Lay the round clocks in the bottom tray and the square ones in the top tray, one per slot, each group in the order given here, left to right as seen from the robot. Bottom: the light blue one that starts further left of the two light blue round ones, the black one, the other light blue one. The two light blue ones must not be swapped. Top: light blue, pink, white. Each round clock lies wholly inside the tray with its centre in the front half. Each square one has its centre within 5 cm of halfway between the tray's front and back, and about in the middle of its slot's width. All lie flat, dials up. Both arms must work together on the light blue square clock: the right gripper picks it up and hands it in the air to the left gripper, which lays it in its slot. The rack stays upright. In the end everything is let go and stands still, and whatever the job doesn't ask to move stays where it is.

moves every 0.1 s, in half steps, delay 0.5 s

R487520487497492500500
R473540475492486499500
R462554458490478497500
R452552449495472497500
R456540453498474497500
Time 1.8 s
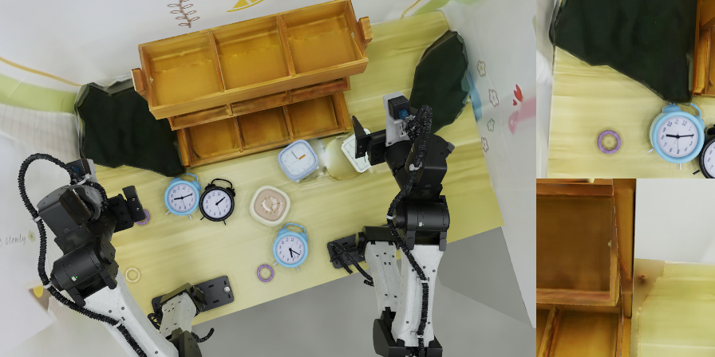C587 R549739294474551582596502529094 L419742251488589544596498530094

R456540453498474497500
R455548452496474495500
R455554449493474495500
R458554449495474497500
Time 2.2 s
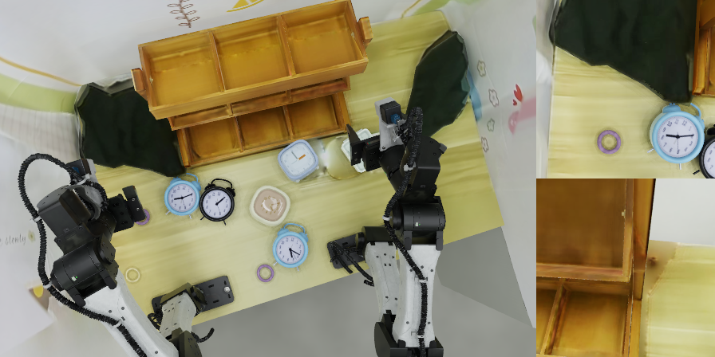C587 R546747289470557577594503535094 L419742251488589544596498530094

R461554450495476497500
R461554450493478495500
R459552451496478495500
R460554452496480495500
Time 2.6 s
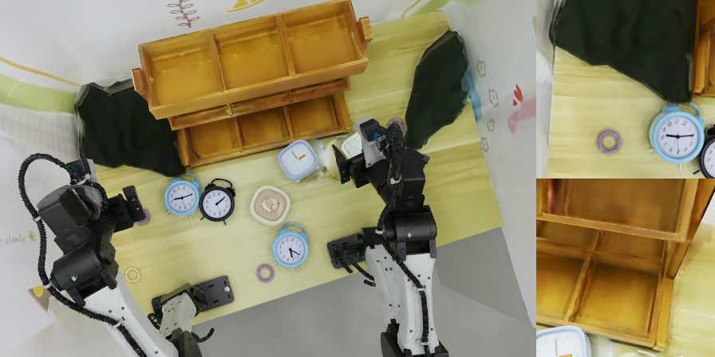C587 R538756281461560570588503547094 L419742251488589544596498530094

R465552459495482497500
R466548460496484498500
R465550459496482498500
R464554457495482497500
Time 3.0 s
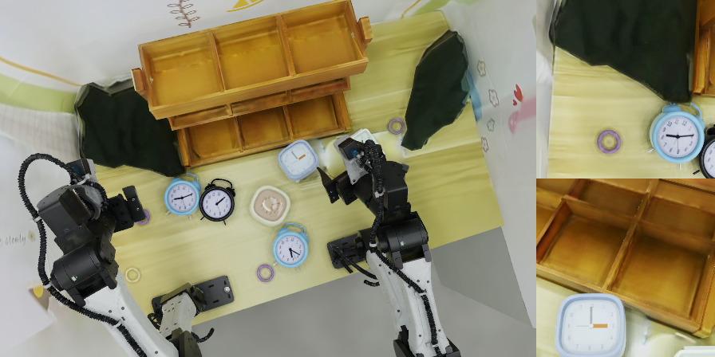C587 R530765272451564560580504560094 L419742251488589544596498530094

R464554457495484497500
R464552457496484498500
R466552460496486498500
R466552460493486498500
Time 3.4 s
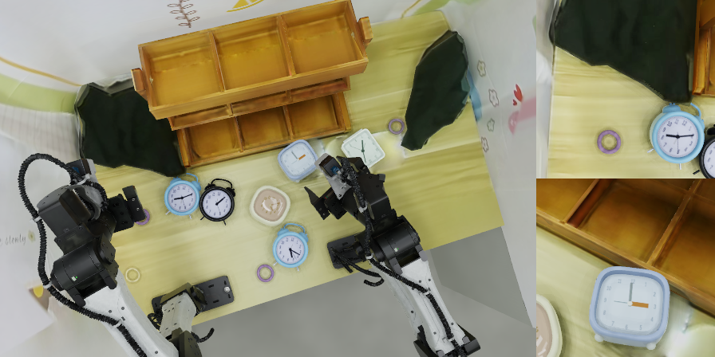C587 R524773264446566551571505570094 L419742251488589544596498530094

R467548465493488498500
R471544469493490498500
R481534479495494497500
R484526482496496498500
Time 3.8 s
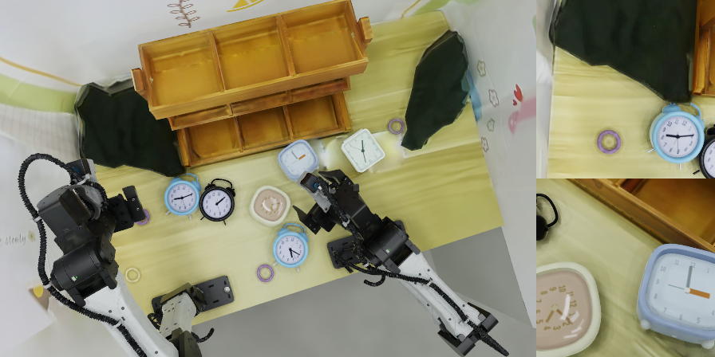C587 R516784254440570539559506581094 L419742251488589544596498530094

R483520485497496500500
R483520485499494498500
R489518489
R490514490500496500500
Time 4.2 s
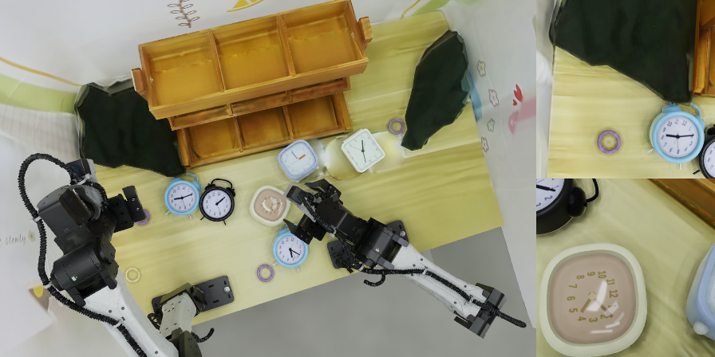C587 R511792248438572530551509586094 L419742251488589544596498530094

R493510495
R491510495500498500500
R488510491500496500500
R488512491500496500500
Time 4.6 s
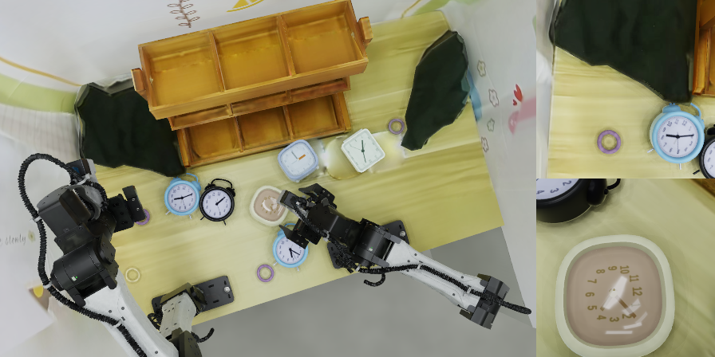C587 R508795245437573526547510588094 L419742251488589544596498530094

R492508493
R496504498
hold
hold
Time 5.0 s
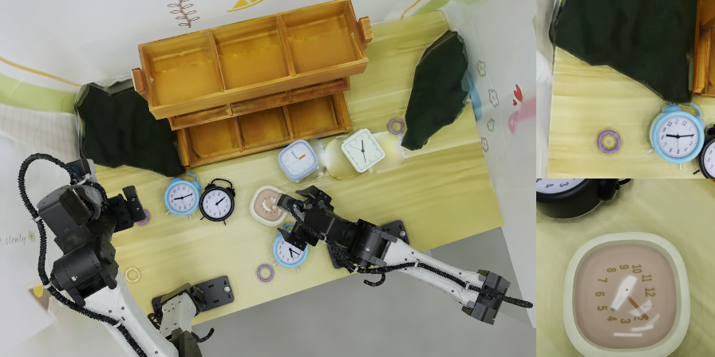C587 R507796243436573524545510589094 L419742251488589544596498530094

hold
R492516506501500502500
R486534508498498501500
R486548511
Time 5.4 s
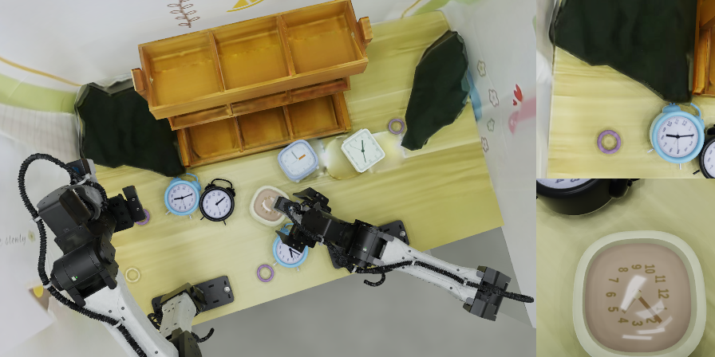C587 R506797242436573523544511589094 L419742251488589544596498530094

R485550510
R485536507
R487526505
R484512505500496500500
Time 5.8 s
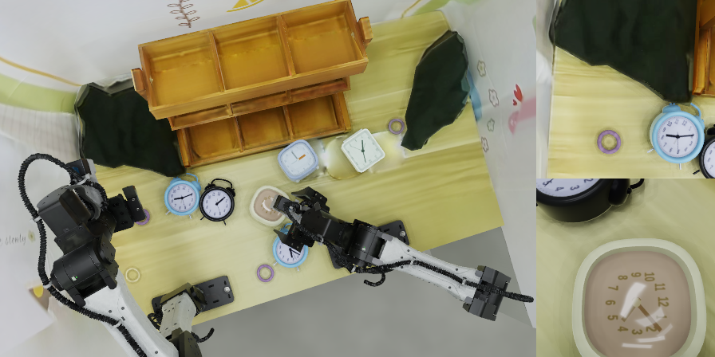C587 R504799243434571524544511589094 L419742251488589544596498530094

R482508506
R477502510500496503500
R471494512502496506500
R469486512502496506500
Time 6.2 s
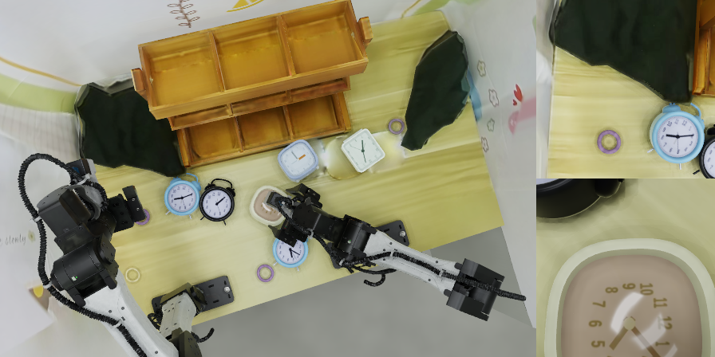C587 R501806245436573523544511589094 L419742251488589544596498530094

R467480513502496506500
R471478512502498506500
R473470511505498509500
R477468510505498509460
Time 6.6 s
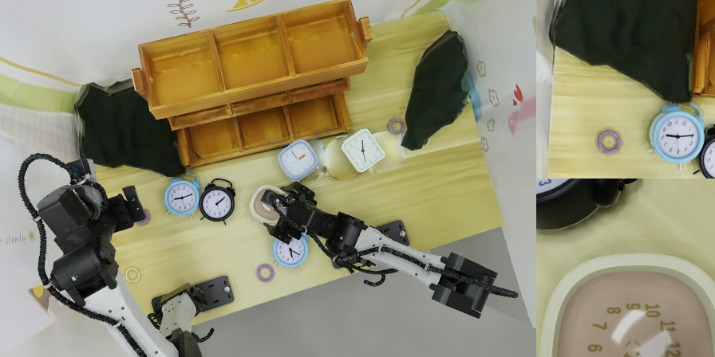C587 R498808247435573523544511589094 L419742251488589544596498530094

R477470510505498509460
R479470509503498508460
R479470509503498508460
R479470509505498509460
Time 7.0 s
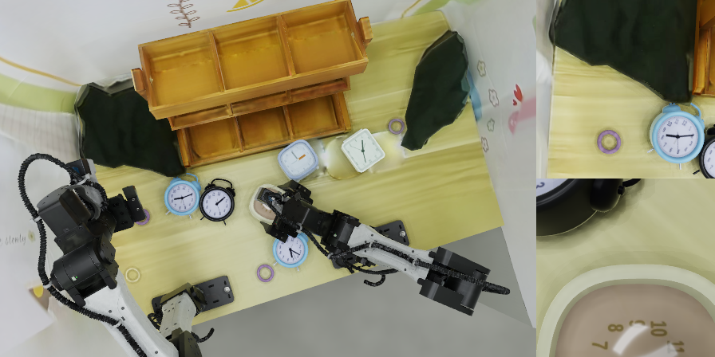C587 R497809247436574523544511589094 L419742251488589544596498530094

R479470509502498509490
R479470509502498509490
R481452508502498509490
R483432508503498508490
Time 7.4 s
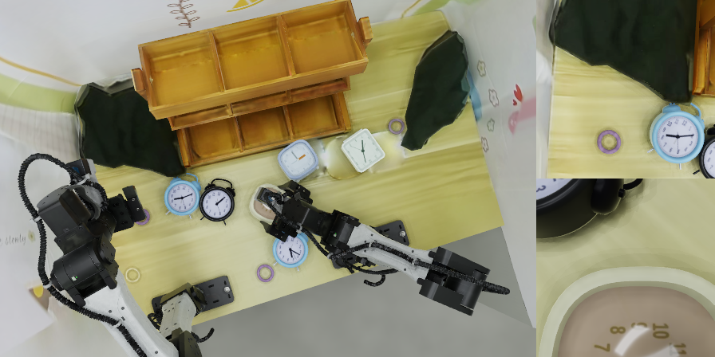C587 R497809247436573523544511589092 L419742251488589544596498530094

R482404509503498510490
R474378513507498515490
R466366519511504517490
R466368524511508514490
R467364536511518511490
R466356544514524512490
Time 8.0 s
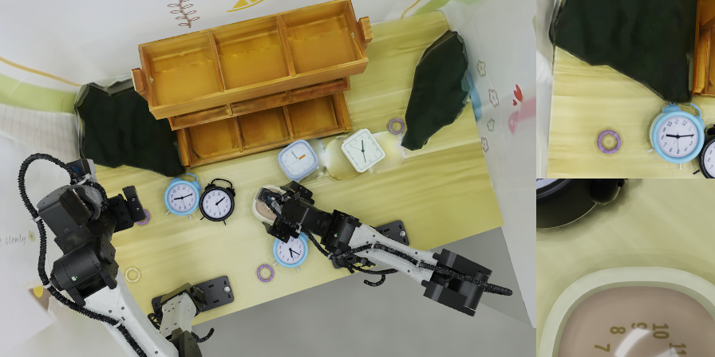C587 R499807246440577521544510589092 L419742251488589544596498530094

R466348554517532509490
R473346559519538508490
R480342562520542510490
R487340561523544513490
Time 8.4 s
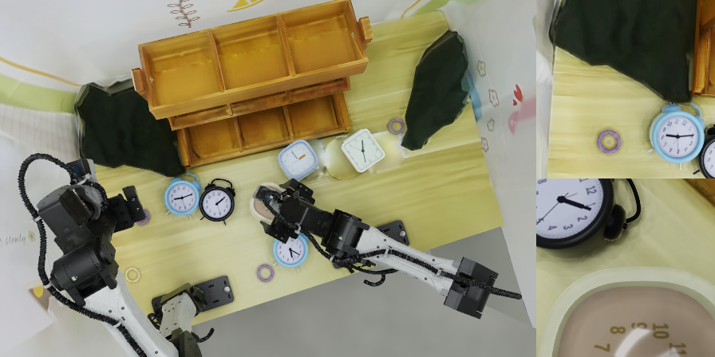C587 R497791248440576524547509588092 L419742251488589544596498530094

R494338558524544514490
R500338556525546513490
R508338555525546516490
R510338555526546517490
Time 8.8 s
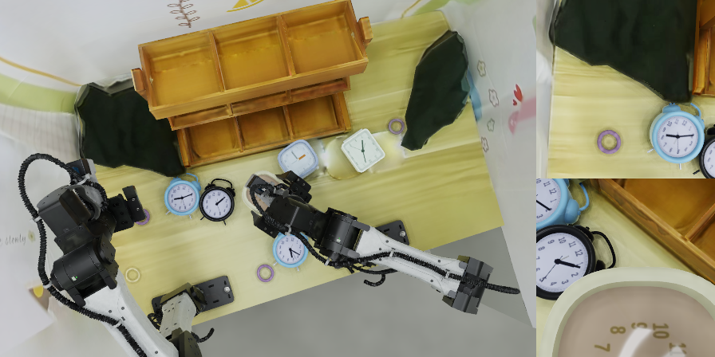C587 R494774254445575536558504582092 L419742251488589544596498530094

R517340560526546520490
R519340564527548522490
R519342569525546526490
R517344573525544529490
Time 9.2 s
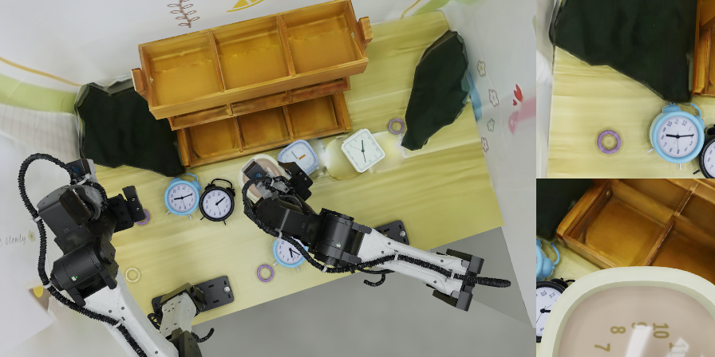C587 R493750262454570555574496567092 L419742251488589544596498530094

R514358580522538528490
R513372584520534525490
R512396577517528522490
R511414565515524519490
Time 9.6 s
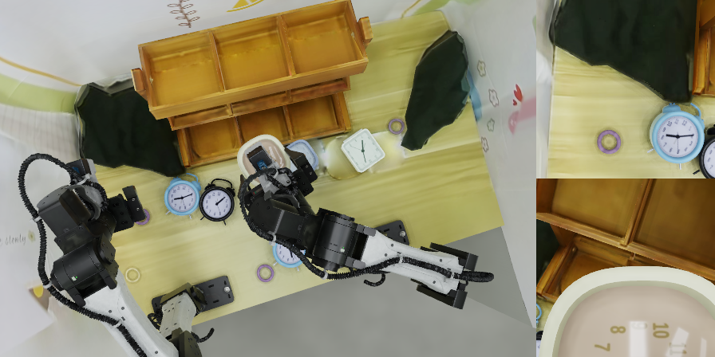C587 R493731269462562568585495553092 L419742251488589544596498530094

R514436547511518514490
R516448536509514511490
R516464520506510508490
R515470513508508507490
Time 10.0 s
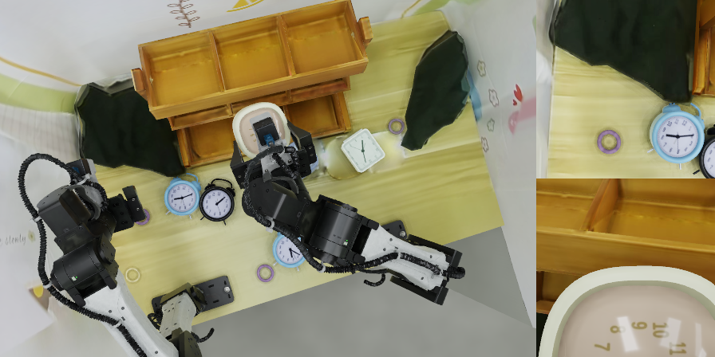C587 R492709283468550581594503535092 L419742251488589544596498530094

R516476508507506505490
R516476508507506505490
R516476508507506505490
R516476508507506505490
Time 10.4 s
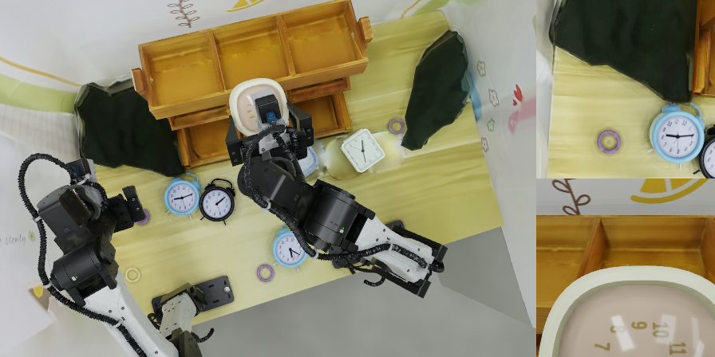C587 R492703288471546584595507530092 L419742251488589544596498530094

R516476508505506506490
R516476508505506506490
R515476506505506506490
R514480505505504503490
R512482506505504503490
R511482504505504503490
R511484504504504505490
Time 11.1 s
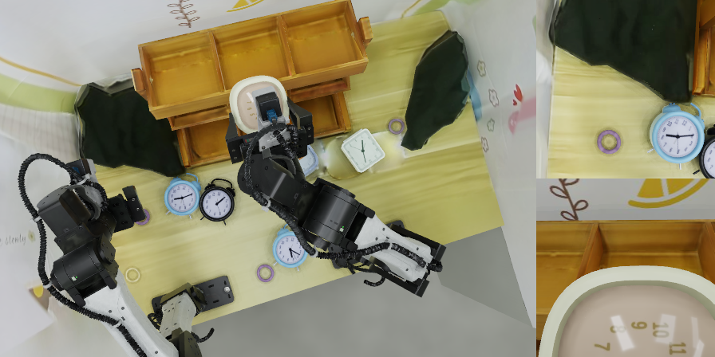C587 R492703289471546584595507529092 L419742251488589544596498530094

R512484503502504503490
R511484504504504505490
R511484504505504503490
R511484504504504502490
R512486503
R512486503
R511486504
R511486504
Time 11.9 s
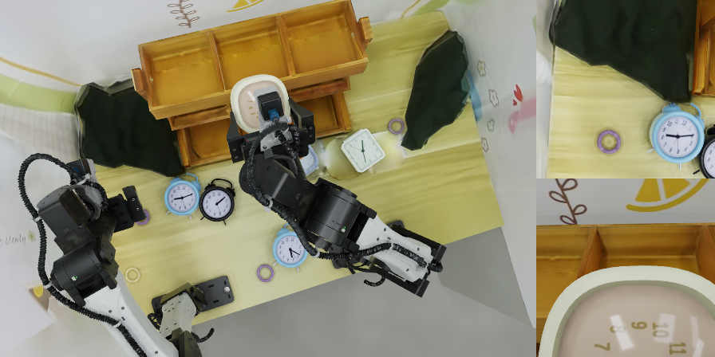C587 R492702289471545584595508529092 L419742251488589544596498530094

R511486504
R511486504
R503488520504502505490
R496490536505500506490
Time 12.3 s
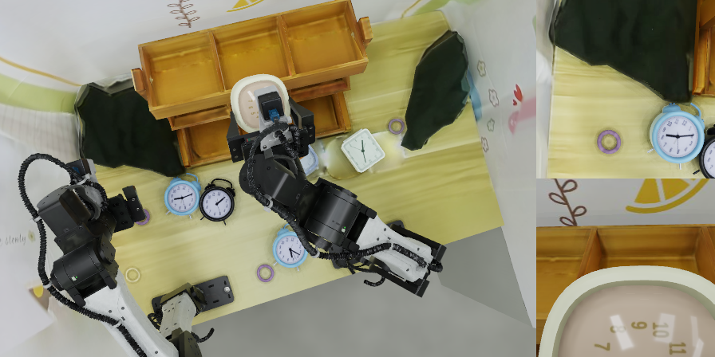C587 R492702289471545584596507529092 L419742251488589544596498530094

R490486556505498506490
R487494564504494502490
R480496569504492499490
R479490567507492502490
R481486563507490502490 L515514493500502500500
R484486561505490503490 L531526488502504499500
R488496543498492501490 L551534478506508501500
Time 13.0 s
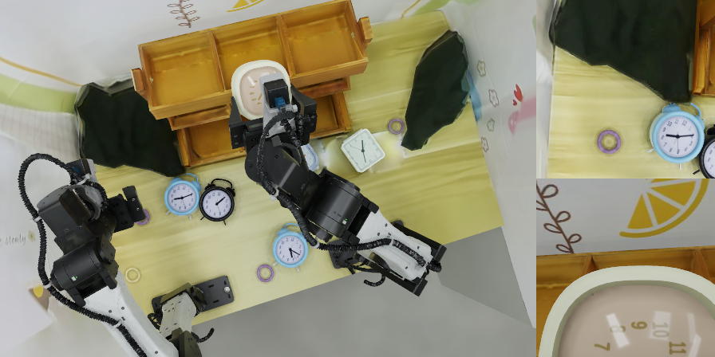C587 R492700297472541587596511526091 L419742251488589544596498530094

R491506525494492502490 L561530468511508504500
R493508511491494502490 L554524468511508504500
R498506504492494503490 L552526469511506504500
R497502502494496505490 L555534472511506504500
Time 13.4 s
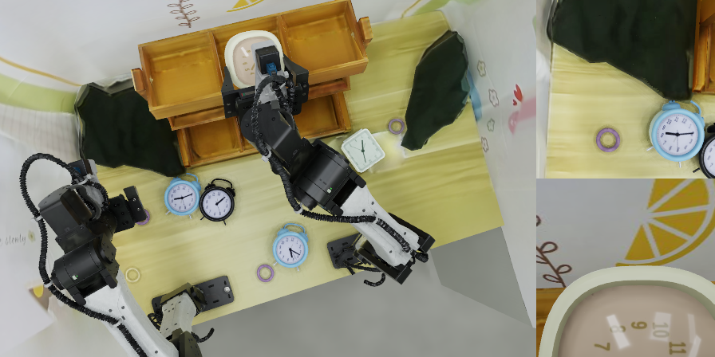C587 R490701310471539588596511526091 L421745250490590542596497528094

R498504501492496503490 L562538469510506503500
R498508501491498505490 L561536468512506503500
R497506502491498505490 L557536468512504503500
R498504501491498505490 L555538470510502503500
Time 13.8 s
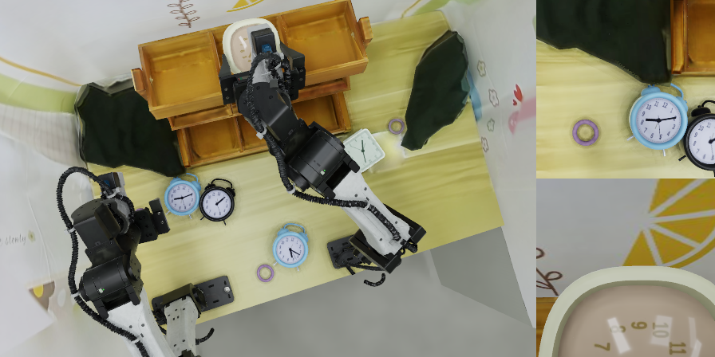C587 R489704313471544585596511527091 L432750245493588548598496521094

R498504501492498506490 L553538471510500503500
R498506501492498506490 L552536472512498503500
R500506500494498505490 L534530479511494501500
R498510501492498503490 L532528480514490502500
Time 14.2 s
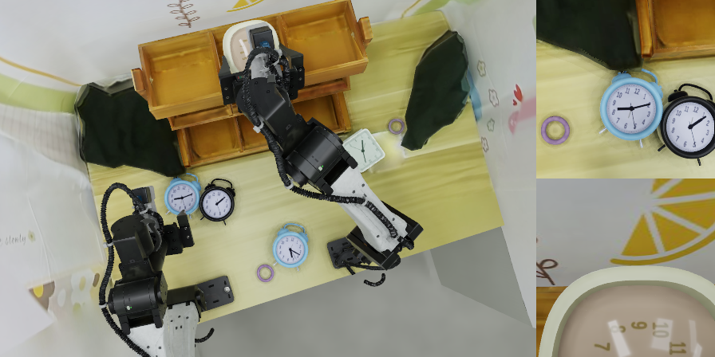C587 R489708313471549582596510527091 L444758239497585553599496511094

R500512503490498503490 L537530479515492503500
R500510503491498502490 L521520488514490502500
R497500505 L517518489514484502500
R498490501501498507490 L527524486517488502500
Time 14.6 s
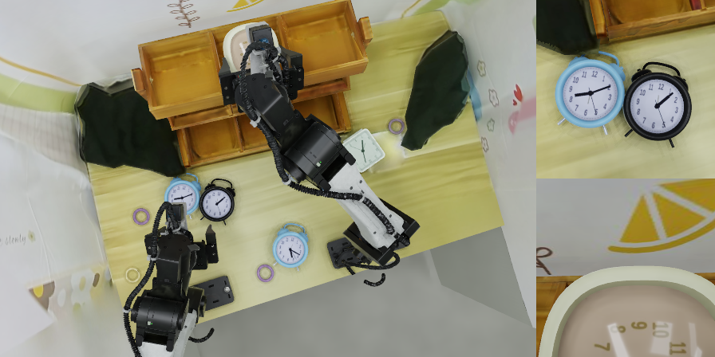C587 R489710313471552580596512527091 L456765233502583556600497501094

R500484500502498506514 L544534478517494502500
R502486499 L542536480518490501500
R502486499 L529524492519486498500
R502486499 L533524494519486495500
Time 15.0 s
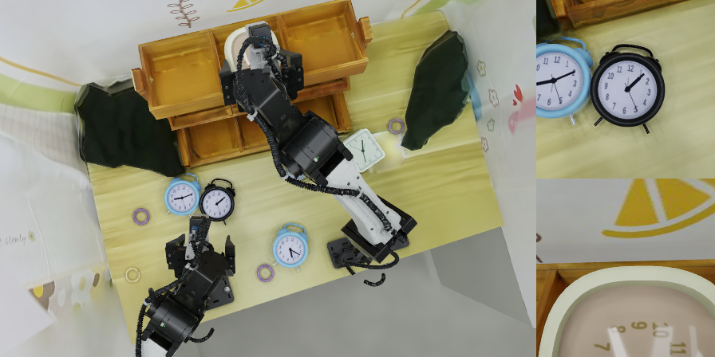C587 R488714313472557578596511526091 L464770229503581558600498497094

R502486499 L544524491521490494500
R502486499 L557530486521496494500
R502486499502500506500 L538518496517492492500
R504486489501500504500 L536516494517494492500
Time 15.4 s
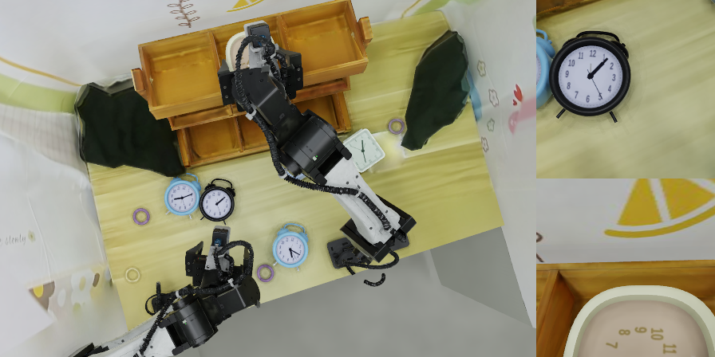C587 R488713313472556578596511527093 L474777223506579561599501489094

R506484478501500502500 L550520489518500491500
R508484468504500499500 L559532482519504495500
R515466460508500501500 L558534480518504496500
R520452451511500504500 L556528481516504495500
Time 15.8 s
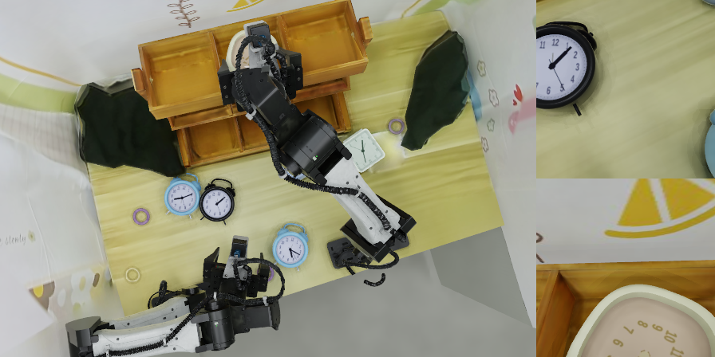C587 R488713313472556578596511527093 L482784219507576564599502487094

R526442452512502506500 L553524484515504493500
R525454460509502505500 L535512493513502495500
R521456466509502505500 L530506497512500496500
R520456467509500505500 L530500497511502494500
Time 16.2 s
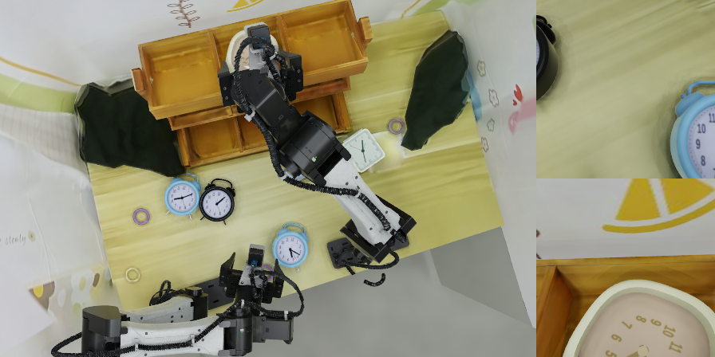C587 R488714311473557578596510526093 L492789215510573568598503483094

R521454466508500507500 L536498494509502493500
R523452467509500508500 L536494494508502491500
R521450468510500510500 L535490496508502491500
R519454472509500508500 L533484497509502488500
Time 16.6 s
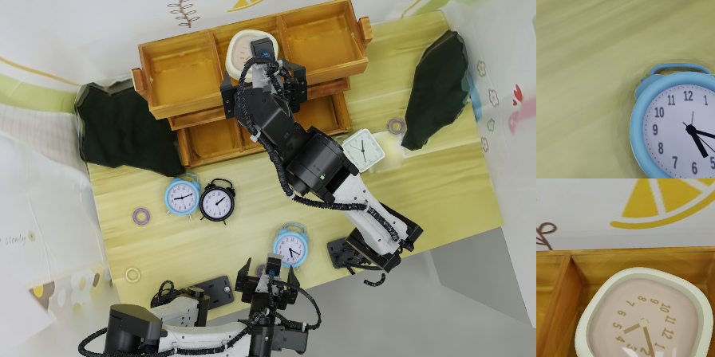C587 R490709307472553580596510526093 L498795212511571570598504480094

R517460474508500507500 L533484497509502488500
R516464475508500507500 L533486497508502491500
R515468473507500505500 L533490497508502494500
R516470475507500505500 L532488498508502491500
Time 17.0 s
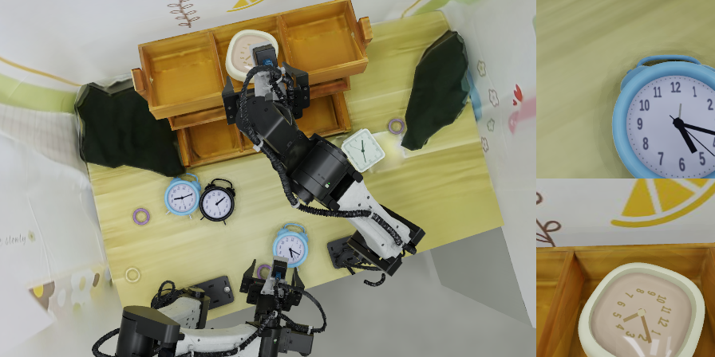C587 R491706304472552581596510527093 L501798211511570571598505479094

R517472479507500505500 L527484499507502489500
R516472482505500506500 L524480502507502489500
R515476483504500505500 L521480501505500491500
R512480486 L520480502507500492500
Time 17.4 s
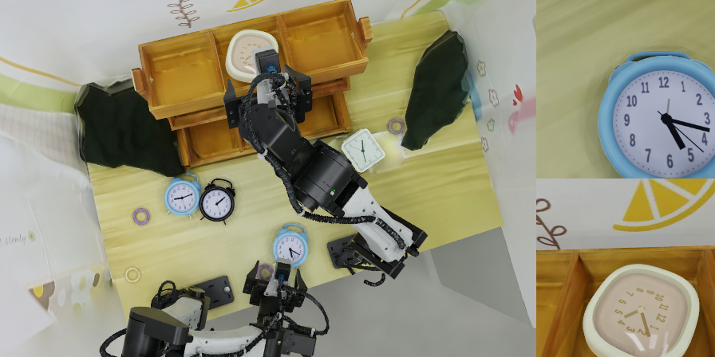C587 R491704302472550582596510527093 L503799210512569571597506478094

R510480487 L520480502507500492500
R510478487504500505500 L520480502507502492500
R509478485504500505500 L520480502505502491500
R507478487504500505500 L520480502505502491500
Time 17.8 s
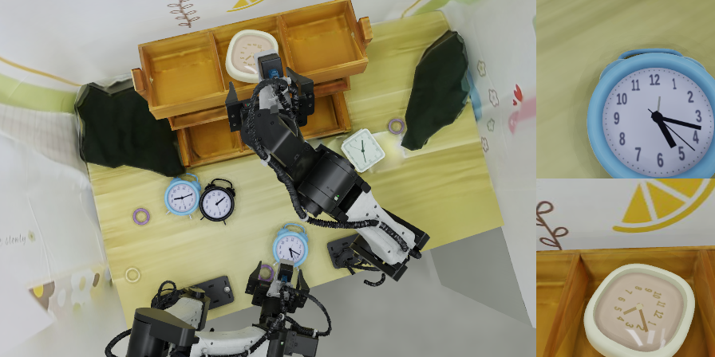C587 R492703301472549582596510527093 L504800210513569572597505478094

R506480488504498505500 L520480502505500491500
R507482489 L518480501507500492500
R507484489 L518480501507500492500
R507484489 L518480501507502492500
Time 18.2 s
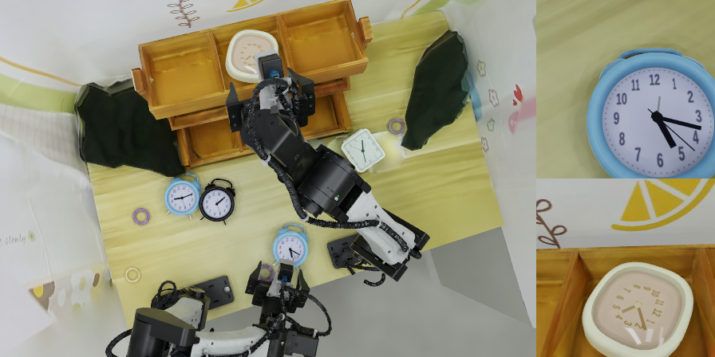C587 R493703301472550582596510527093 L504800210513569572597505478094

R507484489 L520480502507502492500
R507484489 L518480504507502492500
R507484489 L518480504507500492500
R507484489 L518480504507500492500
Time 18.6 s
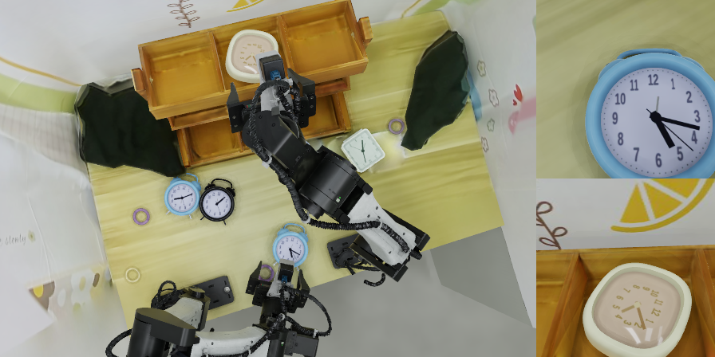C587 R493702301472549582596510527093 L504800209513569572597505478094

R507484489 L518480504507500492500
R507484489 L518480504507502492500
R507484489 L518480504507502492500
R507484489 L516482500505502493500
R507484489 L516484500505500493500
R507484489 L516484500502500493500
R507484489 L514484502503500495500
R507484489 L511486501503502495500
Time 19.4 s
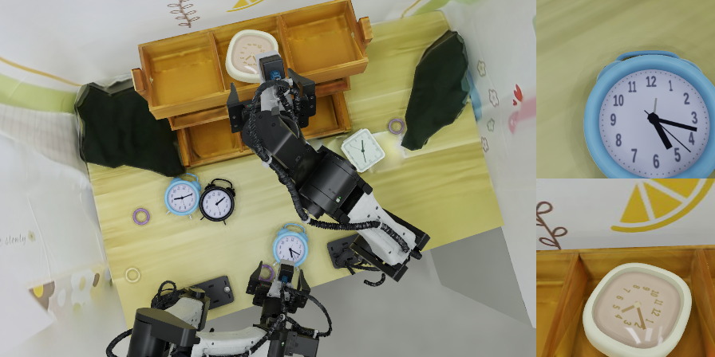C587 R493702301472549582596510527093 L504799210513568572597505478094

R507484489 L511486501503502495500
R507484489 L511488501
R505486491 L511488501503500495500
R505486491 L511488501
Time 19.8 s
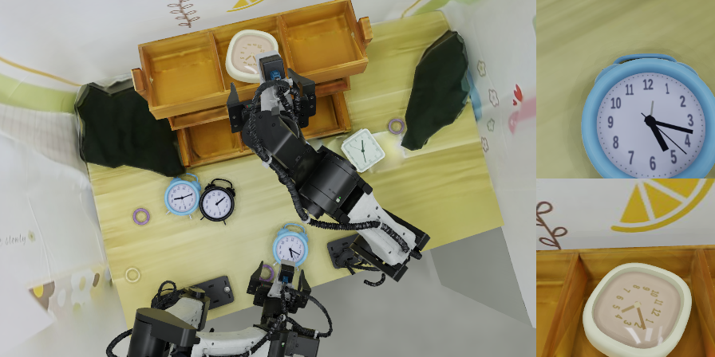C587 R493702301472549582596510527093 L505799210514567573597504478094

R502492493 L511488501503500495500
R499496496 L511488501
R498498497 L511486501
R498498497 L510488500
R498498497 L507492499
R498498497 L504494499
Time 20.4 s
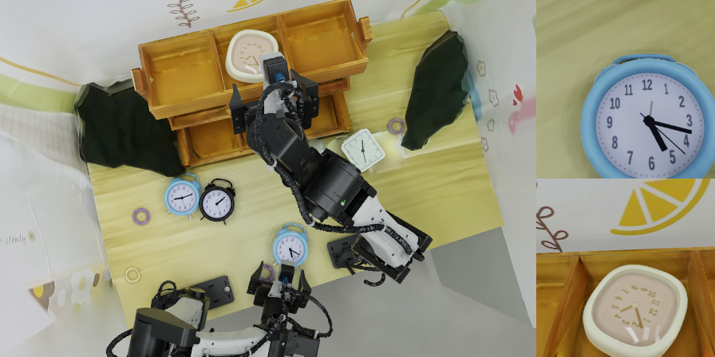C587 R494701300471548583596511527093 L505799210514567573597504478094

R498498497 L503496500
R498498497 L503496500
R498498497 L503496500
R498498497 L503496500
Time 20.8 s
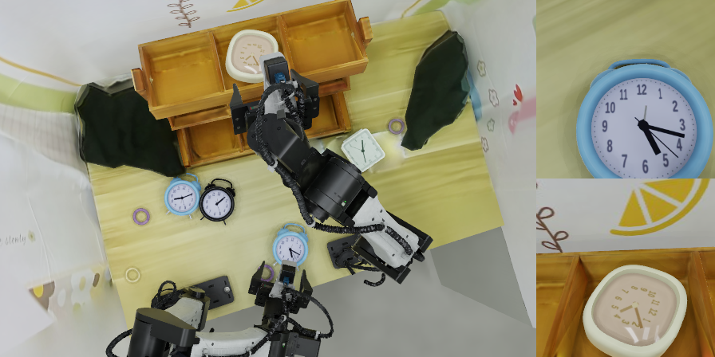C587 R494701300471548583596511527093 L506798210515567573597503478094

R498498497 L504496499
R498498497 L504496499
L503496500
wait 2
R520514500495504494500 L501518512500500503500
R541530501490510487500 L500538523501498504500
R565542495488512481500 L497550528500498510500
R578548492487514480500 L483556531501498517500
R576546494487516480500 L484548525501500517500
R578544492487516480500 L483540521500502516500
R579550494487516480500 L481534518498502514500
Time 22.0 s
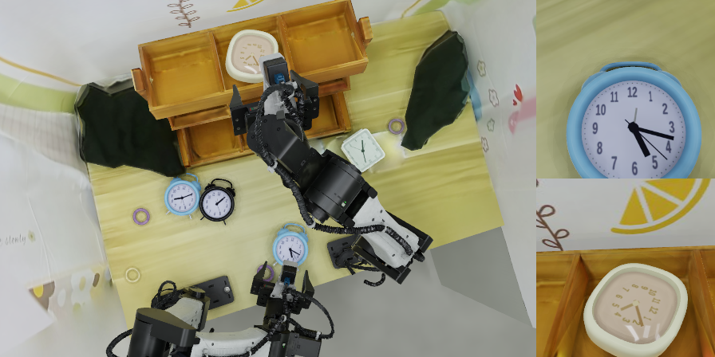C587 R495702298472550582596509527093 L510798210518566573598497478094

R585552495486518478500 L481530518498502514500
R589552494488518481500 L479530519498502514500
R589552497489518486500 L479532519495502514500
R577548498490516487500 L478530517495502514500
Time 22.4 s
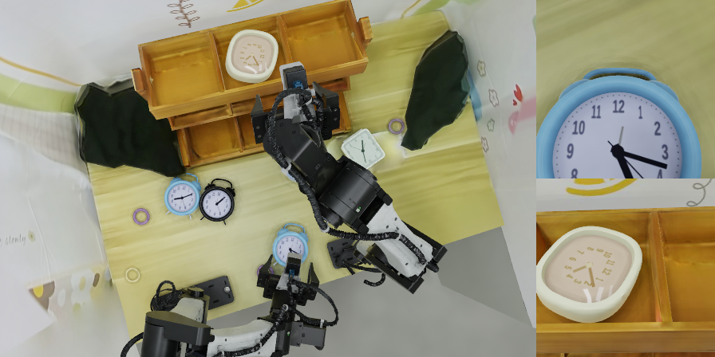C587 R506707295480557580597503522093 L511804214516566574598499480094

R574548503492518493500 L478530514495504514500
R573552509493520495500 L479530512495504514500
R581558510493522495500 L477530510495504514500
R553544507493514495500 L478528507495502514500
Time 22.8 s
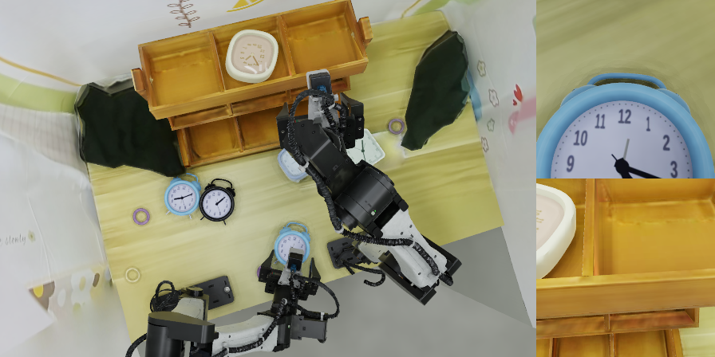C587 R518713293490563577599497515093 L512805216516565574598499480094

R555542508498514497500 L477526503497502512500
R562546518503518500500 L478524502496502511500
R574552516503520500500 L478522502496500508500
R574552510503520500500 L478522502495500509460
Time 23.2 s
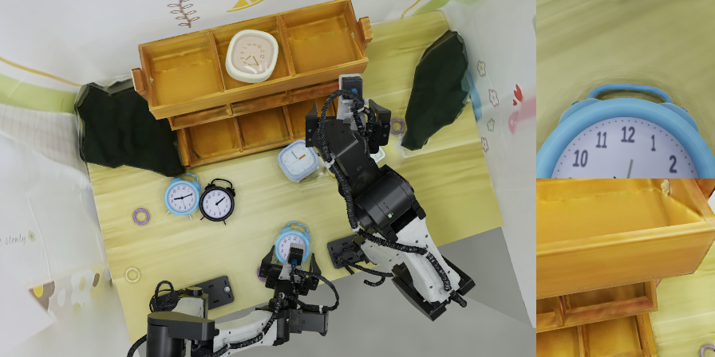C587 R532720293501563577600496502093 L512806219516565574598500479094

R570552509503520500500 L478522502495500509460
R558548506500516497500 L478522502495500509460
R544544504498512497500 L477522500495502509460
R525534503495506497500 L490494500497500505460
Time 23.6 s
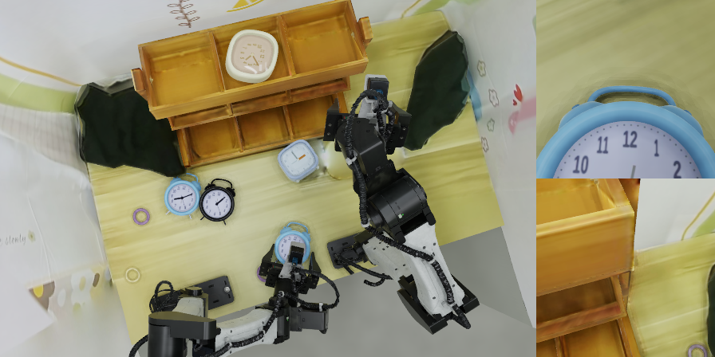C587 R543724295508559580600499491093 L512807219515565574598501479094

R512528503492502496500 L500466500496500501490
R507524505492500496500 L502440506494498499490
R507524505493502498500 L511418511493498495490
R507524505493502498500 L505428539488490494490
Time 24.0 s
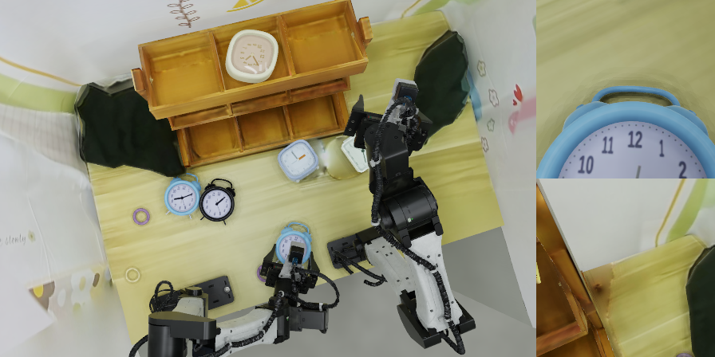C587 R552727296515555583598502481093 L512807220515565574598501479087

R507524505493502498500 L498448562483486498490
R507522505493502498500 L492472557482488504490
R507522505493502498500 L506480556487492503490
R507522505493502498500 L522480561492494499490
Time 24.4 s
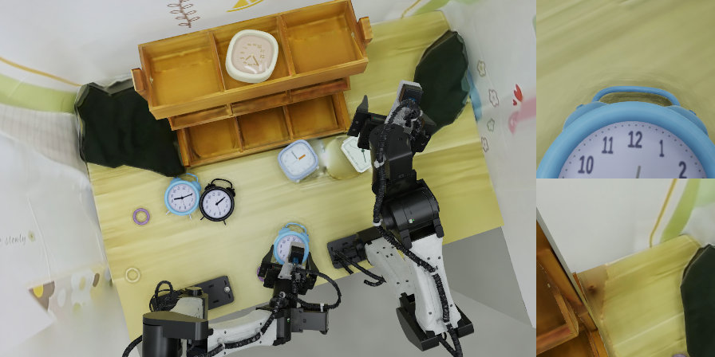C587 R553728296515554582598502481093 L511800220513567573598504480087

R507522505493502498500 L530482573494492499490
R507522505493502498500 L533484578501492502490
R504518505495502497500 L536482578507492502490
R501514504 L534480580511492504490
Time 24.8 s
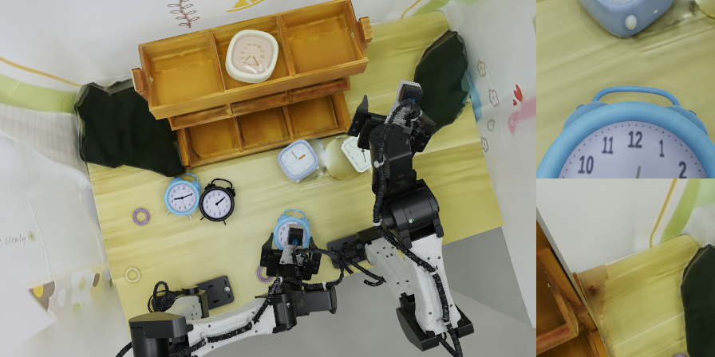C587 R553728296515554582598502481093 L511793230506571570599501490087

R501510504 L523482558511494504490
R501506504 L522482564512492503490
R502506503 L527482573515490503490
R502506503 L531482588517488502490
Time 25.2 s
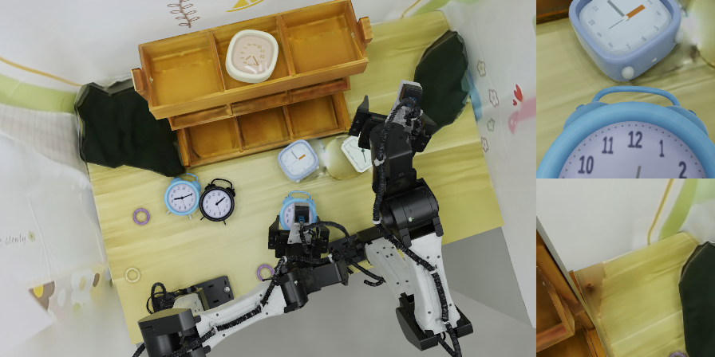C587 R554730296516556582598502480093 L515790241502572570600500497087

R501506504 L526486591518488504490
R502504503 L521488592517486505490
R501506502 L520490594518486506490
R501504502 L517496593518486506490
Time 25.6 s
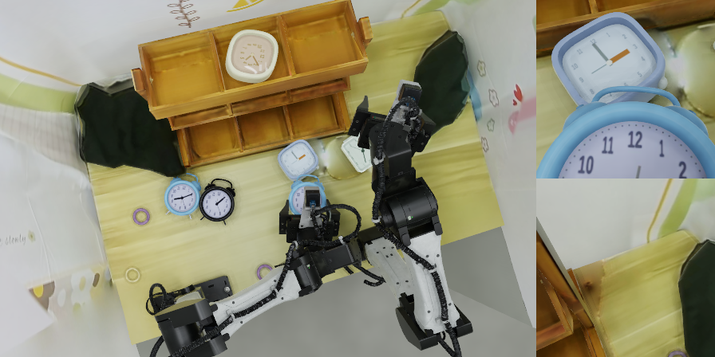C587 R554730296516556581598501480093 L521788252498568574600500502087

R502504503 L509500587516486508490
R502504503 L504502576513488507490
R502504503 L499500557511490507490
R501504502 L500498548509492505490
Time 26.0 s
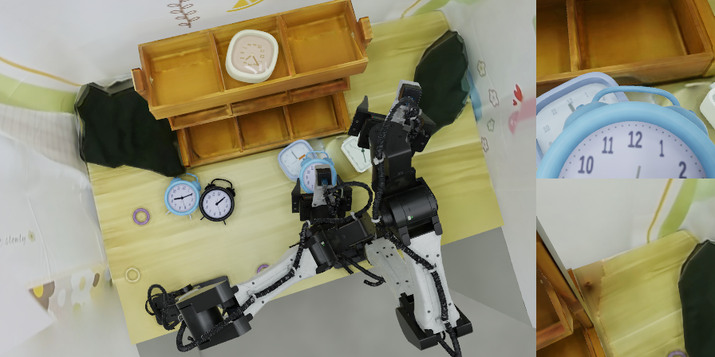C587 R554730296516556581598501480093 L526788264494562578600500508087

R501504502 L499498544508492504490
R502504503 L498500542508492504490
R501504502 L495502539507492505490
R501504502 L494500535505494503490
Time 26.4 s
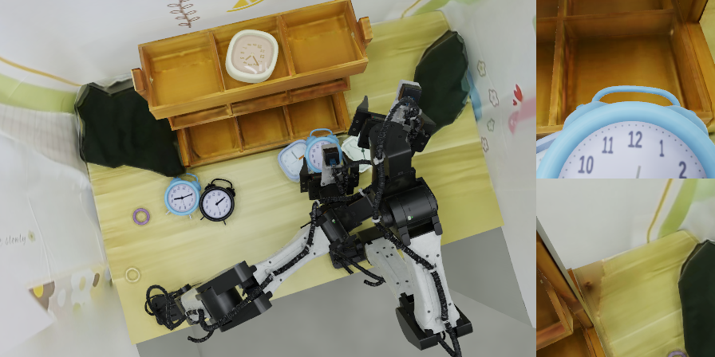C587 R554730296516556581598501480093 L529790278487556581599501515087

R502504503 L495498529505496503490
R502504503 L495498527504496502490
R501504502 L495502527505496503490
R501504502 L497504528505494503490
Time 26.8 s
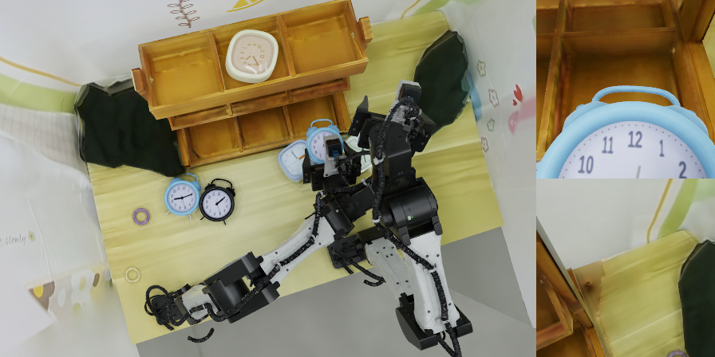C587 R554730296516556581598501480093 L530791282484554583598502519087

R501504502 L494504525502496503490
R501504502 L493500521
R501504502 L492498516
R501504502 L495496514
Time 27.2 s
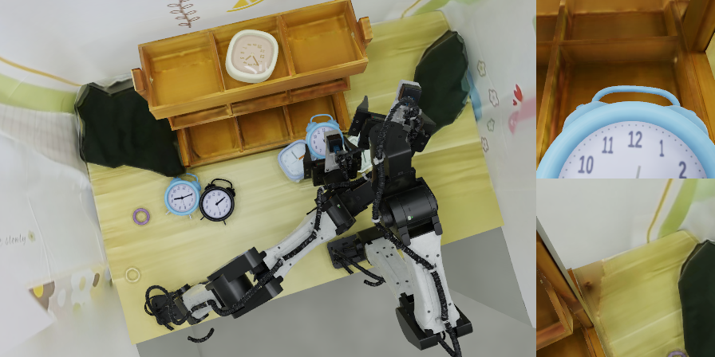C587 R554730296516556581598501480093 L530791285482553583598501520087

R502504503 L495496514
R501504502 L495496514
L495498514
L495498514
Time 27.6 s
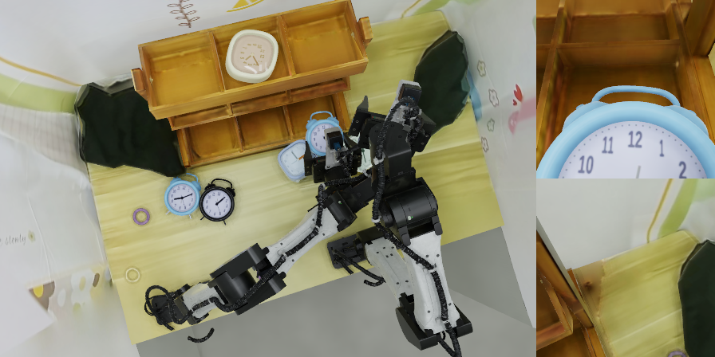C587 R554730296516556581598501480093 L530792286481552583598502521087

L495498514
L495498514
L495498514
L496498511
L497498505
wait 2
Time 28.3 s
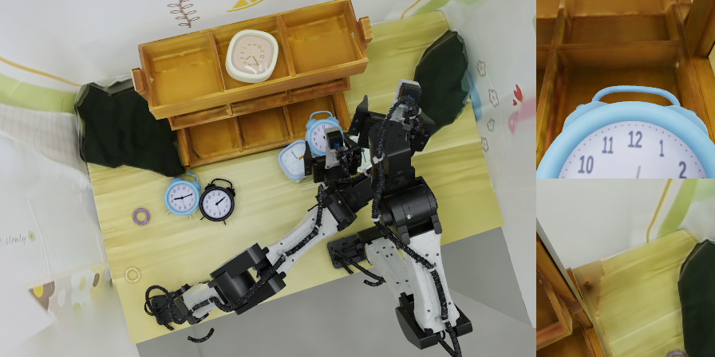C587 R554731296517556581598501480093 L530792287481552583598502521087

hold
L495496517506496501490
L489494531507494502490
L480492549508490504490
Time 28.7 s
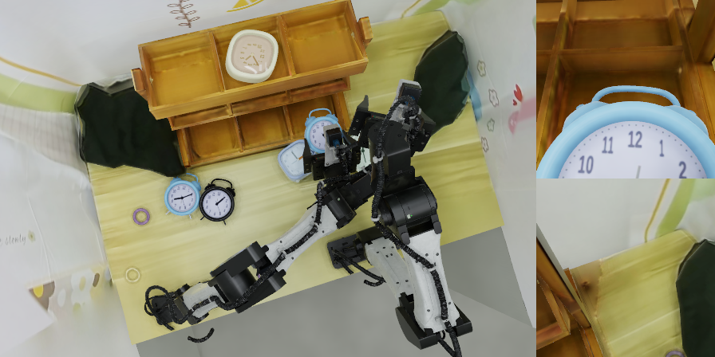C587 R554731296517556581598500479093 L530792288480552583598502521087

L473492559509488505490
L479504552503490500490
L485518540494494499490
L493526523490498497490
L499532511486500495490
L502532503485502494490
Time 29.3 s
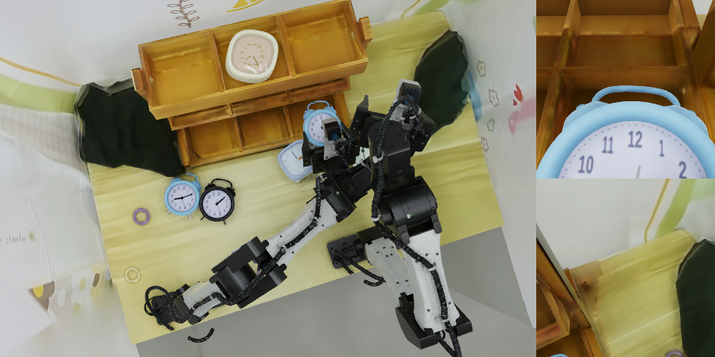C587 R554731296517556581598500479094 L528791295477548585597501526087

L504530502484502492490
L506530501485502491490
L506530501485500491490
L504532499485500491490
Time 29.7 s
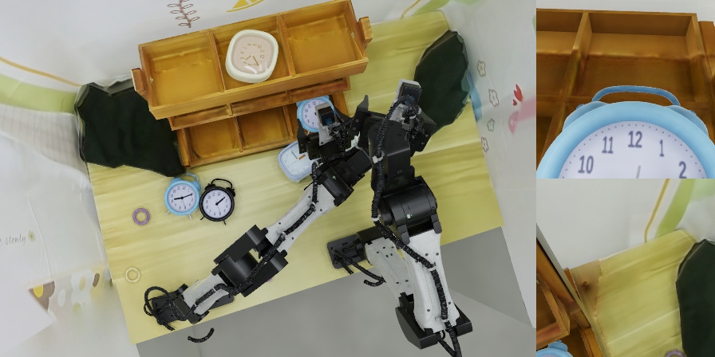C587 R554731296517556581598500479094 L525792301473548583595501530087

L505532496485500491490
L503530498485500491490
L503530498485500491490
L504530499485500491490
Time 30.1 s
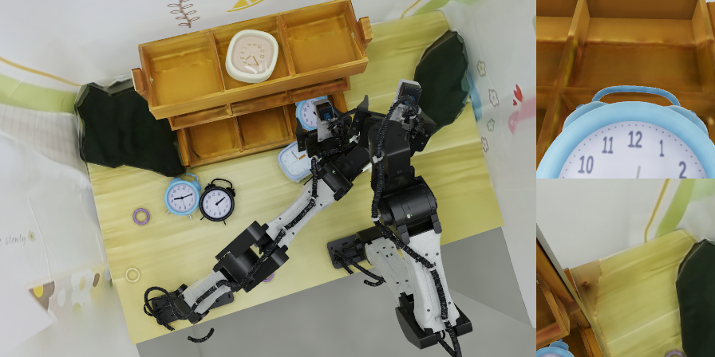C587 R554731296517556581598500479094 L525796302474554580595503530087

L503532498485502491490
L505530496485502491490
L503528495485500491490
L503522495489500493490
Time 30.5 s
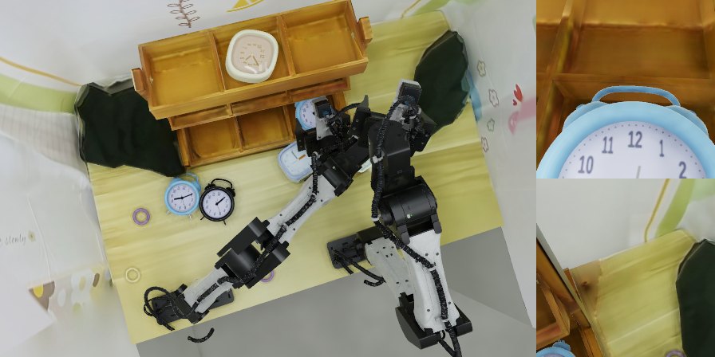C587 R554731296517556581598500479094 L525799302474559577595503530087

L505518493492500493490
L505512493493500495514
L503512495493500495507
L503510495493500495506
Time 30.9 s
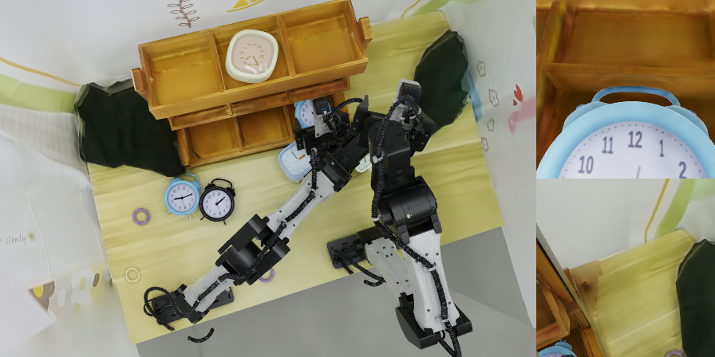C587 R554731296517556581598500479094 L524802303476563574595502530087

L501514492493500498500
L501516492493500498500
L501518492493500498500
L501518492493500498500
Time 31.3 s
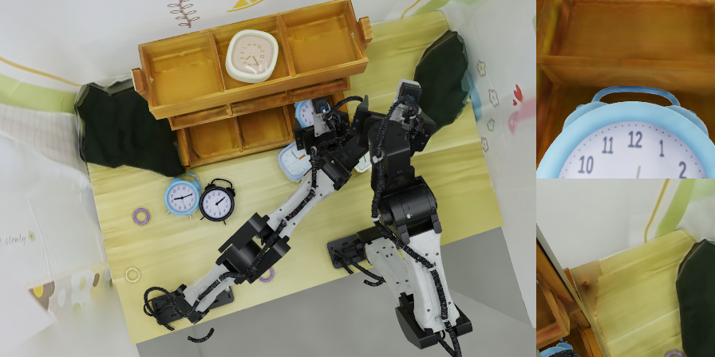C587 R554731296517556581598500479094 L525803303476564573595501530093

L500518490492502499500
L501514469494502502500
L502510448496502508500
L505490435501500507500
L512464427507500505500
L517436434512500499500
L511422443515498496500
L504432456512498496500
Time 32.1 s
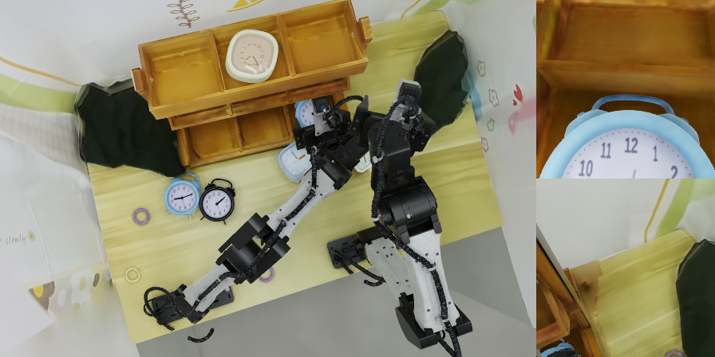C587 R554731296517556581598500479094 L525803303476564573595502530093

L497452464509498498500
L492476471
L490490475
L490494475
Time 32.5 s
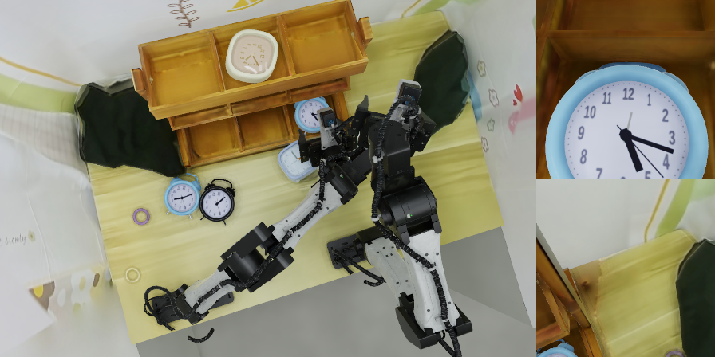C587 R554731296517556581598500479094 L528797294475560576596504529093

L492494476
L493494475
L494494477
L494494477
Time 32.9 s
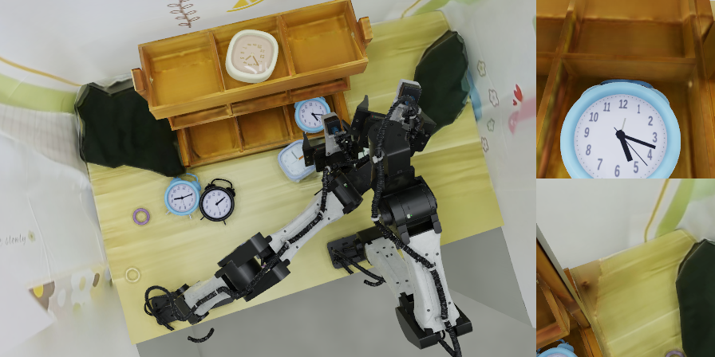C587 R554731296517556581598500479094 L529792293475556579595501530093

L494494477
L494494477
L494494477
L494494477
L494494477
L498494481
L501496489
L499500493
L499504496
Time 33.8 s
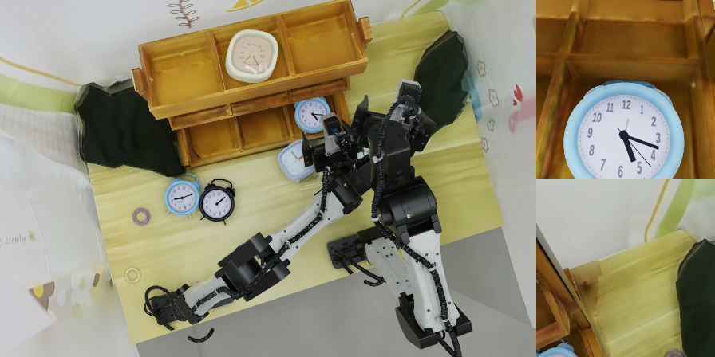C587 R554731296517556581598500479094 L529792292474556579595502530093

L499504496
L499504496
L499504496
L499504496
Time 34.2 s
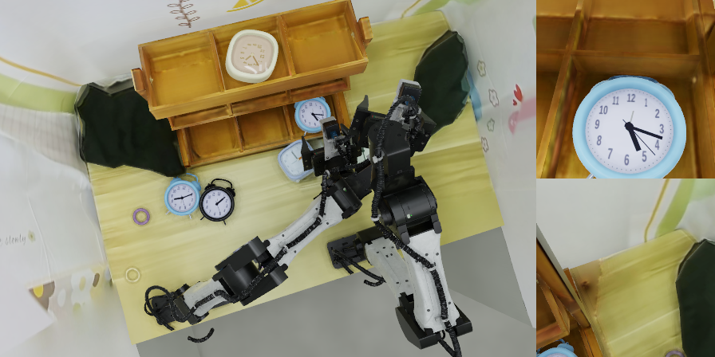C587 R554731296517556581598500479094 L528791290474556579595501530093

L499504496
L499504496
L500504497
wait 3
L497500490497508500500
L491498482497514500500
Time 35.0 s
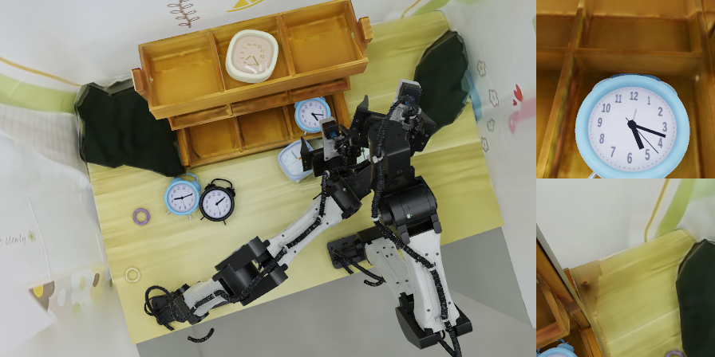C587 R554731296517556581598500479094 L528791290474556579595502530093

L477484467501526502500
L465470459505534506500
L471474467501530512500
R491514495498494501500 L465476469501530514500
R483528491497488500500 L458482469504532515500
R477532487497484500500 L450484465502532516500
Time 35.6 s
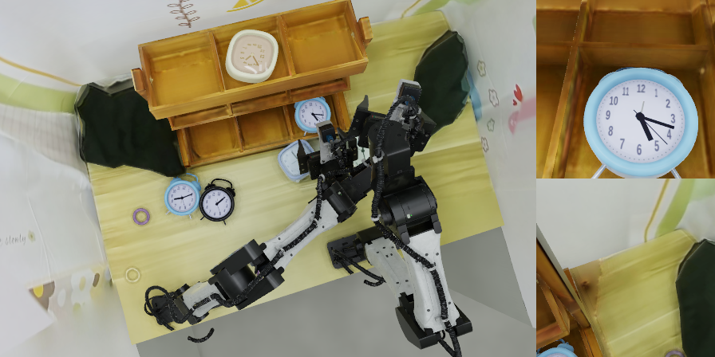C587 R554731296517556581598500479094 L525791287479556580597499526093

R467536477498478501500 L453476463504536518500
R460546468500472503500 L453474463505538516500
R460548468500472503500 L457480465505536516500
R459552466500470503500 L460480465505536516500
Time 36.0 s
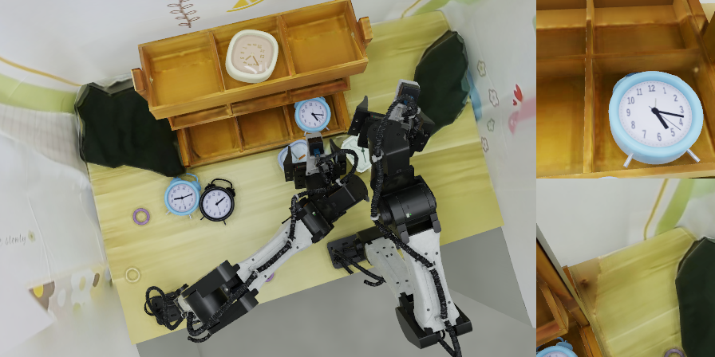C587 R554733296517558580598499479094 L520785281489552584599499514093

R457554468498468501500 L463482466505536516500
R454562465497466500500 L462482461505536516500
R464538477500474500500 L480488478503528513500
R465540474501474502500 L482490476503528513500
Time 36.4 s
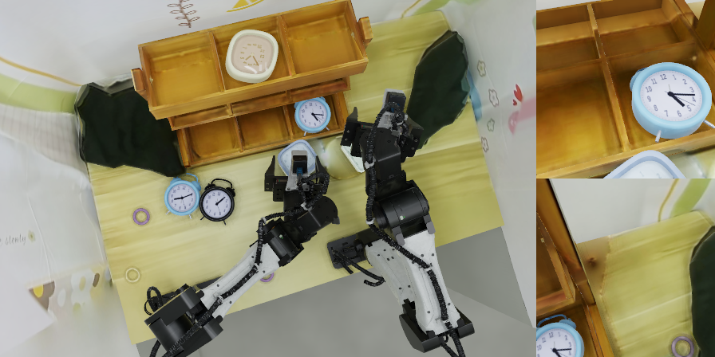C587 R550742293511560579599498488094 L511779273502548588600502497093

R461546472501474502500 L474494470501530514500
R456560463498468501500 L461490460504534515500
R466538476498476501500 L477492474503528510500
R466538476498476501500 L482494474501530512500
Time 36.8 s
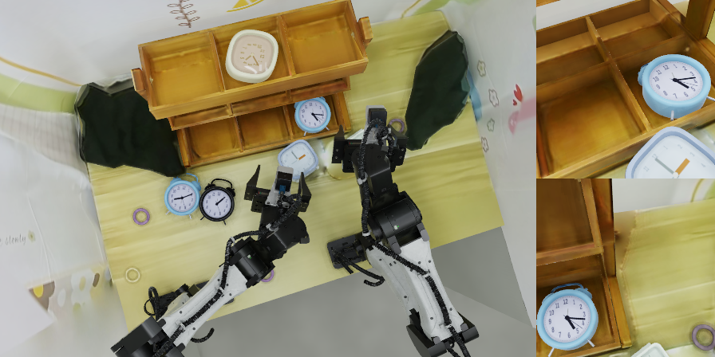C587 R544754287499563578600498503094 L502773265515544589598507480093

R462544474500474503500 L479498466501534514500
R457562465497470502500 L468488456503538513500
R467540475500476503500 L486486473505530509500
R465540474500476503500 L491486472505532509500
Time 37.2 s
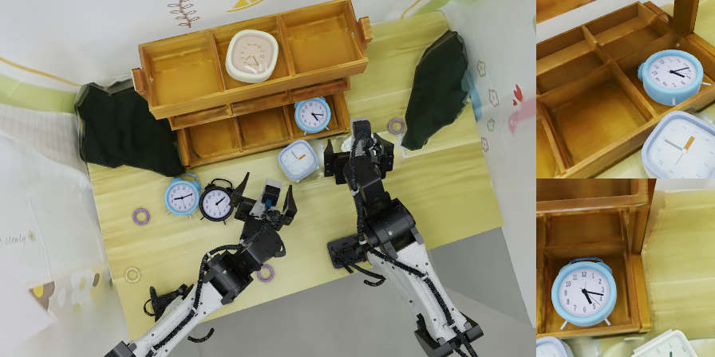C587 R540764282490564576599498515094 L496769260524541588594511469093

R461546472500472503500 L484486464504536512500
R457562465497468502500 L474480457506538511500
R467540475497476502500 L492474471509534505500
R466540473498476501500 L499466470509536505500
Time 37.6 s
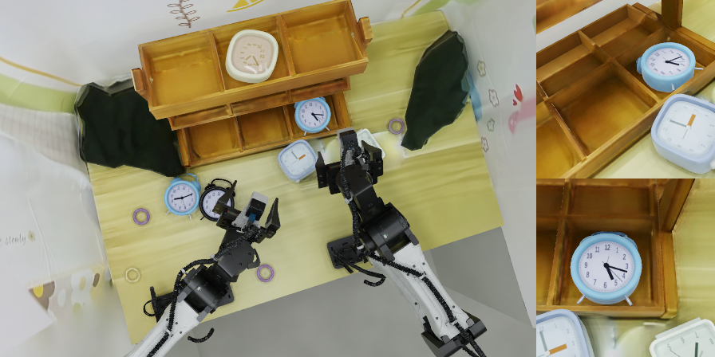C587 R535773278481566572596498527094 L489765253533538586590515459093

R461546472500474503500 L494462464509538508500
R463554468498474501500 L489442463515536503500
R467550470497474502500 L496426462521540501500
R467540475498478504500 L500436462518542504500
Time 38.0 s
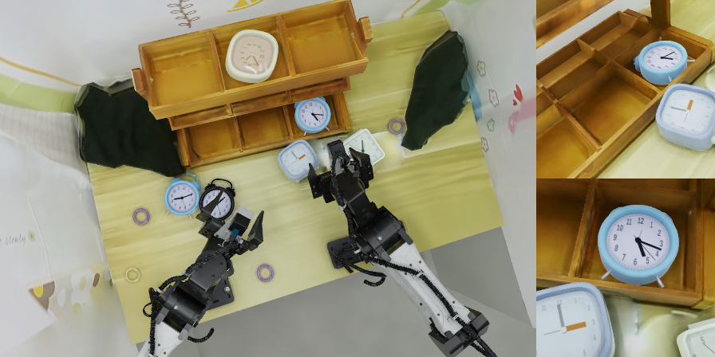C587 R530783274473568568593499538094 L482761248541536584585519450093

R470532478500480503500 L504448464515540503500
R475522481500484503500 L508452465515540503500
R483514488500488503500 L509454470517538502500
R485510491500490503500 L509456475517536502500
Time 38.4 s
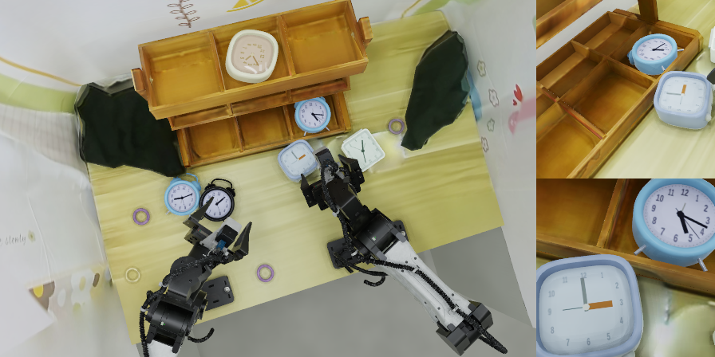C587 R526792270466569564588499548094 L476759243547538580579523443093

R484506492501490504500 L512458480517532502500
R487502493502492503500 L512464486515530503500
R488498494501492502500 L506466488514526502500
R489496496501494502500 L502468493512522503500
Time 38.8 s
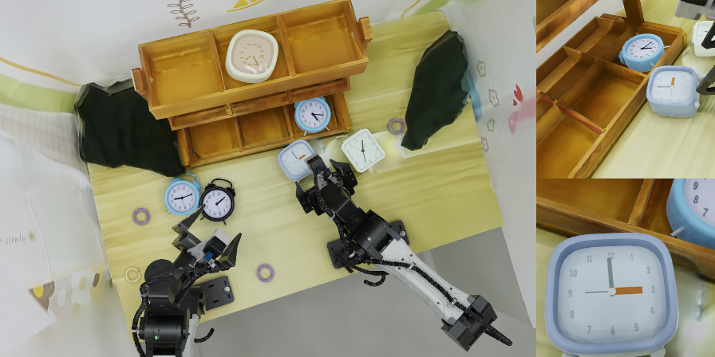C587 R523797267462570561585500553094 L472757238553539575573524436093

R490494497501494504500 L502470496514520502500
R490494497501494504500 L503474498514518502500
R490494497501494504500 L504474502513514500500
R490494497502494503500 L504470505511512501500
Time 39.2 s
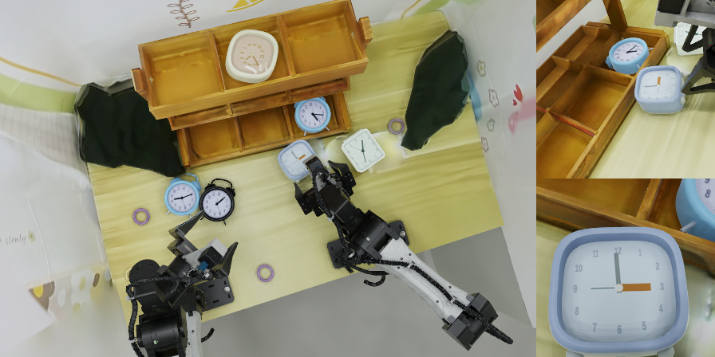C587 R522798266461570560584500555094 L471757235559538571567525431093

R492494499 L505472506509510498500
R493494501 L502472509509508498500
R492496499 L501474507508506497500
R492496499 L501474507506506498500
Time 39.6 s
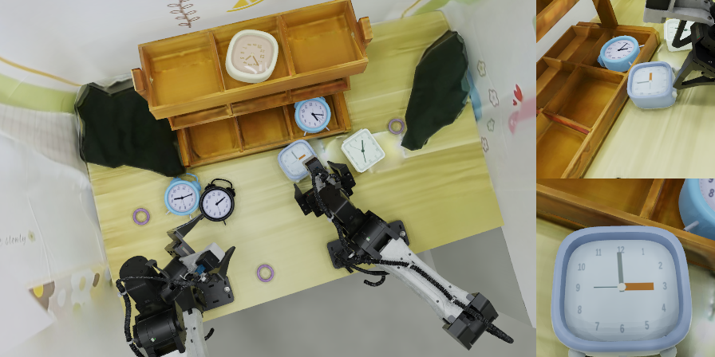C587 R522798266461570560583500555094 L471757233561538569564527428093

R493496498 L501476507505506496500
R493496498 L502476509505506496500
R493496498 L502474509505504496500
R493496498 L501474507505504496500
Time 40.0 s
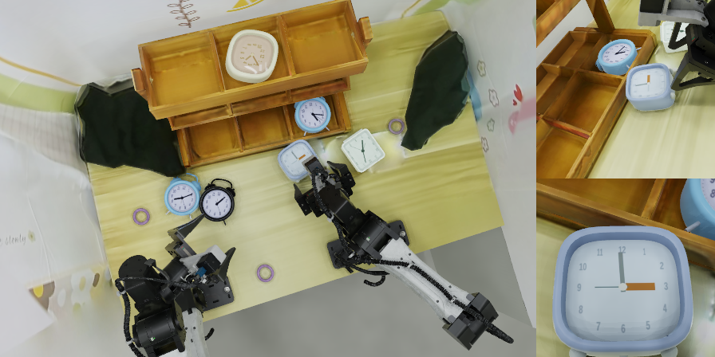C587 R522798266460570560583500556094 L471757233563538568562529427093

R493494498 L501474507505504496500
R493494498 L502474509505504496500
R493494498 L502474509505504496500
R491508505 L502472506508504497500
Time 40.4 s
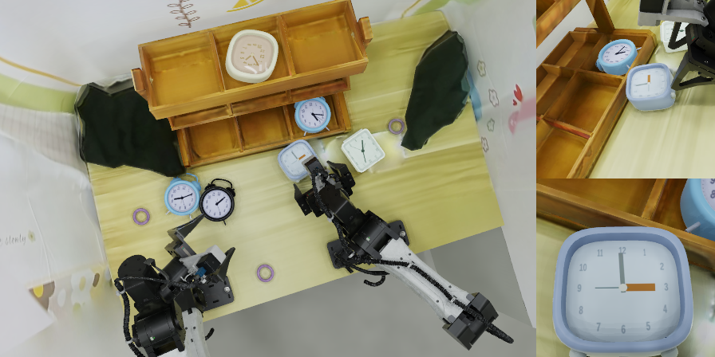C587 R522798266460570560583500556094 L471757233563538568562529427093

R489522511501498504500 L502470503510504500500
R485536514 L502470503510504500500
R487546513497498500500 L502470503509504498500
R489538511 L504472505509504498500
R493528511 L504472505509504498500
R491516512 L502472506509504498500
R490512513 L501474507506504498500
R490508516 L502474506506504498500
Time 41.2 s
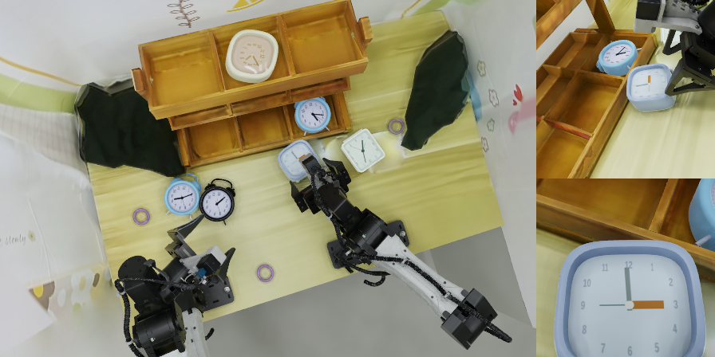C587 R519802269457567561583501556094 L471756233563537568561530427093

R488506517501498502500 L502474506506504498500
R486500518 L502474506506504498500
R486496518 L501474507506504498500
R490496513 L501474507506504498500
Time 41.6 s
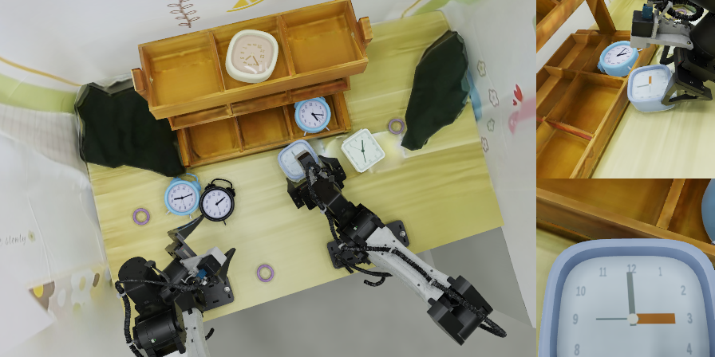C587 R518806271458568560582501557094 L471756233563537569561531427093

R489488511 L501474507506504498500
R489482511505498506460 L502474506506504498500
R489480511505498506460 L502474506506506498500
R490482510504498505460 L502478506505504496500
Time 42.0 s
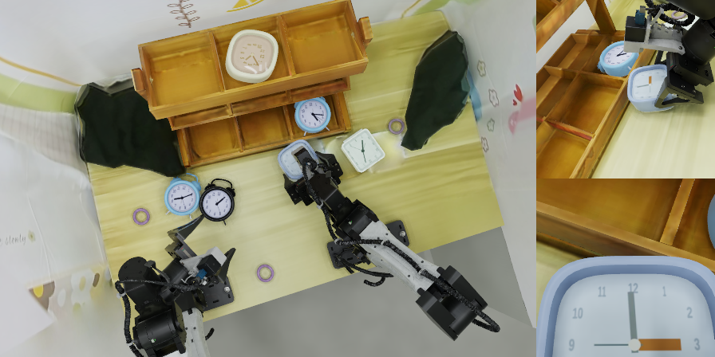C587 R516807273458568560582501557094 L471756233563537569561531427093

R491482512504498505460 L502482506505504496500
R491482512505500506460 L501484504503504498500
R491482512505500506490 L501484504503504498500
R491482512505500506490 L501484504503504498500
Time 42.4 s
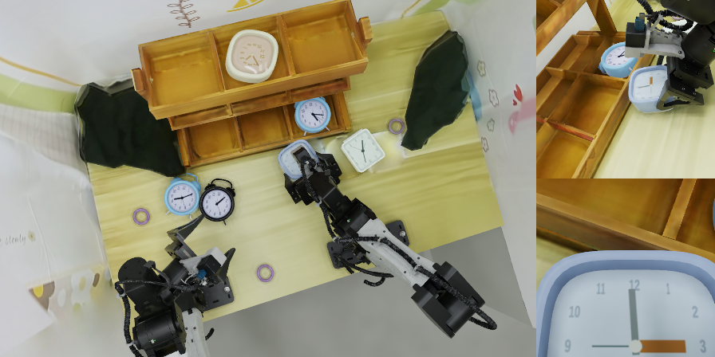C587 R516809273458569559582501557089 L471755233563537569561532428093

R488456514505500506490 L501484504
R487432515508500507490 L501484504
R485400517509500508490 L501484504
R480376523513500513490 L501484504
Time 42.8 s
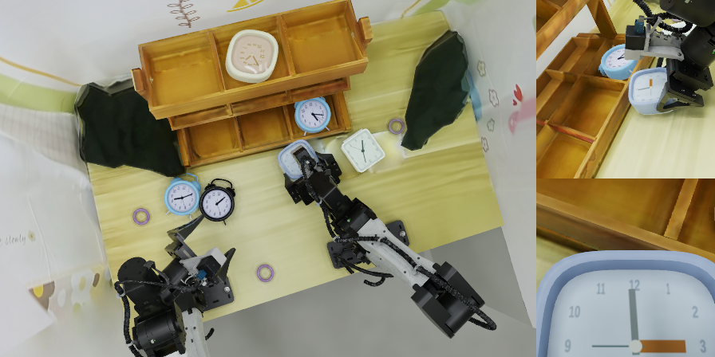C587 R516809273458569559582501557090 L471755233563536569561532427093

R477390526515500516490 L501484504
R474396518517492515490 L501484504
R479402506512484509490 L501488504
R473400498517470509490 L501492502
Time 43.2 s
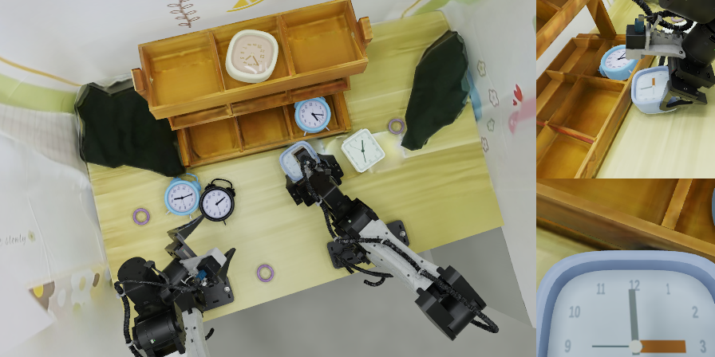C587 R518806271460573556582500557090 L471755233563536569561532427093

R464398496523460513490 L501496502
R462414487521452511490 L500496503
R461424480522446508490
R459424476523444510490
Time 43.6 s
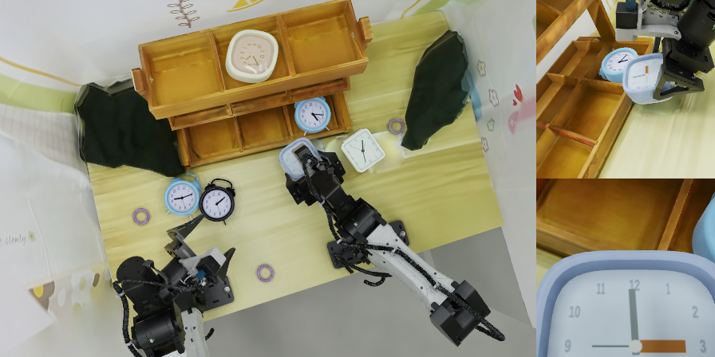C587 R517796272458571556581500559090 L471753233564535568560532427093

R457422475523442510490
R457422475523440510490
R459424474523440510490
R458426472523438510490
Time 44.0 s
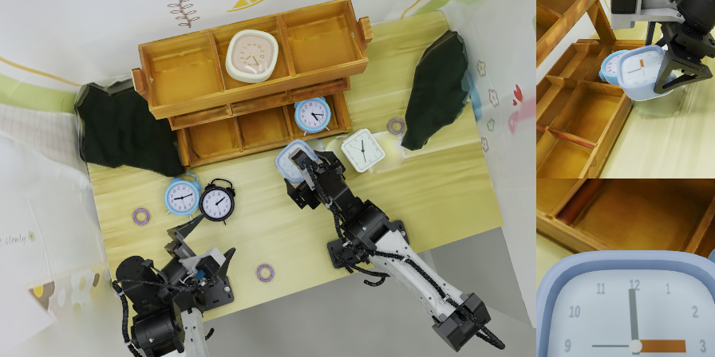C587 R514788269447567551568498573090 L472753233564535568560532427093

R458428469521438511490
R458426469523438513490
R459426471523438513490
R459424471523438513490
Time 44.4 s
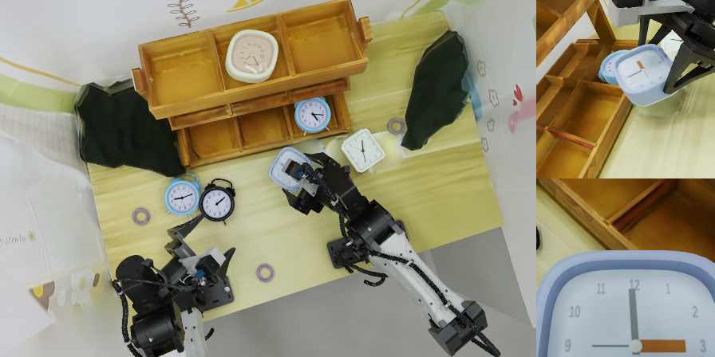C587 R510783265434564539547494588090 L472753234565535568560531427093

R461426470524440514490
R460426465524438514490
R460428462524438514490
R459428464524436517490
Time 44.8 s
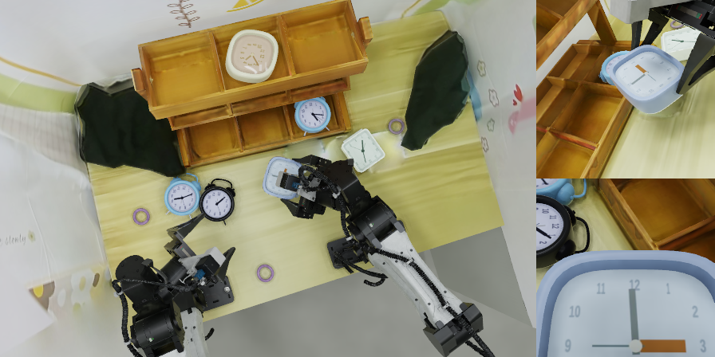C587 R506778261425562523521490597090 L472753234564535568560532427093

R461428467524440517490
R466436473521452517490
R469442473518454516490 L509502495500506500500
R473450473514456515490 L514502492499510498500
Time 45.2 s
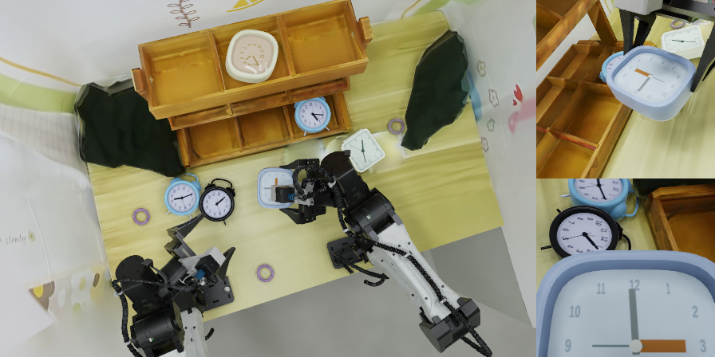C587 R502773256421561505494485599090 L472753234564535568560532427093

R474454477513460513490 L515502490499510498500
R477456480512466516490 L518500491500512500500
R478456482512470516490 L521500488500514500500
R478460482508472514490 L523500490500514500500
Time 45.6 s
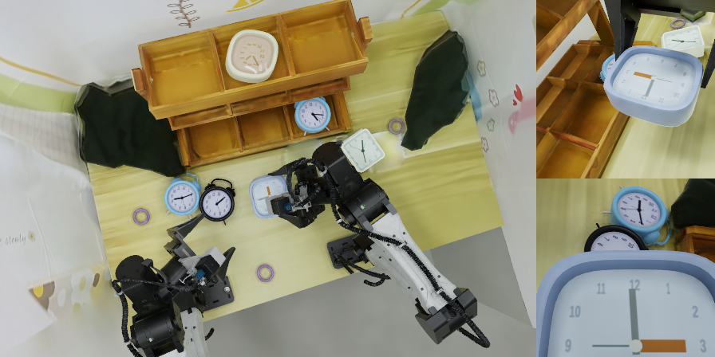C587 R499769252421561490472480594090 L472753234565535568560532427093

R479460486508478514490 L515500493500510500500
R483464488505480513490 L512504493497508500500
R485468487504482512490 L509508493494506499500
R484468490503484510490 L509508493494506499500
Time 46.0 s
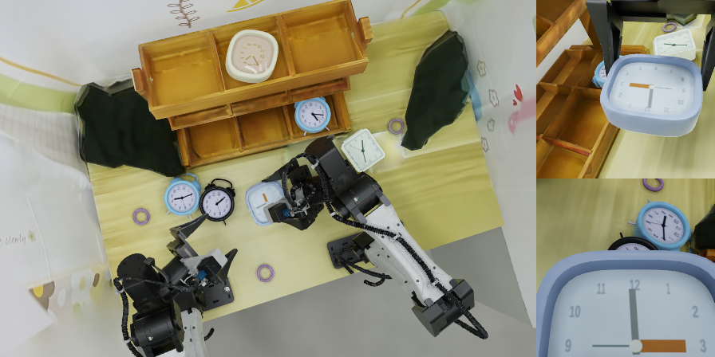C587 R497768249424561480458477588090 L474753233568534564556532424093

R484466492503488513490 L506506495
R483464495503490513490 L503506495
R485464497503492513490 L503504495
R485464497503492513490 L503504495
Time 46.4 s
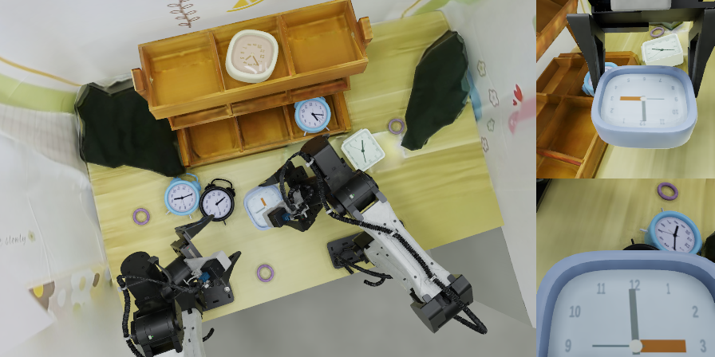C587 R497768248425562475452476585090 L476753232571534562553532421093

R486464495501494512490 L503504495
R486464495501494512490 L503504495
R486464495500494513490 L503504495
R485464497500494513490 L503504495
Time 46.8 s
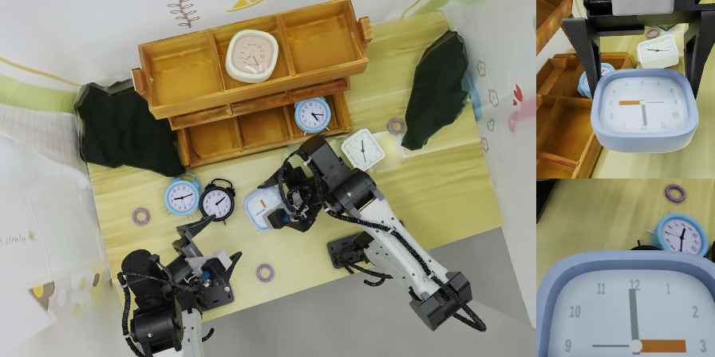C587 R497768247426562473450476583090 L476753232572535560552531420093

R486464495500494513490 L503504495
R486464495501494512490 L503504495
R486464495501494512490 L503504495
R485464497501494512490 L502504496
R486464495501494512490
R486466495501494512490
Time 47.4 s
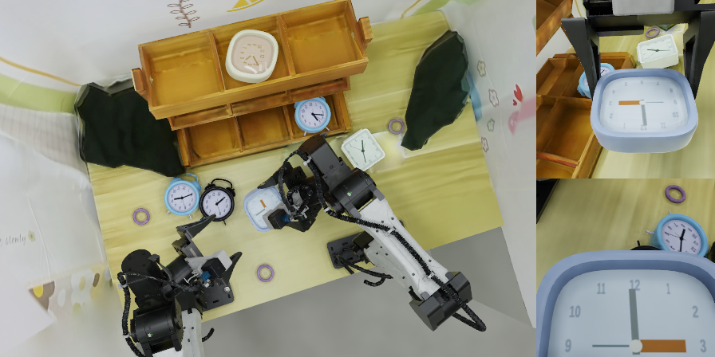C587 R497768247426562473449476583090 L476753232572535560552531420093

R486466495501494512490
R486466495501494512490
R483460495501492514490 L504520505497498500500
R481454495501492517490 L509536511494496499500
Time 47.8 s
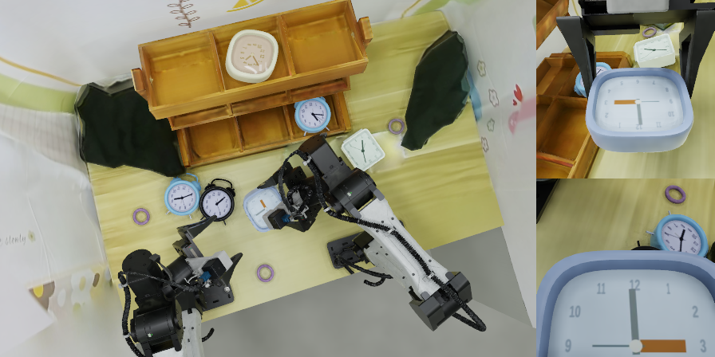C587 R497768247426562473449476583090 L476753232572535559551530420093

R492478496499496508490 L514552517490494497500
R502506499499500498490 L516564520483490495500
R502508499 L518568526481488495500
R502506499 L519570531479486493500
R502506496 L520570535479486496500
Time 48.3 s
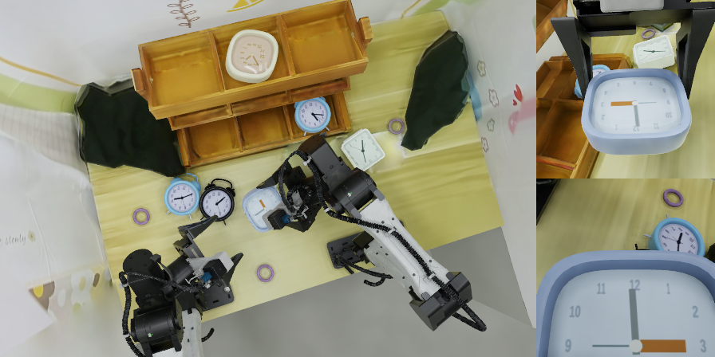C587 R496766247425560473449474582090 L478753232574534559549534419093

R502504496 L518570536479486496500
R502504496 L516564533480484498500
R502504496 L512558529482484499500
R502504496 L513544526487484500500
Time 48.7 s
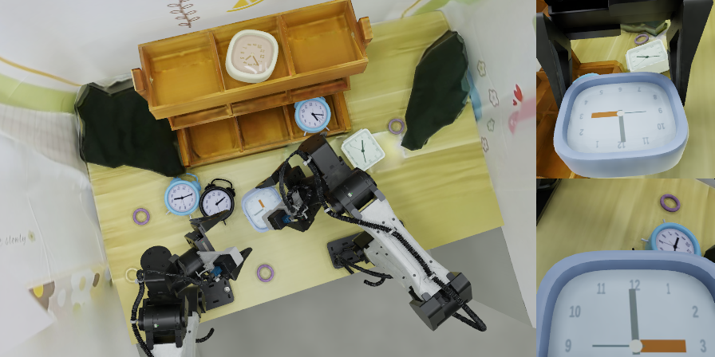C587 R496766247425561473449474582090 L483759235576532556546533418093

R498500491 L515538526488488501500
R495496487494494505490 L511532517490492500500
R495494487494494505490 L510532513490492500500
R495494491497496505490 L509528511492494499500
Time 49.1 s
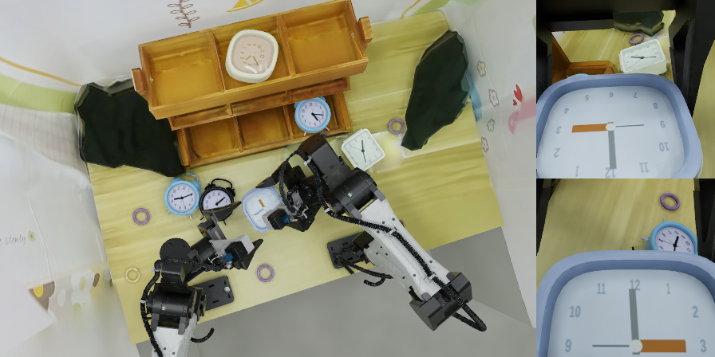C587 R496766248426562475450474582090 L488765239576533555548529417093

R495496494 L506530508493494501500
R496496495 L501530504493494501500
R496498495 L498528501493494501500
R496498495 L498520501494496499500
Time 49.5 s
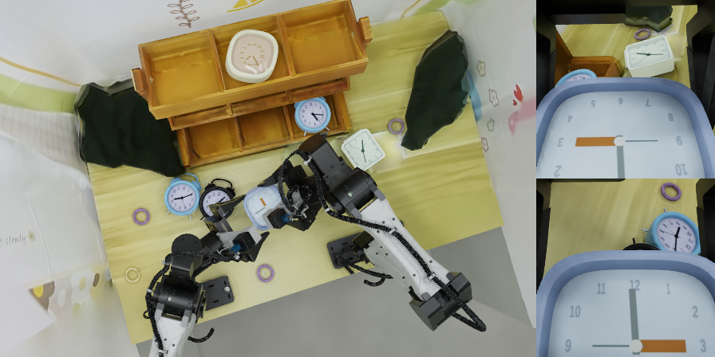C587 R497767248426563474450475583090 L491766242575534557550528418093

R498498497 L498514501
R498498497 L498508501497498500500
L500502500500500500500
L500498500
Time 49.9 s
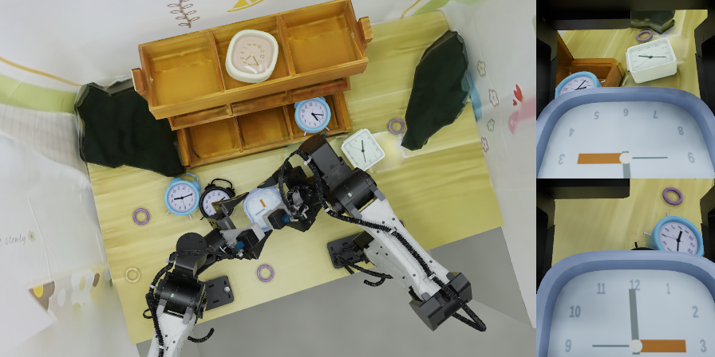C587 R497767247426562474449475583090 L492767243575534557550527418093

hold
hold
hold
hold
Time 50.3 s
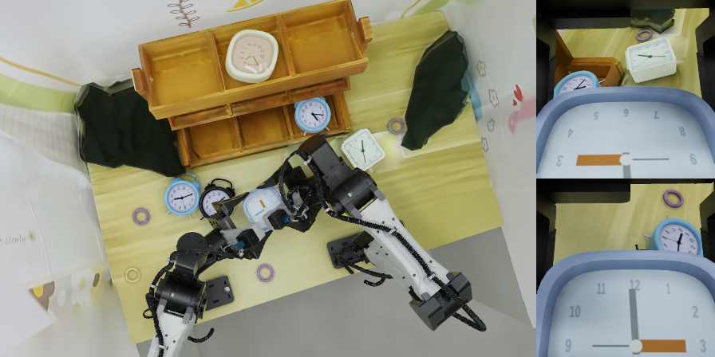C587 R496767247426561473449475582090 L492767243575535557550527418093

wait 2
L500492503500498500500
L500488503500496500500
L500488503500496500460
L500492503500496500460
L501494502502498499460
L500494503502498499460
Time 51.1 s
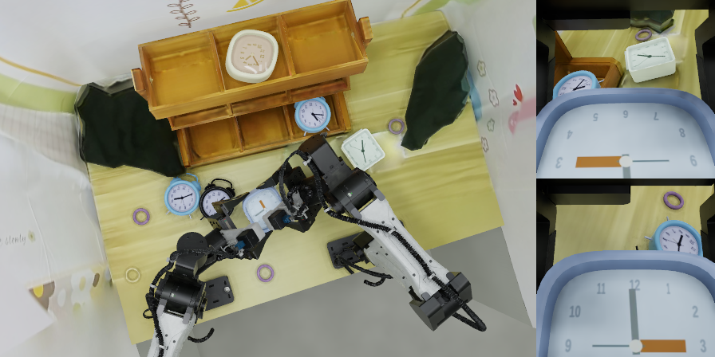C587 R496766247426561472449475582090 L492767243575535557550527418093

L500494503502498499460
L501494502500498497490
R500500503502502499514 L501494502
R501502502502500499506 L501494502
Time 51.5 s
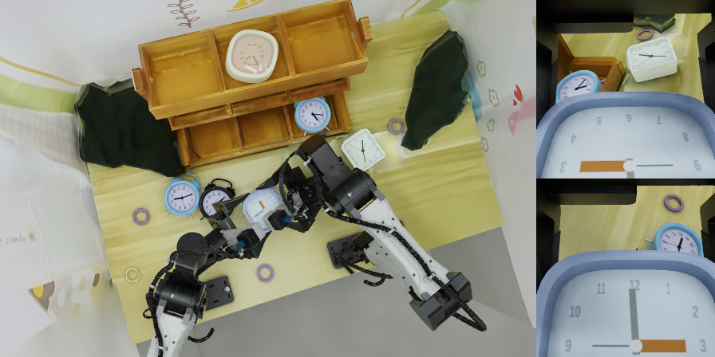C587 R496766246425560472449475582090 L492766243574535557551527418089

R501502502500502500505 L501494502
L500494503
R509478511501502502500 L500494503
R518454519503502508500 L500494503
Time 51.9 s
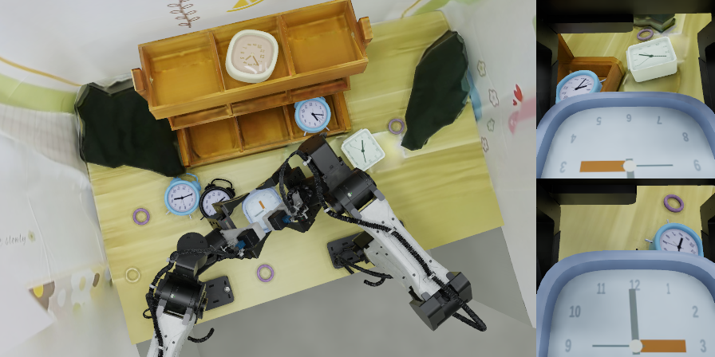C587 R496766246425560472449475582090 L492766243574535557551527418089

R529442533506504508500 L482492494
R536442546510508510500 L466490486504498502490
R540458560509516508500 L452480481504494502490
R543472571509524505500 L450464481507494502490
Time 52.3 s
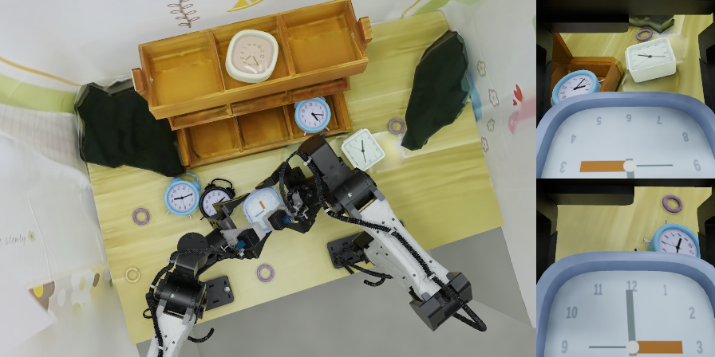C587 R496766246426561472448475582093 L492766243574535557551526418089

R546484575507530502500 L452442494507484499490
R552492573503534500500 L457438506503474500490
R548498561500532497500 L464430513502468499490
R545502551498530497500 L465430520498460497490
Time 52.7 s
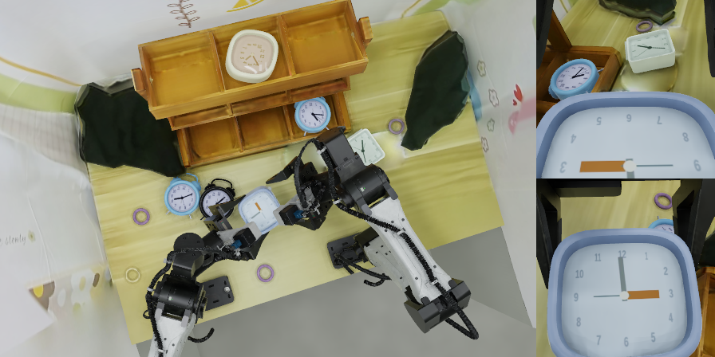C587 R503760251423559477455474585093 L488767241572538558554523419089

R536504536496522495500 L458430520496452495490
R530508525495518494500 L452430520497448492490
R518508514495510494500 L444428526495444491490
R513508510496508495500 L443428527494444489490
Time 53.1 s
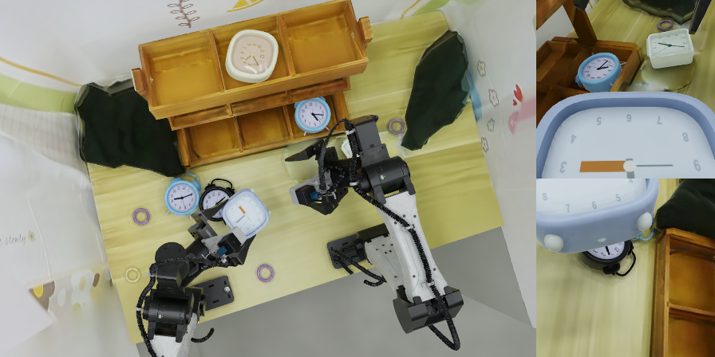C587 R511759262420559493471472592093 L481758241565537566562523425089

R511508507496506495500 L453452524494458492490
R511508507496506495500 L454454526494458492490
R511508507496506495500 L455448527491458492490
R511508507496506495500 L461450525494464492490
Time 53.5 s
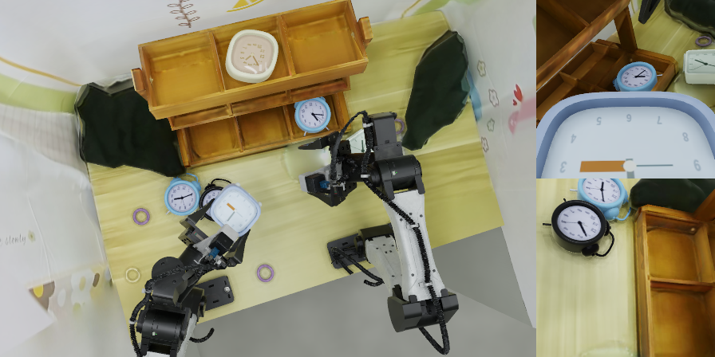C587 R515759266419559500480473594094 L477745243552535578577521440089

R511508507496506495500 L459444532497462492490
R508508504496504495500 L460444534494460492490
R504506502 L464444536495462494490
R501504502 L465444543495460494490
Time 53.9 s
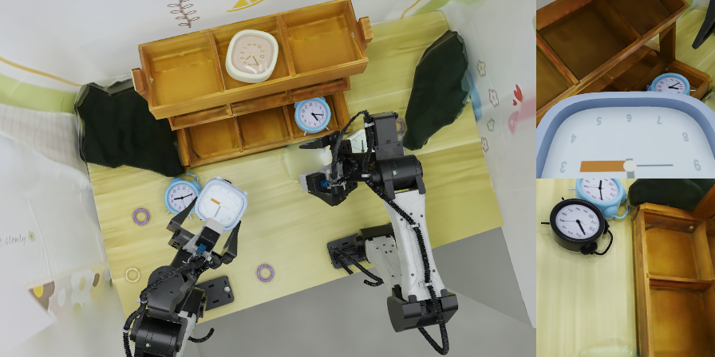C587 R515759266420559500480473594094 L472736245540535585587515453089

R501504502 L464444548492458493490
L466444547493460495490
L469448555496458495490
L472448558496458495490
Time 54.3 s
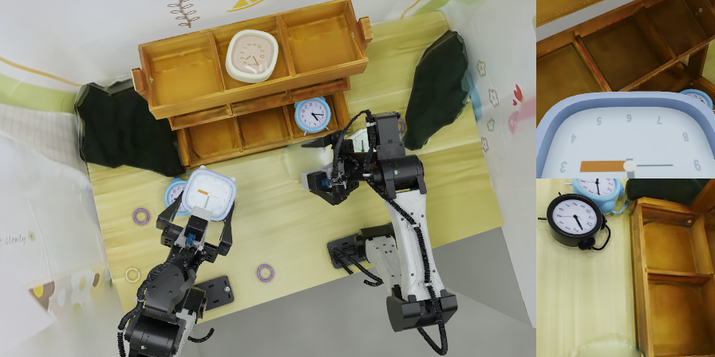C587 R516760267420561501481473595094 L468724251527536589594509468089

L473450557498458497490
L474456558498458497490
L476466554499462498490
L477464546502464499490
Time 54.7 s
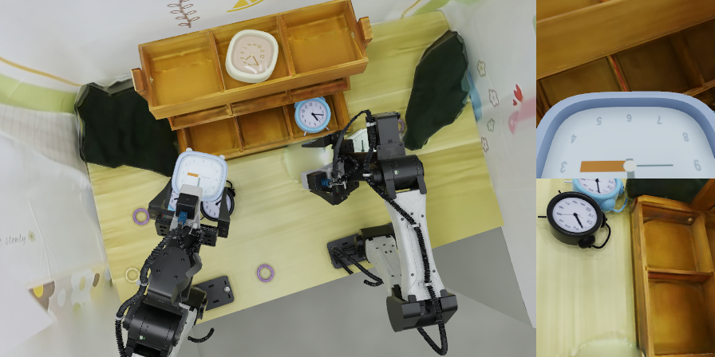C587 R516760267421561501481473595094 L466715259513540591599505484089

L478472530503470500490
L481480525503474500490
L480486520501476502490
L483488521500478503490
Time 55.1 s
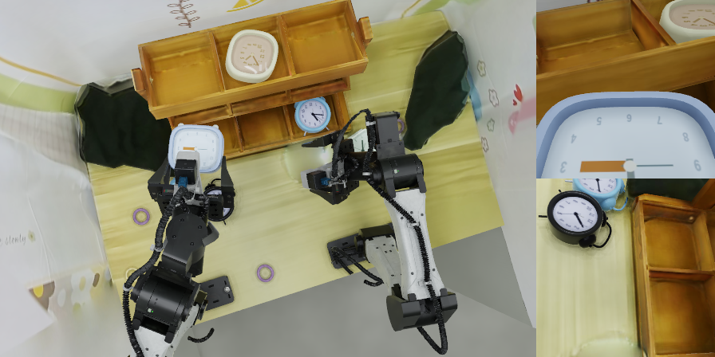C587 R516760267421561501481475595094 L466709270499544590600502500089

L484490518500482503490
L485492517501484504490
L486494508501486504490
L486496508501486504490
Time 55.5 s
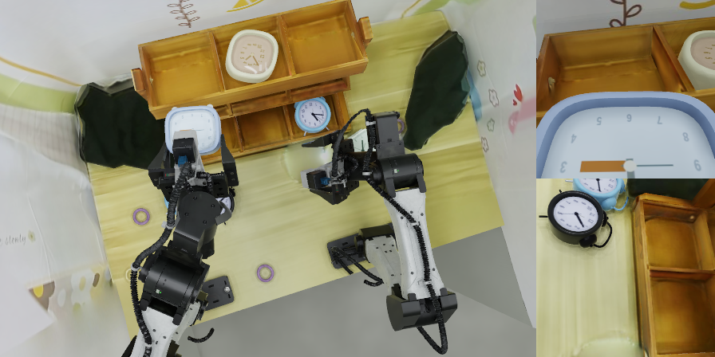C587 R516761267421561501481475595094 L466705276490543590599500511089

L487496510501486504490
L487496513499486506490
L486498508499488506490
L485500504499490506490
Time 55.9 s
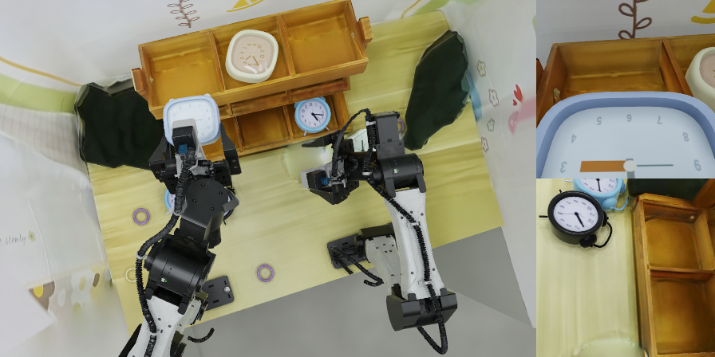C587 R516761267421561501481475595094 L466704279486543589599500516089

L486500498499492506490
L486500498499494506490
L488502497499494506490
L486502498498494504490
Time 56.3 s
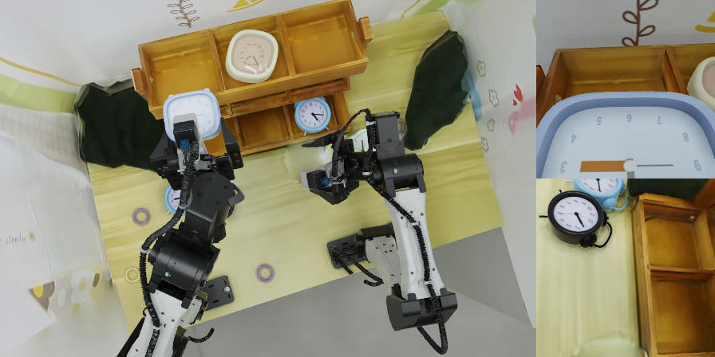C587 R516761267421561501481475595094 L466703281483543589598500519089

L486502498498494504490
L486502498499494506490
L487502500499494506490
L487502500499494506490
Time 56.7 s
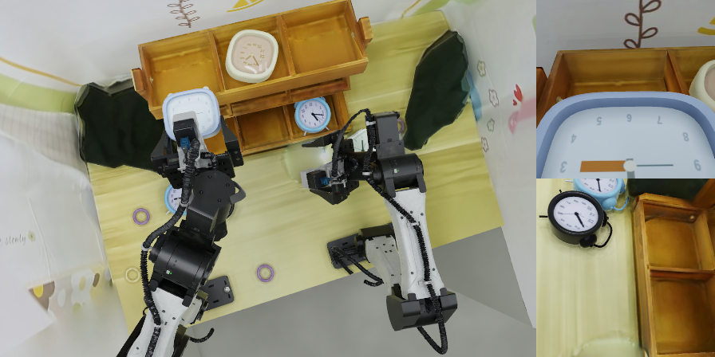C587 R516761267421561501481475595094 L466703281482543589598500520089

L487502500499494506490
L487502500499494506490
L487502500499494506490
L490504500498494504490
L492504499
L494504499
L496502501
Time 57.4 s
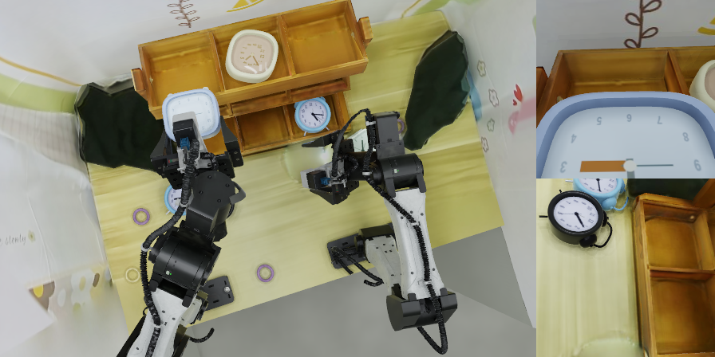C587 R516761267421561501481475595094 L466703280482543589598500520089

hold
hold
L489500519501502502490
L484498538501504502490
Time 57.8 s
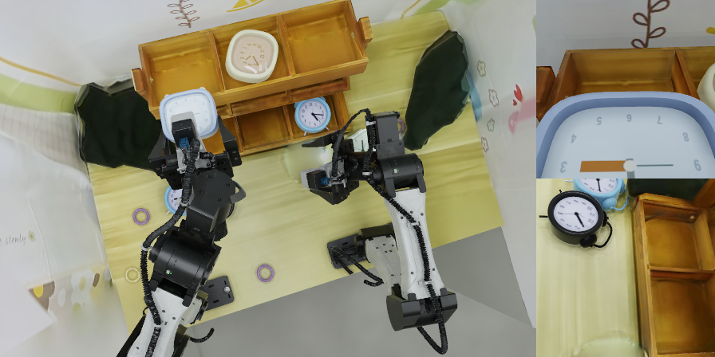C587 R516761267421561501481475595094 L465703280480543588598501522089

L480498559501508502490
L483502569500512503490
L488502573501516502490
L490498571501518502490
L491502566498518501490
L492508562496518501490
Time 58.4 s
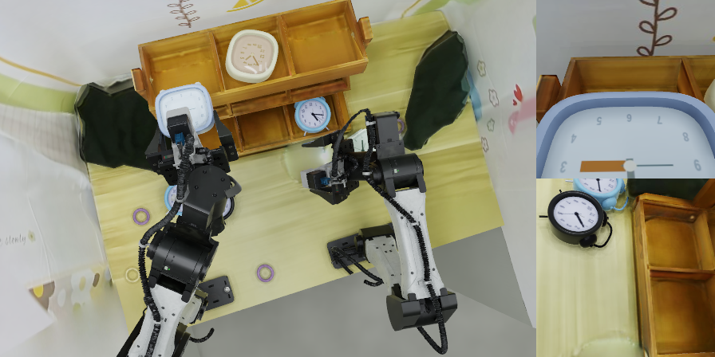C587 R516761267421561501481475595094 L462703285478542588597501523089

L497514545493514498490
L502520532491512495490
L504522518488510494490
L503520510488508494490
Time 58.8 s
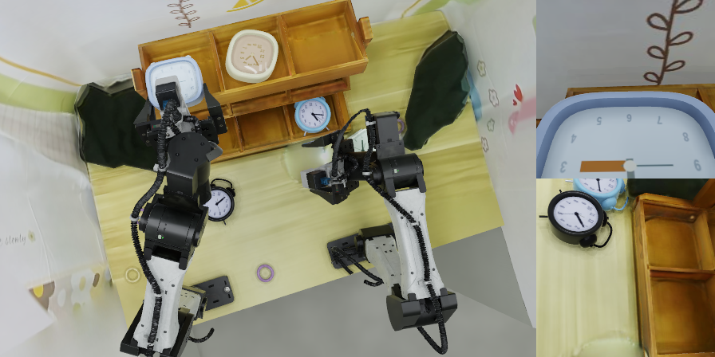C587 R516761267421561501481475595094 L458704295480542589598502521089

L503520508489506493490
L503522508488506491490
L501522507487504493490
L500524510487504493490
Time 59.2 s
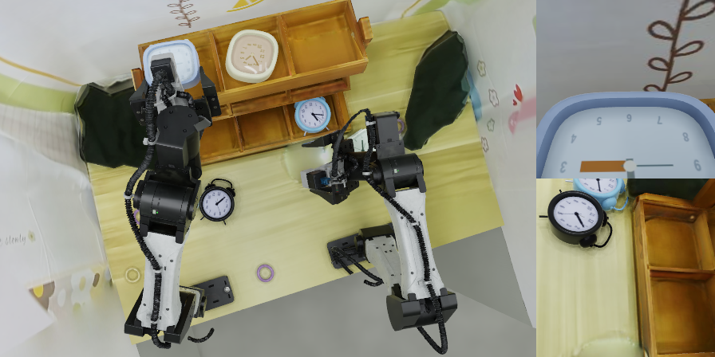C587 R516761267421561501481475595094 L457708303484547587599502517089

R488506494498500501500 L502522509489504493490
R476514488497502502500 L501518507491502492490
R459534476492508503500 L501510504495502494490
R450554455482512504500 L501504504499502493490
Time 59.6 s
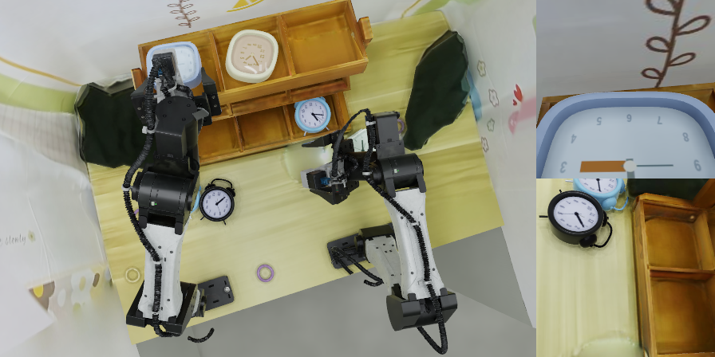C587 R516761267421561501481475595094 L457711303486554583599502515089

R447566448473518501500 L501502502501502494514
R448572449467524500500 L500502503499502496505
R462566458468524497500
R466568460466528496500
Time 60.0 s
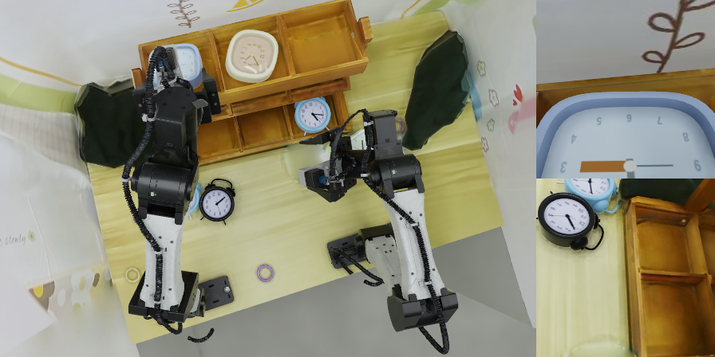C587 R514760268420560503482471594094 L457714304487559580599502515089

R459570464470528498500 L500508503
R458572462470526498500 L500510503
R462578464471528495500 L505510493496502498500
R461580467472530494500 L509508483496502501500
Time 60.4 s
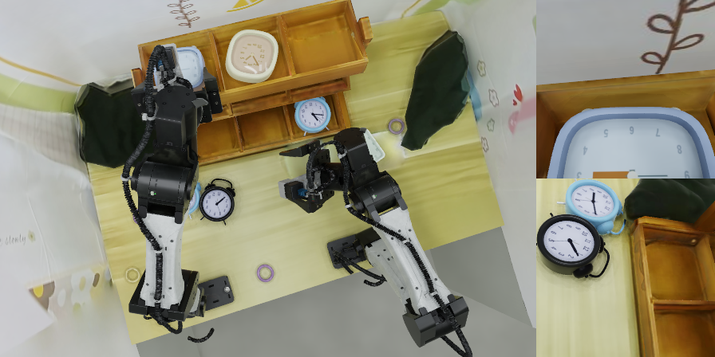C587 R502768261417556504487474596094 L457714304487558580599501515093

R459584466473530495500 L513508475
R459590471472532494500 L514490459500500503500
R465592474474534493500 L514472446505500503500
R471586479477532490500 L509460447510500503500
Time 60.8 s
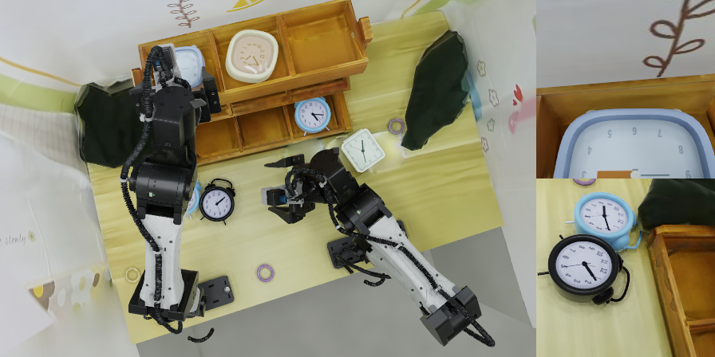C587 R493775256416554505494482598094 L456714304487558580599501515093

R482572486481530492500 L505456448510498503500
R489562493487526493500 L503460452510498503500
R495552494489522493500 L505466461508498504500
R499548493492518493500 L503466465510498503500
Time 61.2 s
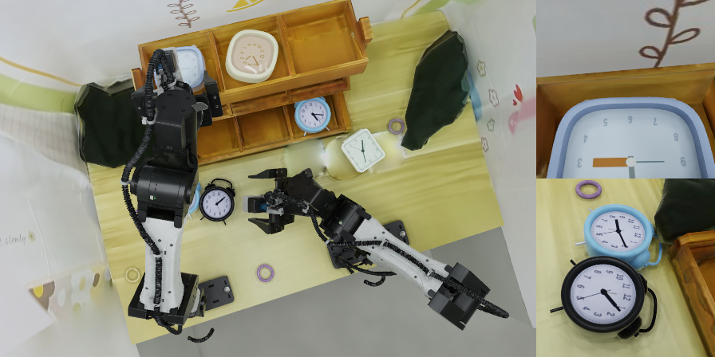C587 R483784250415552507503491600094 L458713301488559580599501514093

R503542495493514495500 L501470466507498502500
R509536495495510494500 L499474470507498502500
R509534495495508494500 L499474473507498502500
R507532492496508495500 L501470472508498501500
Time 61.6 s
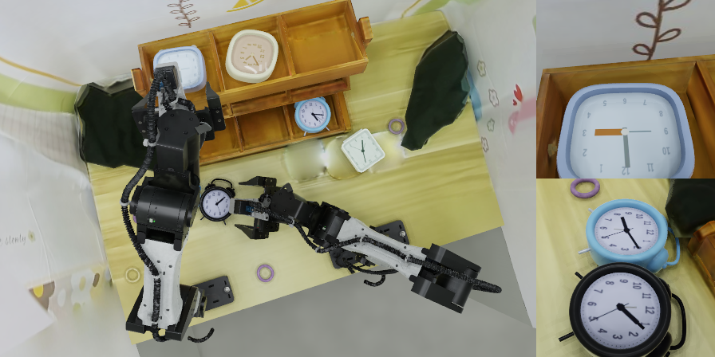C587 R477791247416553511512498599094 L459708296488555583599500514093

R505532491496508495500 L501468472508498501500
R505534491498508494500 L502466470510498500500
R509532493498506494500 L501466472510498500500
R513530495498506494500 L499472476508498501500
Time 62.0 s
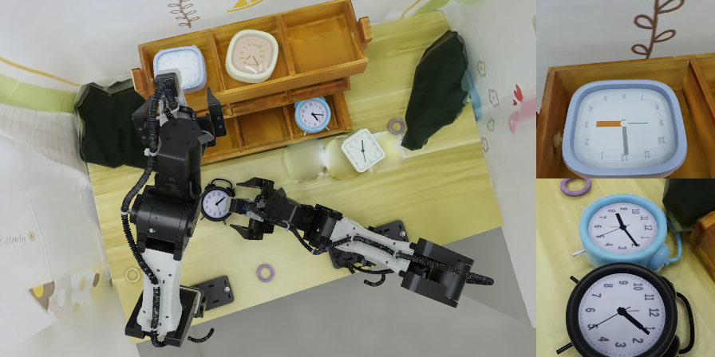C587 R476793247417554514516500599094 L460706294488554583599501514093

R513526495499504496500 L498476478507500502500
R513524495 L498478481506500501500
R515526493501502494500 L498480481506500501500
R515524493501502494500 L498480481506500501500
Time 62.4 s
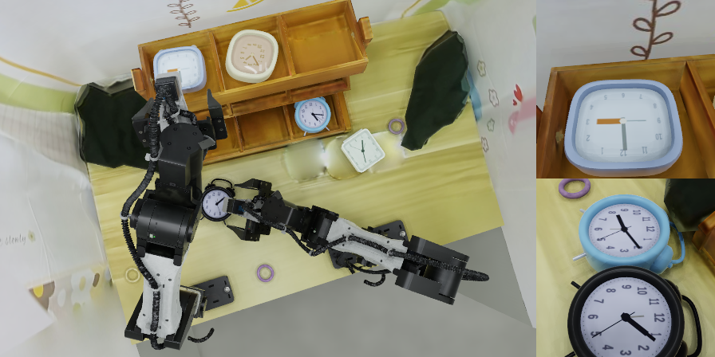C587 R474794247417554515518502598094 L460704292488553584599500514093

R515524493501502494500 L499482483
R515524493501502494500 L499482483
R515524493 L499482483
R514524492 L499484483
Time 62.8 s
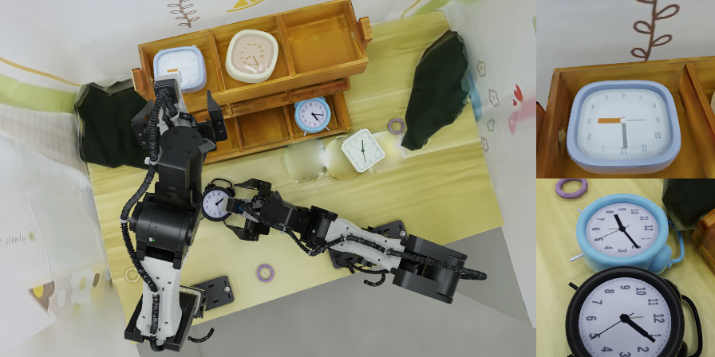C587 R474794247417553515519502598094 L460703291488552584599500514093

R511518494 L499484483
R506508498 L499484483
R504506499 L499484483
R504506499 L499484483
R504506499 L499484483
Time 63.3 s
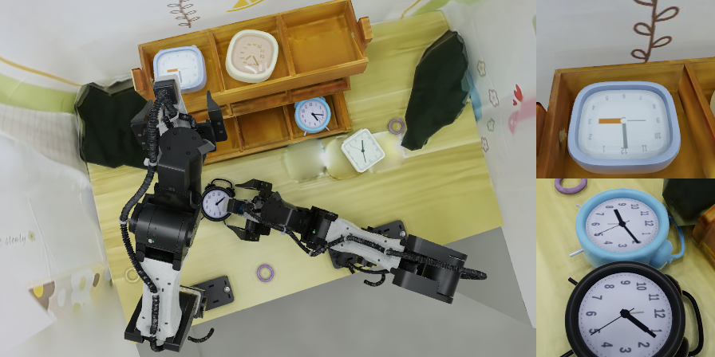C587 R475796246418555516520501598094 L460703291488552584599500514093

R504506499 L499484483
R504506499 L499484483
R503506498 L499484483
R503504498 L500486484
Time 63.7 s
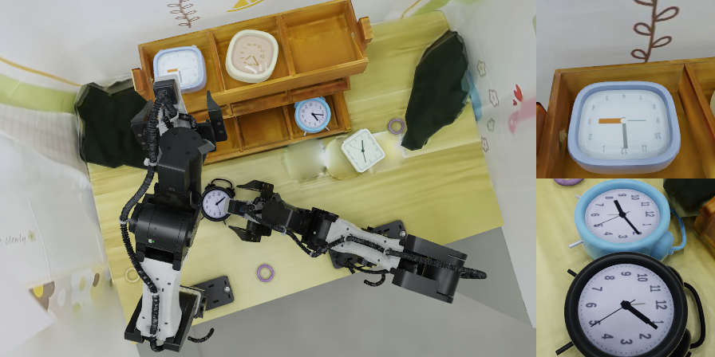C587 R475797246418555516520501598094 L460703291488552584599500514093

L500490487
L501490489
L500490490
L500490490
L500490490
L500490490
L500490490
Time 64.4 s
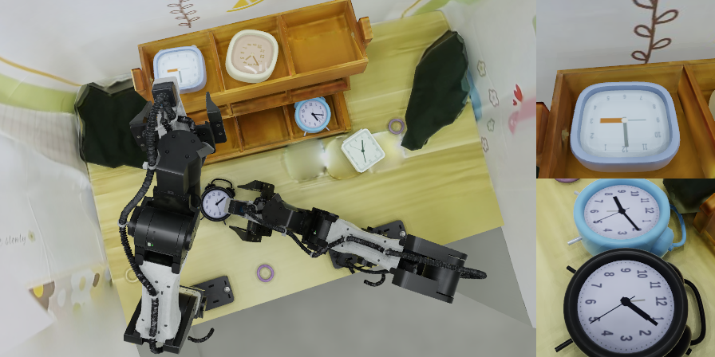C587 R476798246419556516520501598094 L460702291488552585599500514093

L500490490
L500490490
L500490490
L500490490
R475490507501500504500 L500490490
R450480514502500509500 L500490490
R435492515502498506500 L500490490
R424492516502498506500 L499492493
R428500515502498506500 L499496496
R437506514
R453508511
R465508510
R475512507501500502500
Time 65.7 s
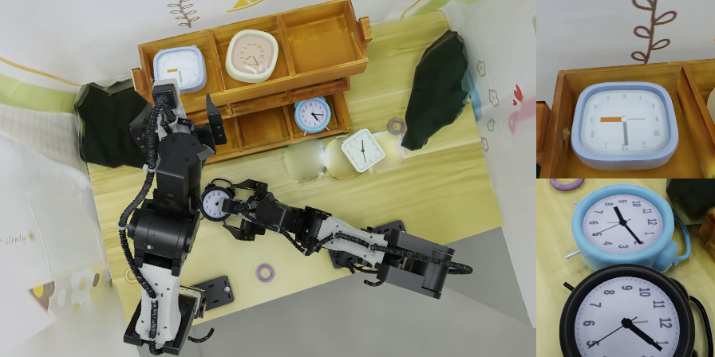C587 R470799247418554516520501598094 L460701290488551585599500514093

R484520505
R485520504500500500500
R491524502
R496518501
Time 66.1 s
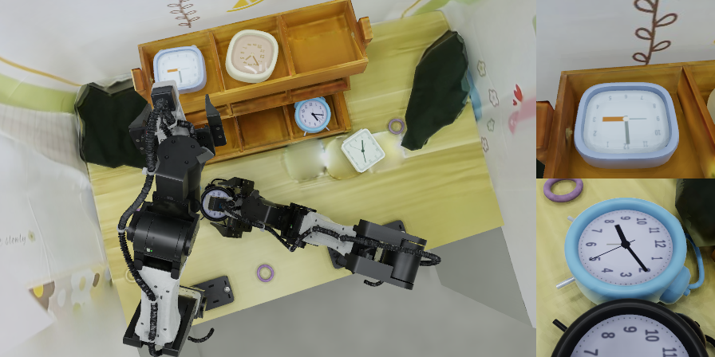C587 R463803248417554515519501598094 L460701289487550585599500515093

R496510501
R498508501500500497460
R498506501500500497460
R498506501500500497460
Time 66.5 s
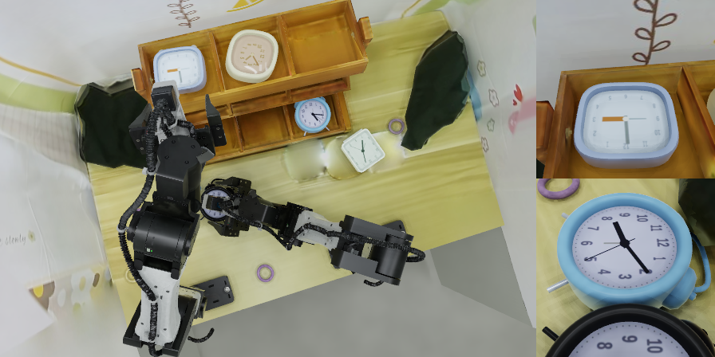C587 R461806249417553516519501598094 L460701289487550585599500515093

R498506501500500497460
R498506501500500497460
R498506501
R498506501
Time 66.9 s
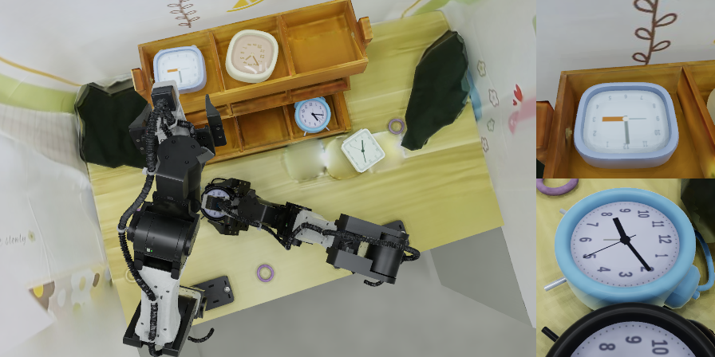C587 R461807249417553516519501598088 L460701289487550585599500515093

R495478504
R492452506501500502490
R498422507
R498394507502500509490
R498378520505510516490
R493368531507518522490
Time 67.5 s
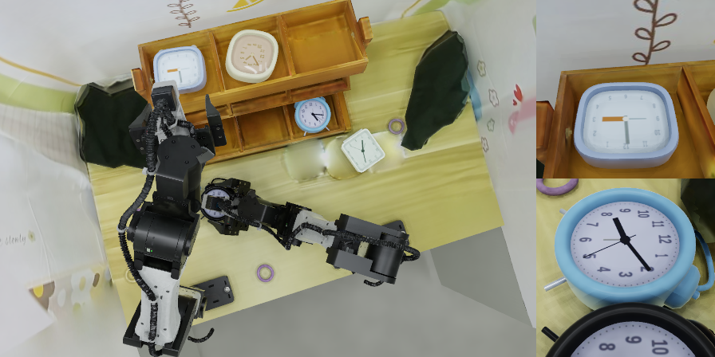C587 R461807249417554515519501598088 L460701289487550585599500515093

R514412540506530518490
R533454545504540512490
R542474554505550509490
R550488557502554506490
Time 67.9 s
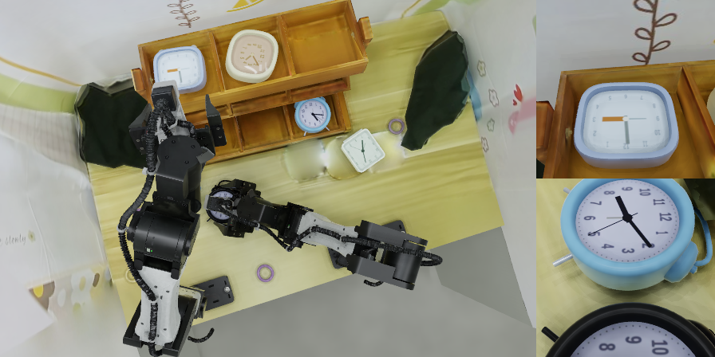C587 R466801247422561515519502598088 L460701289487550585599500515093

R548484561503556508490
R546478563505558509490
R547476567506558511490
R547476570506560511490
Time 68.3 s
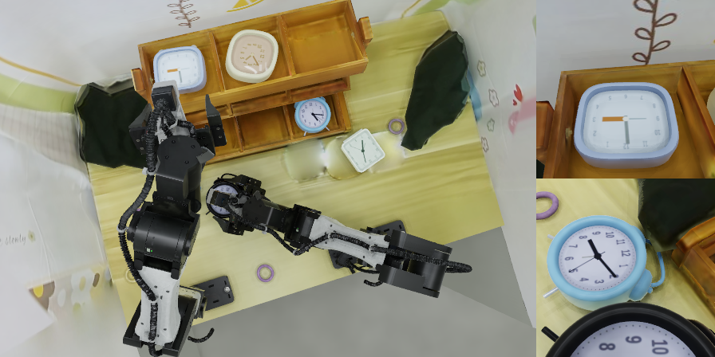C587 R469793253423557529535500594088 L460701289487550585599500514093

R542466574507560515490
R538456577508562517490
R539456576508562517490
R540458578508562517490
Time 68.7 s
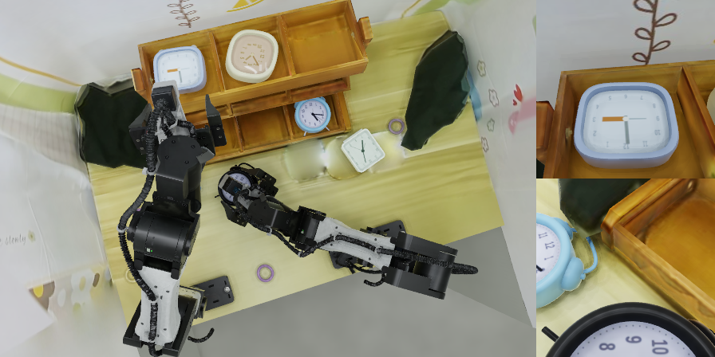C587 R475794260432557547556498583088 L460701289487550585599500514093

R526460563508548517490
R525466554508544514490
R524470547507540512490
R523472546506538511490
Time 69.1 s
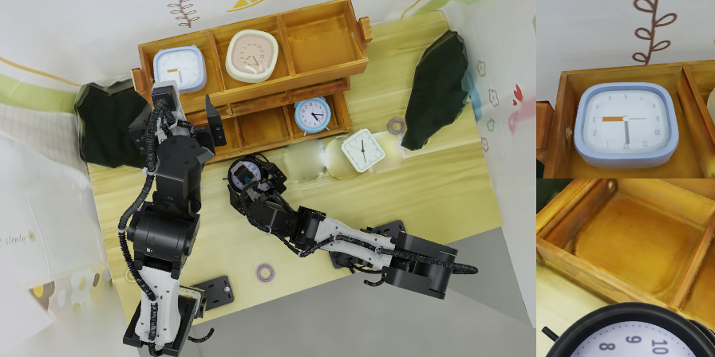C587 R483793269448555566578497563088 L460701289487550585599500514093

R515470539507530512490
R510470535507526512490
R510472533507524509490
R510472533506524508490
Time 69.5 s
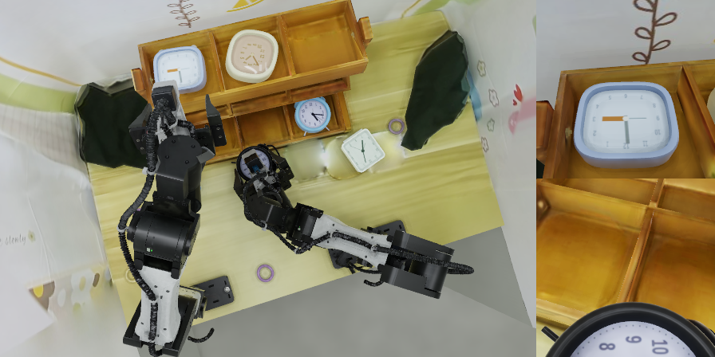C587 R487793275461553575588497548088 L460701289487551585599500514093

R512474531506522508490
R511474530507520509490
R511478527506520508490
R508478524506516508490
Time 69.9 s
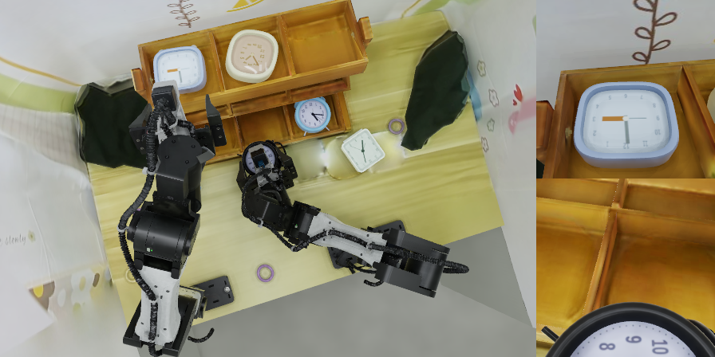C587 R491794278471553580593497536088 L460701289487551585599500514093

R503476523506514508490
R499472521507510509490
R498472520506510508490
R498472520506508508490
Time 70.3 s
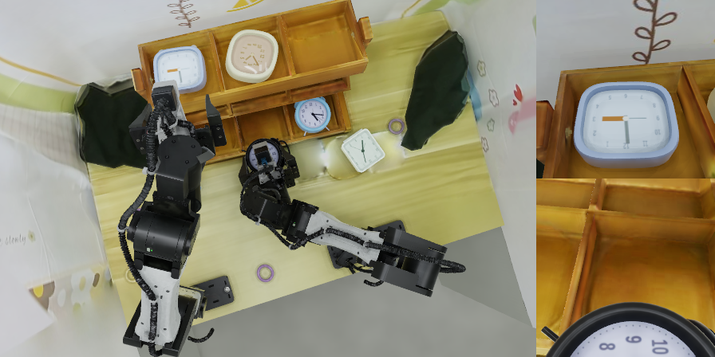C587 R493794279476552582595497530088 L460701289487551585599500514093

R498472520506508508490
R496472518506508508490
R496472518506508508490
R498472520506508508490
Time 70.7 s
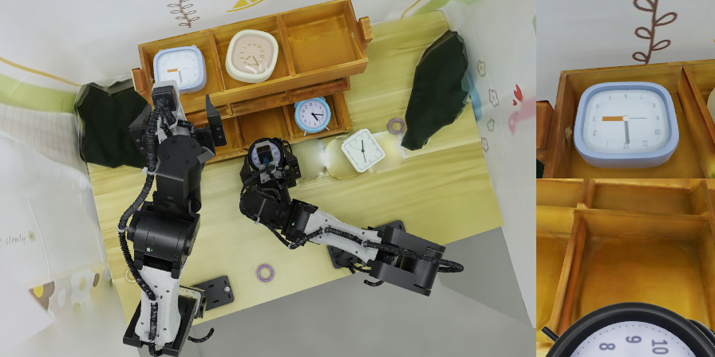C587 R494795280478552582596497528088 L460701289487551585599500514093

R496472518506508508490
R496472518506508508490
R496472518506508508490
R495472519506508508490
R495472519506508508490
R497478515505506506490
R498482514504504505490
R498482514504504505490
R497482512504504505490
R497482512504504505490
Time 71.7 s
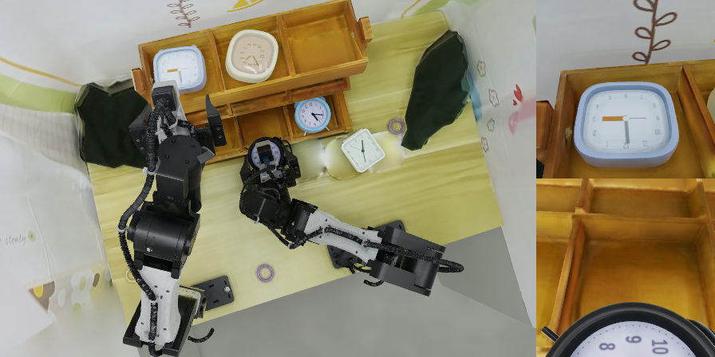C587 R494794280479551583596498526088 L460701289487551585599500514093

R496482511504504505490
R496482511504504505490
R497482512504504505490
R497482512504504505490
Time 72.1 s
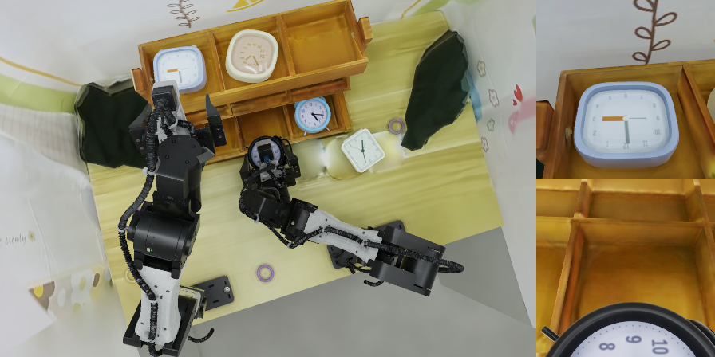C587 R494794281479551583597498526088 L460701289487551585599500514093

R496482511504504505490
R496482511504504505490
R490480526507502505490
R484478541509498508490
R480474562512498509490
R482478568514498505490
R481486566513496500490
R478488566510494500490
R479496552503494498490 L498522494494502502500
R481504540498492497490 L495544487487504503500
R481508528496494501490 L493558472484508502500
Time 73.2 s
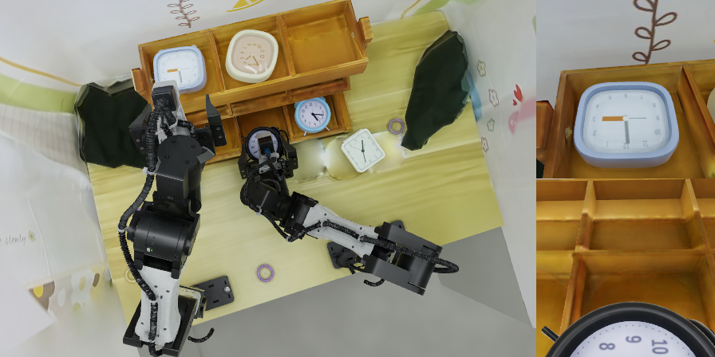C587 R492791289478544587597503523088 L460701289487551585599500514093

R483510524492494503490 L495558461486510501500
R485506517494496505490 L496548460489510499500
R485502517494496505490 L494548459490508497500
R485504514494498505490 L492556461489508499500
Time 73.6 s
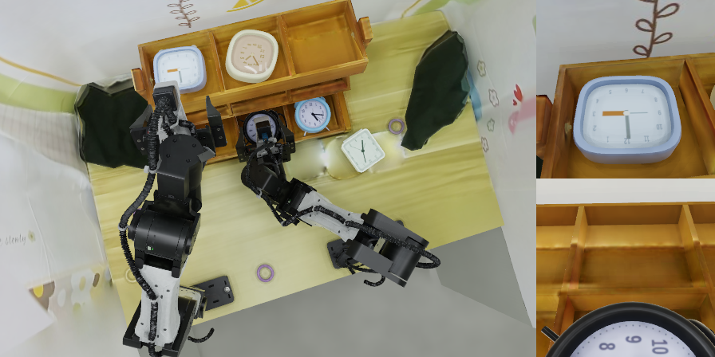C587 R491793297479543588597500523088 L460706289487555583599503514093

R485506517494498505490 L492564461486508498500
R488506517494498505490 L489566463486510498500
R488506517494498505490 L486566465488510497500
R488506517494498505490 L484566467489510499500
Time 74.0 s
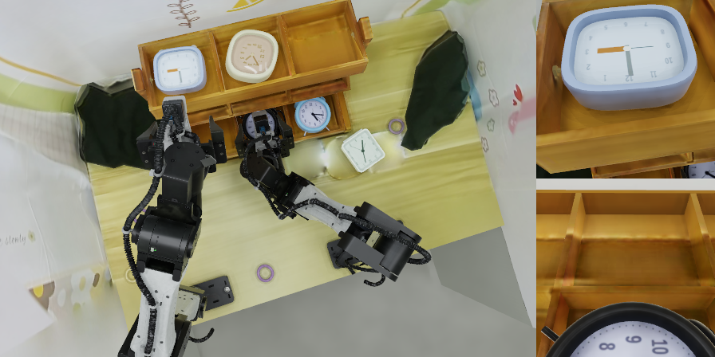C587 R491796299479546586597500524088 L459716282489562578599505510093

R487504515494498505490 L484566467490510497500
R487504515494498505490 L483568468490512497500
R487502515494498505490 L481566469489512496500
R488498514497498505490 L482568471489512496500
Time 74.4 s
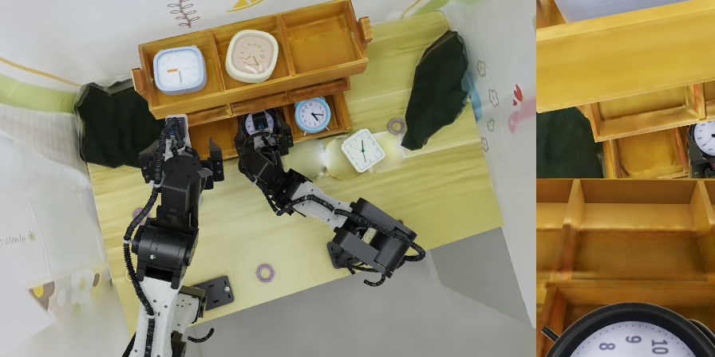C587 R490799300479550584597500524088 L457729275491569572600507506093

R489494511498498507490 L483568472492514496500
R489490511499498506490 L482572471492514496500
R489488511501500507514 L483570468493516495500
R491488512501500507508 L484570470495516494500
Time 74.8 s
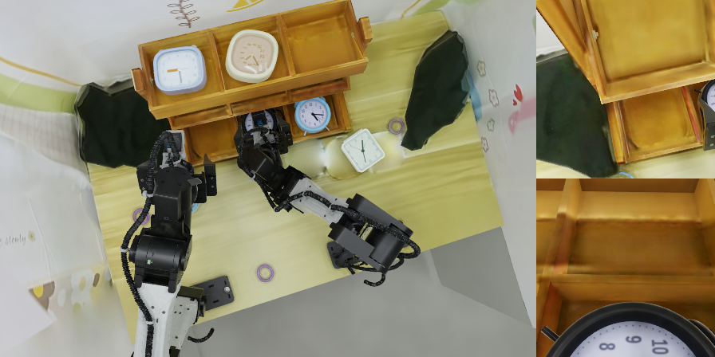C587 R490802301479553582597500525088 L453741268492574567600508503093

R491490512499500506507 L487570470495516494500
R493490511 L488572469497518492500
R493490511 L488572469499518493500
R495494509 L489570470499518493500
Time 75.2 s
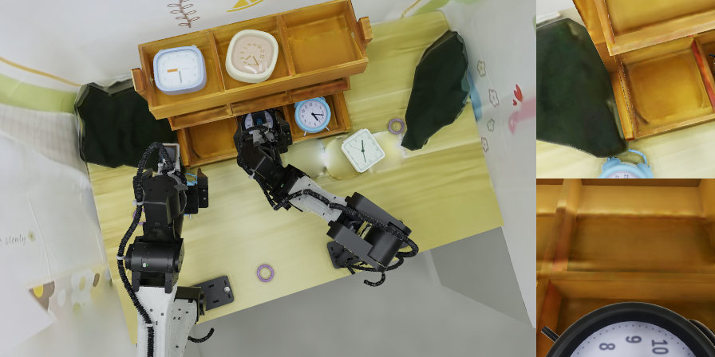C587 R490802301479554582597500525088 L448754263495578563600508499093

R501494494501500504500 L494568469501518492500
R508494478501500502500 L497570470504518492500
R516494465503500498500 L500570467505518491500
R521482456507500499500 L503566468505518491500
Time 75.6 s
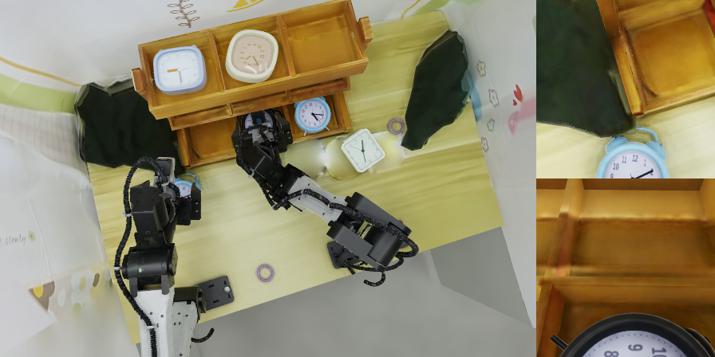C587 R489802301479553582597500525093 L444767257499580560600506494093

R518470455510500503500 L505560471507518492500
R518464461508502504500 L509550475509518493500
R516472472505504503500 L510532484509516493500
R516476475507504505500 L510524490508514494500
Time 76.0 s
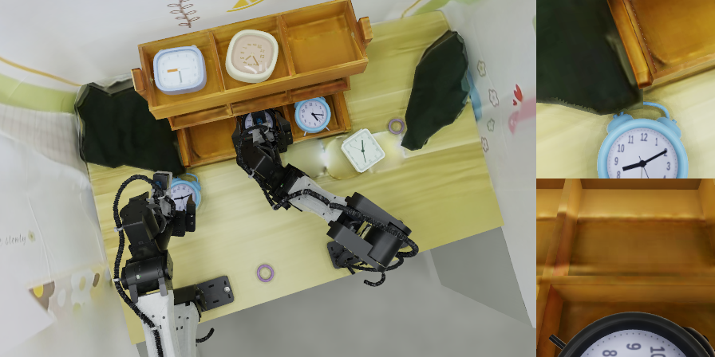C587 R490802299480554582597500524093 L441780250503580560599504490093

R515478473507502505500 L511518494508510494500
R516480472507502502500 L509518493508508494500
R514480476505502503500 L508514494508508494500
R514484479 L506512495508506494500
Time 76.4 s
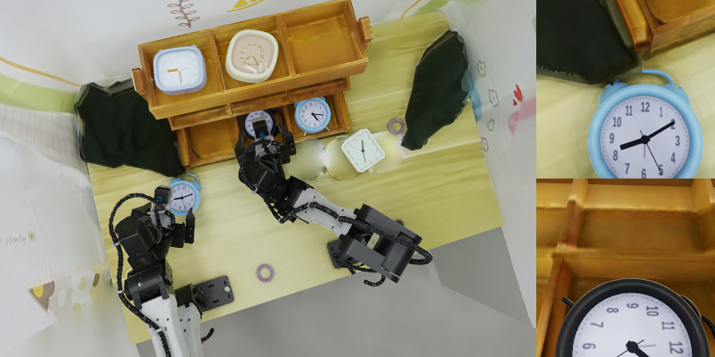C587 R491798293479551584597499525093 L440791244508579561599502485093

R513488485 L507506499508506494500
R512488486504500502500 L507506499506506495500
R512488483 L507506499506506495500
R512486480 L506508498506504495500
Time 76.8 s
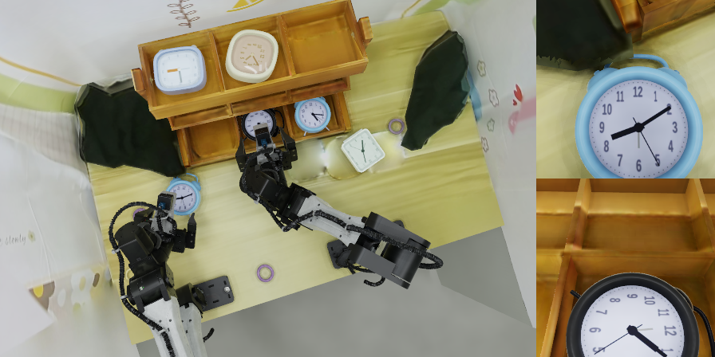C587 R492795290478548585597500525093 L440795242510578562598502482093

R510488484504500502500 L506504501506504495500
R510492490 L505498503505504493500
R509496493 L504494505505504493500
R508496494 L504494505505502493500
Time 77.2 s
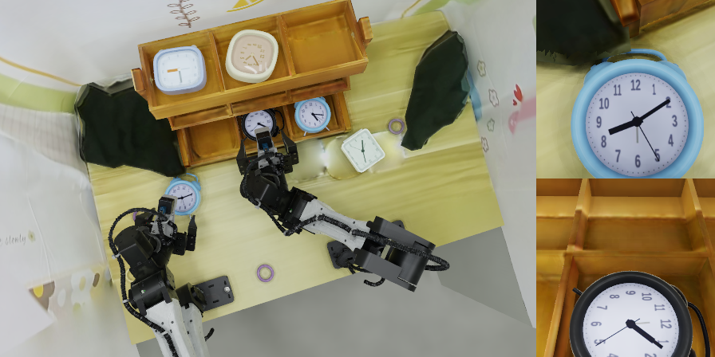C587 R493794288478547586597500524093 L440796241511577563598502480093

R506496495 L507496505505502493500
R506496495 L507496505503502495500
R506496495 L505496503503502495500
R505496493 L505496503503502495500
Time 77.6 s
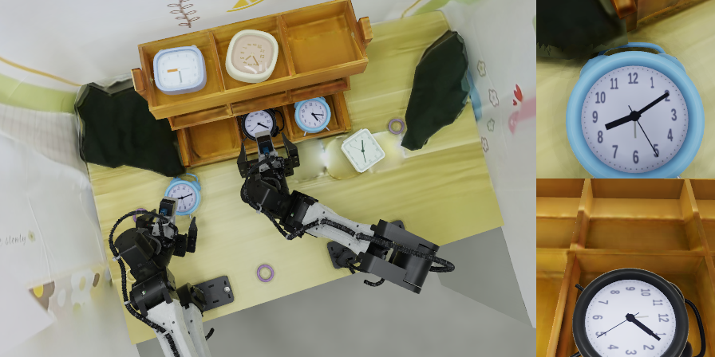C587 R493793287479546586597499524093 L440797241511576564598503480093

R505496493 L505496503503502495500
R505496493 L505496503503502495500
R505496496 L505496503503502495500
R505496496 L504496505503502495500
R505498496 L502498503
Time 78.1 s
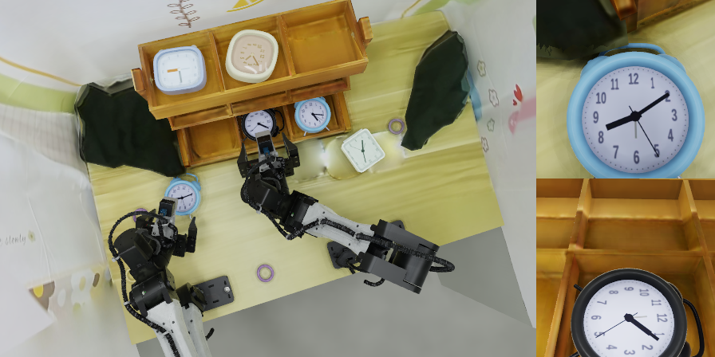C587 R493793287479546586597499524093 L440797241511576564598503480093

R505498496
R505498496
R505496496
R505496496
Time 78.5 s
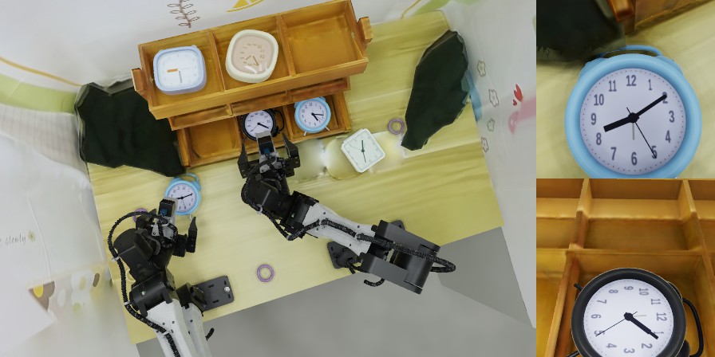C587 R493792287479545586597499524093 L441797241512575565598502479093

R503498498
hold
hold
hold
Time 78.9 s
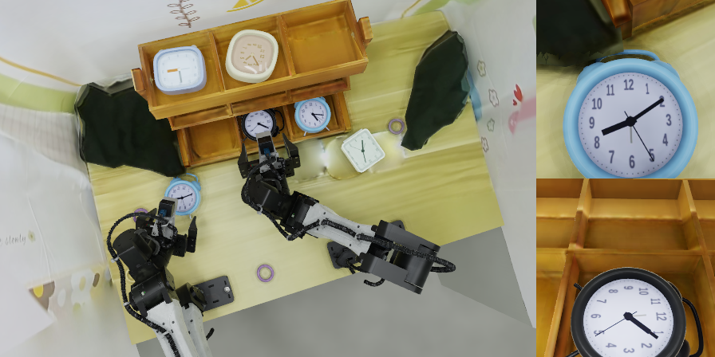C587 R493792287479545587597499524093 L441797241514574566598501479093

hold
hold
hold
hold
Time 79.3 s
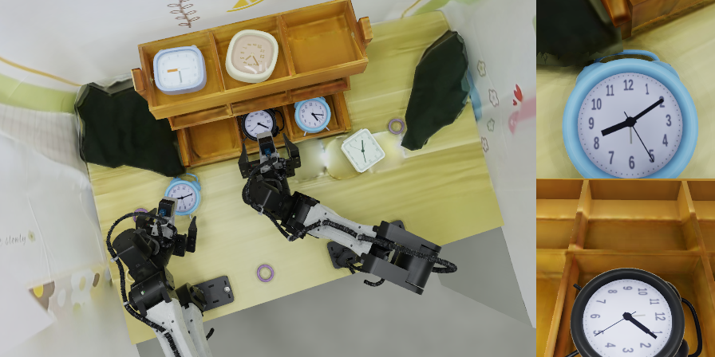C587 R494792286478545587597500524093 L441797241514574565598500479093

hold
hold
R513496497496494498500 L502514506498498501500
R528494496492488496500 L503530510497494502500
R547486489488476494500 L505546513494492499500
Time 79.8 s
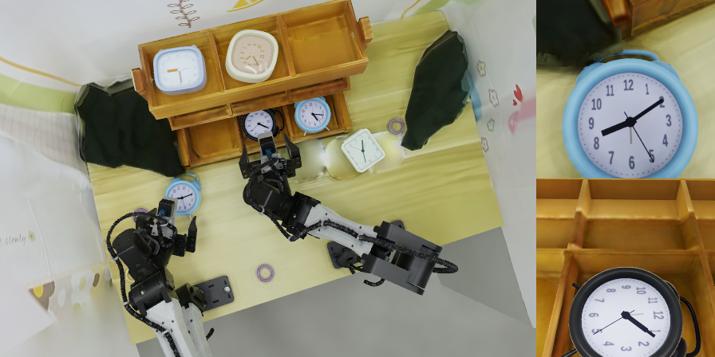C587 R494792286478545587597500524093 L441797241514574565598500479093

R562484482485466491500 L504552512492488499500
R542490482487468493500 L501538507492488499500
R537490479487462493500 L499526506492488499500
R543496474483456488500 L497516510496490501500
R543494474484458490500 L497514510496492501500
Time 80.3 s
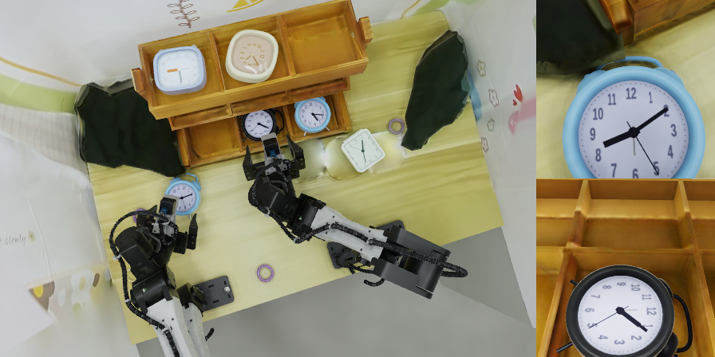C587 R498790285475547585596501528093 L441800244513573567598502478093

R530474474489454496500 L499514508496494501500
R532470473491450495500 L500512510497494500500
R521462478493456498500 L501510507
R511460479496454501500 L500510510496494501500
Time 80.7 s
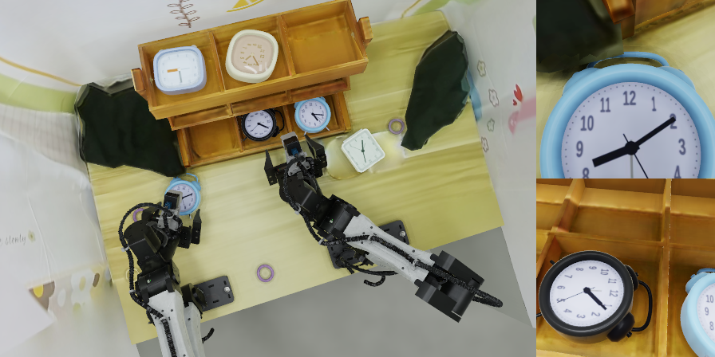C587 R511787283468553578592499538093 L442805246512574566598501481093

R511462479494454499500 L501510514
R510470480496460501500 L501508517
R496470482500462503500 L498504517500494503500
R484470490502470506500 L494500512500494503500
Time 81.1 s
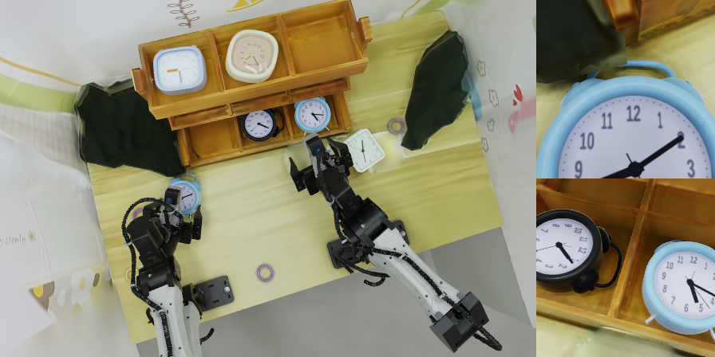C587 R521785280462560570587499549093 L442806248512574566598501481093

R482468496505478506500 L495496509
R482468499505484506500 L497498505500496503460
R487470503504490505500 L497494505501496502460
R490470503504492505500 L497494505501496502460
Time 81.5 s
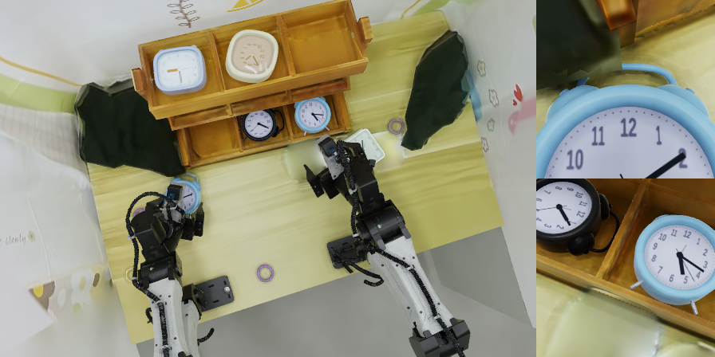C587 R527785276454566559580500561093 L443809250512576564598500481093

R491472505504494505500 L497494505501496502460
R491472505502494506500 L497494505501496502460
R491472505502494506500 L497494505
R491472505502494506500 L497494505501498504490
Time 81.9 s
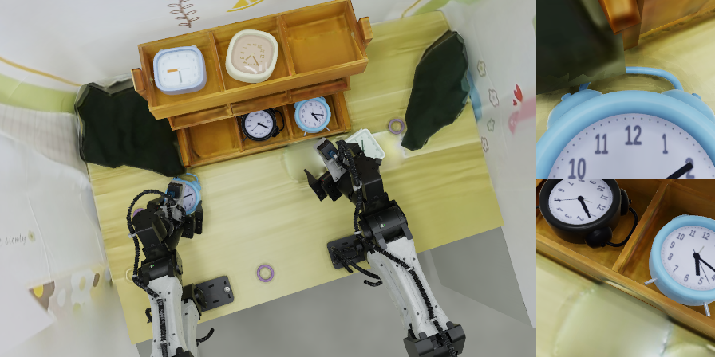C587 R526785275450566557575500566093 L443809250512576564598500482088

R491472505502494506500 L495486494501500502490
R491472505504494505500 L492478481
R491472505504494505500 L490448485507502502490
R491472505504494505500 L488420501512502503490
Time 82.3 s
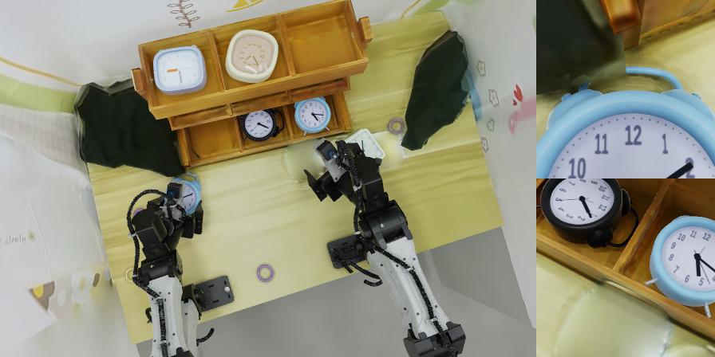C587 R526785275450566556575500566093 L443809250512576564598499483088

R491472505502494506500 L491418517517504505490
R491472505502494506500 L492402522519506505490
R491472505502494506500 L498402507514506502490
R492472506504496505500 L514394499519508498490
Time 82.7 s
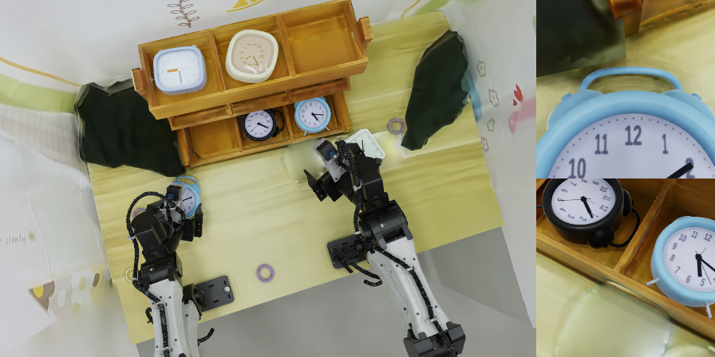C587 R526785275450566556575500566093 L443809246511578562599498484088

R492472506504496505500 L530388499526508495490
R492480503502496503500 L528412501522508496490
R494484502 L530460525513492497490
R494484502 L535502544503480500490
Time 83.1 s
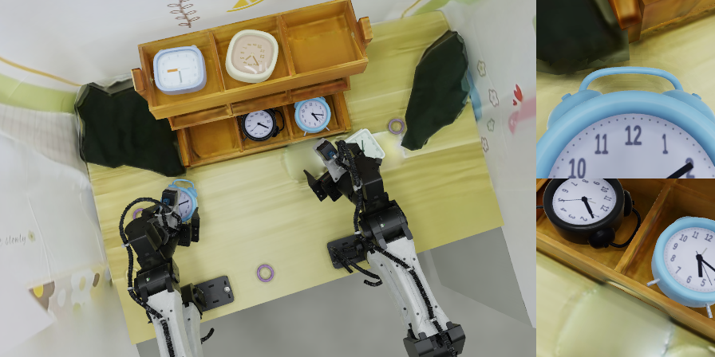C587 R526785275449566556575501567093 L442800245511577563599498484088

R494484502 L520514532497474500490
R494484502 L515526526496460495490
R494484502 L522508538508454497490
R494488502 L520498535509462495490
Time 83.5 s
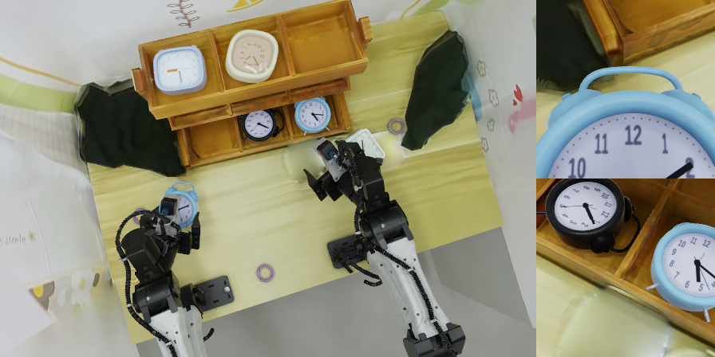C587 R526783275449565557574500567093 L446788245513570570598500481088

R497494502 L516496533512456493490
L521488540521454491490
L518488529518462494490
L504486535516460495490
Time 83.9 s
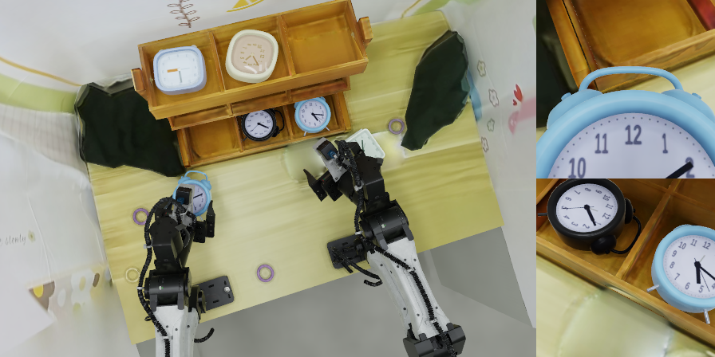C587 R526782275448564557574500567093 L454789251511568572599500485088

L500478546519462498490
L509466554523468500490
L500462543518474501490
L495462545518476504490
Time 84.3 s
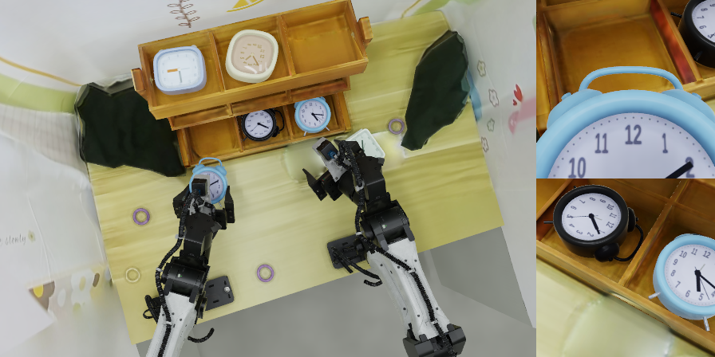C587 R525781276447563557573500568093 L463789258505562579600496497088

L491464547517480505490
L493474543512484509490
L494474538511486507490
L496470536511488507490
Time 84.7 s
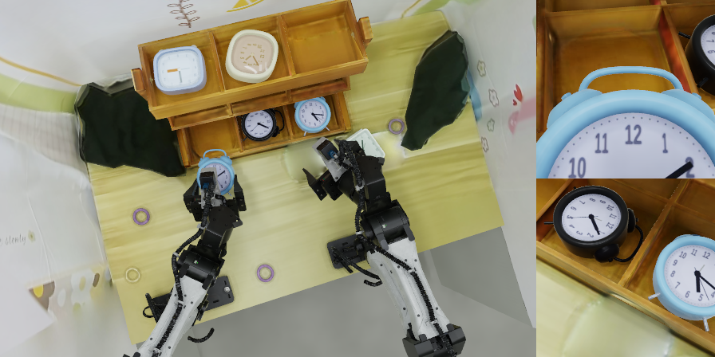C587 R525781276447563557573501568093 L466791264494558581599495510088

L498466530511490504490
L497468528511492504490
L497472528511492504490
L497476528509492505490
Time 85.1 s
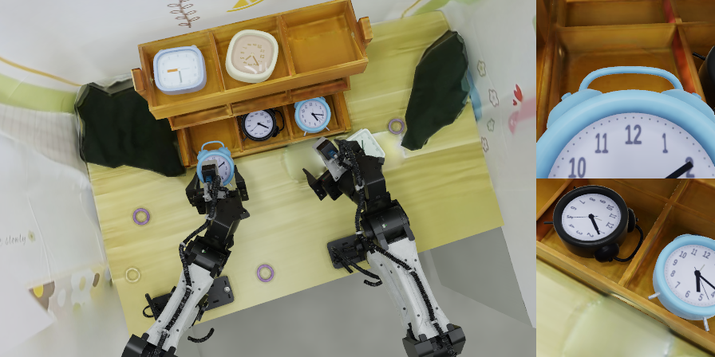C587 R525781276447563557573501568093 L466792268487556582599498517088

L495478527509492505490
L496472524511492504490
L497468522510494503490
L496468521510494503490
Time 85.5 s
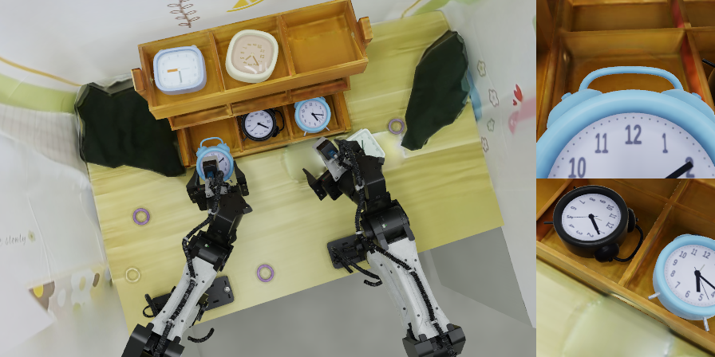C587 R525781276447563557573501568093 L465793271484555582598500519088

L498466520510494503490
L498466520510494503490
L498466520510494503490
L498466520510496503490
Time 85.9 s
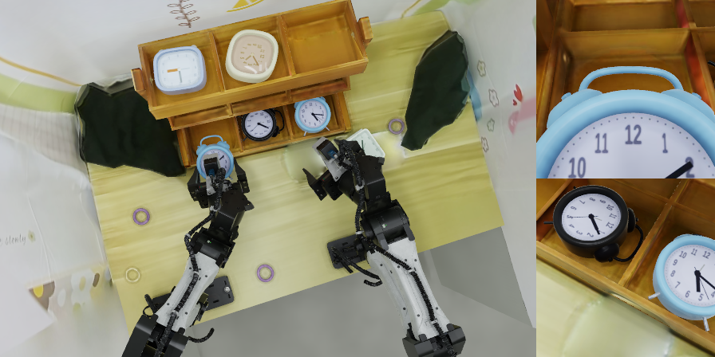C587 R525781276447563557573501568093 L465794271483555582598501520088

L499466518510496503490
L499466518510496503490
L499466518510496503490
L499466518510496503490
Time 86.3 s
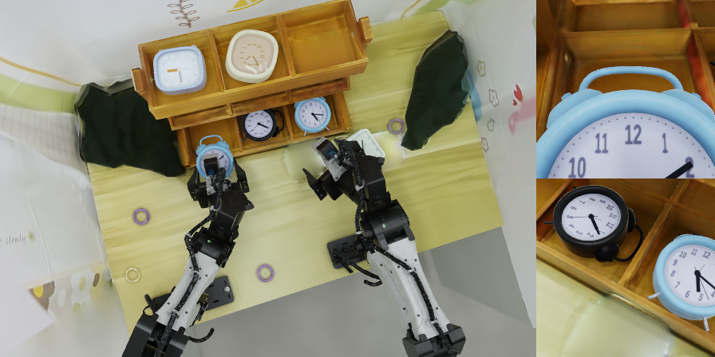C587 R525781276447563557573501568093 L465794272482555582598502520088

L499466518510496503490
L498472514507496502490
L499482508
L498492504
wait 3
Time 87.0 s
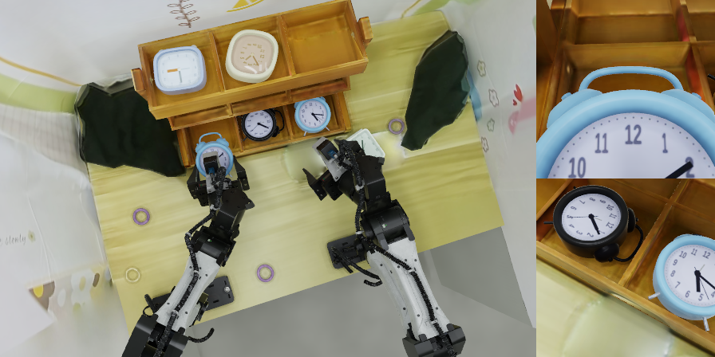C587 R525781276447563557573501568093 L465791274481552583598501522088

L495502517503500500490
L493506533506500498490
L489512551508500501490
L486518560510500503490
L489524551501502502490
L492530539493504501490
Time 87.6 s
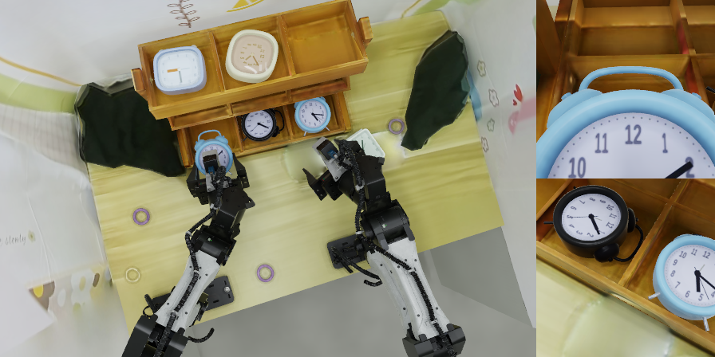C587 R525781276447563557573501568093 L465790274480551584597501522088

L498528524489504496490
L502524516489504493490
L503522508487504493490
L502524503485502491490
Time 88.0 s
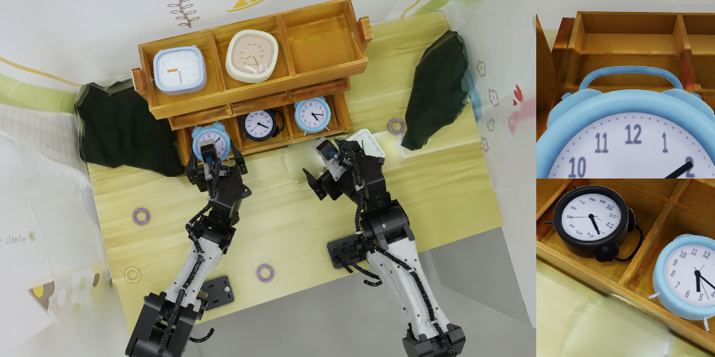C587 R525781276447563557573501568093 L463792284477545587597500525088

L502522503487502490490
L502520503489502489490
L502522503487502490490
L502522503487500490490
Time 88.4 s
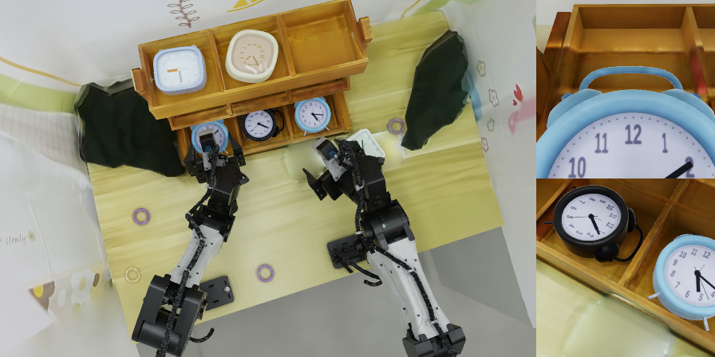C587 R525781276447563557573501568093 L462795287478549584597502525088

L502522503487500490490
L501522502489500489490
L501522502489500489490
L503524500487500490490
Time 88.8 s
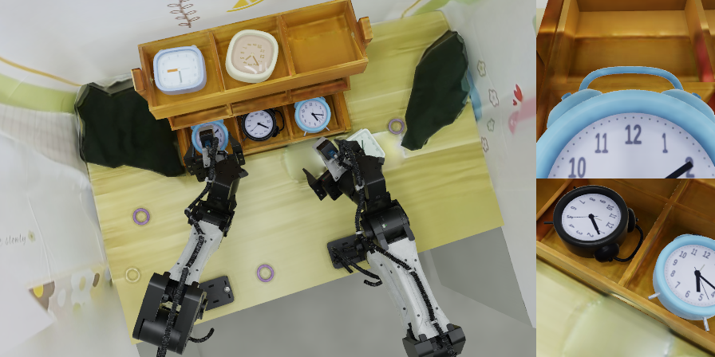C587 R525781276447563557573501568093 L462797287479555581597502524088

L503524500487500490490
L501522502487500490490
L501522502487500490490
L501522502487500490490
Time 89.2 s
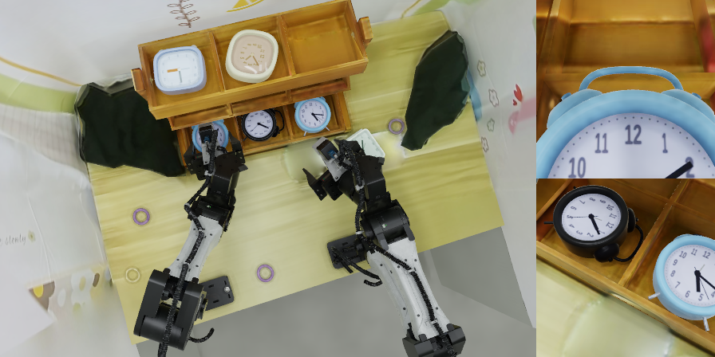C587 R525781276447563557573501568094 L462800288479560577597502524088

L503522500487500490490
L503522500489500489490
L503516500493500491490
L502512499494500492490
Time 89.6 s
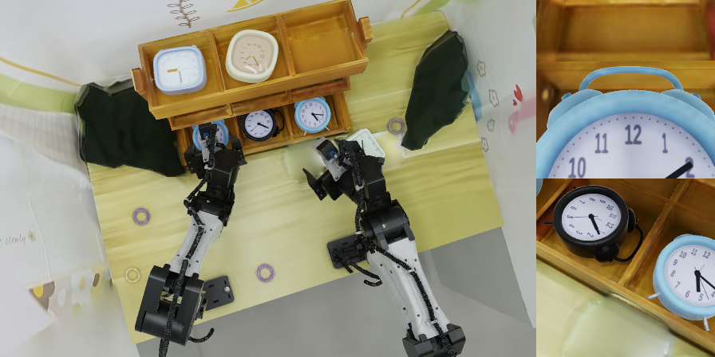C587 R525781276447563557573501568094 L461802288480565573597502524088

R515518493494500499500 L500512497495498494514
R531534488492502499500 L500510497497498492507
R550544486490504497500 L499512496495498494506
R561554480489502496500 L498512494495500494500
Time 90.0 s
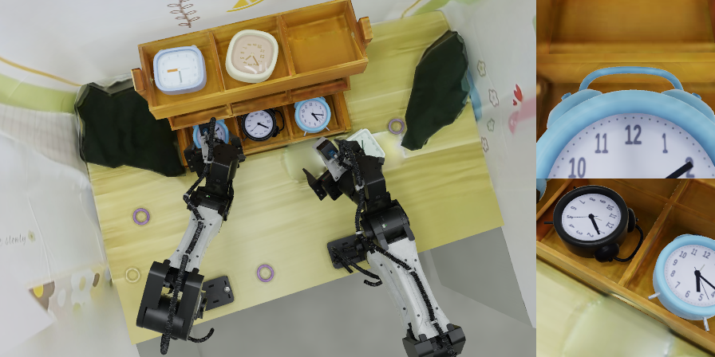C587 R525781276447563557573501568094 L462804289482569570597502524088

R544550478492496496500 L499514493496500495500
R541548478493492498500 L500514474495500497500
R547550476494494499500 L504514456494500499500
R548554477492494499500 L504514446494500502500
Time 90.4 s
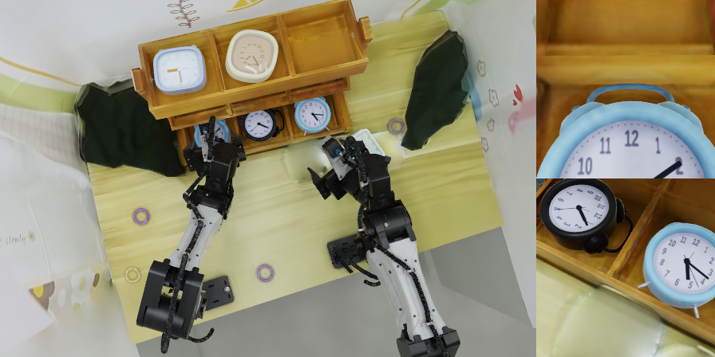C587 R531783276450565557577502564094 L462804289482569570597501524093

R545550480494492499500 L503496439498498501500
R542546482496490498500 L503484442501498502500
R538540483498492497500 L502478448504498502500
R527534486500490497500 L501482453504498502500
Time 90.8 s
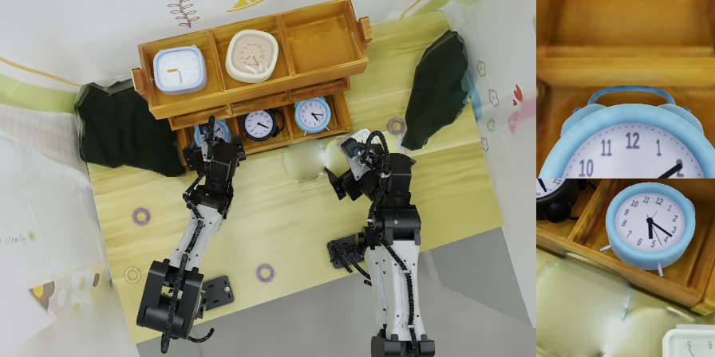C587 R543787275456568558581503558094 L462803289482569570597501524093

R520528487500490497500 L499494453501496502500
R514524489500492500500 L498500456
R510520490500492500500 L496504460498498501500
R505516491500494500500 L494508464
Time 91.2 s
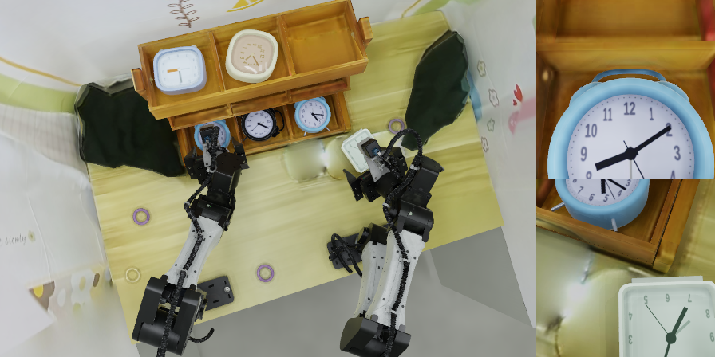C587 R553792274459572557583503555094 L464797284482565574597501523093

R502512493 L496510465497498500500
R502512493 L498510468
R503512495498496501500 L497512470497498500500
R503512495 L498510471
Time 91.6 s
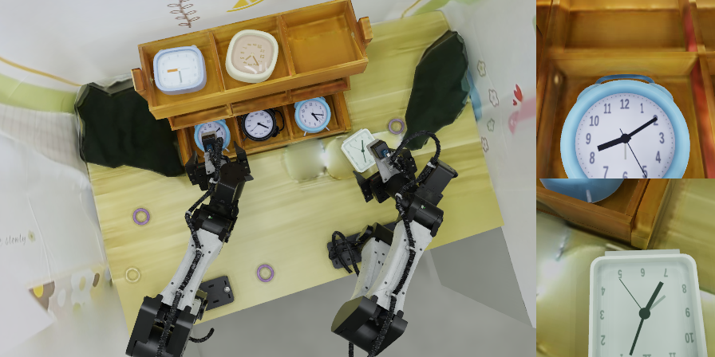C587 R558795273460573556583502556094 L465792281481562576597501523093

R499508496 L496514472
R498504497 L495520474
R493502498 L494524477493498501500
R493502498 L494526477493500501500
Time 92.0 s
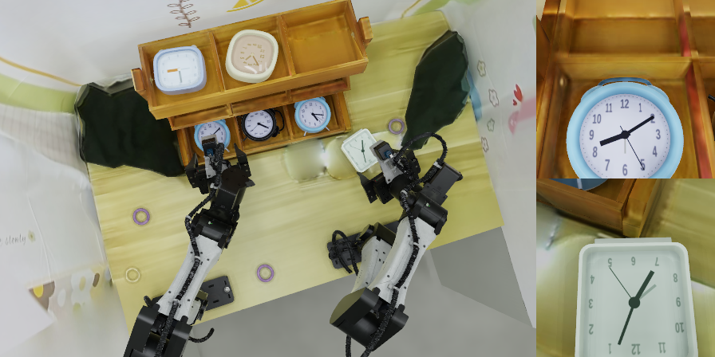C587 R560797273461573556583501556094 L465790279481560577597501524093

R493502498 L494526477494500499500
R493502498 L496526478494500499500
R493502498 L496526478494500499500
R493502498 L496524478494500499500
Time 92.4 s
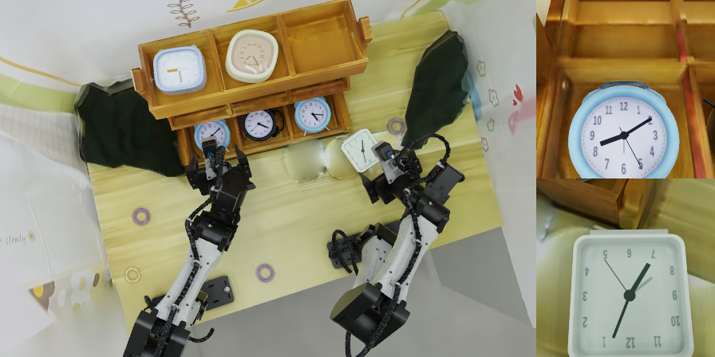C587 R561797273461574555582501557094 L465788279480559578597501524093

R493502498 L496524478494500499500
R493502498 L496524478494500499500
R493502498 L496524478494500499500
R496502498 L496524478494500499500
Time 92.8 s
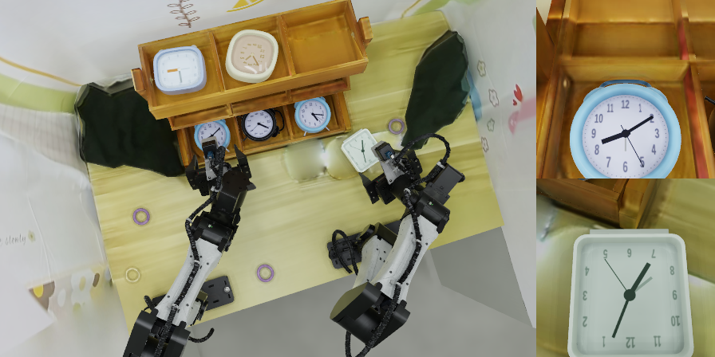C587 R561797273461574555582500557094 L465789278480559578597501524093

R496504498 L498518484
R496504498 L501510492
R496504498 L502506496
R496504498 L500504497
R496504498 L499504496
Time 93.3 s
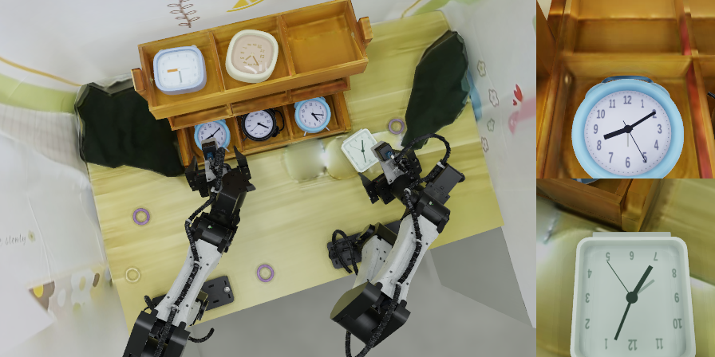C587 R561797273460573555582501558094 L465790277480560577597502524093

R496504498 L499504496
R496504498 L500504497
R496504498 L500506497
R498504497 L499506496
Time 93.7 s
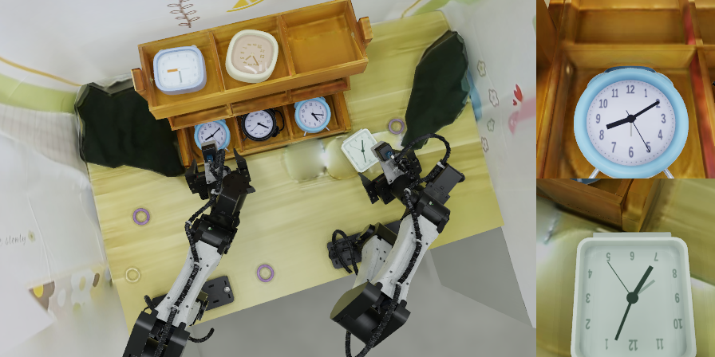C587 R561797273460573555582501558094 L465791276480561577597501524093

R498504497 L499506496
R498504497 L499506496
R498504497 L500506497
R487526500494500502500 L500506497
R477550503488500501500 L500506497
R471562505485502504500 L500506497
R475564507482506504500 L500506497
R484552505484508502500 L500504497
R487546500486508501500 L500504497
R492542496488508501500 L500504497
R493540495490506500500
R494540492489506499500
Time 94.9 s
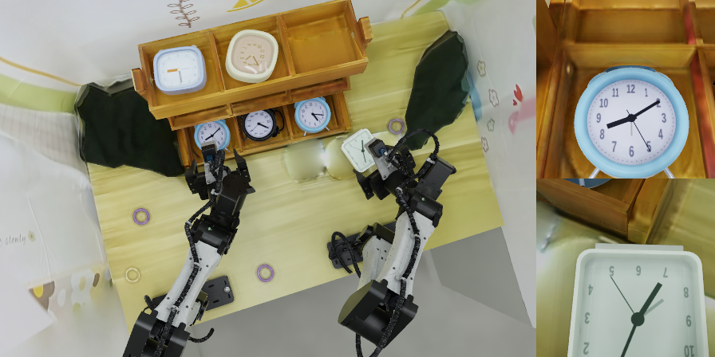C587 R557802277458573555580500560094 L465791276480561577597501524093

R494538492490504497500
R494536492490504497500
R495534491490504497500
R497528490492504499500
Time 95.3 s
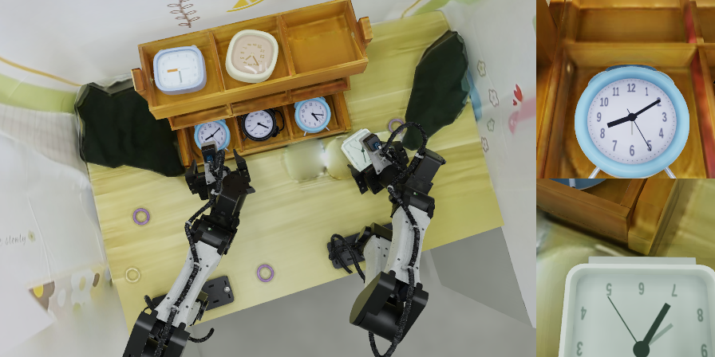C587 R556806279458573554581503559094 L465791276480561577597501524093

R500522487493504498500
R501518489493502498460
R501516489495502497460
R501516489495502497460
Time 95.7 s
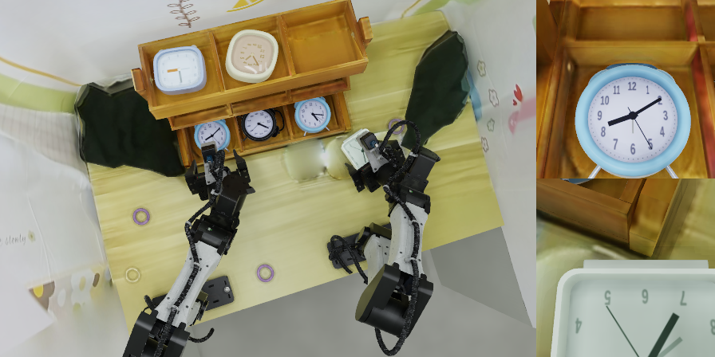C587 R554810280458573553581503559094 L465791276480561577597501524093

R501516489495502497460
R501516489495502497460
R500518487493502498490
R500516487493502498490
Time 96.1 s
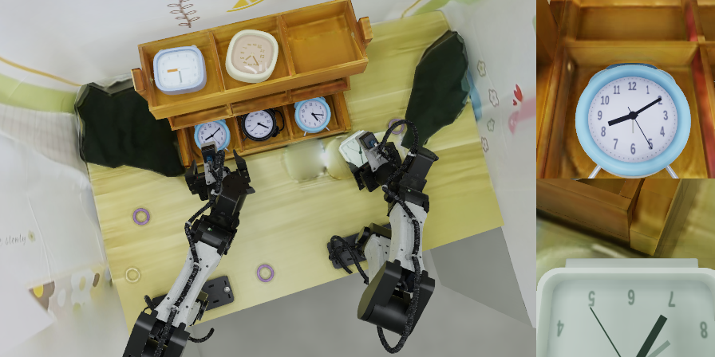C587 R554811280458574553581504558078 L465791276480561577597501524093

R500516487493502498490
R500516487495500497490
R504486499496502495490
R509456508501502494490
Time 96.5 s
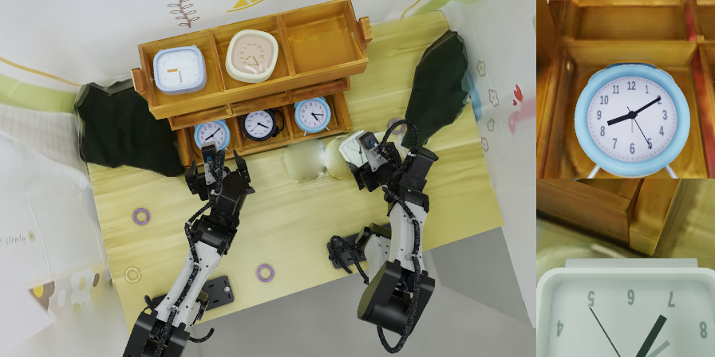C587 R554811280458574554581504558078 L465791276480561577597501524093

R514424515506502495490
R518398526515502493490
R520376535529500492490
R520366535535498490490
R517356525541498488490
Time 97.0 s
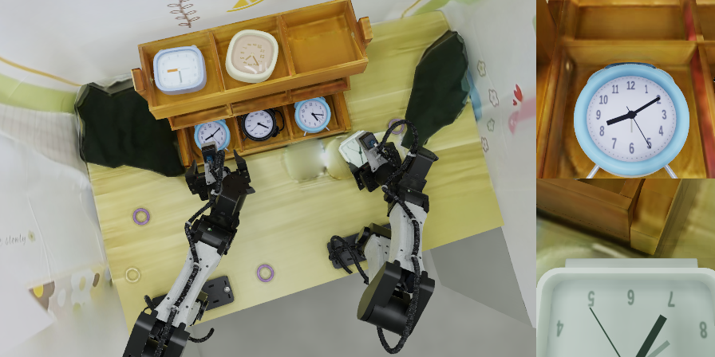C587 R554810278458575551581506558078 L465791276480561577597501524093

R512342521546498487490
R500336523537500486490
R491336525527504489490
R484342528517512492490
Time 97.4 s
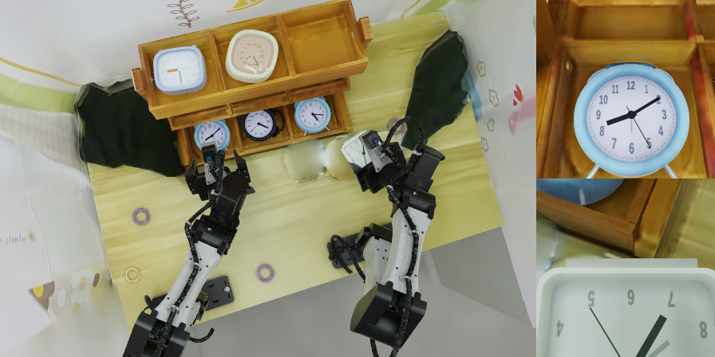C587 R555797279460574554582503557078 L465791276480561577597501524093

R480348526510518497490
R477352526508526501490
R478356527507530505490
R476356524507534509490
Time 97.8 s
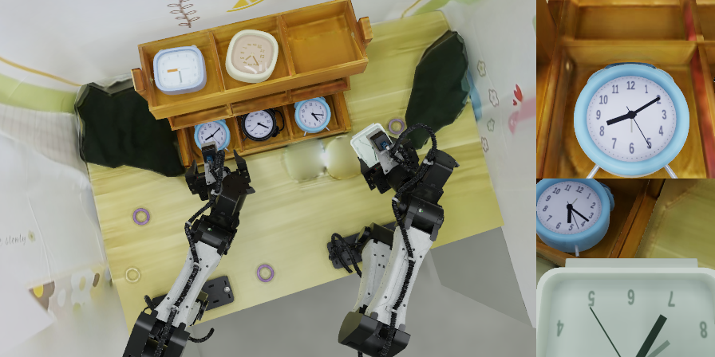C587 R556778281464568564582490556078 L465791276480561577597501524093

R474356523510538513490
R472354517512540519490
R473354511514542522490
R473352508515542526490
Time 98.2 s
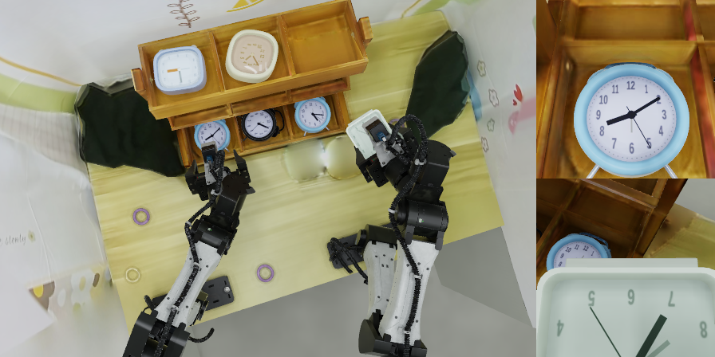C587 R549753284467566568583486553078 L465791276480561577597501524093

R475352507518542529490
R475356517518540529490
R474362523518538529490
R485396532512532519490
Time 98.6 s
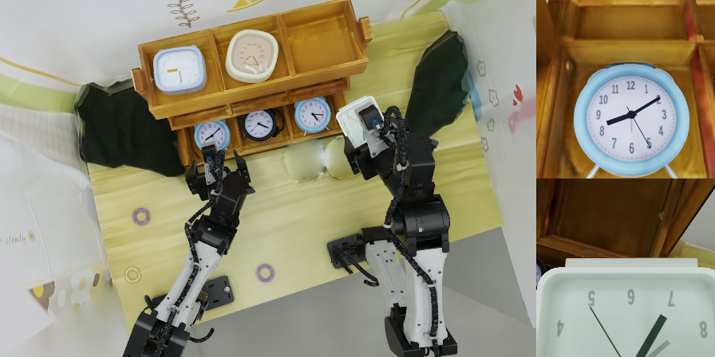C587 R540733287470562572589491545078 L465791276480561577597501524093

R496430534510526510490
R503454530507520502490
R504462522507514499490
R505462516508510501490
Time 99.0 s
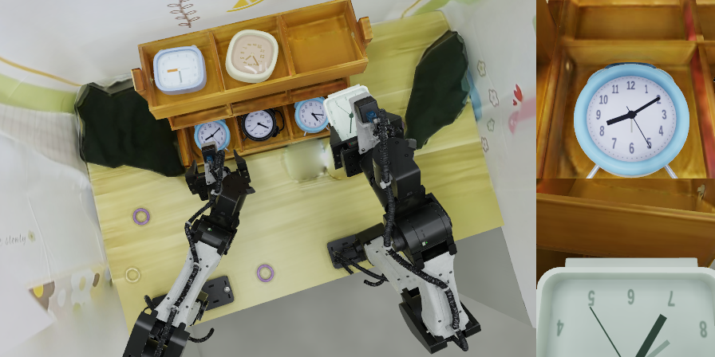C587 R530712288471555578594501534078 L465791276480561577597501524093

R507464512510508500490
R507466509510506500490
R506468511509506498490
R504470512507504499490
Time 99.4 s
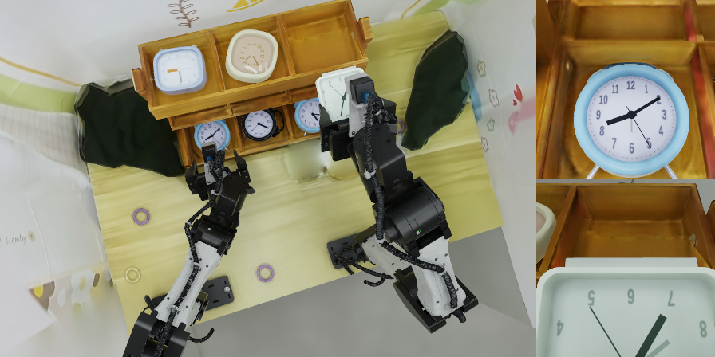C587 R527707294477555580597503526078 L465791276480561577597501524093

R503472513508504497490
R506474508507504499490
R510474503509504498490
R512474499510504500490
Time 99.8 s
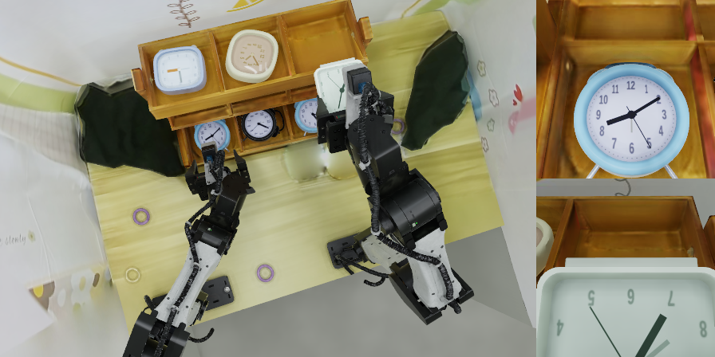C587 R527705296478555581597502525078 L465791276480561577597501524093

R512472499510504500490
R512472499510504500490
R512472499510504500490
R512474499510504500490
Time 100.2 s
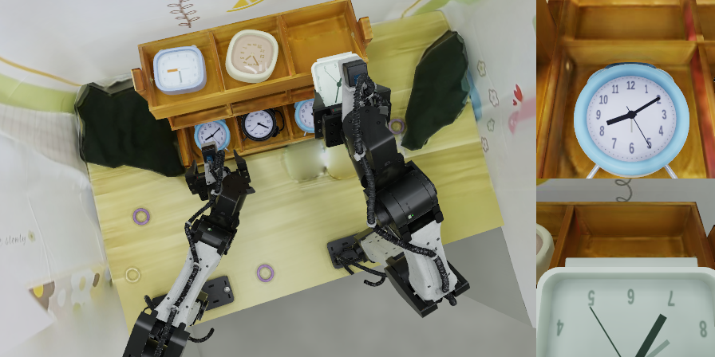C587 R525705298479556580597502525078 L465791276480561577597501524093

R512474499510504500490
R510478497507504499490
R509478498507502499490
R509480498507502499490
R507484499507502499490
R507486499
R507488499
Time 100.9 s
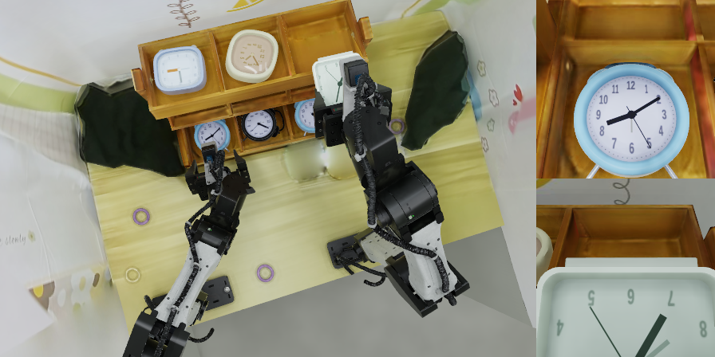C587 R526704298479555581597501524078 L465791276480561577597501524093

R507488499
R506488498
R508490497
R508490497
R508490497
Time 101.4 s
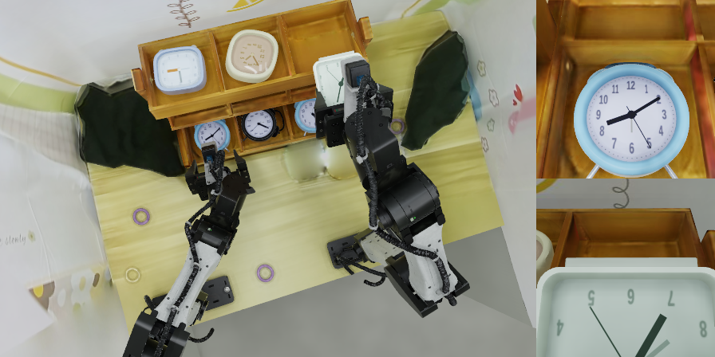C587 R526704298479554581597502524078 L465791276480561577597501524093

R506490498
R508488497
R508490497
R505492496
R505492496
R505492496
R505492496
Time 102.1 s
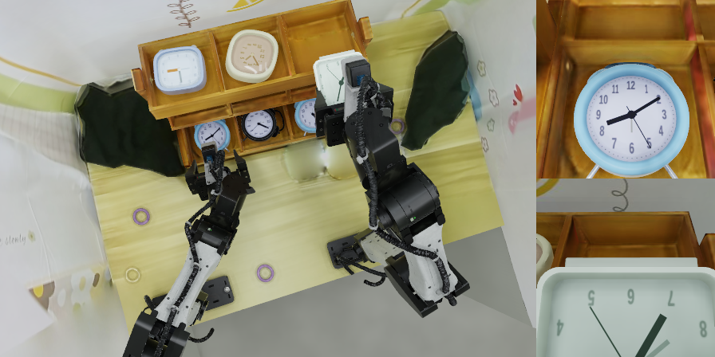C587 R526703298480554582597501523078 L465791276480561577597501524093

R505492496
R505492496
R505494496
R505494496
R503494495
R503496498
R503496498
R502496496
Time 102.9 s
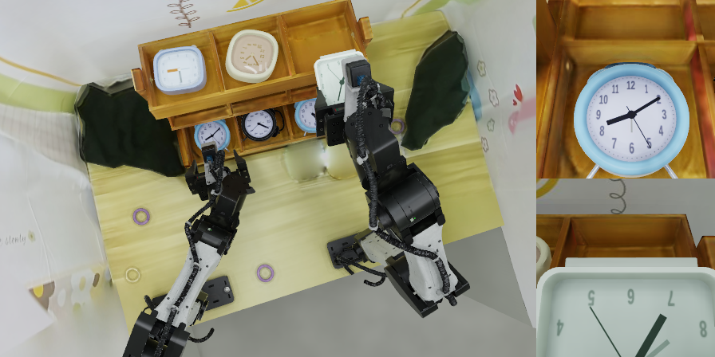C587 R526703298480553582597500523078 L465791276480561577597501524093

R502496496
R503496498
R503496498
R503496498
R503496498
R503496498
R500496516
R494494535501500504490
R486496557
R478502573
R473508579
R475506578
R478510573496496501490
R481514566493496501490
R487524548488496501490
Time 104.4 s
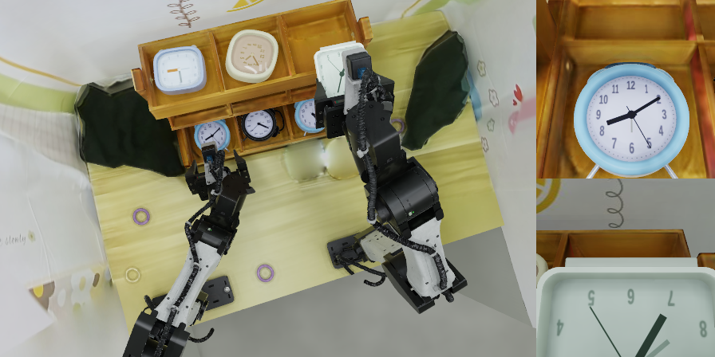C587 R525702305481551584598500522078 L465791276480561577597501524093

R490532533484498502490
R494532518484498502490
R495528514485500504490
R497530510485500504490
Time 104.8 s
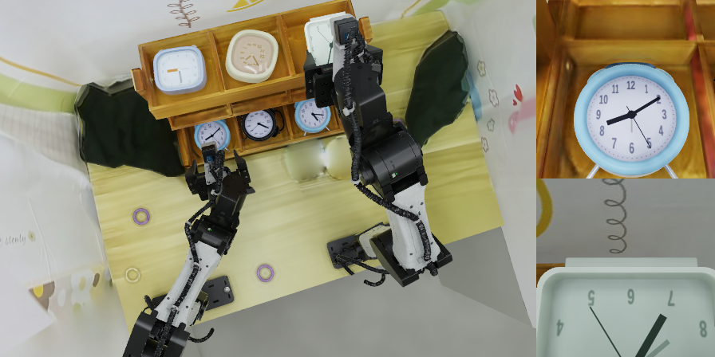C587 R522703316481553583598500522078 L465791276480561577597501524093

R499532508485500504490
R499536508482500504490
R499542508481502502490
R497540512482502504490
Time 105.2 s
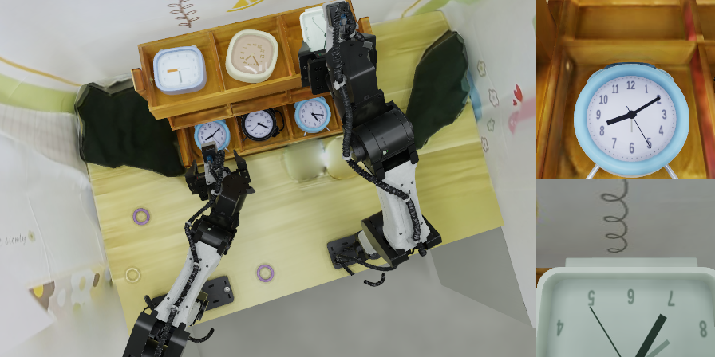C587 R521708319482560578597499523078 L465791276480561577597501524093

R497534512485502504490
R499526508488500504490
R499520508491500505490
R499516508492500503514
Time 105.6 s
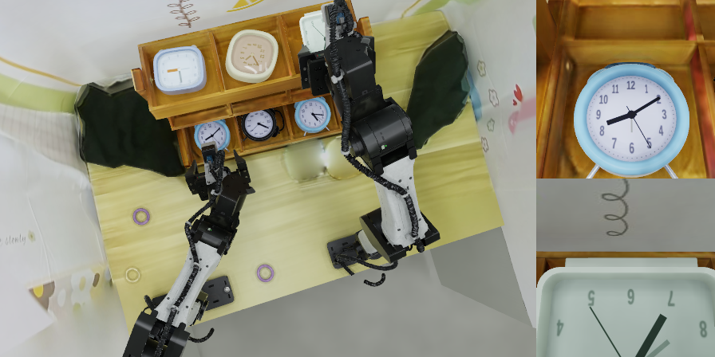C587 R521713319483565574597500523078 L465791276480561577597501524093

R499516508492502503512
R499516508492502503510
R499516508492502503500
R499516508492500503500
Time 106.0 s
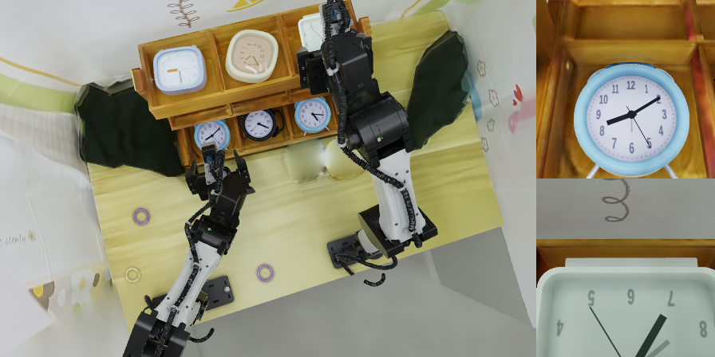C587 R521715319483568572597500523078 L465791276480561577597501524093

R497516510492500503500
R499514508492500503500
R498510507495502504500
R498504497500502503500
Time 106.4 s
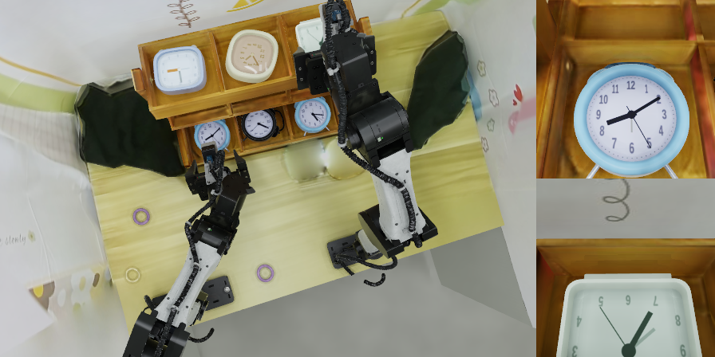C587 R521715319483568572597500523089 L465791276480561577597501524093

R496498485503502500500
R503476465511500501500
R512446447521500504500
R518426438527500505506
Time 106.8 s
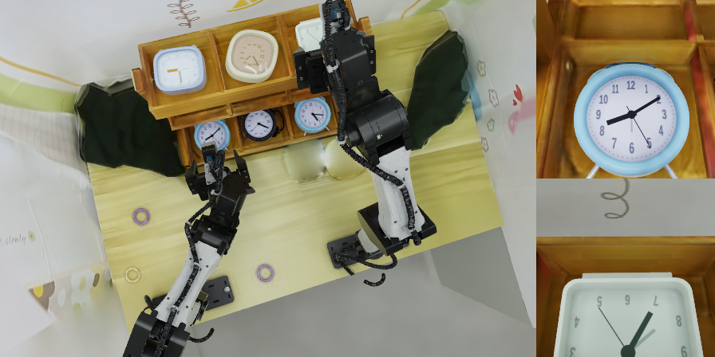C587 R521716319483569570597501523089 L465791276480561577597501524093

R519426437527502505506
R514448453520502502500
R511470469513502500500
R507492487
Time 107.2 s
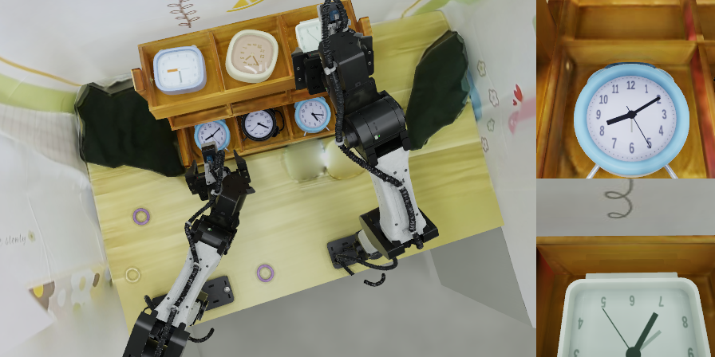C587 R520714317482565573597501523089 L465791276480561577597501524093

R502504496
R502508499
R500506497
R500506497
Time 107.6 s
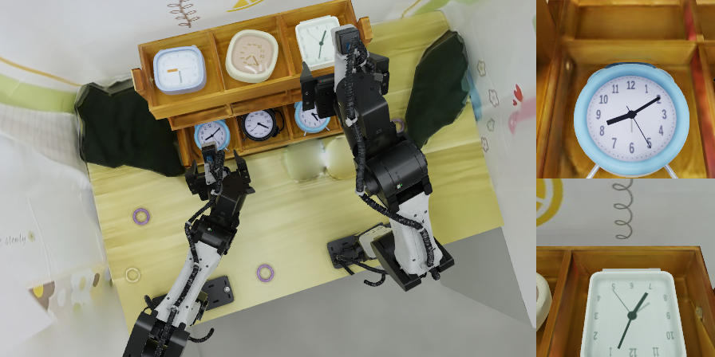C587 R523701308479553582597501524093 L465791276480561577597501524093

R500506497
R500506497
R500506497
R500506497
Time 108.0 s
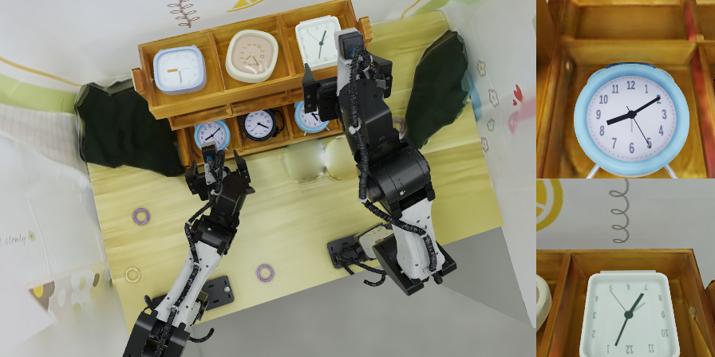C587 R523701308480552583597501523093 L465791276480561577597501524093

R500506497
R500506497
R500504497
hold
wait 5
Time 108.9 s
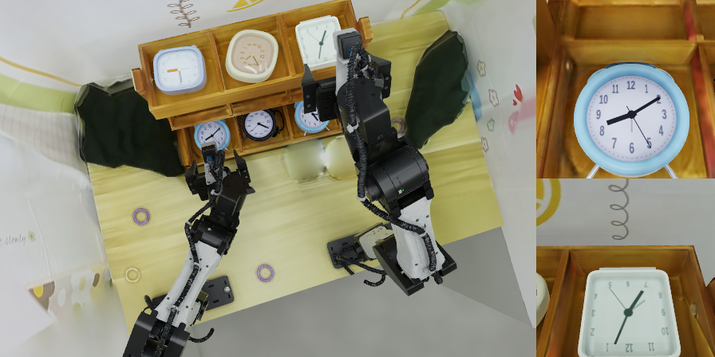C587 R523702308480553582597500523093 L465791276480561577597501524093

hold
hold
hold
hold
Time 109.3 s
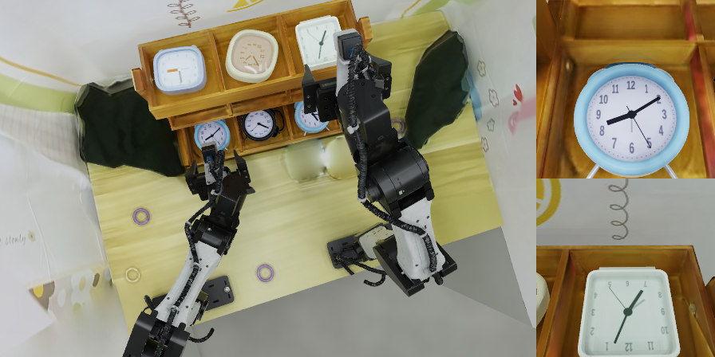C587 R523702308480553583597500523093 L465791276480561577597501524093

hold
hold
hold
hold
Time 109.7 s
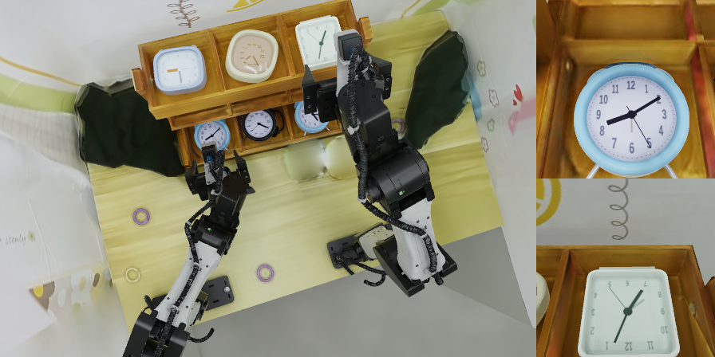C587 R523702308480553583597500523093 L465791276480561577597501524093

hold
hold
hold
hold
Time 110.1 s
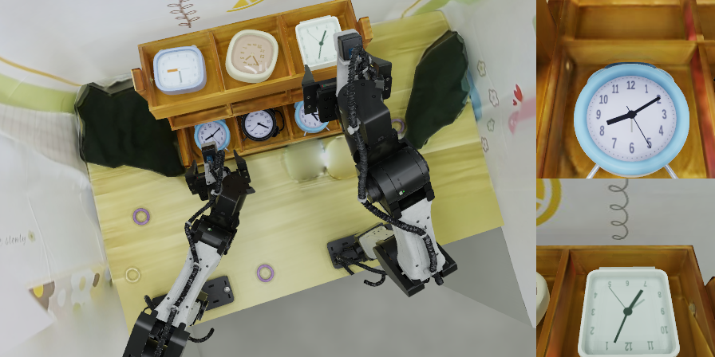C587 R523702308480553583597500523093 L465791276480561577597501524093

done
